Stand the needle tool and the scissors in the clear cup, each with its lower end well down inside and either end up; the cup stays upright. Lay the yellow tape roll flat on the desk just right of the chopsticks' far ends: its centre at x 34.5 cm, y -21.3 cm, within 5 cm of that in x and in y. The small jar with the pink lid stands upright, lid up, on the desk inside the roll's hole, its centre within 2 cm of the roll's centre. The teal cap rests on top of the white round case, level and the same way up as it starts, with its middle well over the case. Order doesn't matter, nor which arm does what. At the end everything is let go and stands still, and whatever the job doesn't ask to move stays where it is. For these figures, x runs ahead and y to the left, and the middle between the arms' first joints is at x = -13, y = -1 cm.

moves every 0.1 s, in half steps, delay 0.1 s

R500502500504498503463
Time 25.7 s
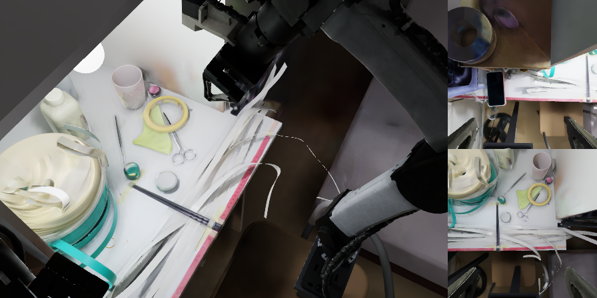C557 R502619363457587523549501587093 L450619273459588524547498588094

R497506499508498503463
R496512497514496507479
R497512499520494510500
R490516498529492515500
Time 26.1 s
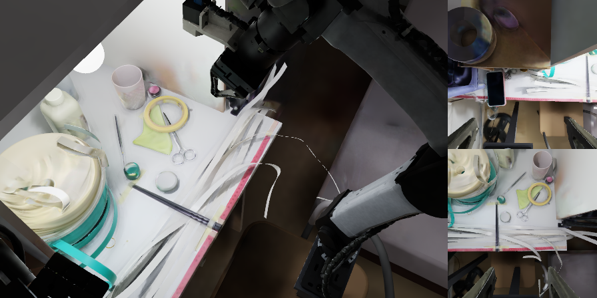C557 R502623362456586526548499588057 L450619273459588524547498588094

R483520501533490518500
R467538500535490519500
R455548503537492522500
R443554507534494521500
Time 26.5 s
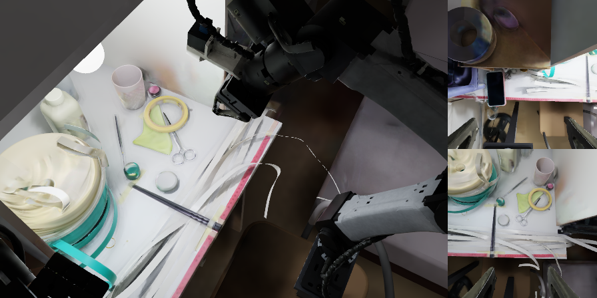C557 R500634358449580532541490591057 L450619273459588524547498588094

R437548512531498523500
R435538517527504525500
R432536519523506525500
R432536519518508525500
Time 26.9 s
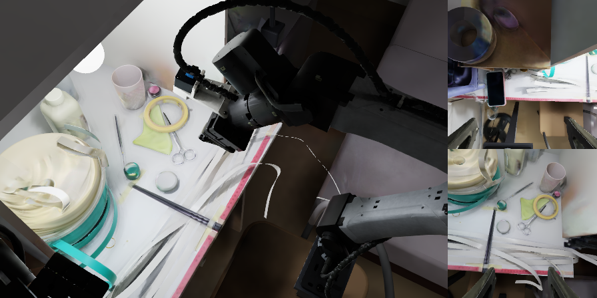C557 R493645357445575537539484591057 L450619273459588524547498588094

R429536518515508524500
R426542517512508521500
R424546518509508520500
R426542517508510521500
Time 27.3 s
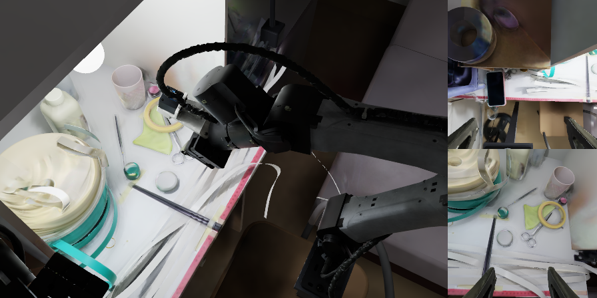C557 R484656357442572539539482590057 L450619273459588524547498588094

R424540518506510522500
R424538516503512521500
R422540517500512520500
R424542516500512518500
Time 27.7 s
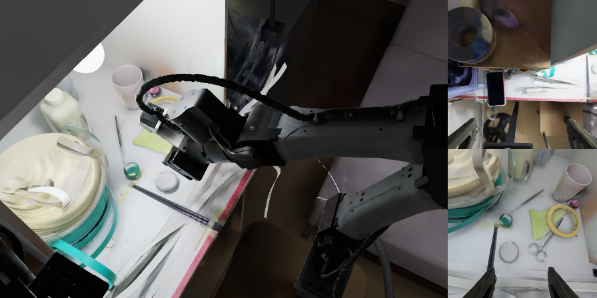C557 R474666358442570541542484589057 L450619273459588524547498588094

R424544516497512517500
R425544515495514518500
R428540516492514517500
R429526518492514517500
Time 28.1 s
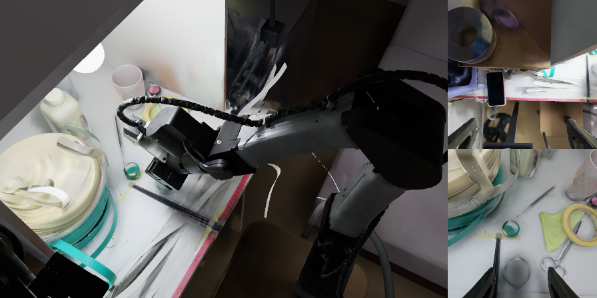C557 R466679359444573539546488588057 L450619273459588524547498588094

R431510517493514519500
R439498515495512518500
R450500512494512516500
R461502512493510512500
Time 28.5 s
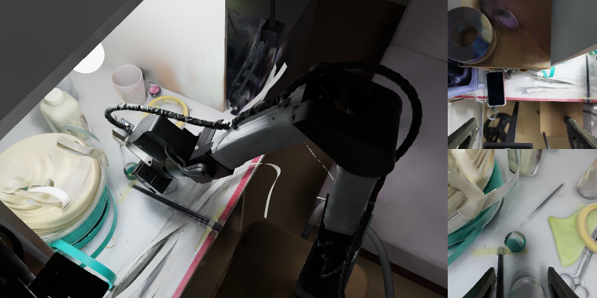C557 R459684361443572539551493586057 L450619273459588524547498588094

R468506511493510510500
R469504510493508508500
R473500508495506509500
R477500507495504509500
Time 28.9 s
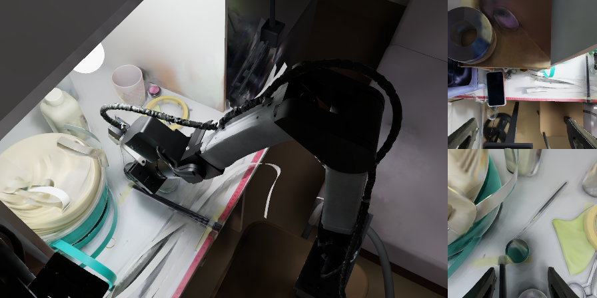C557 R456686362444573539554497584057 L450619273459588524547498588094

R478502506497504508500
R478506506499504507500
R477504507499502507500
R479498508500502509500
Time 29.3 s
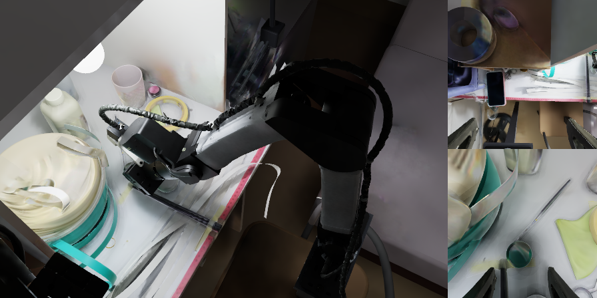C557 R456689362445574538555498584057 L450619273459588524547498588094

R481492507500502509500
R480488505502502508500
R483490506501502506500
R485490505501502506500
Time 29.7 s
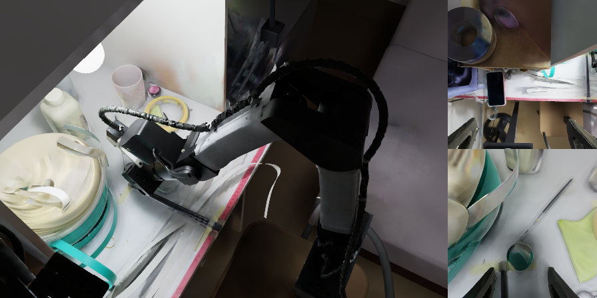C557 R455688362444573538555498584057 L450619273459588524547498588094

R486492507501502506500
R488494503
R493496503
R495496503
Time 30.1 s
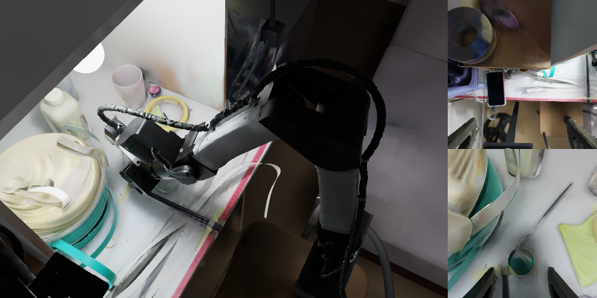C557 R453688363442572539555499583057 L450619273459588524547498588094

hold
hold
hold
hold
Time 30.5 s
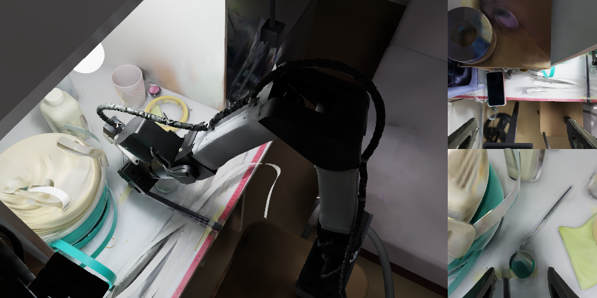C557 R453687363442572539555500583057 L450619273459588524547498588094

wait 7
R497510504
R494518505
R492526506
R492524506
R490518507
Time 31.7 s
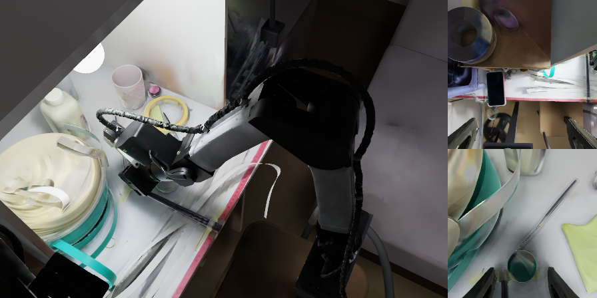C557 R453692363443573538555499583057 L450619273459588524547498588094

R490512507
R494508505
R496508506
R498510505
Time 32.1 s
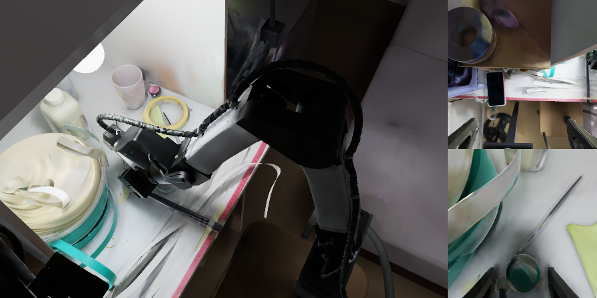C557 R451694363443572539555499583057 L450619273459588524547498588094

R500516504
R501516502
R503512501
R504508500
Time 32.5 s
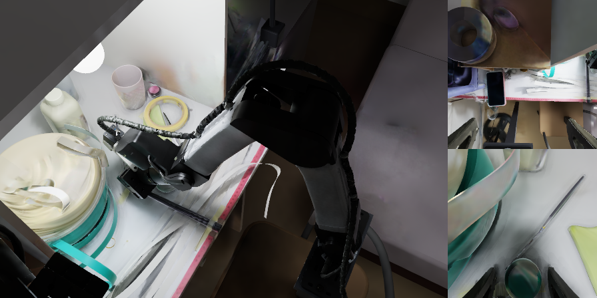C557 R451696364442572539555500583057 L450619273459588524547498588094

R504504500
R506506499
R508506498
R508506498
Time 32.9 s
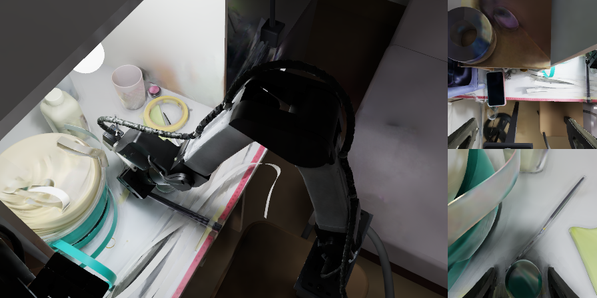C557 R450695364442571539555500583057 L450619273459588524547498588094

R508508498
R508508498
R506506499
hold
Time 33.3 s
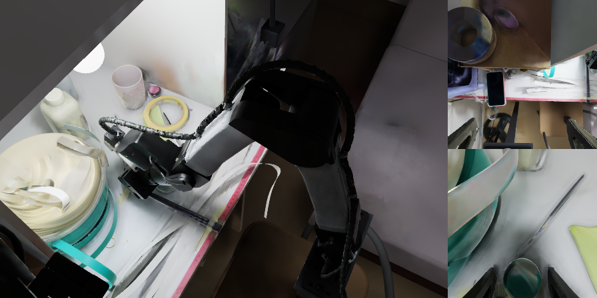C557 R451696364442572539555500583057 L450619273459588524547498588094

hold
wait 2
R500500500500500500495
R500500500500500500495
R500500500500500500492
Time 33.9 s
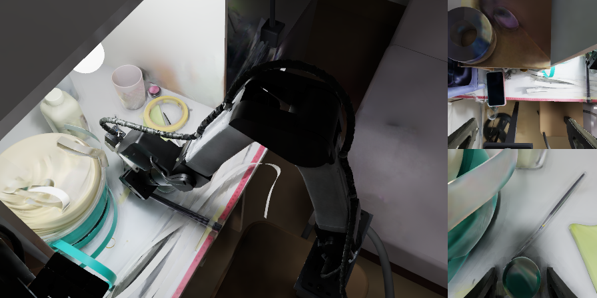C557 R451696364442572539555500583052 L450619273459588524547498588094

R500500500500500500492
R500500500500500500492
R500500500500500500492
R500500500500500500492
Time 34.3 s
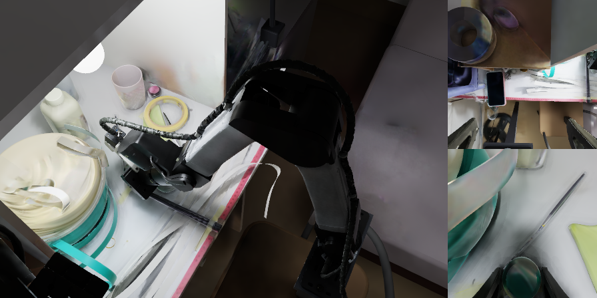C557 R451696364442572539555500583041 L450619273459588524547498588094

R500500500500500500492
R500500500500500500492
R500500500500500500492
R500500500500500500492
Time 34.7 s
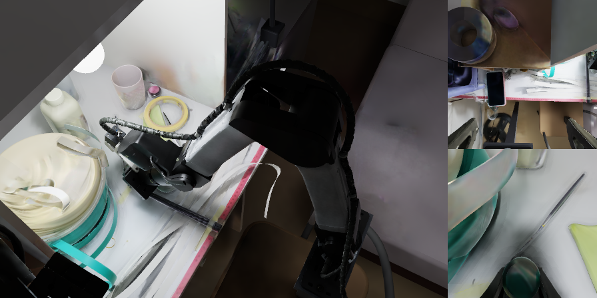C557 R451696364442572539555500583033 L450619273459588524547498588094

R500500500500500500495
R500500500500500500495
R500488500500500500506
R500474500
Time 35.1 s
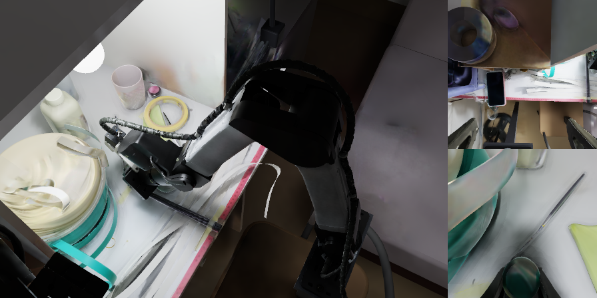C557 R451696364442572539555500583033 L450619273459588524547498588094

R508454498
R514434496
R530426488501504502500
R543430482
R566458476500508500500
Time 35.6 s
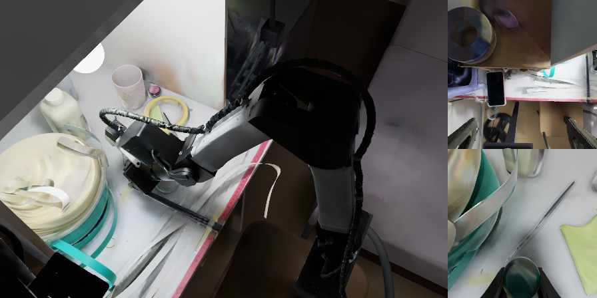C557 R454687363441571539555500583033 L450619273459588524547498588094

R576482478498510496500
R570494480498510496500
R552498484500508500500
R537498489501508502500
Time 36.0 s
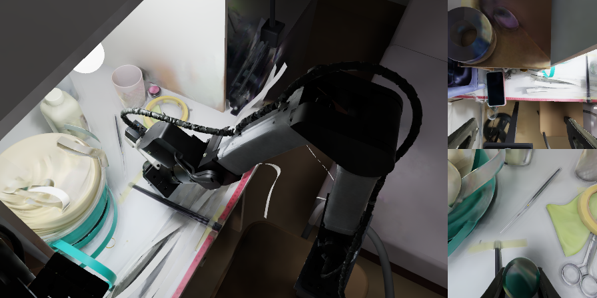C557 R466688359444573539557500582033 L450619273459588524547498588094

R525498493504508503500
R515492495503506507500
R505484497504506509500
R500484500504506509500
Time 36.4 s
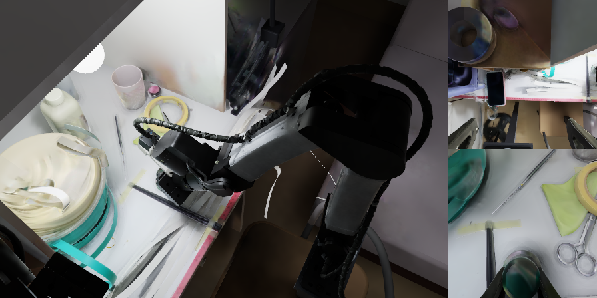C557 R471692358447575539558499581033 L450619273459588524547498588094

R495484503505504511500
R494490501504504509500
R496496500503504507500
R494494501503504507500
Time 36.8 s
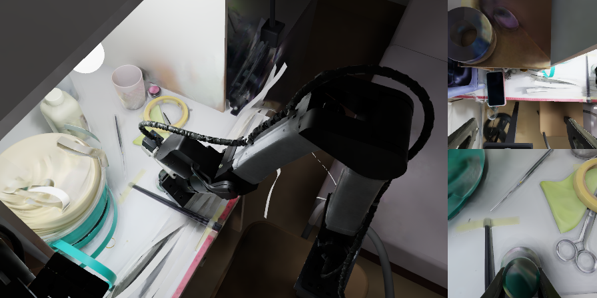C557 R471692358445573540559500581033 L450619273459588524547498588094

R496496500503504505500
R496496500
R496494500
R496494500
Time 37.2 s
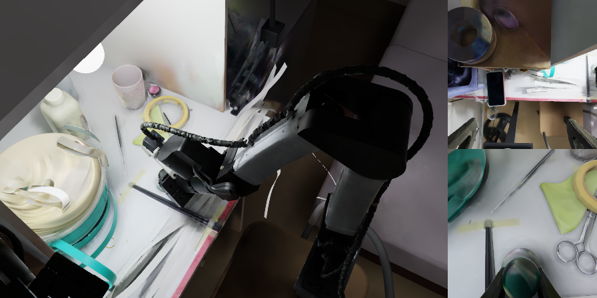C557 R471692358444573540559500581033 L450619273459588524547498588094

R496494500
R498496501
R499496503
R499496503
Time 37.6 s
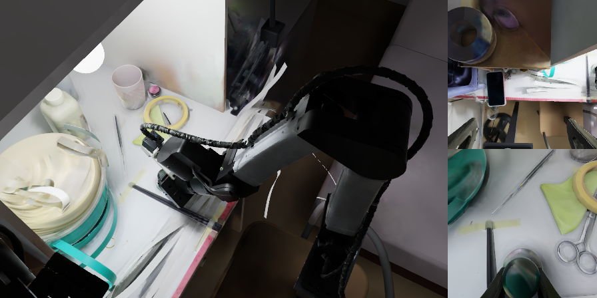C557 R471691358444572542560500580033 L450619273459588524547498588094

hold
hold
hold
hold
R497498499500498500517
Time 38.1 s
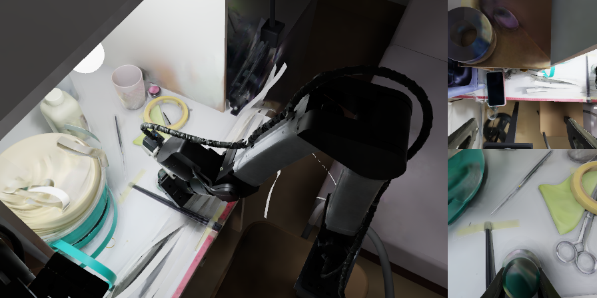C557 R471691358444572542560500580033 L450619273459588524547498588094

R497498499500498500517
R497498499500500500512
hold
hold
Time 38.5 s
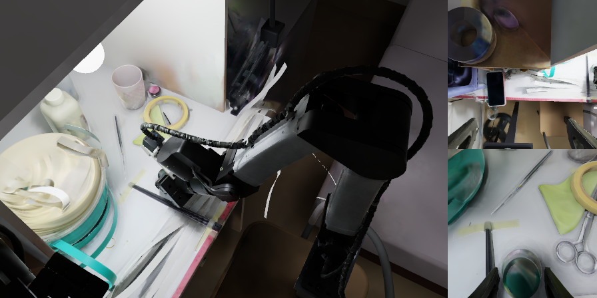C557 R471691358444572542560500580050 L450619273459588524547498588094

hold
hold
hold
hold
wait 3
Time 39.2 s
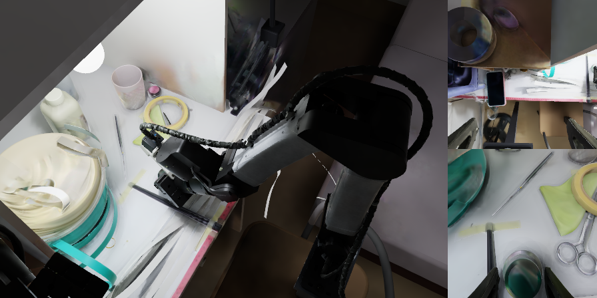C557 R470691358444571542560500580050 L450619273459588524547498588094

hold
R503488501
R502474499
R500450504
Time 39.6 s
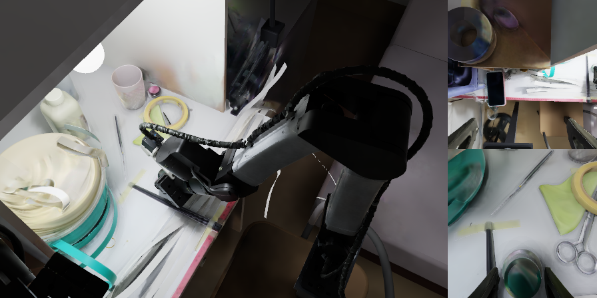C557 R471691358445573542560499580050 L450619273459588524547498588094

R497430508
R493436514500502500500
R494456516495506494500
R488480526489512485500
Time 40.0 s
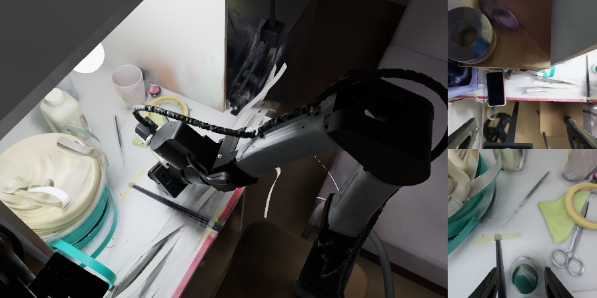C557 R467680359443570543560501580050 L450619273459588524547498588094

R483490534483520482500
R470504549479526479500
R468518555476528476500
R485526543481522478500
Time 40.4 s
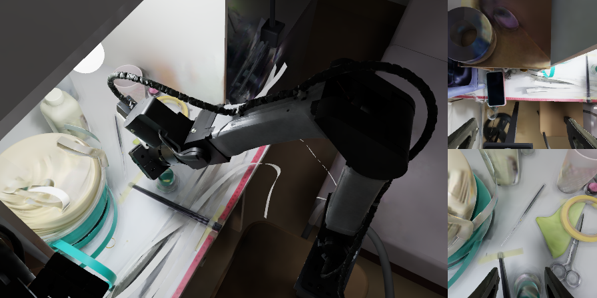C557 R459675366451576542568503573050 L450619273459588524547498588094

R487532544481522478500
R483536543478522477500
R478532543483520482500
R476536547481522482500
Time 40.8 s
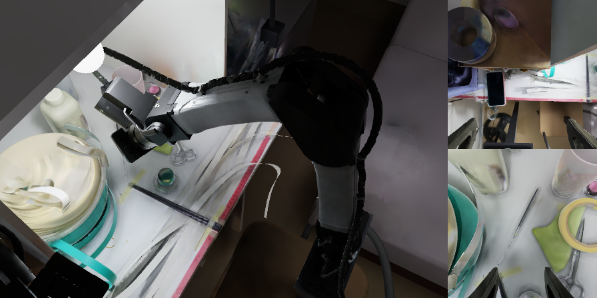C557 R451677374461583541576503565050 L450619273459588524547498588094

R480542542479522479500
R485538534481518482500
R488542532481518482500
R500544524480518481500
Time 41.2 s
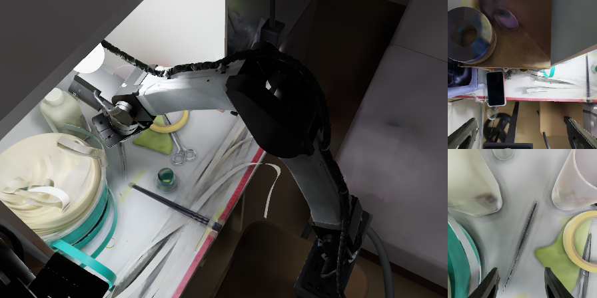C557 R446680381470587539582503557050 L450619273459588524547498588094

R494540525482516484500
R499544521482514484500
R509544514481514482500
R507540510482512484500
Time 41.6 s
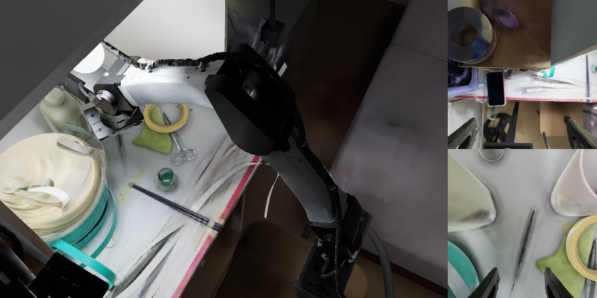C557 R441683386477590536586502551050 L450619273459588524547498588094

R513536505485510487500
R516534501485508487500
R516534501486508489500
R511532504487508491500
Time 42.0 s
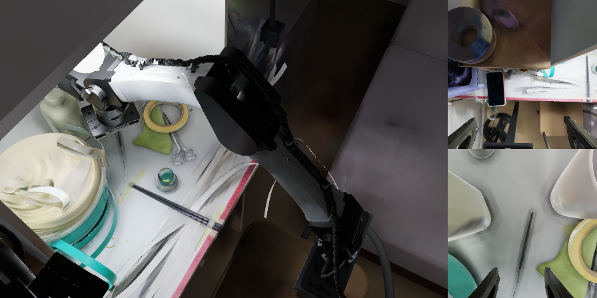C557 R440685387481592534588501547050 L450619273459588524547498588094

R512536503489506490500
R512538503489504492500
R512538503489504492500
R512534503490502493500
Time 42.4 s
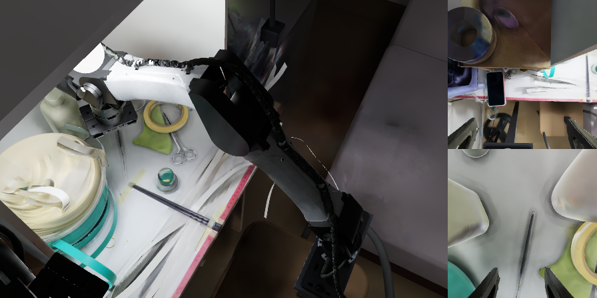C557 R440687388483593533589500545050 L450619273459588524547498588094

R512528503493502494500
R513524500493502494500
R513522499493502494500
R513522499493502494500
R511522499493500494500
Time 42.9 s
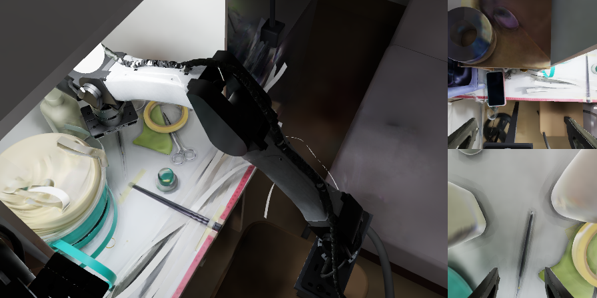C557 R440688388484593532589500545050 L450619273459588524547498588094

R511520499494500496500
R507514501
R504506498
R503504496
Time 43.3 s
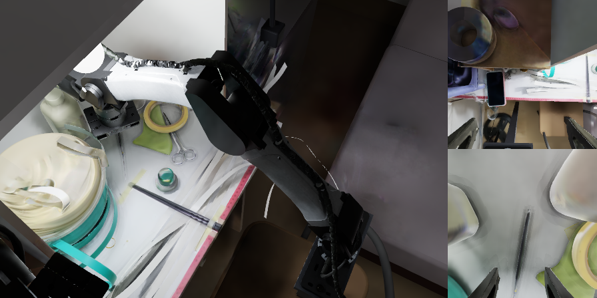C557 R441690389486594530590500544050 L450619273459588524547498588094

R501504497
R503504496
R501502497
R501502497
R501502497
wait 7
R498510505499500498495
R496516511500500500495
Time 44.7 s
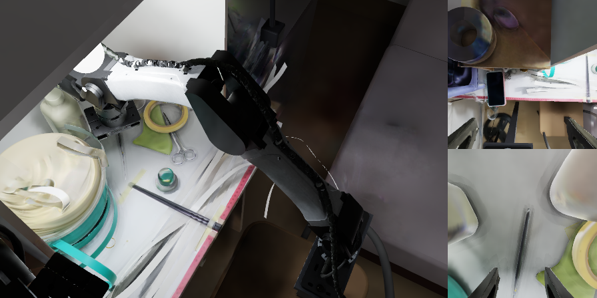C557 R442691388486595529590499544047 L450619273459588524547498588094

R493526512500500500492
R489522514501500502492
R486516518503500505492
R482510519503500507492
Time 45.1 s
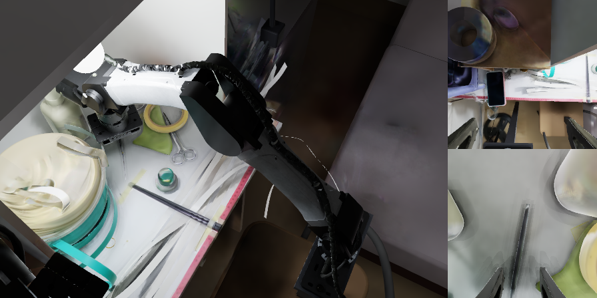C557 R442697388489596528590497544037 L450619273459588524547498588094

R482500517504500509492
R483504515503500507492
R486508513503500507493
R488514512503500505495
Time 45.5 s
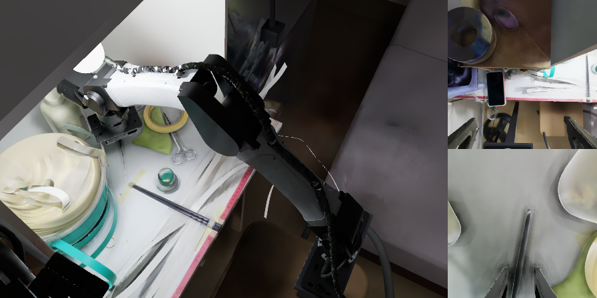C557 R441698389487595529589499545025 L450619273459588524547498588094

R492518511
R495518509
R497518508
R499518507
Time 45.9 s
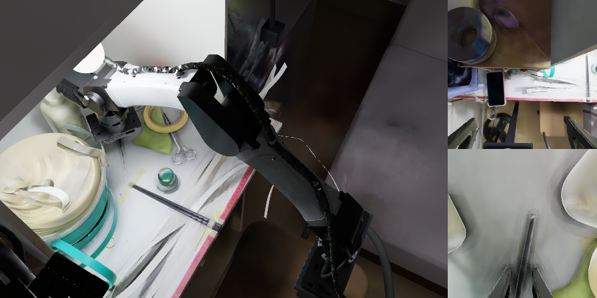C557 R440698390486595529589499545024 L450619273459588524547498588094

R498518505
R501518506
R501518506
R500518504
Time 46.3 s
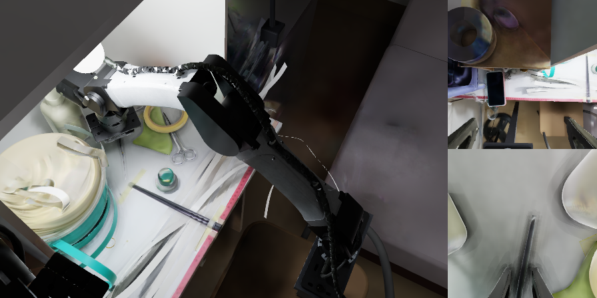C557 R440698390485594530589500545024 L450619273459588524547498588094

R502516504
R504516503
R505516502
R505516502499500498495
R504516503499500498495
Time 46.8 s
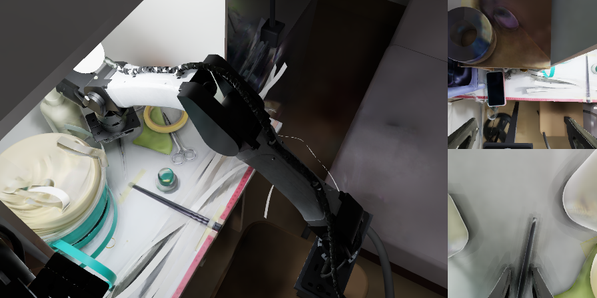C557 R439698390485594530589500545022 L450619273459588524547498588094

R504516500498500496490
R506516499498500496490
R507516497496500497492
R509516496496500495494
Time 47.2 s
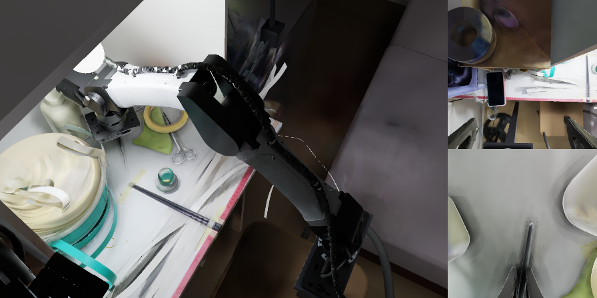C557 R439698391483593531589501545007 L450619273459588524547498588094

R510516493496500495495
R512516492495500494495
R512516492495500494500
R513516494495500494500
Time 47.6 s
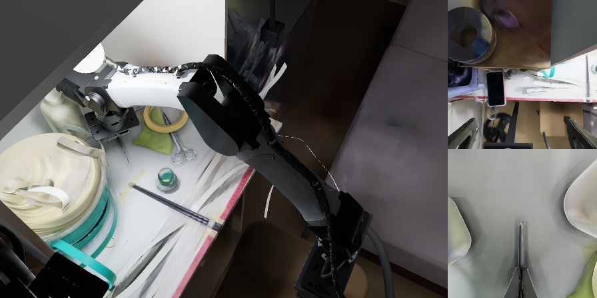C557 R438698391483593531589501545004 L450619273459588524547498588094

R513516494495500494500
R509500487495500494505
R509486481495500494500
R509472476495502494500
R507456472496502495500
R507456477
R503458483
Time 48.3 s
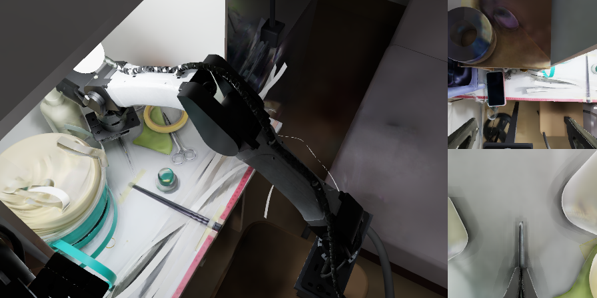C557 R440698390486594530589499545004 L450619273459588524547498588094

R498458486
R494456487
R494456487
R494458487
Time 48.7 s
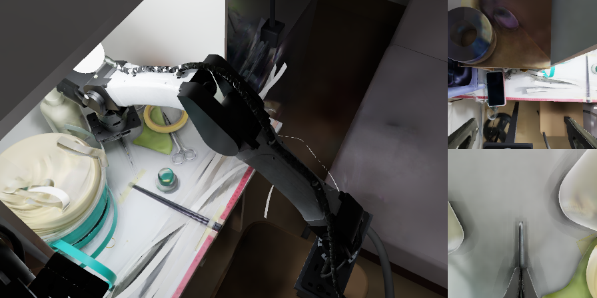C557 R441698390488595529590498544004 L450619273459588524547498588094

R490460489
R487460495503500507500
R485462500504498509500
R484462508507500510500
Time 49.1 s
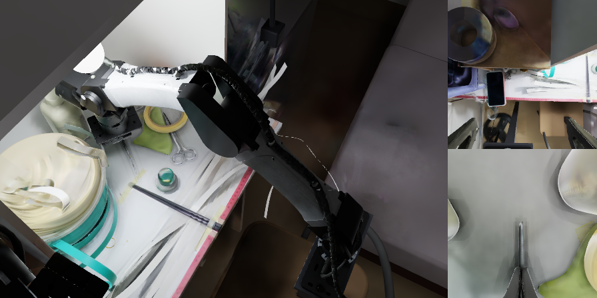C557 R442697387490596527590497544004 L450619273459588524547498588094

R485464509507500510500
R486470509506500508500
R488482508505500506500
R492494506
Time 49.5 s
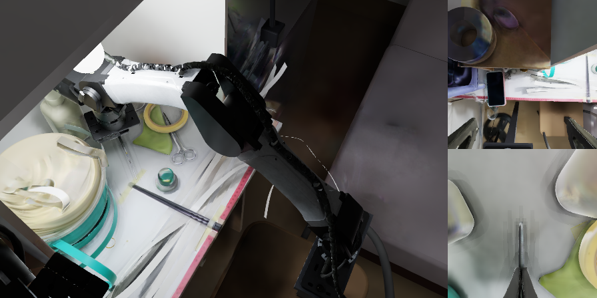C557 R440692388487595529590499544004 L450619273459588524547498588094

R497504504
R499506503
R501506502
R503508501
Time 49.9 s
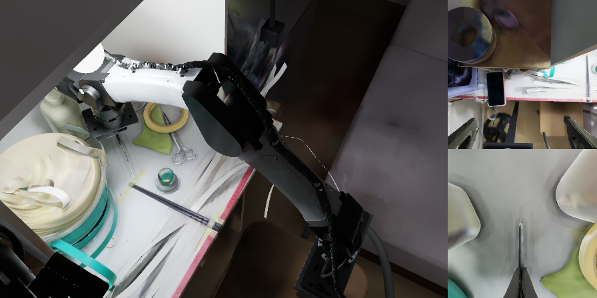C557 R440692388485594530590500544004 L450619273459588524547498588094

R503508501
R504508500
R504508500
R504508500
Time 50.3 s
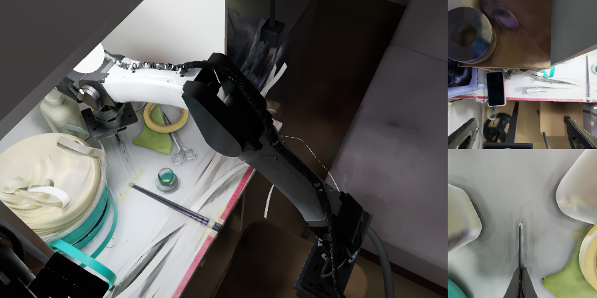C557 R439692389485594530590500544004 L450619273459588524547498588094

R504508500
R504508498
R504508498
R505498497
R505488496502498499500
R504478498513498499500
R504468500521496501500
R503446505536494505500
R496422515547490511500
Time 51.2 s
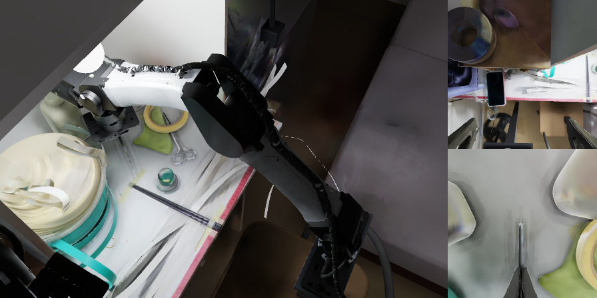C557 R442691387488592538589493546004 L450619273459588524547498588094

R489402529556490516500
R485394538560488520500
R486390546562490520500
R491388551562490520500
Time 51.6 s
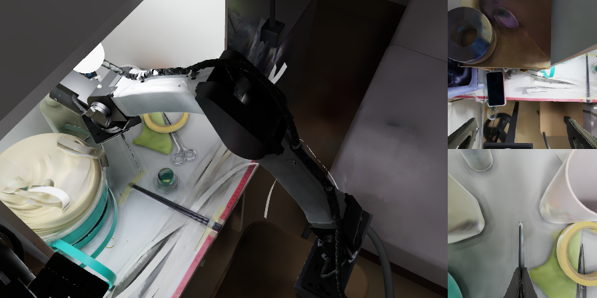C557 R442681389480580556586487549004 L450619273459588524547498588094

R490382558563488521500
R492376563563488521500
R489370567562486524500
R487364570563488526500
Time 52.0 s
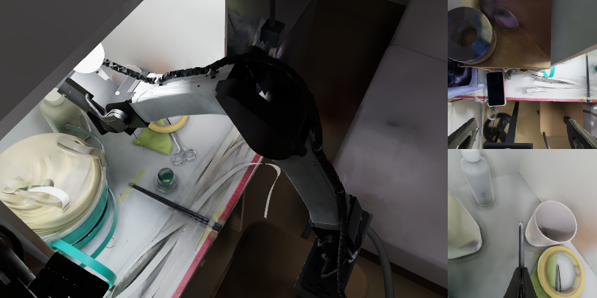C557 R442669395471561573583479551004 L450619273459588524547498588094

R487364572564488528500
R489364576562488528500
R486366573561488531500
R484366569561488531500
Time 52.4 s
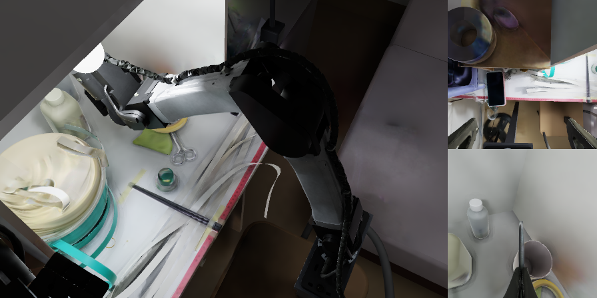C557 R442656404461538584582473550004 L450619273459588524547498588094

R481378559555488532500
R480398547547486529500
R477422541534488521500
R473446541521490512500
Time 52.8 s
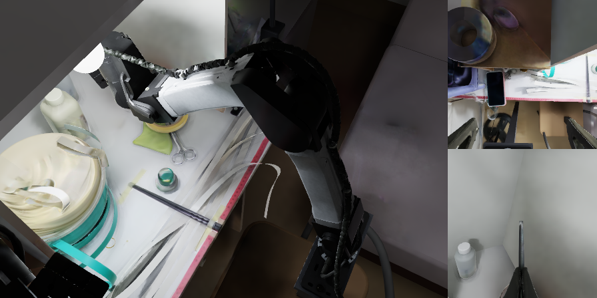C557 R440640413455513589584472546004 L450619273459588524547498588094

R468470544512490507500
R463474544509492505500
R468482539506492504500
R471492533504494503500
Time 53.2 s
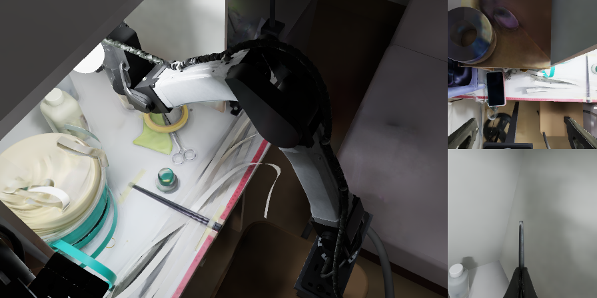C557 R437636418455507589585472546004 L450619273459588524547498588094

R474502525502494499500
R477510522500494500500
R477514522500494500500
R477516522500494500500
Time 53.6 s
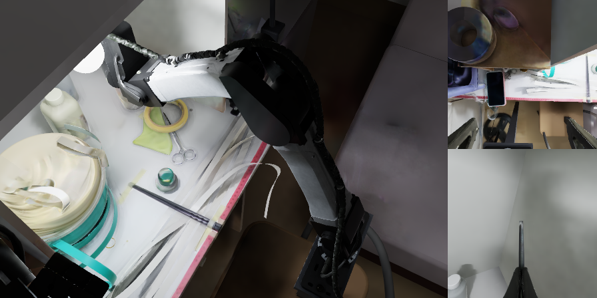C557 R434636421454507589584472546004 L450619273459588524547498588094

R478514524
R481512520
R483508517
R489504514
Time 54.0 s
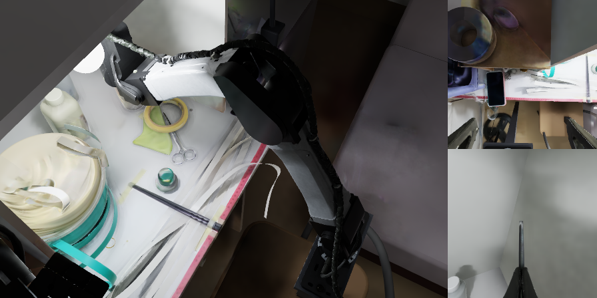C557 R433637422454508588584472546004 L450619273459588524547498588094

R490502511
R490502511
R490502511
R492502511
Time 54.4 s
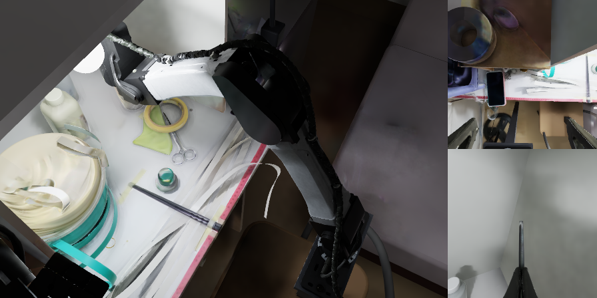C557 R432637423453507588584472547004 L450619273459588524547498588094

R494502507
R496498502
R497494499
R499492498
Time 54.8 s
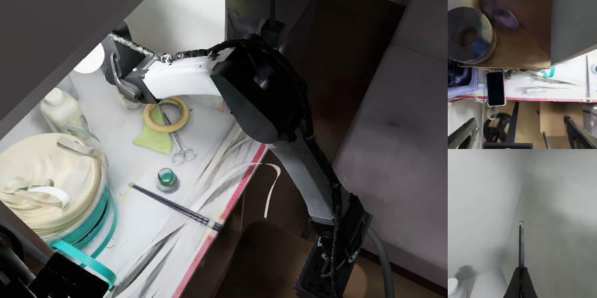C557 R432638424452508587583472548004 L450619273459588524547498588094

R499494498
R500494500
R500496500
hold
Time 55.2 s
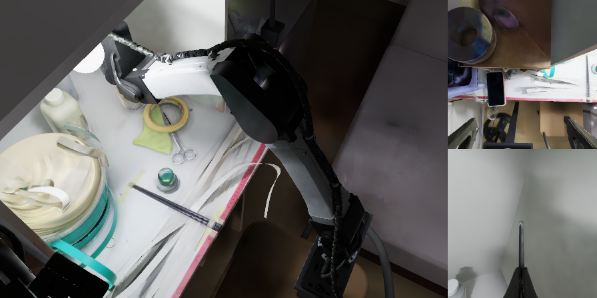C557 R432638424452507587583472548004 L450619273459588524547498588094

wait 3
R502508499
R504516500501500502500
R508532498
R511552495
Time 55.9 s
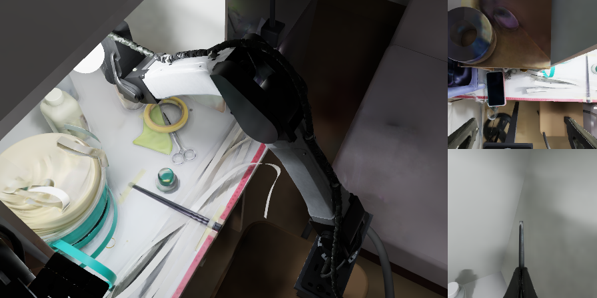C557 R432636424452504587584474548004 L450619273459588524547498588094

R516578492499500498500
R519592493499500498500
R521596492501500502500
R521586492
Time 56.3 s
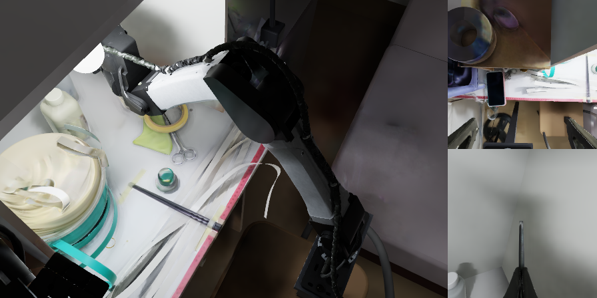C557 R434647423452504587584474548004 L450619273459588524547498588094

R519564493
R517550494503500505500
R515538495503500505500
R515540495
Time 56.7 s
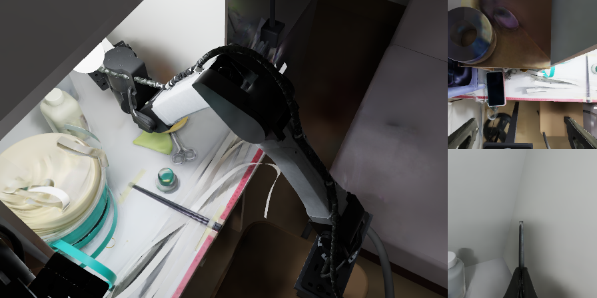C557 R435656422452501587585475547004 L450619273459588524547498588094

R515544495
R515542495500500500500
R515540495
R515540495
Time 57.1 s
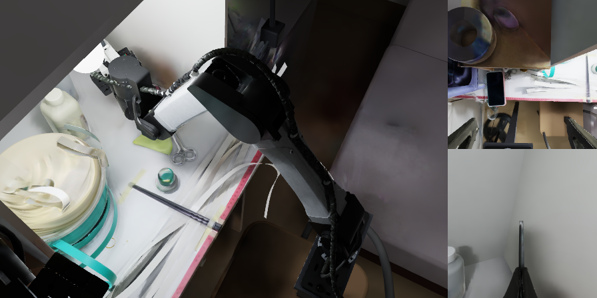C557 R436659421452500587585476547004 L450619273459588524547498588094

R514540498
R514540498
R514536498
R512532497
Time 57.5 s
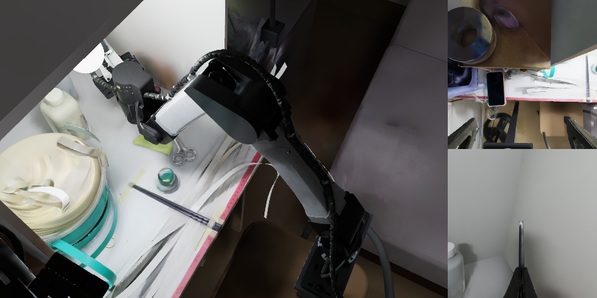C557 R437661421452499588585477547004 L450619273459588524547498588094

R510528498
R510526498
R510526498
R510528498496500495500
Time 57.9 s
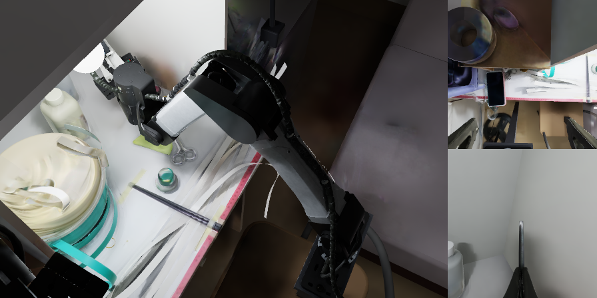C557 R437662421452499588585476547004 L450619273459588524547498588094

R508524498
R504516498
R502506499
hold
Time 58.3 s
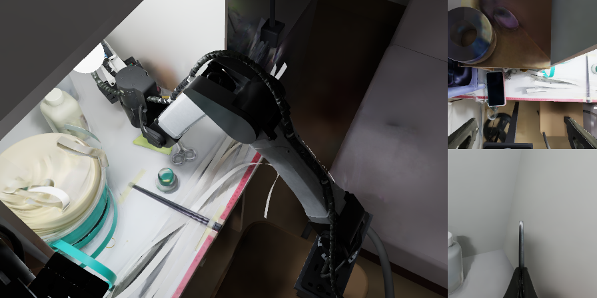C557 R438664421452501588585476547004 L450619273459588524547498588094

hold
hold
R500500500500500500529
R500500500500500500529
R500500500500500500518
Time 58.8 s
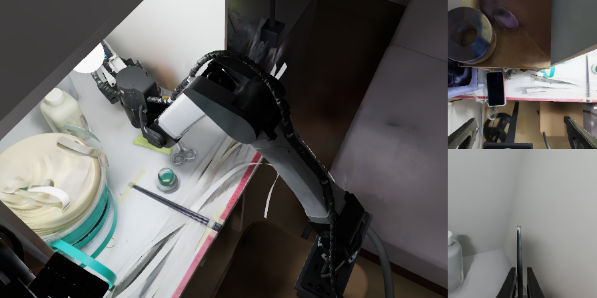C557 R438664421452501588585475547032 L450619273459588524547498588094

hold
hold
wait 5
R501490488
R503482479
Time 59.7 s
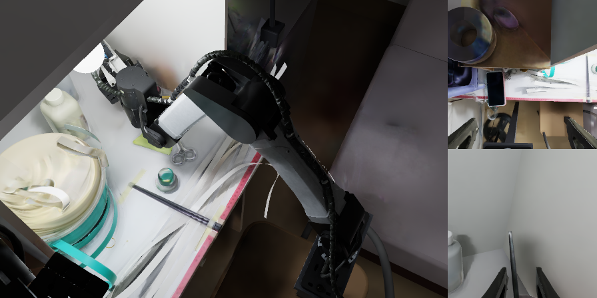C557 R438665421452501588585475547032 L450619273459588524547498588094

R511472471496502500500
R516452468495502503500
R530442464486506502500
R541438461479508503500
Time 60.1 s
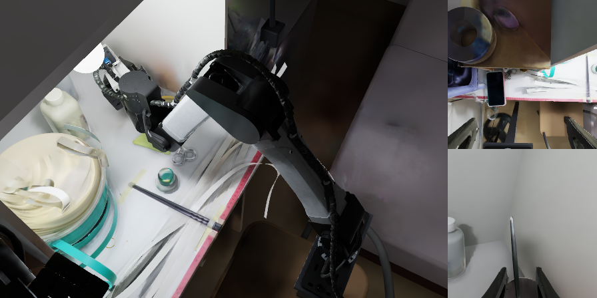C557 R442665416452508587584475549032 L450619273459588524547498588094

R564458466472512502500
R577484471468512502500
R574504479469512499500
R574528483468512497500
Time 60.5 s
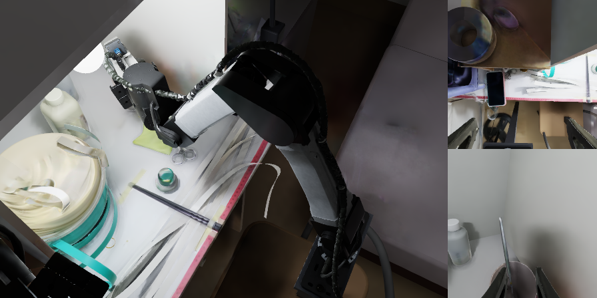C557 R450662411454518587585481549032 L450619273459588524547498588094

R576536489468512497500
R581540489468512497500
R576540487466510498500
R569540487467508500500
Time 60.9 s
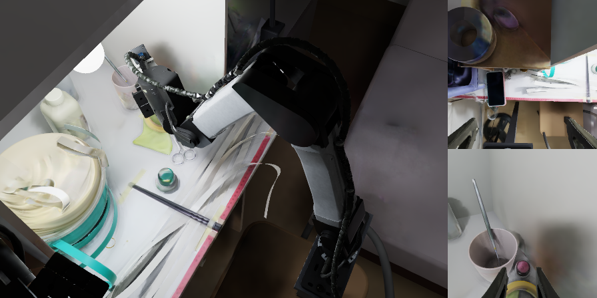C557 R463671410461534585588485546032 L450619273459588524547498588094

R560540487470508501500
R554546488469508499500
R543544489469508499500
R535536490472506502500
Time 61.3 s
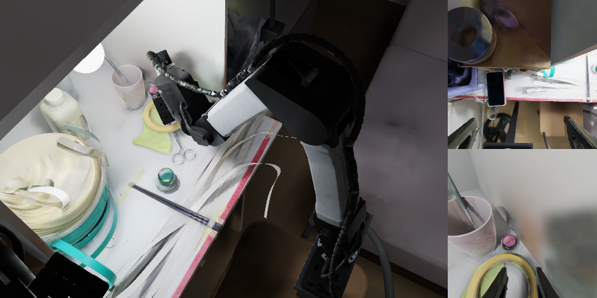C557 R472681409465548580589491544032 L450619273459588524547498588094

R527524492478504501500
R521520492480504500500
R514516493482504500500
R511514495482504500500
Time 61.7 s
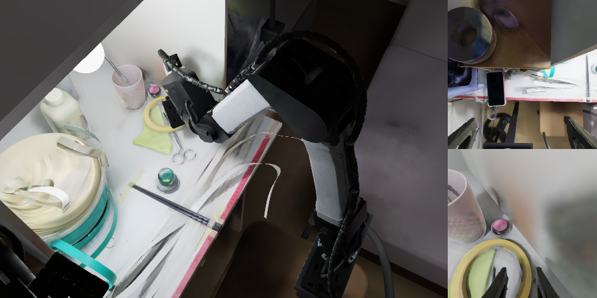C557 R476686408467557576590495543032 L450619273459588524547498588094

R508510498485504500500
R505506502487504500500
R500500504492504502500
R497500504492504502500
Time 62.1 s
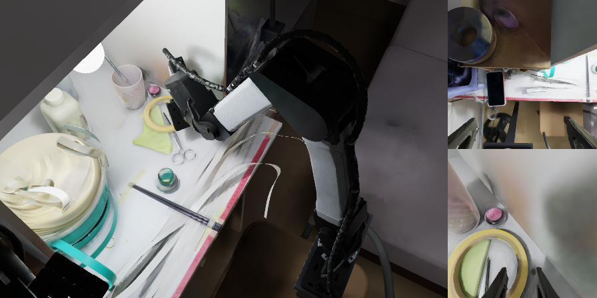C557 R478689408469562572591498541032 L450619273459588524547498588094

R497506504491504500500
R496508506490504498500
R496504506493504499500
R498500505
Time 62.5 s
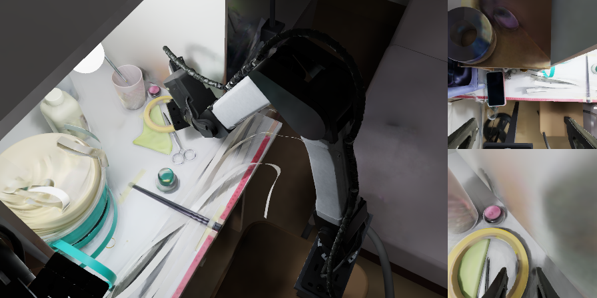C557 R478691408470565570591499540032 L450619273459588524547498588094

R499496503
R497494504
R498494505
R498494505
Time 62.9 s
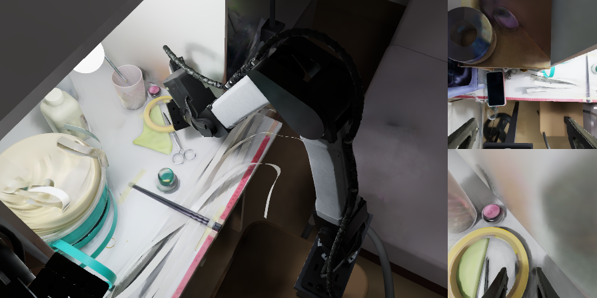C557 R478691408470565570592499540032 L450619273459588524547498588094

R497494504
R499496503
hold
hold
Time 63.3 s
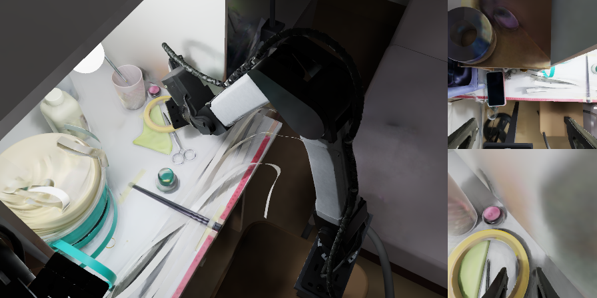C557 R477691408470566569592500540032 L450619273459588524547498588094

hold
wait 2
R499500503502504499500
R497506504502508499500
R498514505502512499500
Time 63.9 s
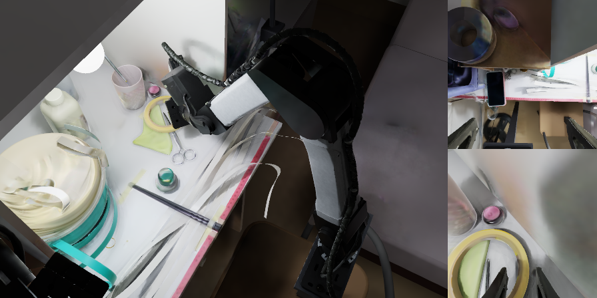C557 R477691409472565570593500538032 L450619273459588524547498588094

R503522505500512500500
R503524501499510498500
R500520500502510499500
R496514500503508501500
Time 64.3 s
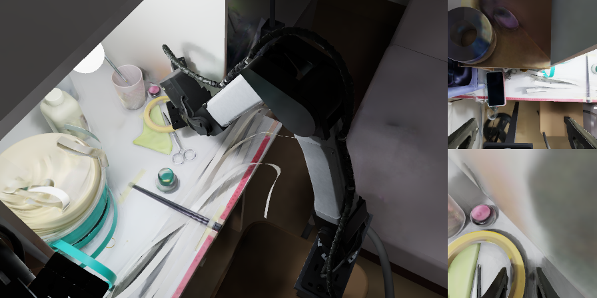C557 R478695410476567571594499533032 L450619273459588524547498588094

R495514498503508501500
R496512500504506503500
R494504501505504502500
R496502500
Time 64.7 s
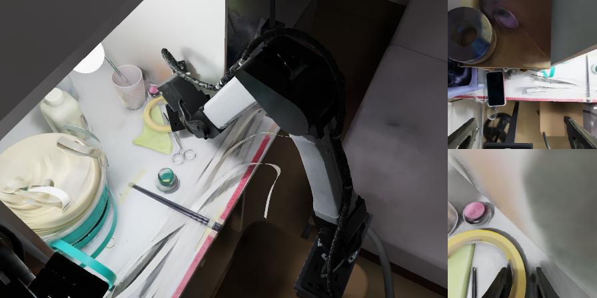C557 R478696410478566571595500530032 L450619273459588524547498588094

R496502497
R496502497
R496502497
R496502497
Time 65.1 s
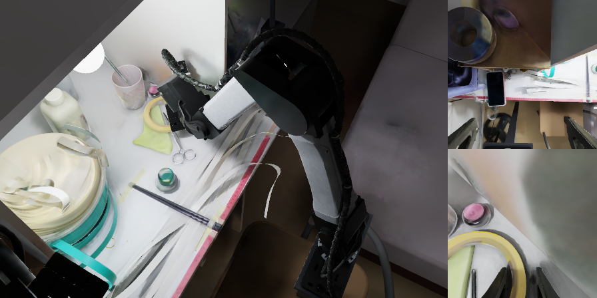C557 R478696410478566572596499529032 L450619273459588524547498588094

R496502497
R498502496
hold
hold
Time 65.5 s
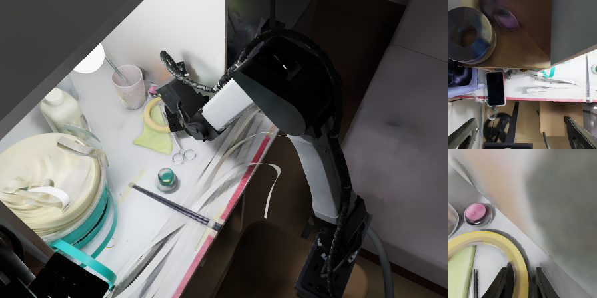C557 R477697410478565573596499530032 L450619273459588524547498588094

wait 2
R502502499500500500495
R504502498500500500495
R504504498497500499490
R504504498497500499490
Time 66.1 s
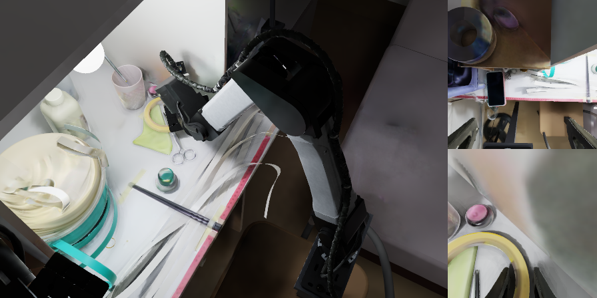C557 R477696410478565573596499530025 L450619273459588524547498588094

R504504498497500499490
R503504496497500499490
R503504496497500499492
R505506496497500499493
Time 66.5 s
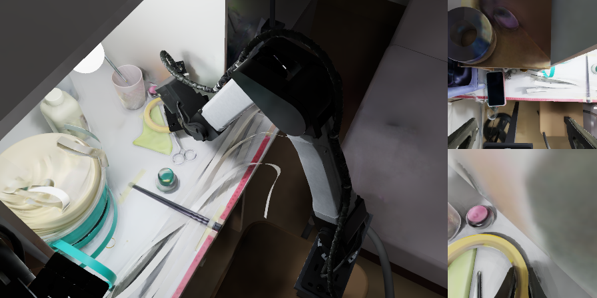C557 R477696410478564573596500529015 L450619273459588524547498588094

R505506496497500499495
R505506496498500496495
R504490494498500496505
R505476491
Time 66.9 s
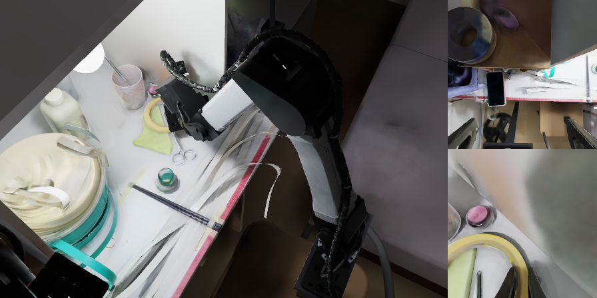C557 R477696410478564573596500529015 L450619273459588524547498588094

R507464490499496498500
R507452490500492500500
R498442481505480506500
R487434477508470512500
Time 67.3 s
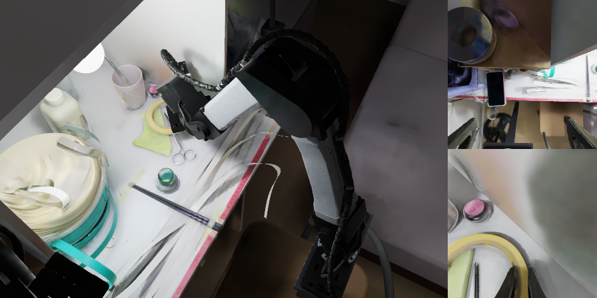C557 R480695407478567571595498531015 L450619273459588524547498588094

R465432459511458515500
R445430448515450517500
R425436444517444518500
R410442440517438517500
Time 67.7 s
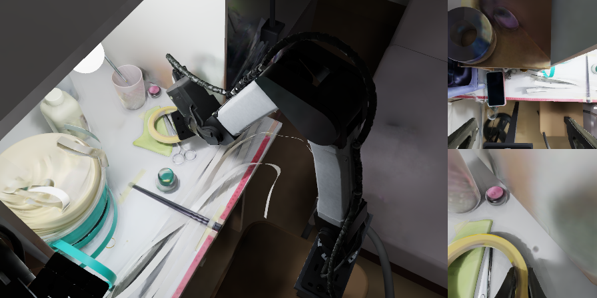C557 R478692398465567565588500548015 L450619273459588524547498588094

R398448446516436515500
R395454450514436516500
R394460457513436514500
R390468463510436513500
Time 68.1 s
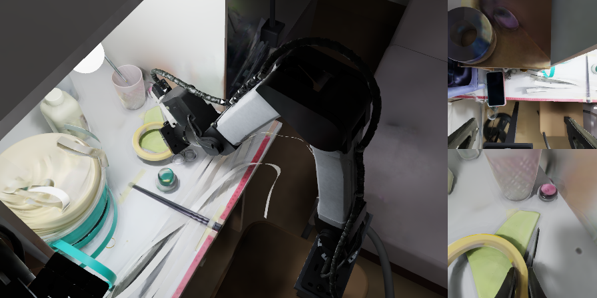C557 R468691389446566553570500571015 L450619273459588524547498588094

R410470478510452511500
R415472484510452511500
R423476485509452509500
R432478492508458507500
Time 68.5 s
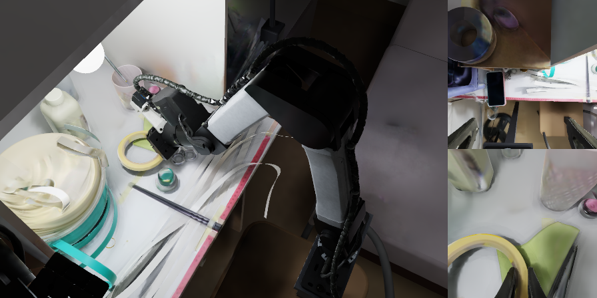C557 R458692386436566540554500584015 L450619273459588524547498588094

R438482491505456506500
R447486491504458505500
R449488491503458505500
R461486496503468505500
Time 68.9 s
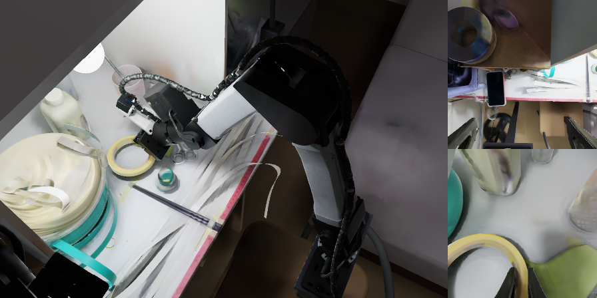C557 R451693384431566528538500593015 L450619273459588524547498588094

R468488497503468505500
R470486497503468505500
R471484500503472505500
R476488500503478507500
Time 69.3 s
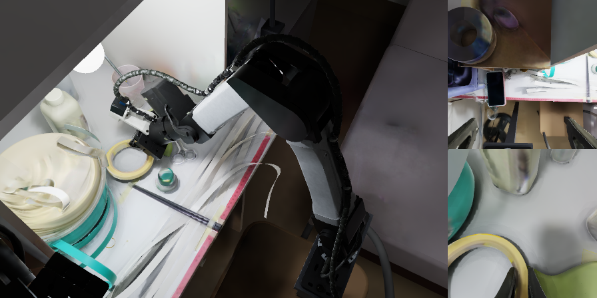C557 R449695383429568519527501596015 L450619273459588524547498588094

R478492499503482507500
R478496499503486507500
R478494501503488507500
R483494501503490505500
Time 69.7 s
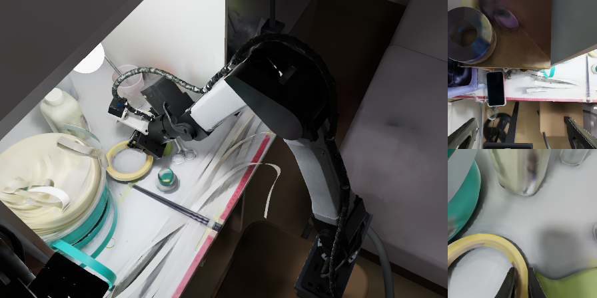C557 R448695382428567516522501597015 L450619273459588524547498588094

R486494502501492506500
R487494501501492506500
R487494501501494506500
R487494501501494506500
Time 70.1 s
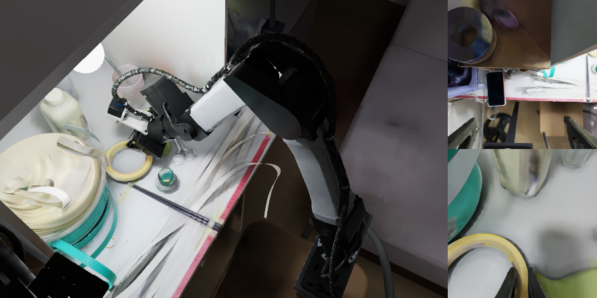C557 R448695382427567515521501598015 L450619273459588524547498588094

R489494501502494504500
R492494502
R495494503
R496494502
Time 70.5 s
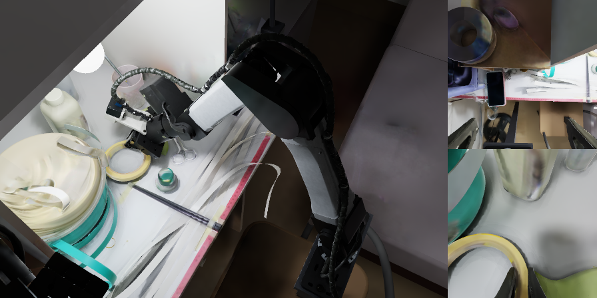C557 R447695382426566514519501598015 L450619273459588524547498588094

R499494503
R499494503
R499494503
R499494503
R499494503
R499496503
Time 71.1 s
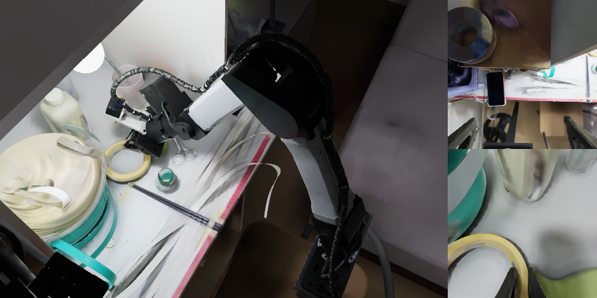C557 R447695382426566513518501598015 L450619273459588524547498588094

R499496503
R499496503
R498496501
R498496501
R498496501
R498496501
R498496501
R498496501
R498496501
R498504501496502502500
R498510501493502503500
R498514501490500502500
R498518501488500503500
R504518503490500502500
R512518501492500502500
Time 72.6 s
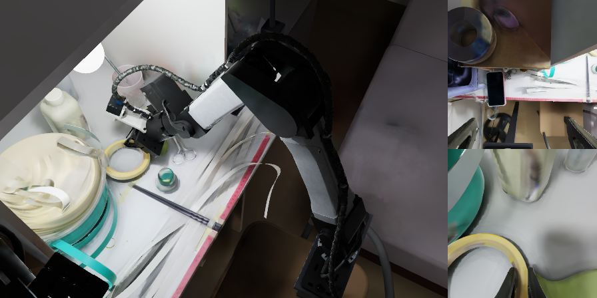C557 R446695383425565512518503598015 L450619273459588524547498588094

R513518500493500499500
R518518500493500499500
R519520498493500499500
R520520495495498498500
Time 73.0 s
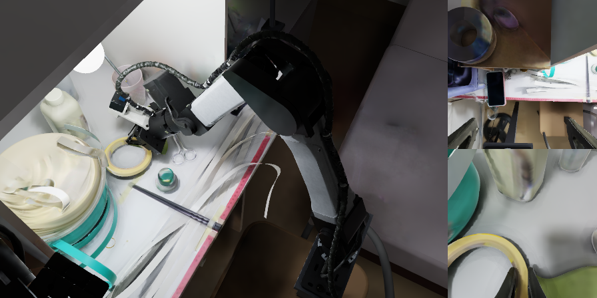C557 R448695386424564512520505598015 L450619273459588524547498588094

R516520492
R515520489
R511520486
R511520486
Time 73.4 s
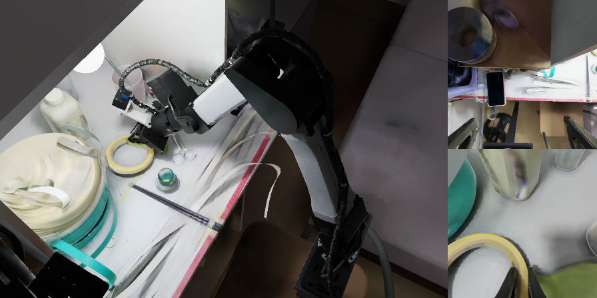C557 R448695386424564512520505598015 L450619273459588524547498588094

R511520486
R511520486
R510518489
R510518489494498496500
R510518489494500496500
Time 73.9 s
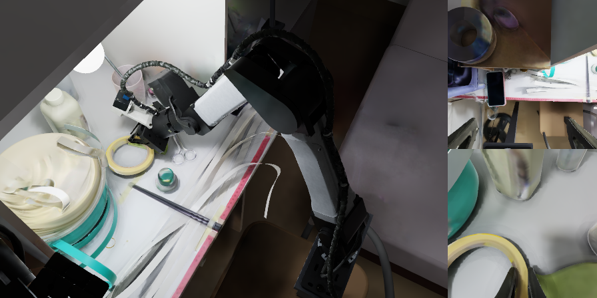C557 R449695386423563512519505598015 L450619273459588524547498588094

R509518491496500495500
R509518491495500494500
R509518491495500494500
R509518491495500494500
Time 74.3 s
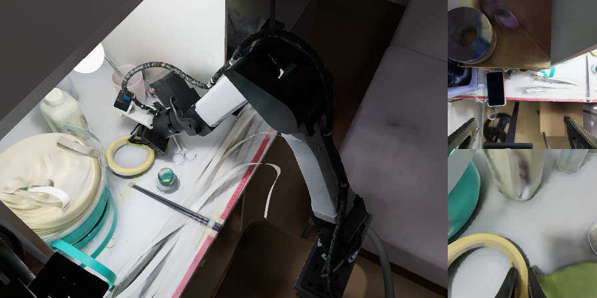C557 R449695385423563511518505598015 L450619273459588524547498588094

R507518492495500494500
R507516492495500494500
R508516494495502494500
R508516494495502494500
R507514497496502495500
R507514497496502495500
R506502495499502494500
R505490491
R506482493506502493500
R506472495510502493500
R503474496511502495500
R500474500510502498500
R497476504511502499500
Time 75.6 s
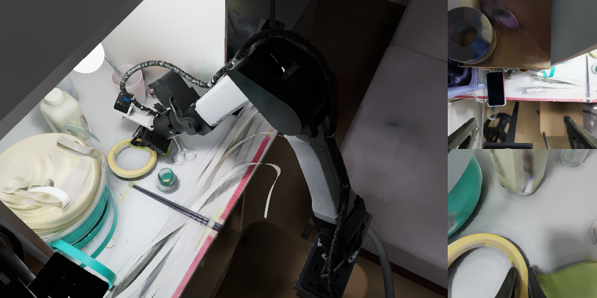C557 R450695384426566511519505598015 L450619273459588524547498588094

R495474504510502502500
R494474505510502502500
R494474505510502502500
R494474507508502503500
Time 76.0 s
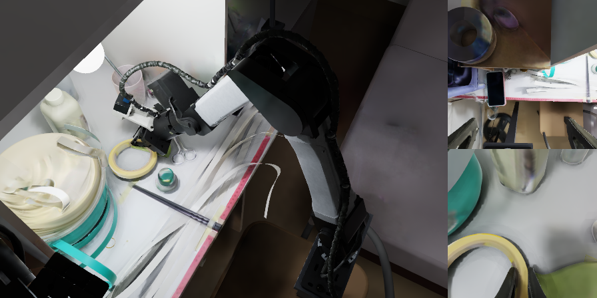C557 R451695383427567512519504598015 L450619273459588524547498588094

R493476508507500506500
R492476511508500507500
R487476510508500507500
R487476510506500508500
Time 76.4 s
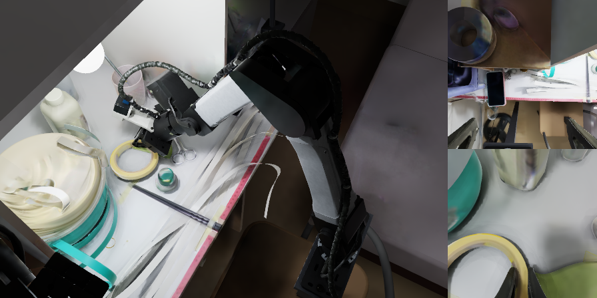C557 R451695383428568513519503598015 L450619273459588524547498588094

R487476510506500508500
R487476510506500508500
R487476510506500508500
R486478509504500509500
R488480508503500507500
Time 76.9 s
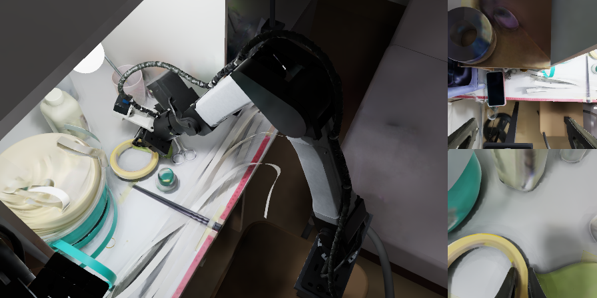C557 R451694383428568513520502598015 L450619273459588524547498588094

R490484507503500507500
R491488504
R493492503
R496496502
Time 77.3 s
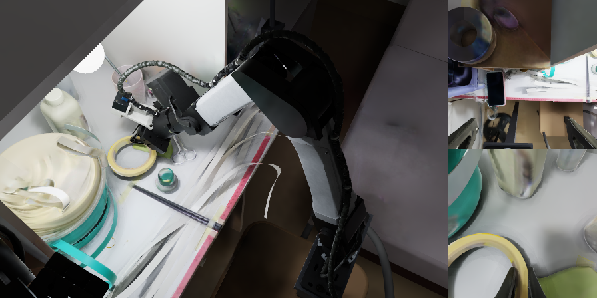C557 R450692384426565515520500598015 L450619273459588524547498588094

hold
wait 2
R502506499
R506512499496498500500
R508516498
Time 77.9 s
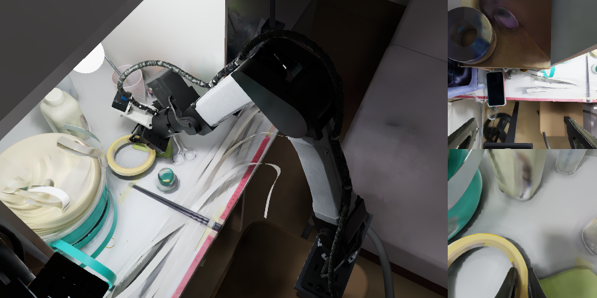C557 R450692384425565515520500598015 L450619273459588524547498588094

R512522497493498499500
R512530497493500499500
R514536496492500497500
R515538495492500497500
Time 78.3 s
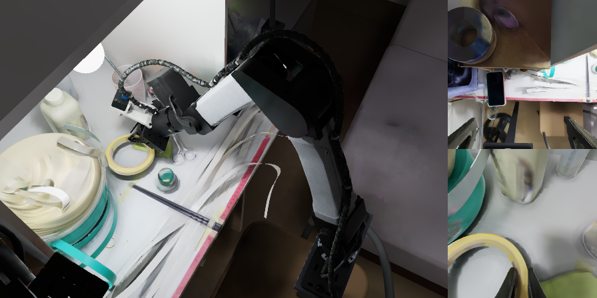C557 R449691385423563514518501598015 L450619273459588524547498588094

R516542492491500495500
R518544492490500493500
R518546492489502492500
R517548490491502491500
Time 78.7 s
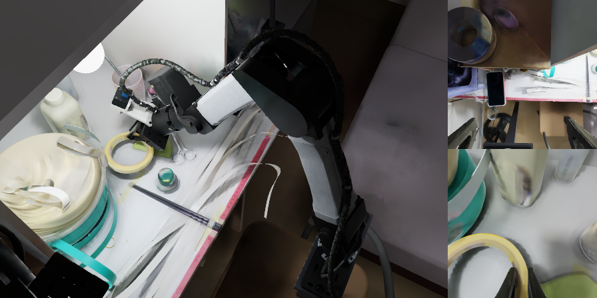C557 R449690385422562514518501598015 L450619273459588524547498588094

R517548490491502491500
R517544490491502491500
R513528494493502494500
R506510499
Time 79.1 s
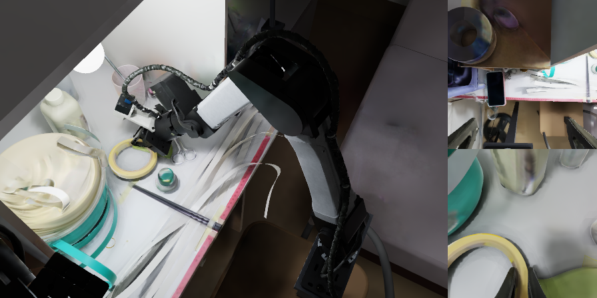C557 R450695384424564512519503598015 L450619273459588524547498588094

R506510499
R505510497
R504508498
R504508498
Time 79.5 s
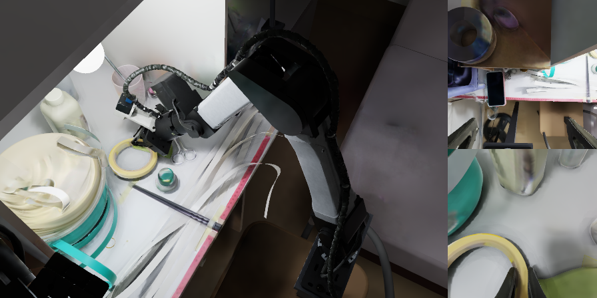C557 R451695384424564512519504598015 L450619273459588524547498588094

R504508498
R504508498
R504508498
R504508498
R504508498
R504508498
R504508498
R504508498
R504508498
R504508498
R504508505
R505508511
R504506514
R504506518
R505508520
R506508522
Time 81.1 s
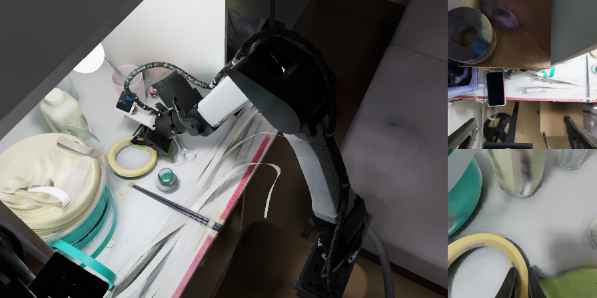C557 R450695385423563511518506598015 L450619273459588524547498588094

R506508517502500495500
R508508512502500495500
R509508509503500492500
R508508507503500492500
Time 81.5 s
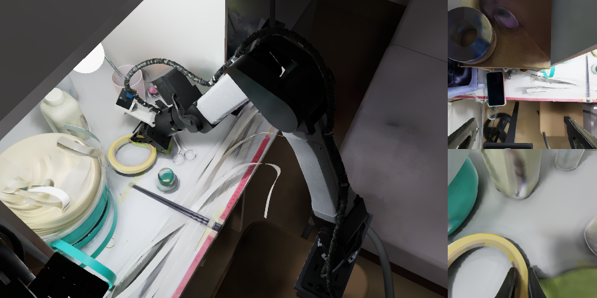C557 R450695386423563510518506598015 L450619273459588524547498588094

R508508507502502495500
R510508507502502495500
R508506507
R508508507
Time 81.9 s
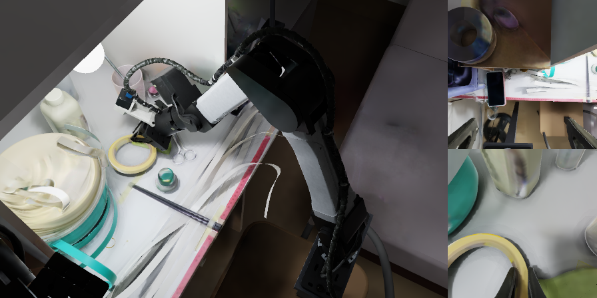C557 R450695387423563510517505598015 L450619273459588524547498588094

R508506507
R507506506
R507506506
R504496503504502500500
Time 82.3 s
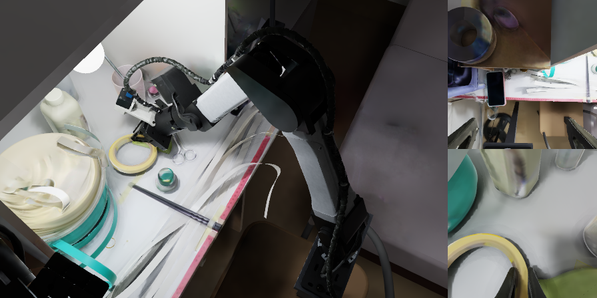C557 R450695387423564510517505598015 L450619273459588524547498588094

R501484502506502504500
R497476504507502506500
R495466503511504508500
R495466503511504508500
R496468502510502507500
R494468501508502507500
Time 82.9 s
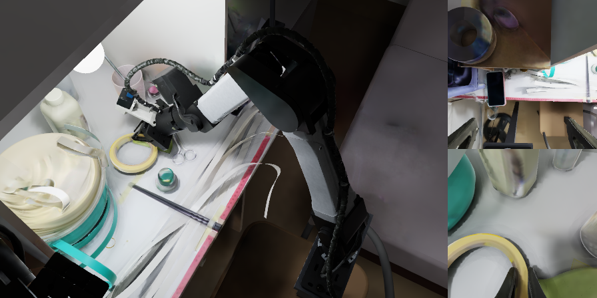C557 R450695388423563512518503598015 L450619273459588524547498588094

R493468499506500508500
R492468497506500508500
R492468497506500508500
R492468497506500508500
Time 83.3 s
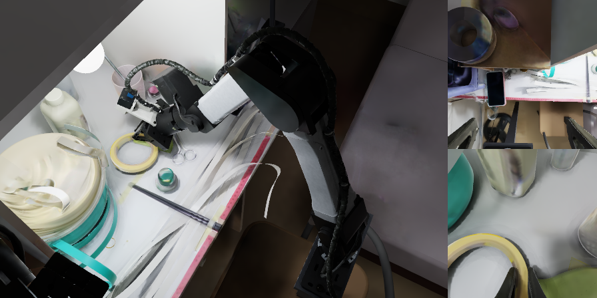C557 R451695388424563514520502598015 L450619273459588524547498588094

R488468497504498509500
R485470500504496509500
R483470501502496510500
R483470501502496510500
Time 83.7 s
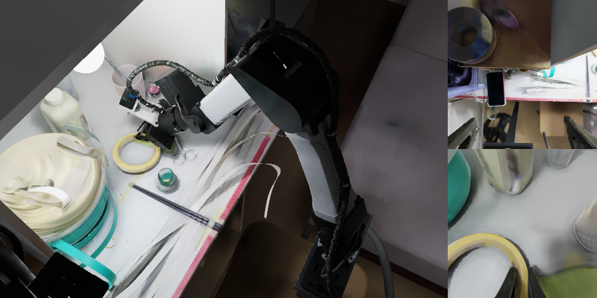C557 R452695388425564515521501598015 L450619273459588524547498588094

R483472501502496510500
R485476500502496508500
R487482500502496508500
R487484501503498505500
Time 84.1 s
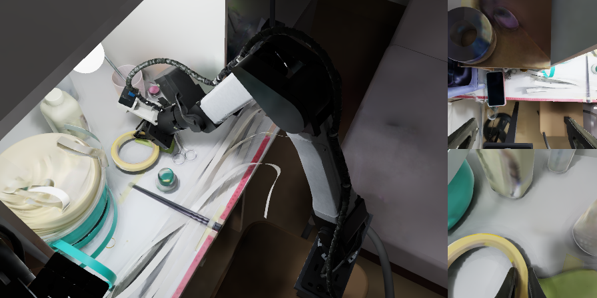C557 R451693388423562515520501598015 L450619273459588524547498588094

R488486503
R491490504
R495494503
hold
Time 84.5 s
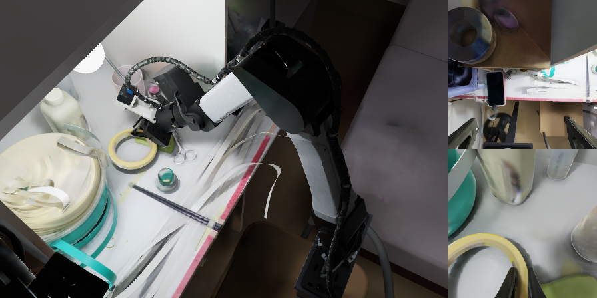C557 R450691388422561515519501598015 L450619273459588524547498588094

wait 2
R494502492499496498500
R487502486500492496500
R483504482499488494500
R484512479498486492500
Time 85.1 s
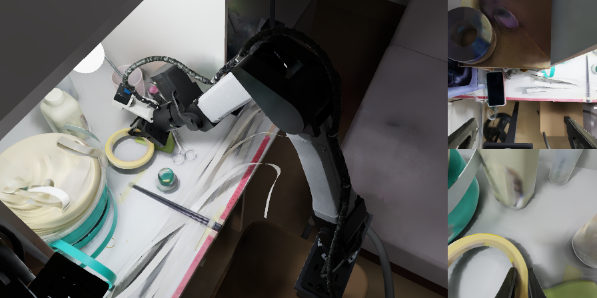C557 R447689387421560514517500599015 L450619273459588524547498588094

R492522477497486488500
R497532479496488486500
R501538479494490487500
R501542479493488486500
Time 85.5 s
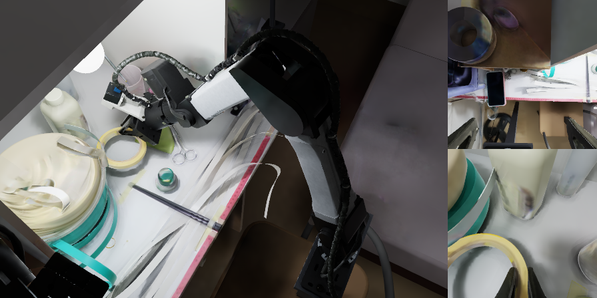C557 R444687386420560510512499599015 L450619273459588524547498588094

R503548479492486484500
R504550480495488485500
R508554483493492486500
R514556482493494486500
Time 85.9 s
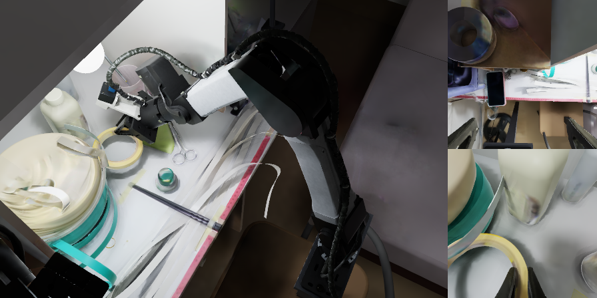C557 R442686385420560507508498600015 L450619273459588524547498588094

R514556487491496486500
R515552489493496486500
R513550490494496487500
R514544491494498487500
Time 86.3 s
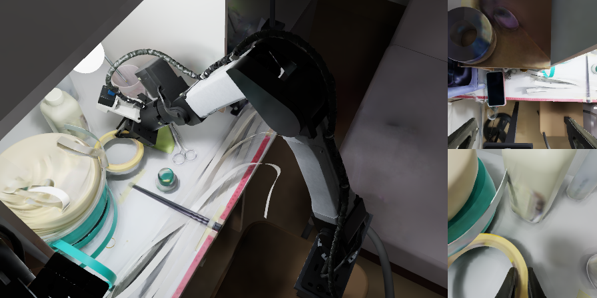C557 R443691383423563505506500600015 L450619273459588524547498588094

R508526494497498493500
R504510498
hold
hold
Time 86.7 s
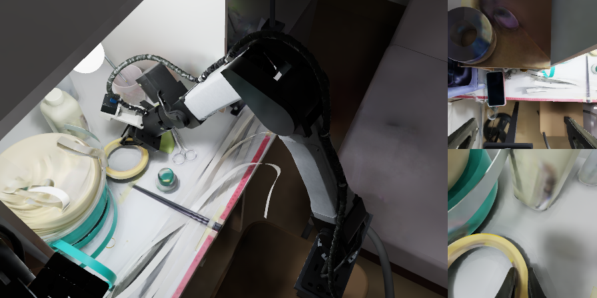C557 R444693383425566504505501600015 L450619273459588524547498588094

hold
R499504503
R499510503
R499512503
R497510504
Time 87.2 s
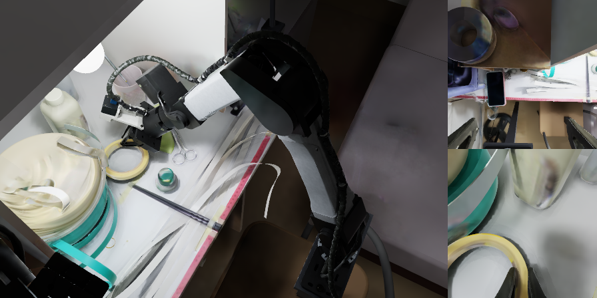C557 R445695382425566503505501600015 L450619273459588524547498588094

R495508504
R495504504
R495500504
R497498504
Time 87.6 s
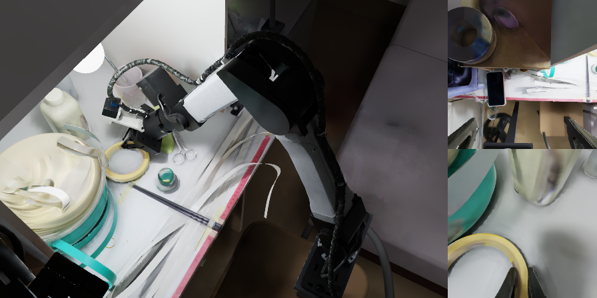C557 R444696382425566503505501600015 L450619273459588524547498588094

R497498504
R497498504
R497498504
hold
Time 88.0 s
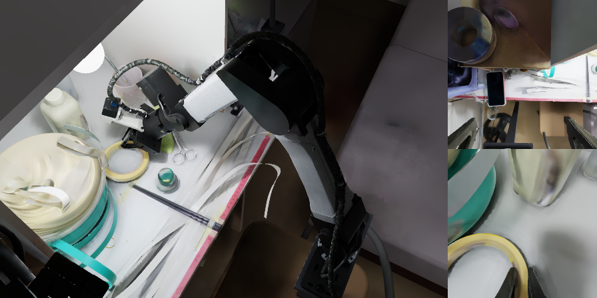C557 R444696383425566503505501600015 L450619273459588524547498588094

hold
hold
hold
hold
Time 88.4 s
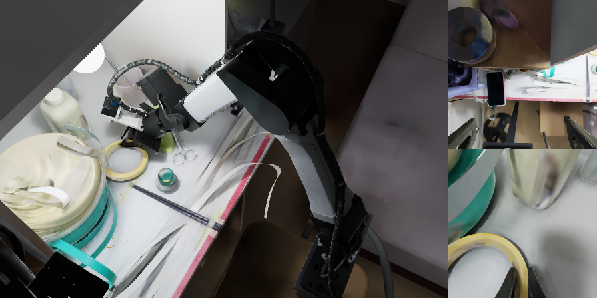C557 R444695383424565504505500600015 L450619273459588524547498588094

R504502498
R504502498
R504502498
R504502498
R504502498
R504502498
R504502498
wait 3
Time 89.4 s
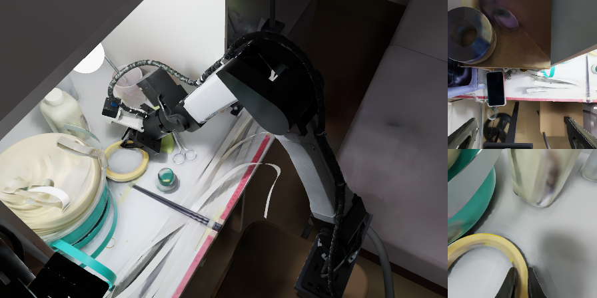C557 R444696383424565503505500600015 L450619273459588524547498588094

R501498502500502500519
R500498500500502500519
R500498500500500500513
hold
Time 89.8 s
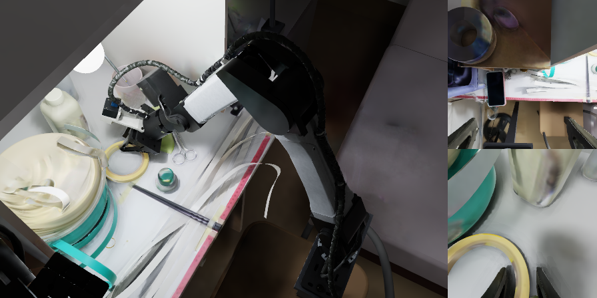C557 R444696383424565503505501600033 L450619273459588524547498588094

hold
hold
hold
hold
hold
R499498503
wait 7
R502484504500500500507
R507470506500500500507
R508456503501504502500
R505440502502506504500
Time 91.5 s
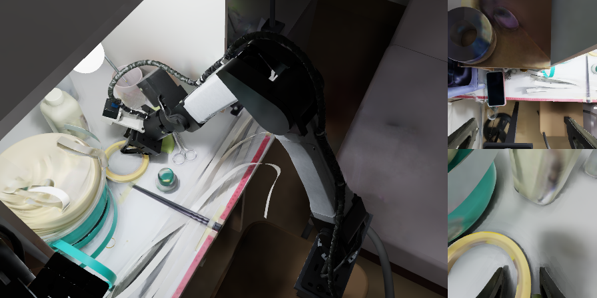C557 R445696382425567503505502600039 L450619273459588524547498588094

R510438517504516505500
R520450528504526505500
R535472552504540500500
R546488571504550500500
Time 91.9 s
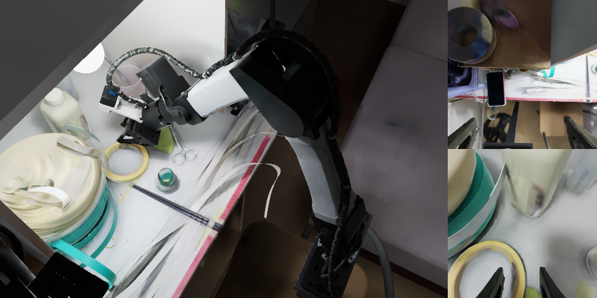C557 R446687385424564510512500599039 L450619273459588524547498588094

R553492590507556501500
R555490598509560505500
R538484573509546505500
R538482571510546507500
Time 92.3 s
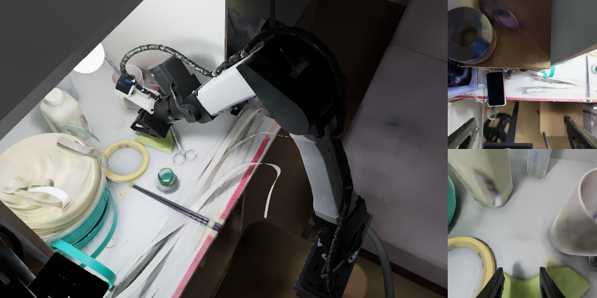C557 R453689396430565529537499593039 L450619273459588524547498588094

R540484572511548508500
R535486556510540507500
R539490559510544507500
R538492557509544505500
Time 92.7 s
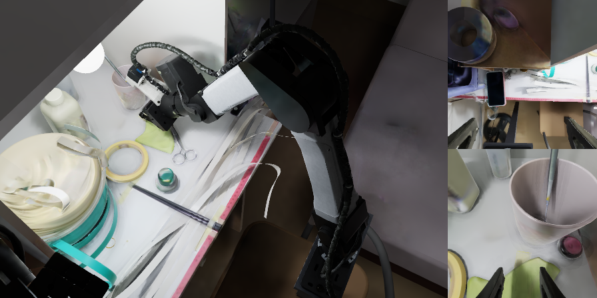C557 R457689403435563542552497585039 L450619273459588524547498588094

R534494550509540505500
R534500548508544503500
R533506542508548503500
R527510534505540502500
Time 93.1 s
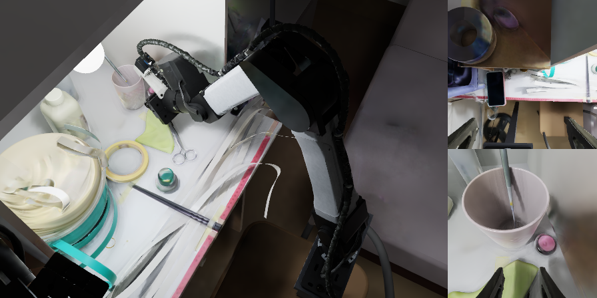C557 R461687410442560555567496574039 L450619273459588524547498588094

R524514528504536500500
R519520522504532500500
R514520520504524500500
R508518523504516500500
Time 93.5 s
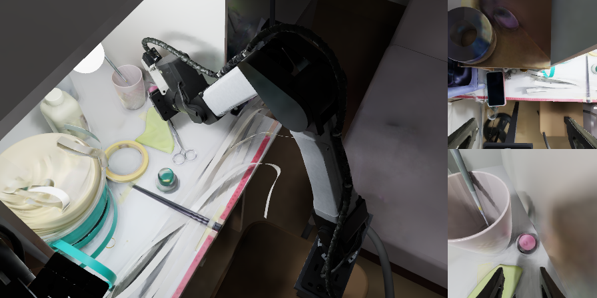C557 R464688413450560563576496564039 L450619273459588524547498588094

R507514525504512500500
R505510529504510500500
R502504528505508502500
R503502525505508502500
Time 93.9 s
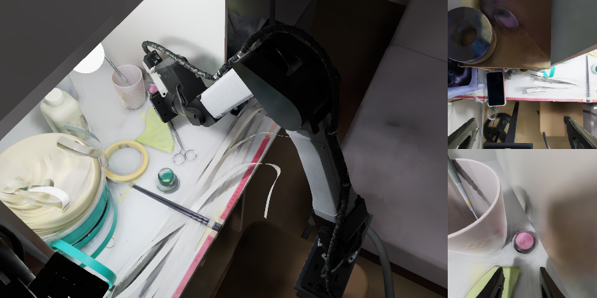C557 R463690414452560564577495563039 L450619273459588524547498588094

R506502522505508502500
R504502518504506500500
R503502516504506500500
R503500516504506500500
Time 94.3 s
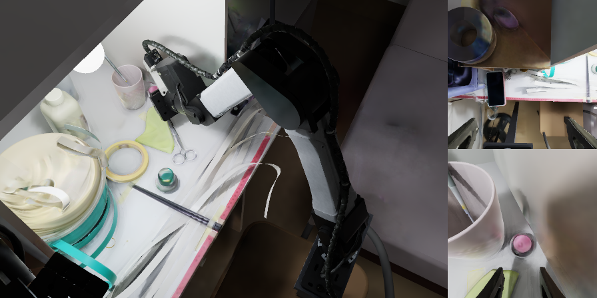C557 R463690415452560564578495563039 L450619273459588524547498588094

R504502514504506500500
R506504513504506500500
R504500509
R501498506
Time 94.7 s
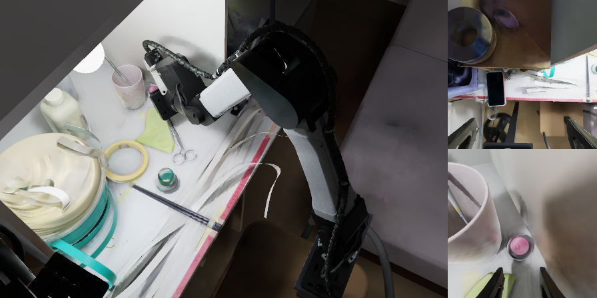C557 R464691417453559566579494561039 L450619273459588524547498588094

hold
hold
hold
hold
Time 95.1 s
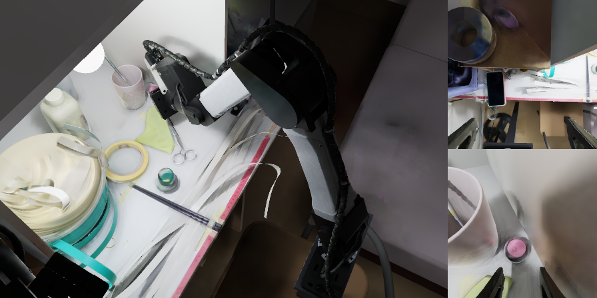C557 R464690417454558567579494560039 L450619273459588524547498588094

hold
R492504506
R487506515
R480510518
R479514516
R481520511
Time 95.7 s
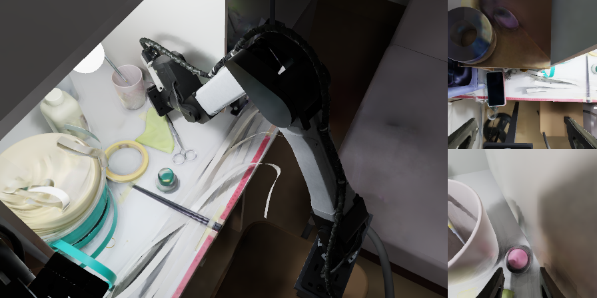C557 R460691421453556568580494560039 L450619273459588524547498588094

R486524507496502495500
R491524500496502495500
R497524499496502495500
R498526496496502495500
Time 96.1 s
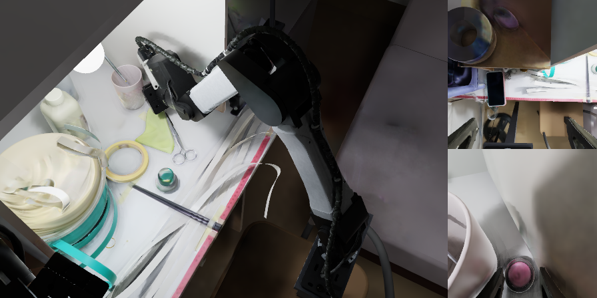C557 R459693423453557568580495560039 L450619273459588524547498588094

R499526498
R501524497
R500522496
R501514497
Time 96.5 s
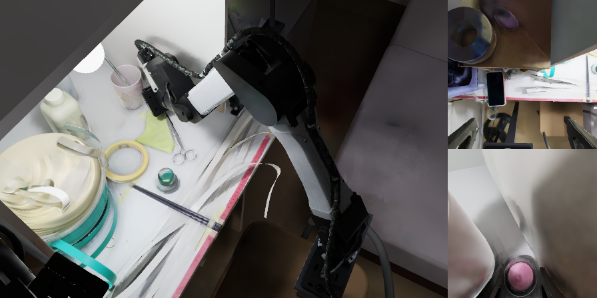C557 R458696423455558567580495559039 L450619273459588524547498588094

R501508497
R499504498
R498504496
R499504498
R499504498
R501504497
R501504497
R501504497
R501504497
R501504497
R501504497
R501504497
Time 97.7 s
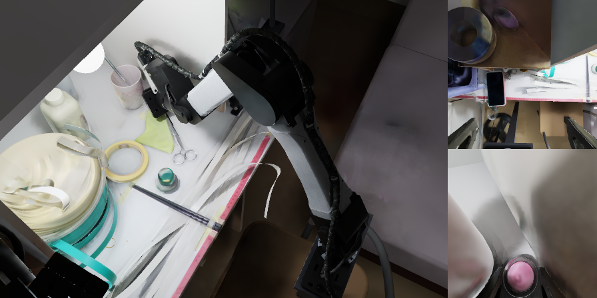C557 R458697423455558568581494559039 L450619273459588524547498588094

R501504497
R501504497
R501504497
R501504497
R501504497
R501504497
R501504497
R501504497
R501504497
R501504497
R501504497
R501504497
R501504497500500500495
R501504497500500500495
R501502497500500500490
R504502498497500499490
R504502498497500499490
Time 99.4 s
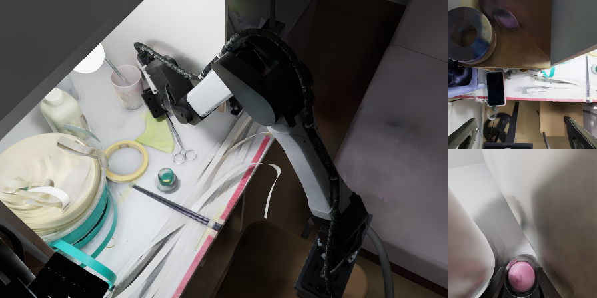C557 R458697422455558568581494559034 L450619273459588524547498588094

R504502498499500498495
R504502498497500499495
R506490495501500502495
R507478492504500503505
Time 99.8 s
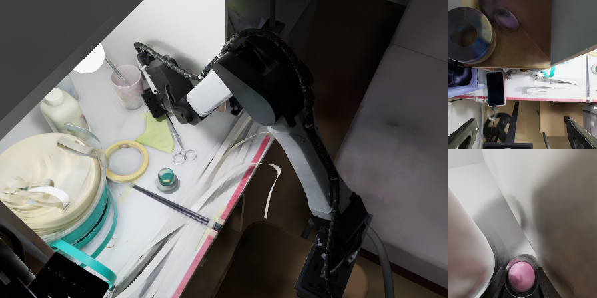C557 R458697422454557568581494559034 L450619273459588524547498588094

R510466489506500504500
R511456486506500504500
R507456490506500504500
R499456498507500506500
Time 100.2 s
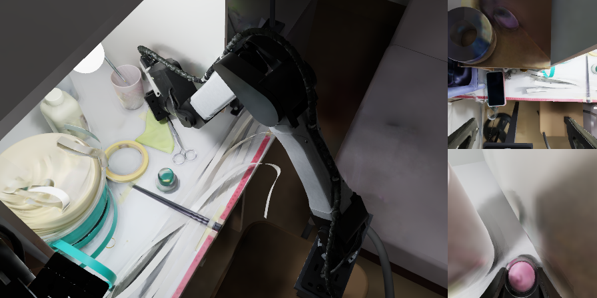C557 R460697420455558568581494559034 L450619273459588524547498588094

R493456503507500506500
R493456503507500506500
R493456503507500506500
R494456505507500506500
R492456506508500507500
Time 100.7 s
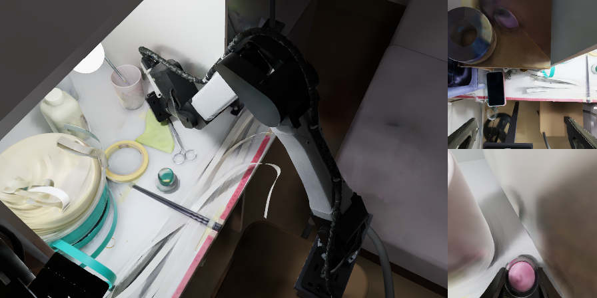C557 R461696419455558568581494559034 L450619273459588524547498588094

R491462509508500507500
R492474506505500506500
R495488504
R495494504
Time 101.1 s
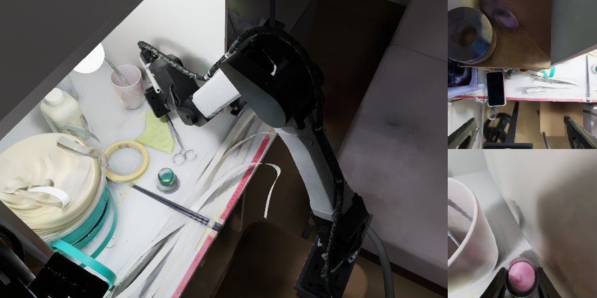C557 R460692420454556569581494559034 L450619273459588524547498588094

R495494504
R497496504
R497496504
hold
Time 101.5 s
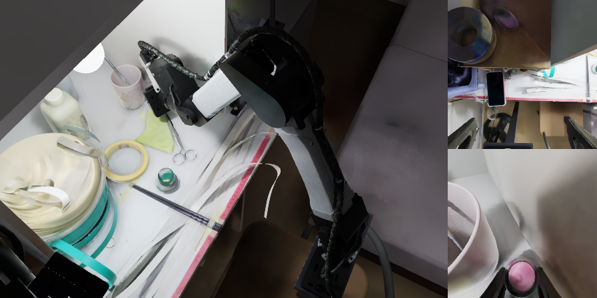C557 R460691420453554570581495559034 L450619273459588524547498588094

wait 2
R504492494
R509482487
R516466468
R520456453
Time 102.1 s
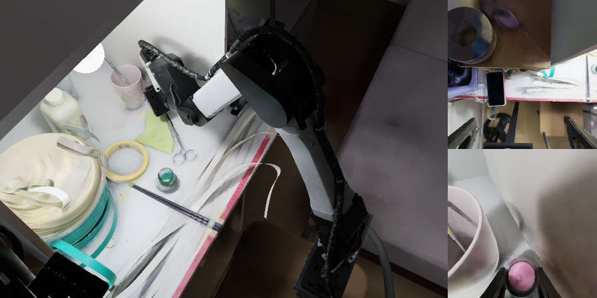C557 R461687418452553570581495559034 L450619273459588524547498588094

R514458431496494495500
R508470417491490491500
R507494435490492487500
R504512432487492486500
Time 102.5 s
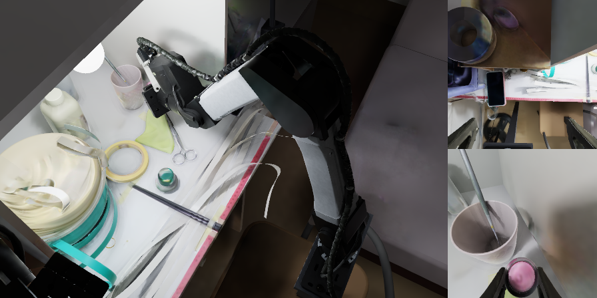C557 R460678409448552568577495563034 L450619273459588524547498588094

R500524425485492483500
R499526408483490482500
R500520429487492486500
R497520433488494488500
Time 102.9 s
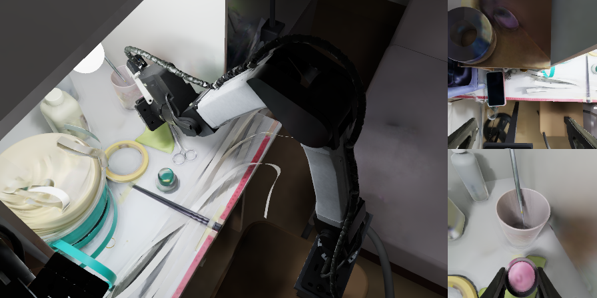C557 R456678397446557561572494569034 L450619273459588524547498588094

R495526434489496485500
R490534421486494484500
R494528435489494485500
R489530439489494485500
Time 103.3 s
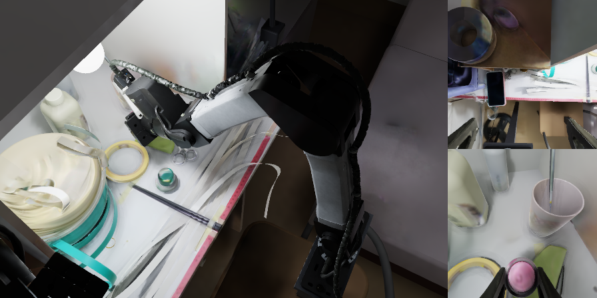C557 R452681385444562555567494574034 L450619273459588524547498588094

R486530442489494485500
R478532435489492485500
R479524450490494489500
R481534458490494487500
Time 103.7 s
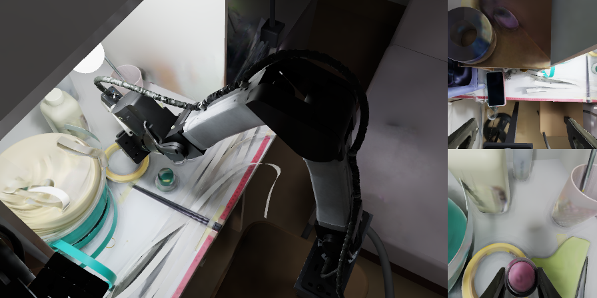C557 R448681377443565550562495578034 L450619273459588524547498588094

R486546469489494485500
R489554472488494484500
R495564476491494485500
R500564480491496486500
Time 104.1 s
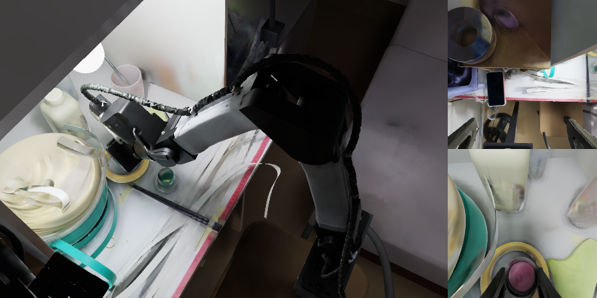C557 R445685373444568547560494580034 L450619273459588524547498588094

R502562486492498488500
R502552490494498492500
R501546493493500494500
R503544496494500496500
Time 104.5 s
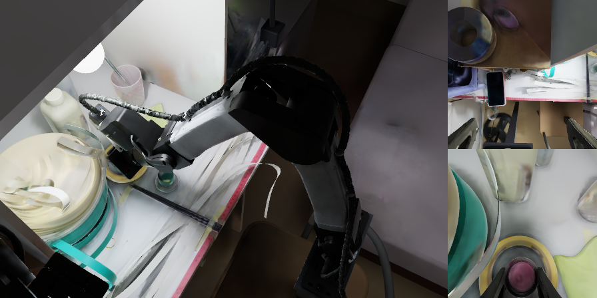C557 R445688373445569546559494580034 L450619273459588524547498588094

R505548497493500494500
R508552498495500494500
R513554499494500492500
R513548499494500492500
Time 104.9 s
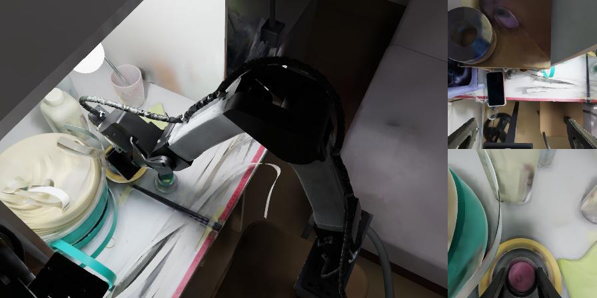C557 R444689373444568546559494580034 L450619273459588524547498588094

R514546498494500492500
R515542495494500492500
R515542495494498492500
R517544494493498490500
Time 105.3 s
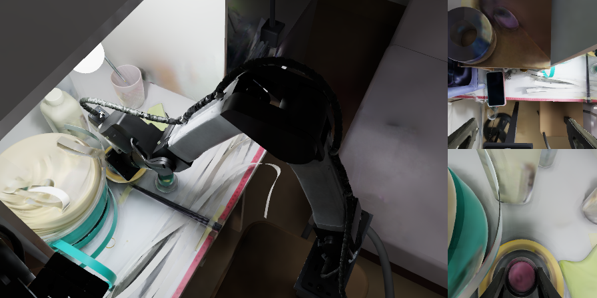C557 R443690373443568546559495580034 L450619273459588524547498588094

R515542495493500490500
R515538495496500491500
R513524499497500493500
R509512500
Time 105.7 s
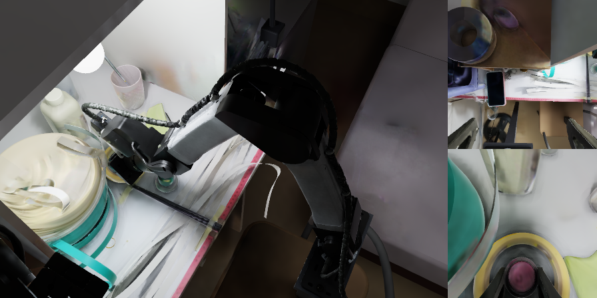C557 R445695372445571544558494581034 L450619273459588524547498588094

hold
hold
hold
hold
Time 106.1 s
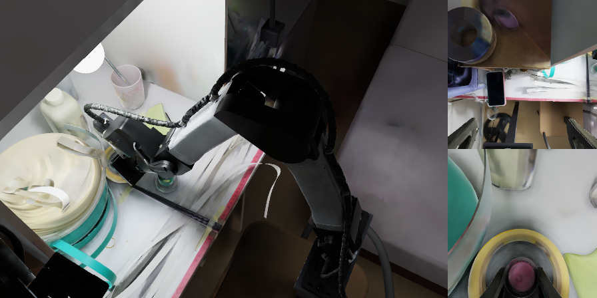C557 R446695372446572544559495581034 L450619273459588524547498588094

R500500500500500500514
R497498499500500500508
hold
hold
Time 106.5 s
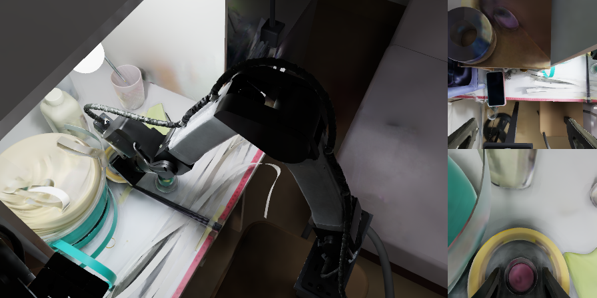C557 R446695372446572544559494581043 L450619273459588524547498588094

hold
R496496500
R496496502
R496496502
R496496502
R496496502
R498498501
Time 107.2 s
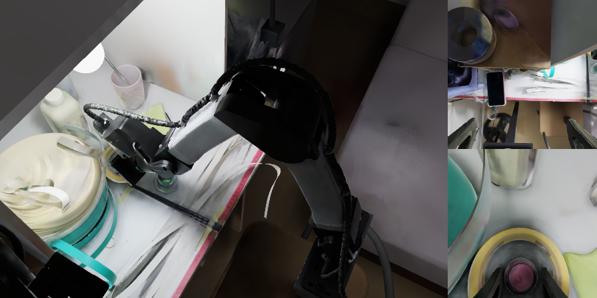C557 R446695372446572544559495581043 L450619273459588524547498588094

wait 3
R500488500
R500474500
R502452499
R503428501
R512420501500504504500
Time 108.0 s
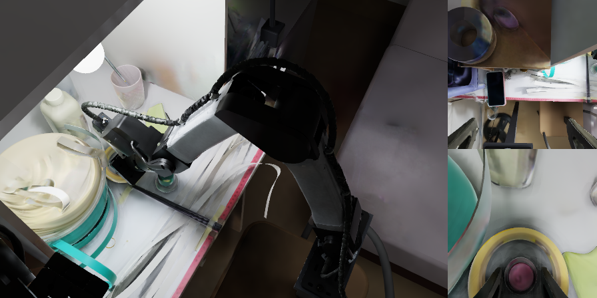C557 R446694372448574543559494581043 L450619273459588524547498588094

R517420503500508504500
R546440503496518502500
R571460506493526499500
R595478509492532497500
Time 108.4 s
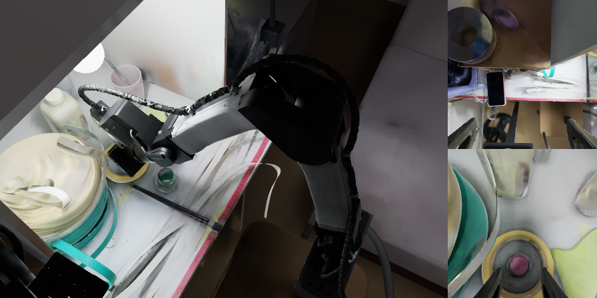C557 R450684372449573545563496577043 L450619273459588524547498588094

R612494512492534497500
R615506510491534495500
R608512509494532496500
R593512510495530498500
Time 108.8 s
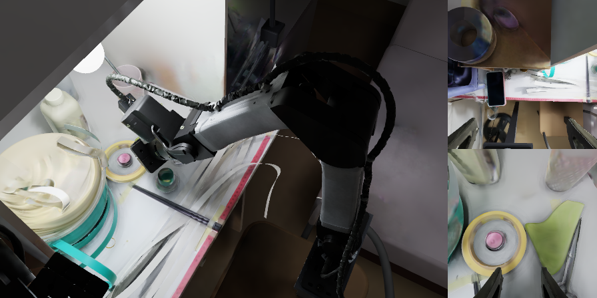C557 R464685373457577548573498569043 L450619273459588524547498588094

R579510509496526500500
R562506509497522499500
R552506507498520501500
R545506506500518500500
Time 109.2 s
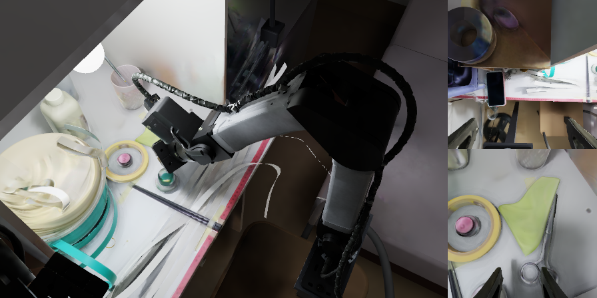C557 R473688374463579549579499561043 L450619273459588524547498588094

R542508505500518500500
R536504507500518500500
R532500507501516502500
R528498507501514502500
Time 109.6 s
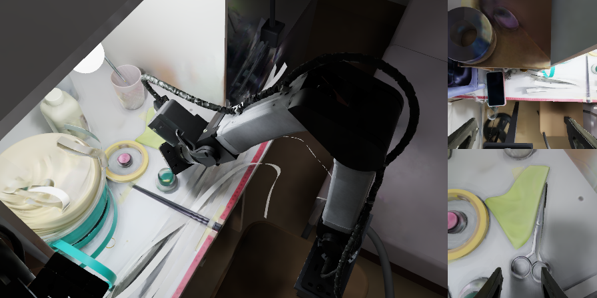C557 R476690374466580550582500557043 L450619273459588524547498588094

R527504505502512499500
R524506504503510501500
R524510504502510499500
R521508503502508499500
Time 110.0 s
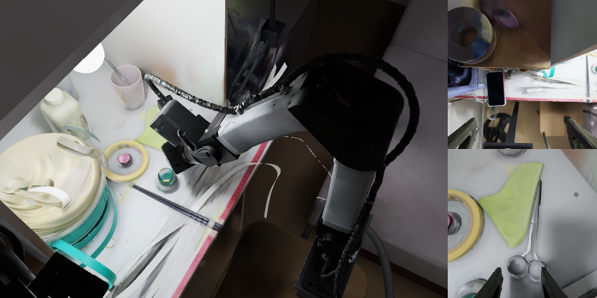C557 R478691374468580550584500554043 L450619273459588524547498588094

R516502506503508501500
R516502506504506500500
R515502504504506500500
R515502504504506498500
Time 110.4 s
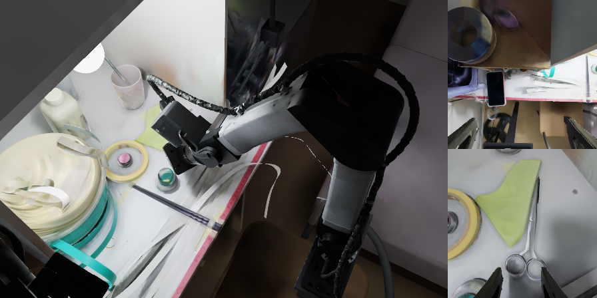C557 R478691375468580550584500554043 L450619273459588524547498588094

R515502504504506498500
R512500503
R508500503
R504496503
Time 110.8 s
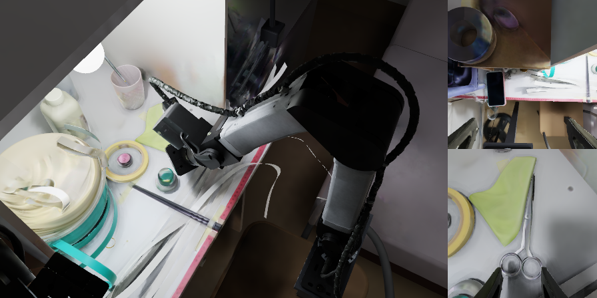C557 R480692375470580552586498552043 L450619273459588524547498588094

R499494503
R499494503
R498494501
R498494501
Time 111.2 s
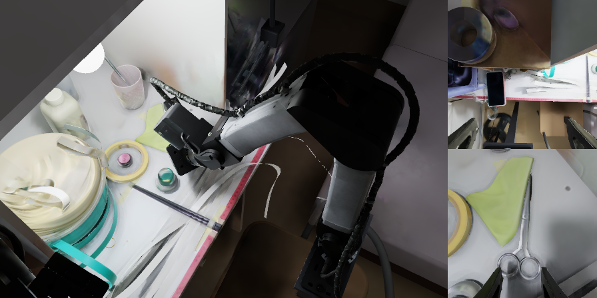C557 R480692375470580552586499551043 L450619273459588524547498588094

hold
hold
hold
hold
R500508500498498501524
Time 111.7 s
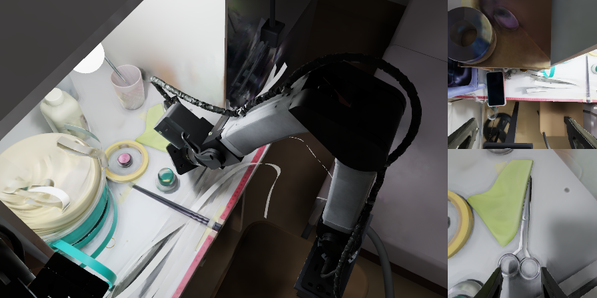C557 R480691375470580553586499551043 L450619273459588524547498588094

R501514502498496501524
R501524502498496501513
R497530499498494501500
R494534496497492499500
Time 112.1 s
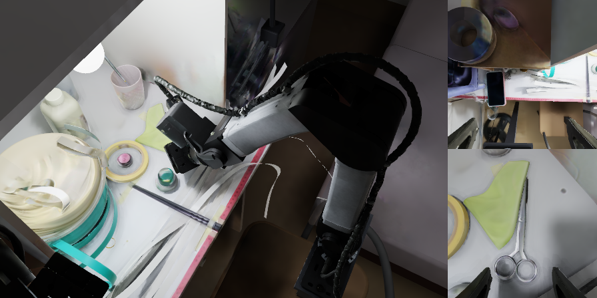C557 R481692377469578554587500550066 L450619273459588524547498588094

R495538494496492497500
R497538493496492497500
R497538493496492497500
R497536493496492497500
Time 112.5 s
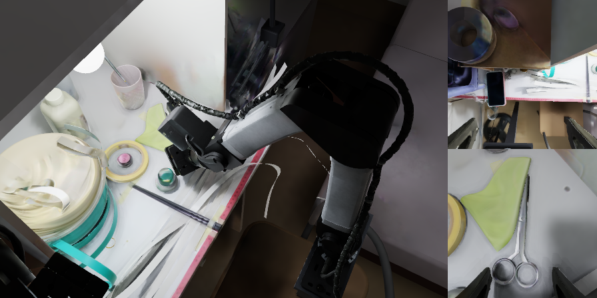C557 R481695377468578554586500551066 L450619273459588524547498588094

R497530495496494497500
R497524493496494497500
R497520493496494497500
R498522492496494495500
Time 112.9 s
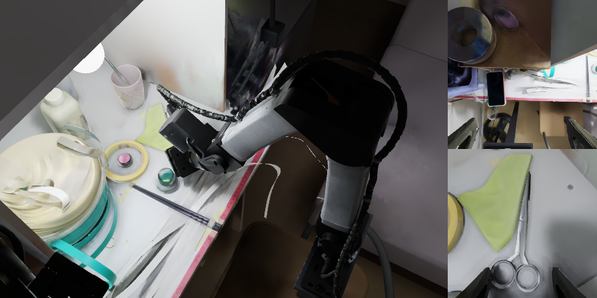C557 R480696377468578554586500551066 L450619273459588524547498588094

R500522491494494496500
R500522491494494496500
R501520493496496495500
R503518492496496495500
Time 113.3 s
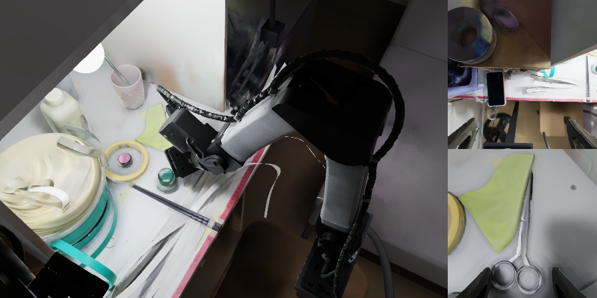C557 R479696377466577553585501552066 L450619273459588524547498588094

R507518490495498494500
R508516489495498494500
R511516490494498492500
R511516490494498492500
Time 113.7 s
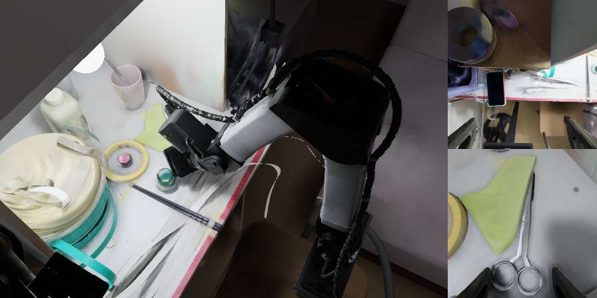C557 R479696377466577554585501553066 L450619273459588524547498588094

R511514490496498491495
R511514490496498491495
R512514492496498491490
R514514493496500491490
R515514495496500491490
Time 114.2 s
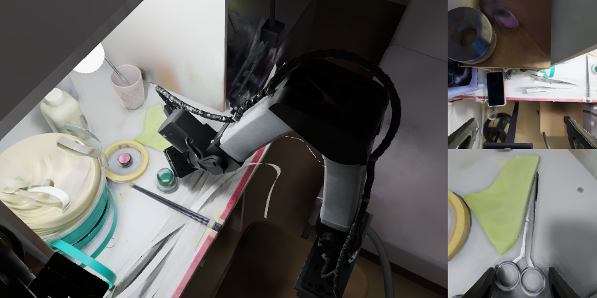C557 R478697377464577552584503554055 L450619273459588524547498588094

R515512495498502492493
R515512495498502492495
R515512495498502492495
R512498501500502496500
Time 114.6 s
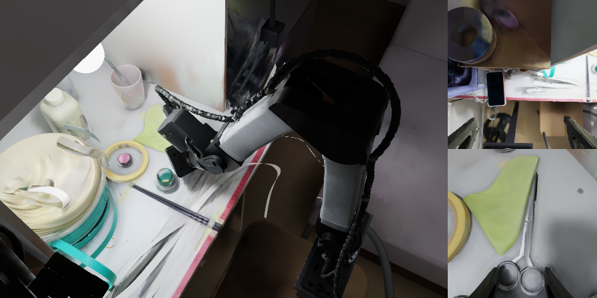C557 R478696377464577553584502554050 L450619273459588524547498588094

R507484510505502497500
R501468517509502500500
R496454524512502503500
R498458523512502503500
R497458521511504506500
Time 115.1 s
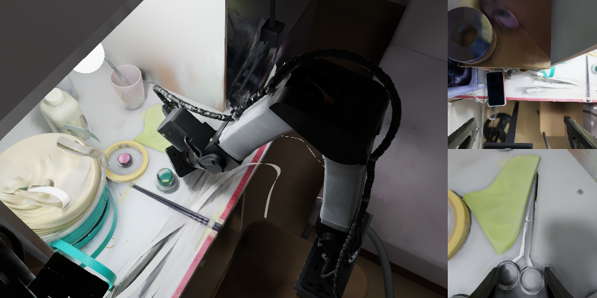C557 R479696377466578552583500555050 L450619273459588524547498588094

R492460521512504507500
R492460521511506510500
R492460521511506510500
R492460521511506510500
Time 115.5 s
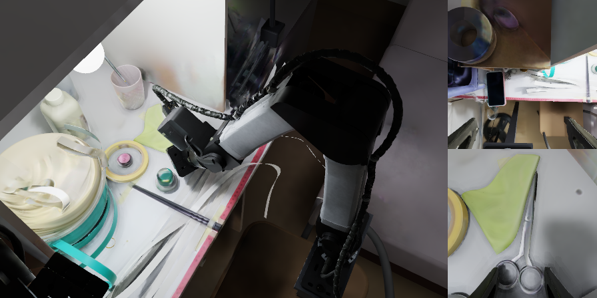C557 R479696377466578552583498556049 L450619273459588524547498588094

R490460520511506510500
R484462518510504513500
R484472514508502512500
R485480509506502508500
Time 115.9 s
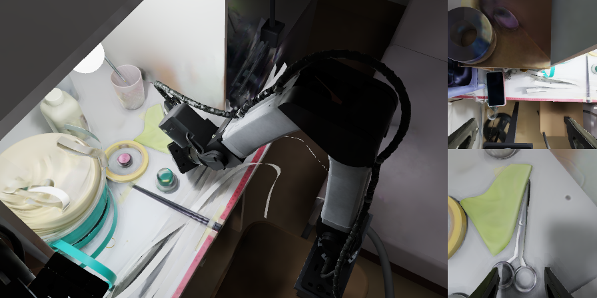C557 R480693379466576556584498554049 L450619273459588524547498588094

R486488507503502507500
R489490505
R490494502
R494498501
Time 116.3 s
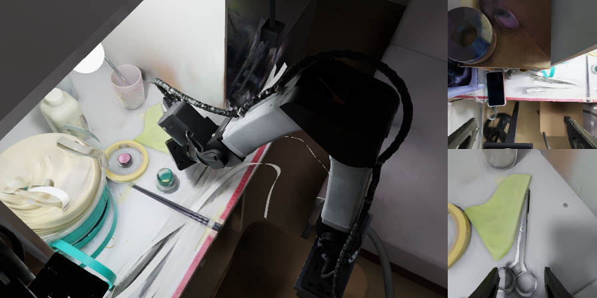C557 R478691380465574557584499553049 L450619273459588524547498588094

R496500497
hold
hold
hold
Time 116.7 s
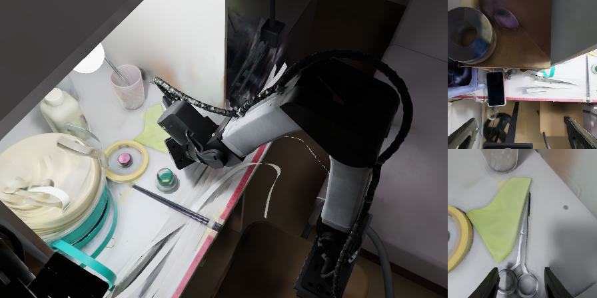C557 R478691380465574557585499553049 L450619273459588524547498588094

R501506493496496497519
R499510489493492494519
R500512485490490493511
R500518480488488493500
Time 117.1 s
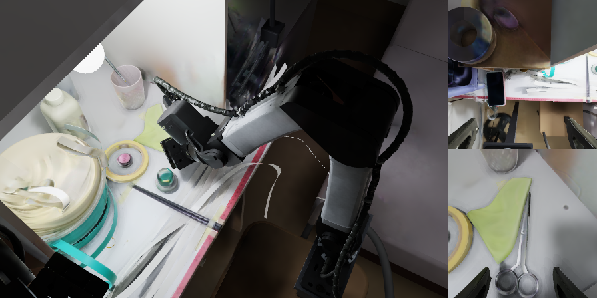C557 R478691380464574557585500553068 L450619273459588524547498588094

R503526479486486489500
R506530480485484487500
R508526483488486488500
R509524487491490491500
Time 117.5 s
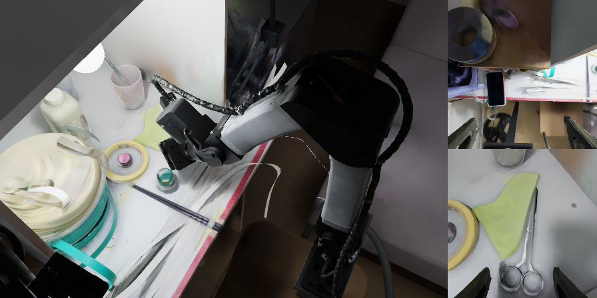C557 R477691379463577552582501557068 L450619273459588524547498588094

R509524487493492490500
R509524487494494492500
R509524487494494492500
R508522489494494492500
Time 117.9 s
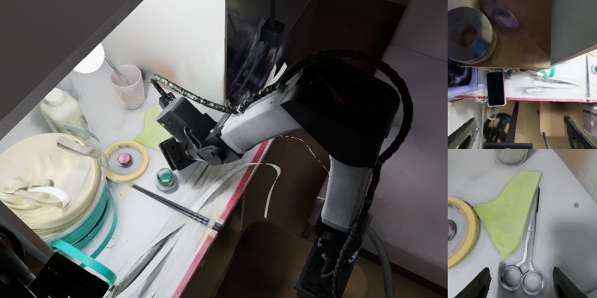C557 R477692378463578551581501559068 L450619273459588524547498588094

R508520489495496494500
R508514494497498495500
R505506497
R504504498
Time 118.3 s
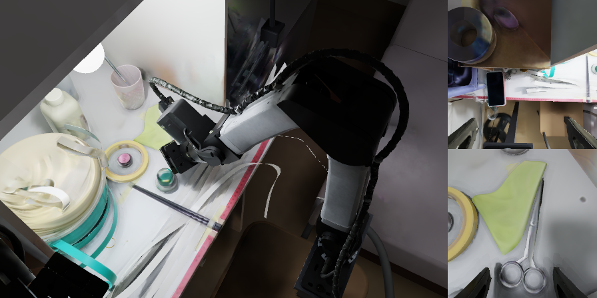C557 R478694377464579549580500560068 L450619273459588524547498588094

R504504498
R504504498
R504502498
hold
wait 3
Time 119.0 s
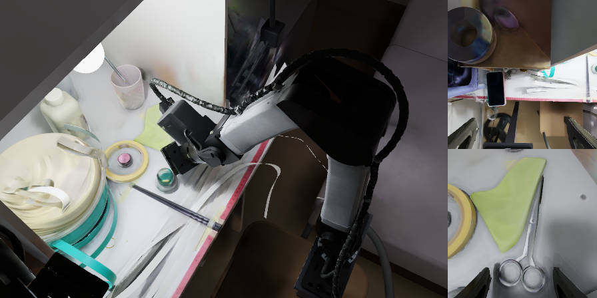C557 R478695377464580548580499560068 L450619273459588524547498588094

hold
R502504499
R504510494
R503512492
R500508496
R493508499
R491508500
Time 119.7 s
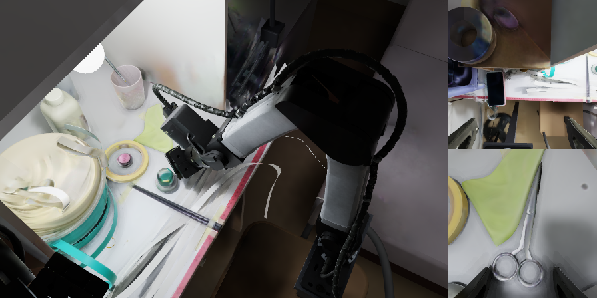C557 R480697376466581548580498560068 L450619273459588524547498588094

R491510500
R495510498
R496510497
R500510496
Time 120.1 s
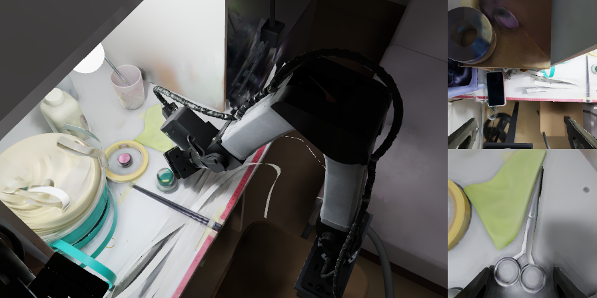C557 R479697376464579549580500559068 L450619273459588524547498588094

R502510495
R502510495
R502510495
R502510495
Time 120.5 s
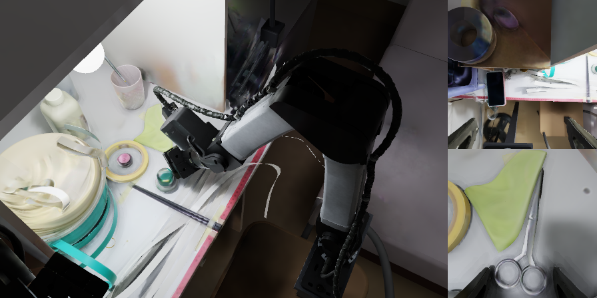C557 R479697377463578550581500559068 L450619273459588524547498588094

R504510494
R506510493
R506510493
R506510495
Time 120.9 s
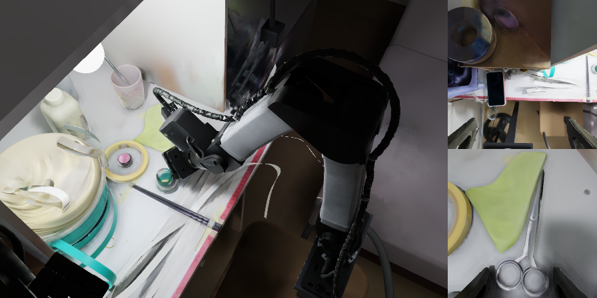C557 R478697377463578551581500559068 L450619273459588524547498588094

R506510495
R506510495496498495495
R508510494496498495495
R508508494496500495490
R508510494496500495490
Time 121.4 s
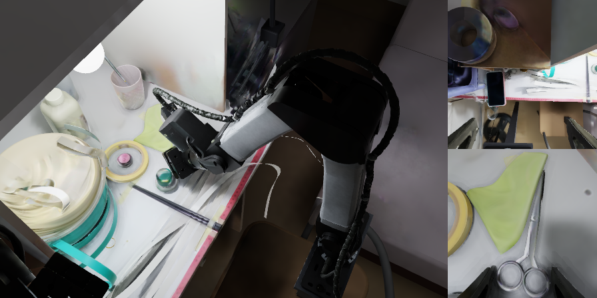C557 R478697377463578551581500559058 L450619273459588524547498588094

R508510494496500495490
R509510496496500495492
R509510496496500495493
R509508496496500495495
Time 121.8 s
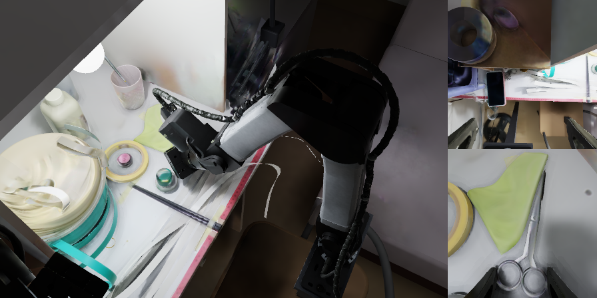C557 R478697376463578551581500559055 L450619273459588524547498588094

R509508496496500495495
R509510496496500495505
R508508494
R506508495
R506508495
R507506497
R507506497
R506506495
R506508495
R502494504500498500500
R498480514505498502500
R491466519509498505500
R486454526512498507500
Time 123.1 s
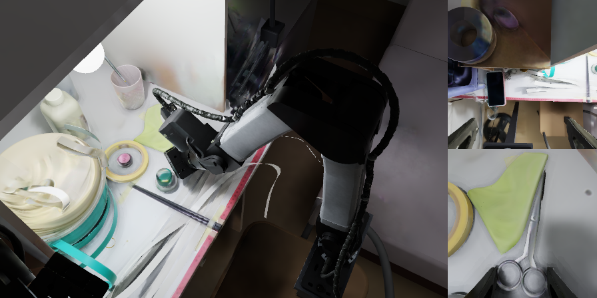C557 R478697377463578550580500560055 L450619273459588524547498588094

R488456526512500507500
R487456524511500508500
R487456524511500510500
R487456524511502510500
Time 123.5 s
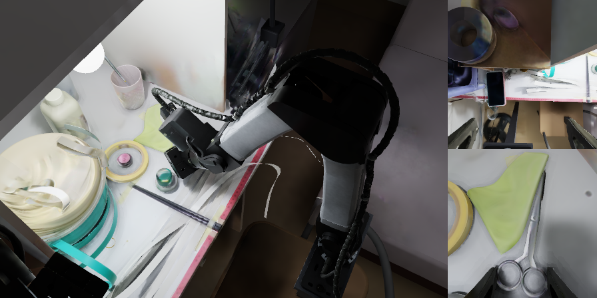C557 R478697377463578550580499560055 L450619273459588524547498588094

R487456524511502510500
R486456522511502510500
R484458523511502510500
R479458521510502513500
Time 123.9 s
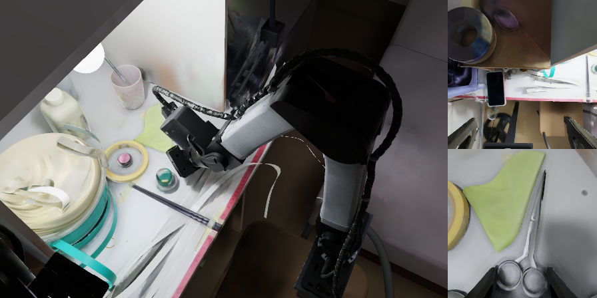C557 R479697377464579550580498560055 L450619273459588524547498588094

R475464518510500513500
R478470515508500512500
R483480510507500510500
R488488508503500507500
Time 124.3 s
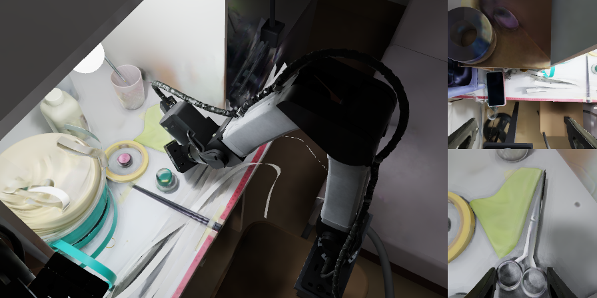C557 R477693379461575553580499560055 L450619273459588524547498588094

R493492503
R496496502
hold
hold
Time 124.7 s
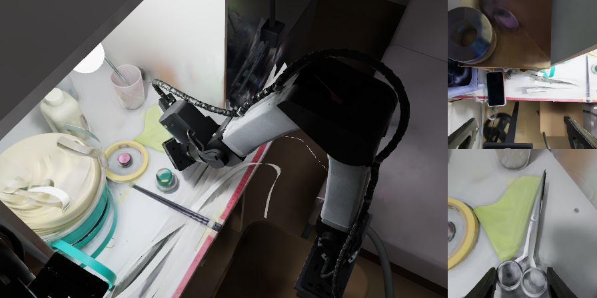C557 R476692380460574554580500560055 L450619273459588524547498588094

hold
hold
R500488500
R501472502
R506452513
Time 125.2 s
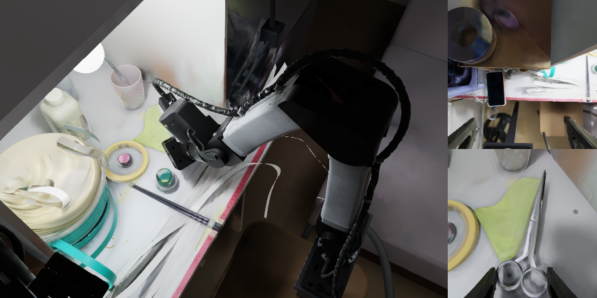C557 R476688381459573555581500559055 L450619273459588524547498588094

R514440520
R517456518499492487500
R519478507499486478500
R518492500499476465500
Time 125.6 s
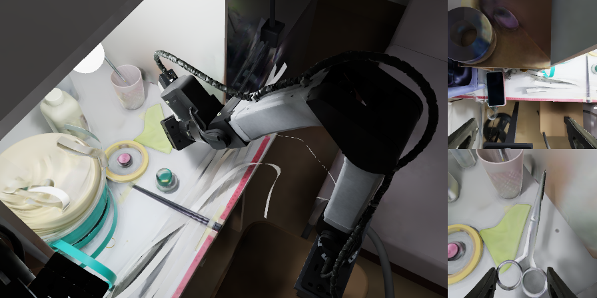C557 R477678386459571558580497560055 L450619273459588524547498588094

R521492503502468457500
R522478514505464454500
R521472521508462452500
R520470519509460449500
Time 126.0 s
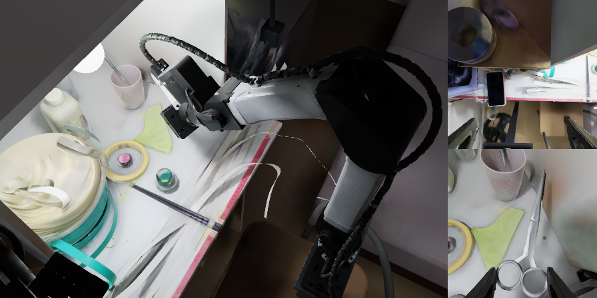C557 R478671392464574557569480569055 L450619273459588524547498588094

R520474519509458447500
R522478518508458446500
R521484521507458444500
R518492520506458442500
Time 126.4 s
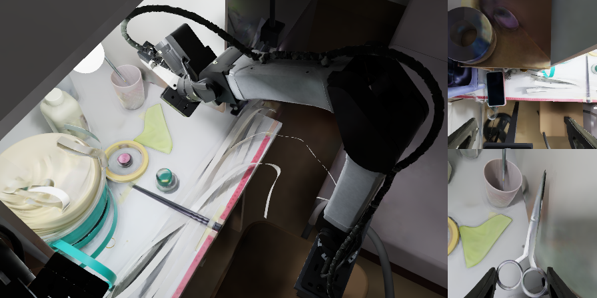C557 R479661397467574559553463576055 L450619273459588524547498588094

R516500519504460438500
R516504519504460438500
R514504520504462438500
R509502515507462439500
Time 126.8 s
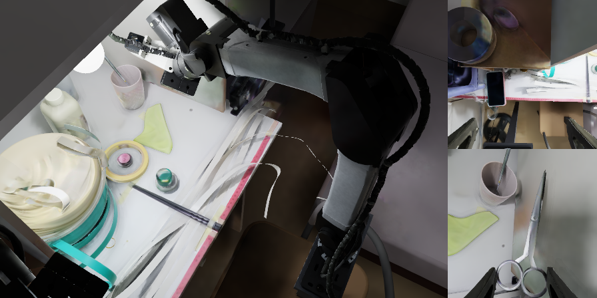C557 R478653403473576560525446580055 L450619273459588524547498588094

R504502514507462439500
R499504512507462439500
R499506512505462440500
R495510509505462440500
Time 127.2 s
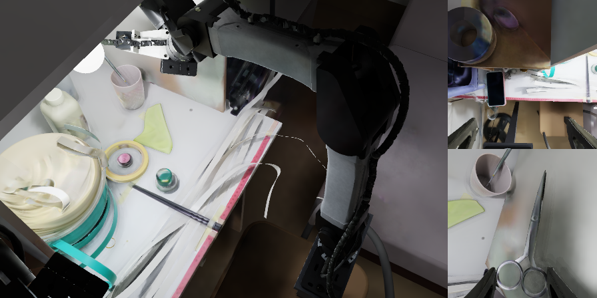C557 R477646408480575563499436576055 L450619273459588524547498588094

R492512506505462440500
R487516501508462441500
R485518500508462441500
R484520499507462439500
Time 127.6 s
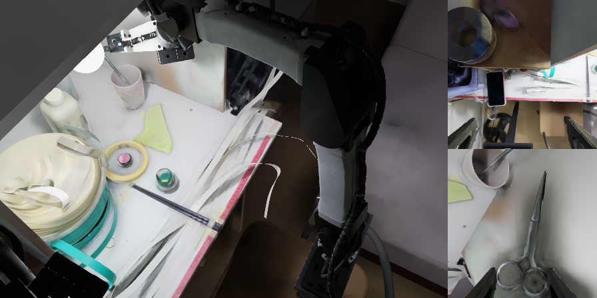C557 R474642411485573566472432568055 L450619273459588524547498588094

R481520502508462441500
R482524500507464444500
R488530497506466446500
R489534496504472452500
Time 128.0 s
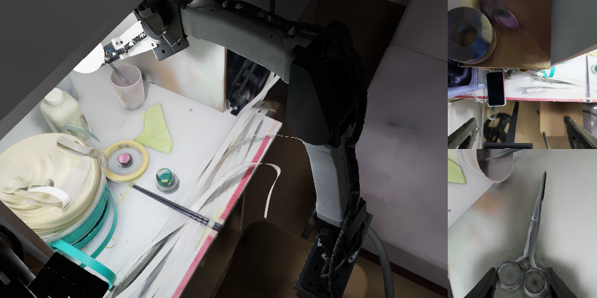C557 R471640412488571570451435558055 L450619273459588524547498588094

R489534496502472453500
R486534498505472454500
R486536498503476459500
R488540497501480464500
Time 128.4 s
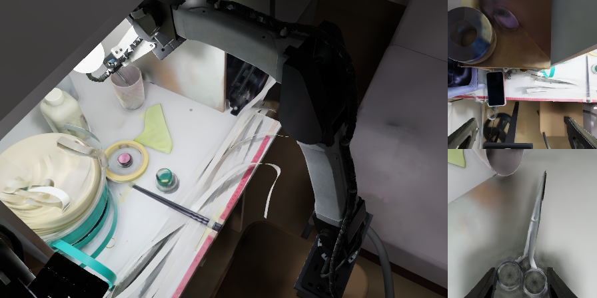C557 R469639413491569572434442547055 L450619273459588524547498588094

R489538496499488474500
R492536497498492481500
R491534495496496486500
R491534495497496488500
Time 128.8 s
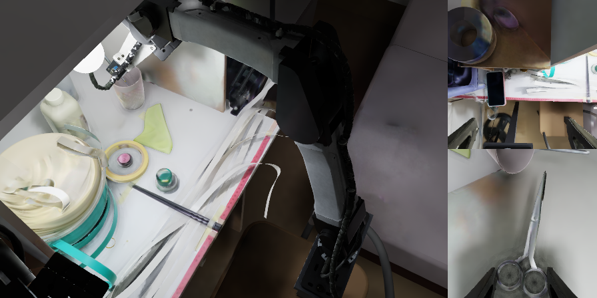C557 R469640413492568573429445544055 L450619273459588524547498588094

R491534495495498489500
R493532494495498489500
R497522495497498493500
R503508496
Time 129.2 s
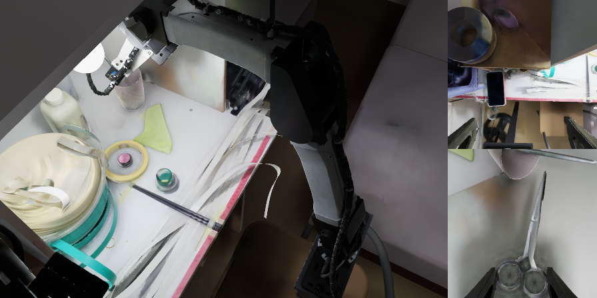C557 R467644413494570571426449543055 L450619273459588524547498588094

R507500497
R505500497
R505500497
R505500497
R505500497
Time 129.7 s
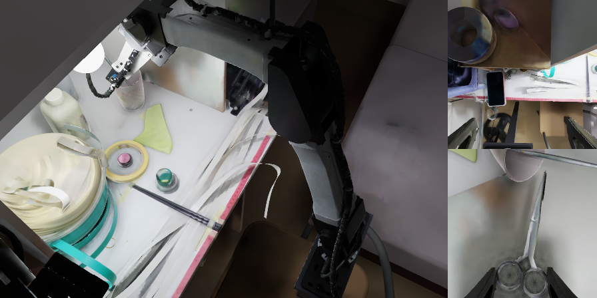C557 R467644413494570571425450543055 L450619273459588524547498588094

R504498498
R504498498
R504498498
R504496498
R502496499
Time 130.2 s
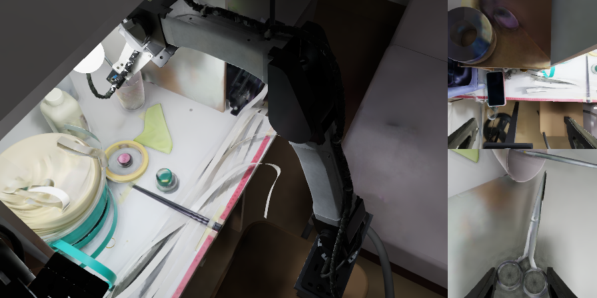C557 R468645413495570571425451544055 L450619273459588524547498588094

R500492500
R500490500
R500490500
R500492500
R500494500
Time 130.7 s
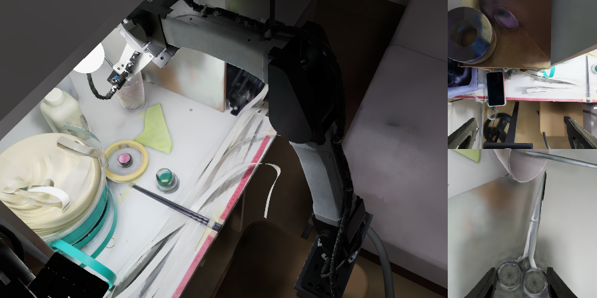C557 R468645413495570571425450544055 L450619273459588524547498588094

hold
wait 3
R496502502498498496500
R493504503498496490500
R488508508497492484500
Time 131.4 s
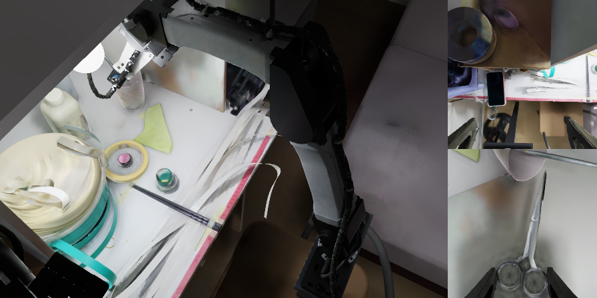C557 R468644412495570571425451543055 L450619273459588524547498588094

R483516510497488479500
R478538510495484471500
R477556507494484463500
R474562506493482461500
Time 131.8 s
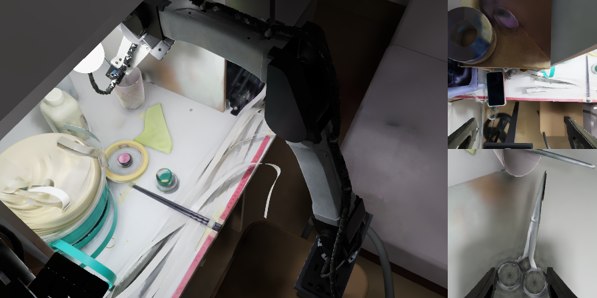C557 R466642414496570571419456538055 L450619273459588524547498588094

R472558502495482460500
R474560501496482462500
R474560501496482464500
R474564501496484467500
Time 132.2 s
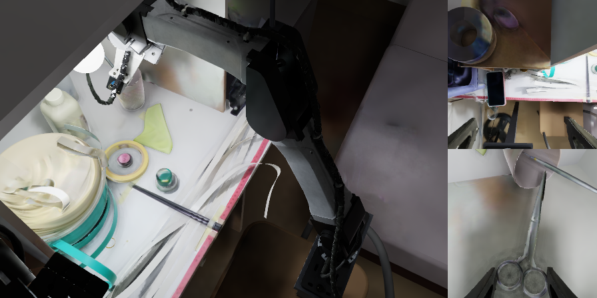C557 R462647414500571571410468531055 L450619273459588524547498588094

R474566501496486469500
R475564503498488472500
R478560501497490475500
R483552501498492481500
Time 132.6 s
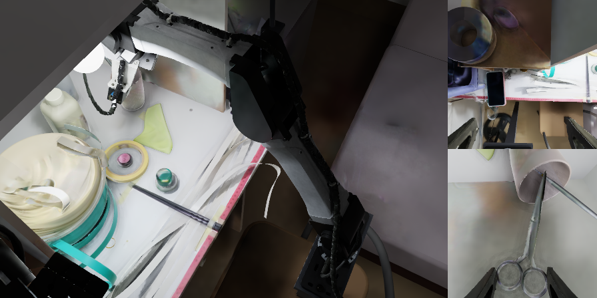C557 R458653414503571570406478525055 L450619273459588524547498588094

R484546503499494483500
R486544502498496486500
R484546503499496487500
R486548502497498488500
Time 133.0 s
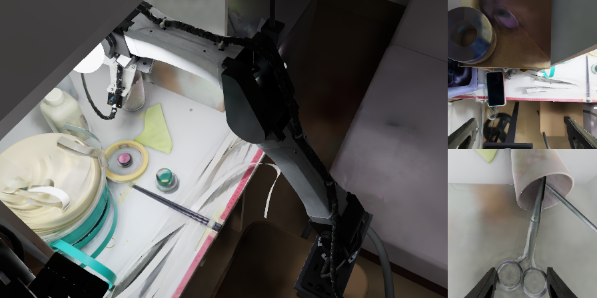C557 R457656415503571571405481523055 L450619273459588524547498588094

R486546502497498488500
R484546503499498489500
R487544501497498488500
R491542500497498488500
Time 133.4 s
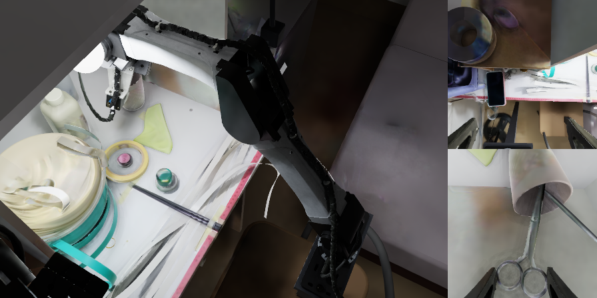C557 R455657415504571571404483523055 L450619273459588524547498588094

R494538501498498490500
R497536499498498490500
R497536499498498490500
R497536499498498490500
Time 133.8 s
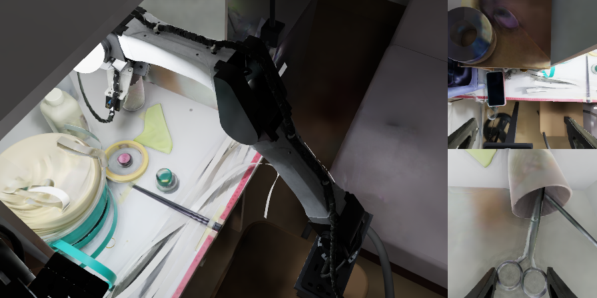C557 R455658415504571571404483522055 L450619273459588524547498588094

R497536499497500493500
R497530499497500493500
R499516498
hold
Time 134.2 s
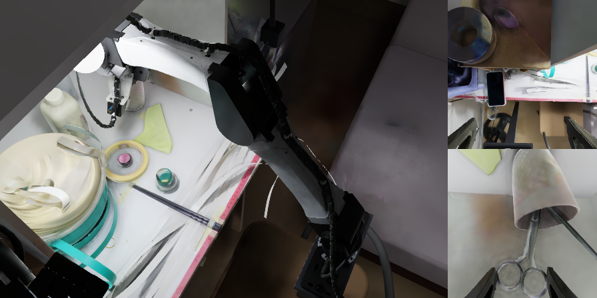C557 R454664415507572569403488522055 L450619273459588524547498588094

R502490499
R500488500
R500488500
R500488500
R500494500
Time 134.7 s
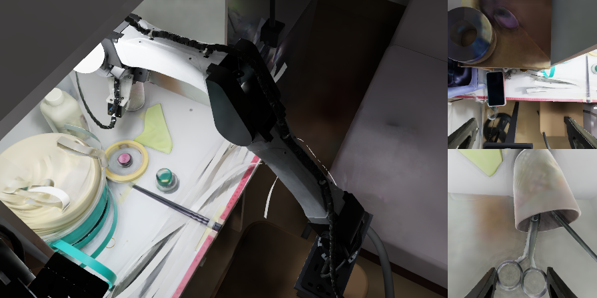C557 R454662415507571570403488522055 L450619273459588524547498588094

hold
hold
hold
hold
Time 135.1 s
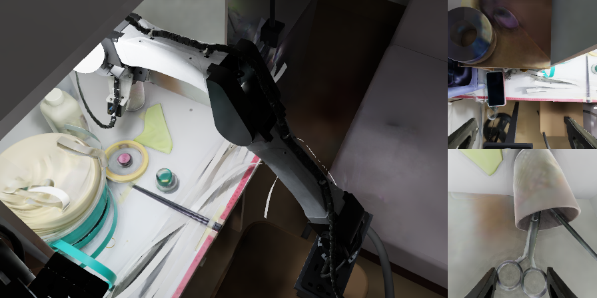C557 R454662415507571570403488522055 L450619273459588524547498588094

R500498500501500502518
R500498500501500502518
R500498500501500502512
hold
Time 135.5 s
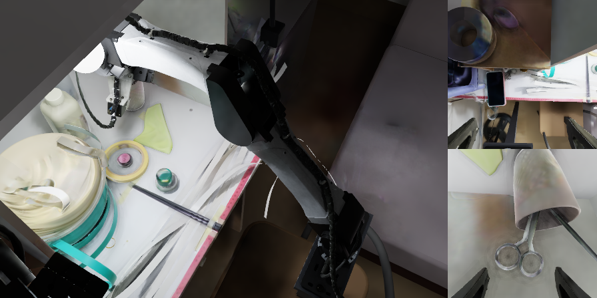C557 R454662415507571570403488522072 L450619273459588524547498588094

hold
hold
hold
R502496499
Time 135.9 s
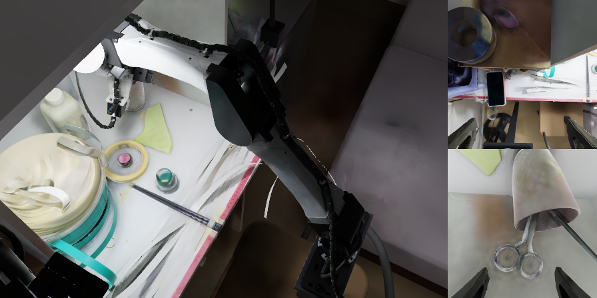C557 R454663415507571570403488522072 L450619273459588524547498588094

R502494499
R500492500
R500492500
R500492500
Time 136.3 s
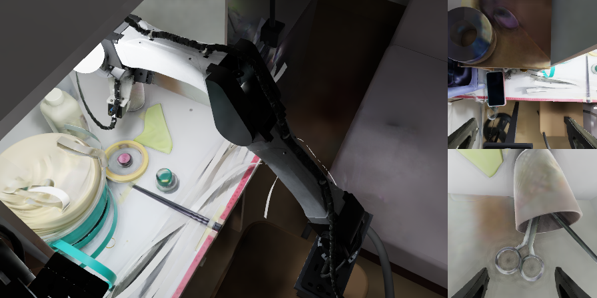C557 R454663415507571570403488522072 L450619273459588524547498588094

R500492500
R500494500
hold
hold
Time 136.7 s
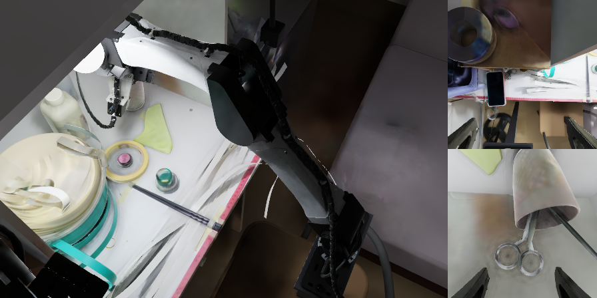C557 R455662415506571570403487522072 L450619273459588524547498588094

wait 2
R506500499497504504500
R513498499493506510500
R521494488489512518500
R527492478484518527500
R534492469480524533500
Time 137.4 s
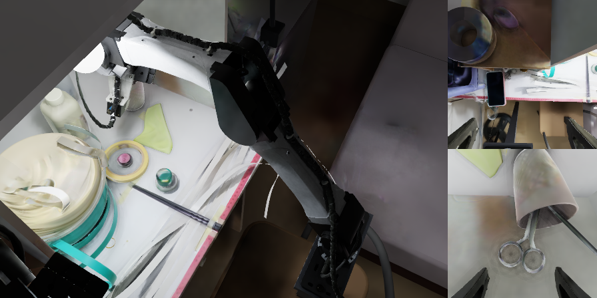C557 R456661413505573568405482526072 L450619273459588524547498588094

R539496464478528539500
R541502456475530540500
R538506454476530542500
R533506452475530545500
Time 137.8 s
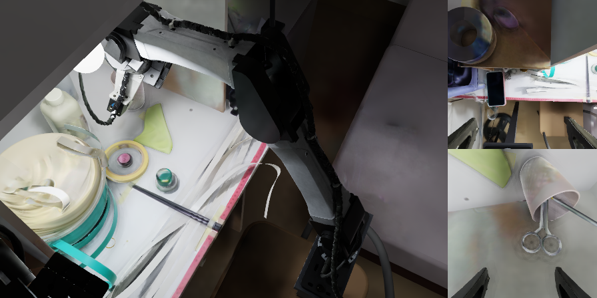C557 R464658405500580560415468542072 L450619273459588524547498588094

R530508451476530547500
R529508453476530547500
R524508456476530547500
R511508471481524535500
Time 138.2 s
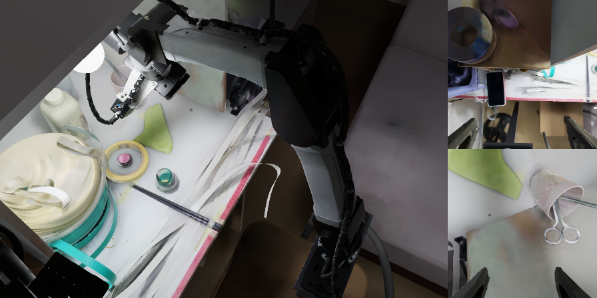C557 R471658398493585553427459555072 L450619273459588524547498588094

R506510475483522534500
R505514478484520532500
R510516475482520528500
R504508485487516524500
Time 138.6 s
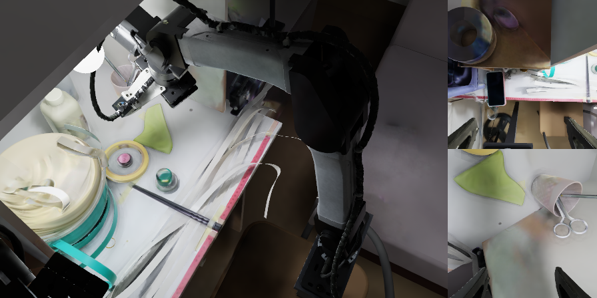C557 R474658393486586548440454565072 L450619273459588524547498588094

R499504489487514524500
R499510489487512524500
R505512487486514522500
R503510488486514522500
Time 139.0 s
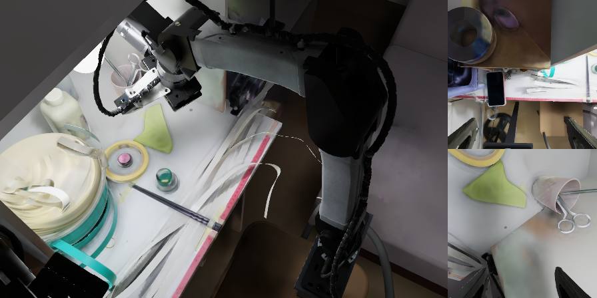C557 R475658392482587546447452570072 L450619273459588524547498588094

R496506491491510518500
R497508493489510518500
R498510492489510518500
R499510494490508516500
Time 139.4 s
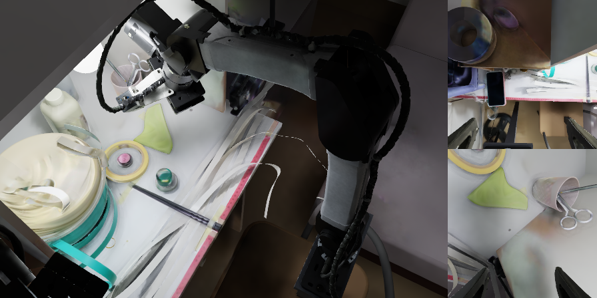C557 R476658390478587544454451574072 L450619273459588524547498588094

R496508497493506512500
R491506500493504510500
R492510502494502507500
R492510502494502505500
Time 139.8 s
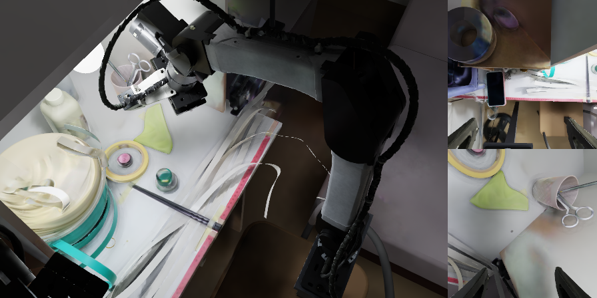C557 R477657389477587544457450575072 L450619273459588524547498588094

R494510501495502504500
R495510503
R496510502
R498510501
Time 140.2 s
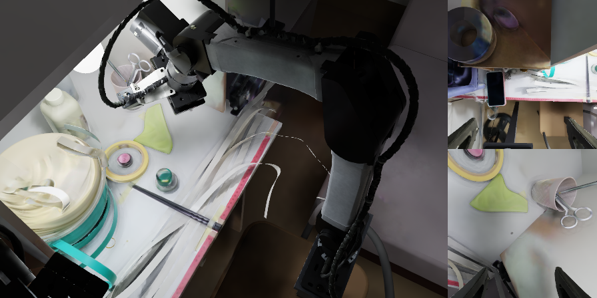C557 R476657390474587543459450576072 L450619273459588524547498588094

R498510501
R500510500
R500510500
R500508500
R500508500
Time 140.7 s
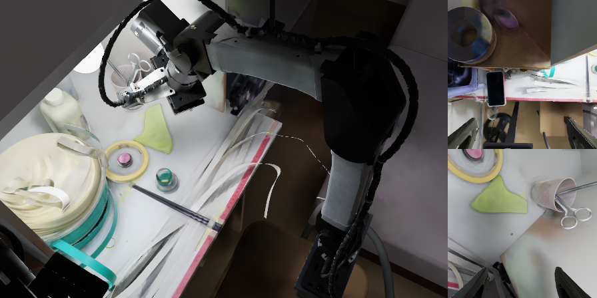C557 R476658390474587542459451577072 L450619273459588524547498588094

R500504500
hold
hold
hold
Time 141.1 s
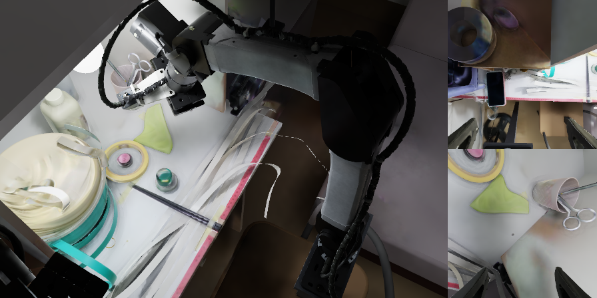C557 R476659390475587542459451577072 L450619273459588524547498588094

hold
hold
hold
hold
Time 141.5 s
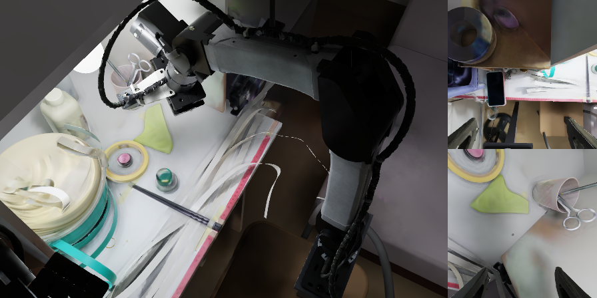C557 R476659390475587542459451577072 L450619273459588524547498588094

hold
hold
hold
hold
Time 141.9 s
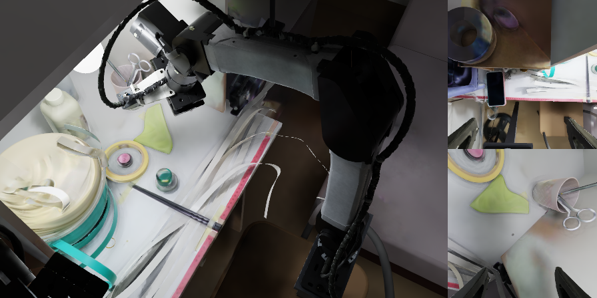C557 R476659390475587542459451577072 L450619273459588524547498588094

hold
hold
hold
hold
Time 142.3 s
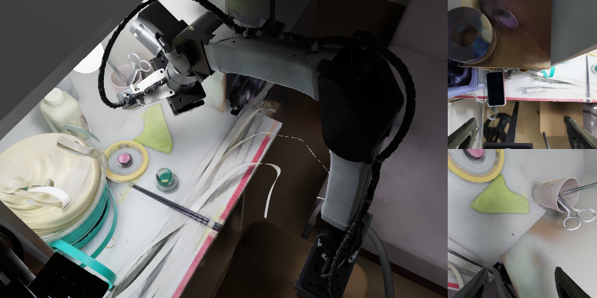C557 R476659390475587542459451577072 L450619273459588524547498588094

done
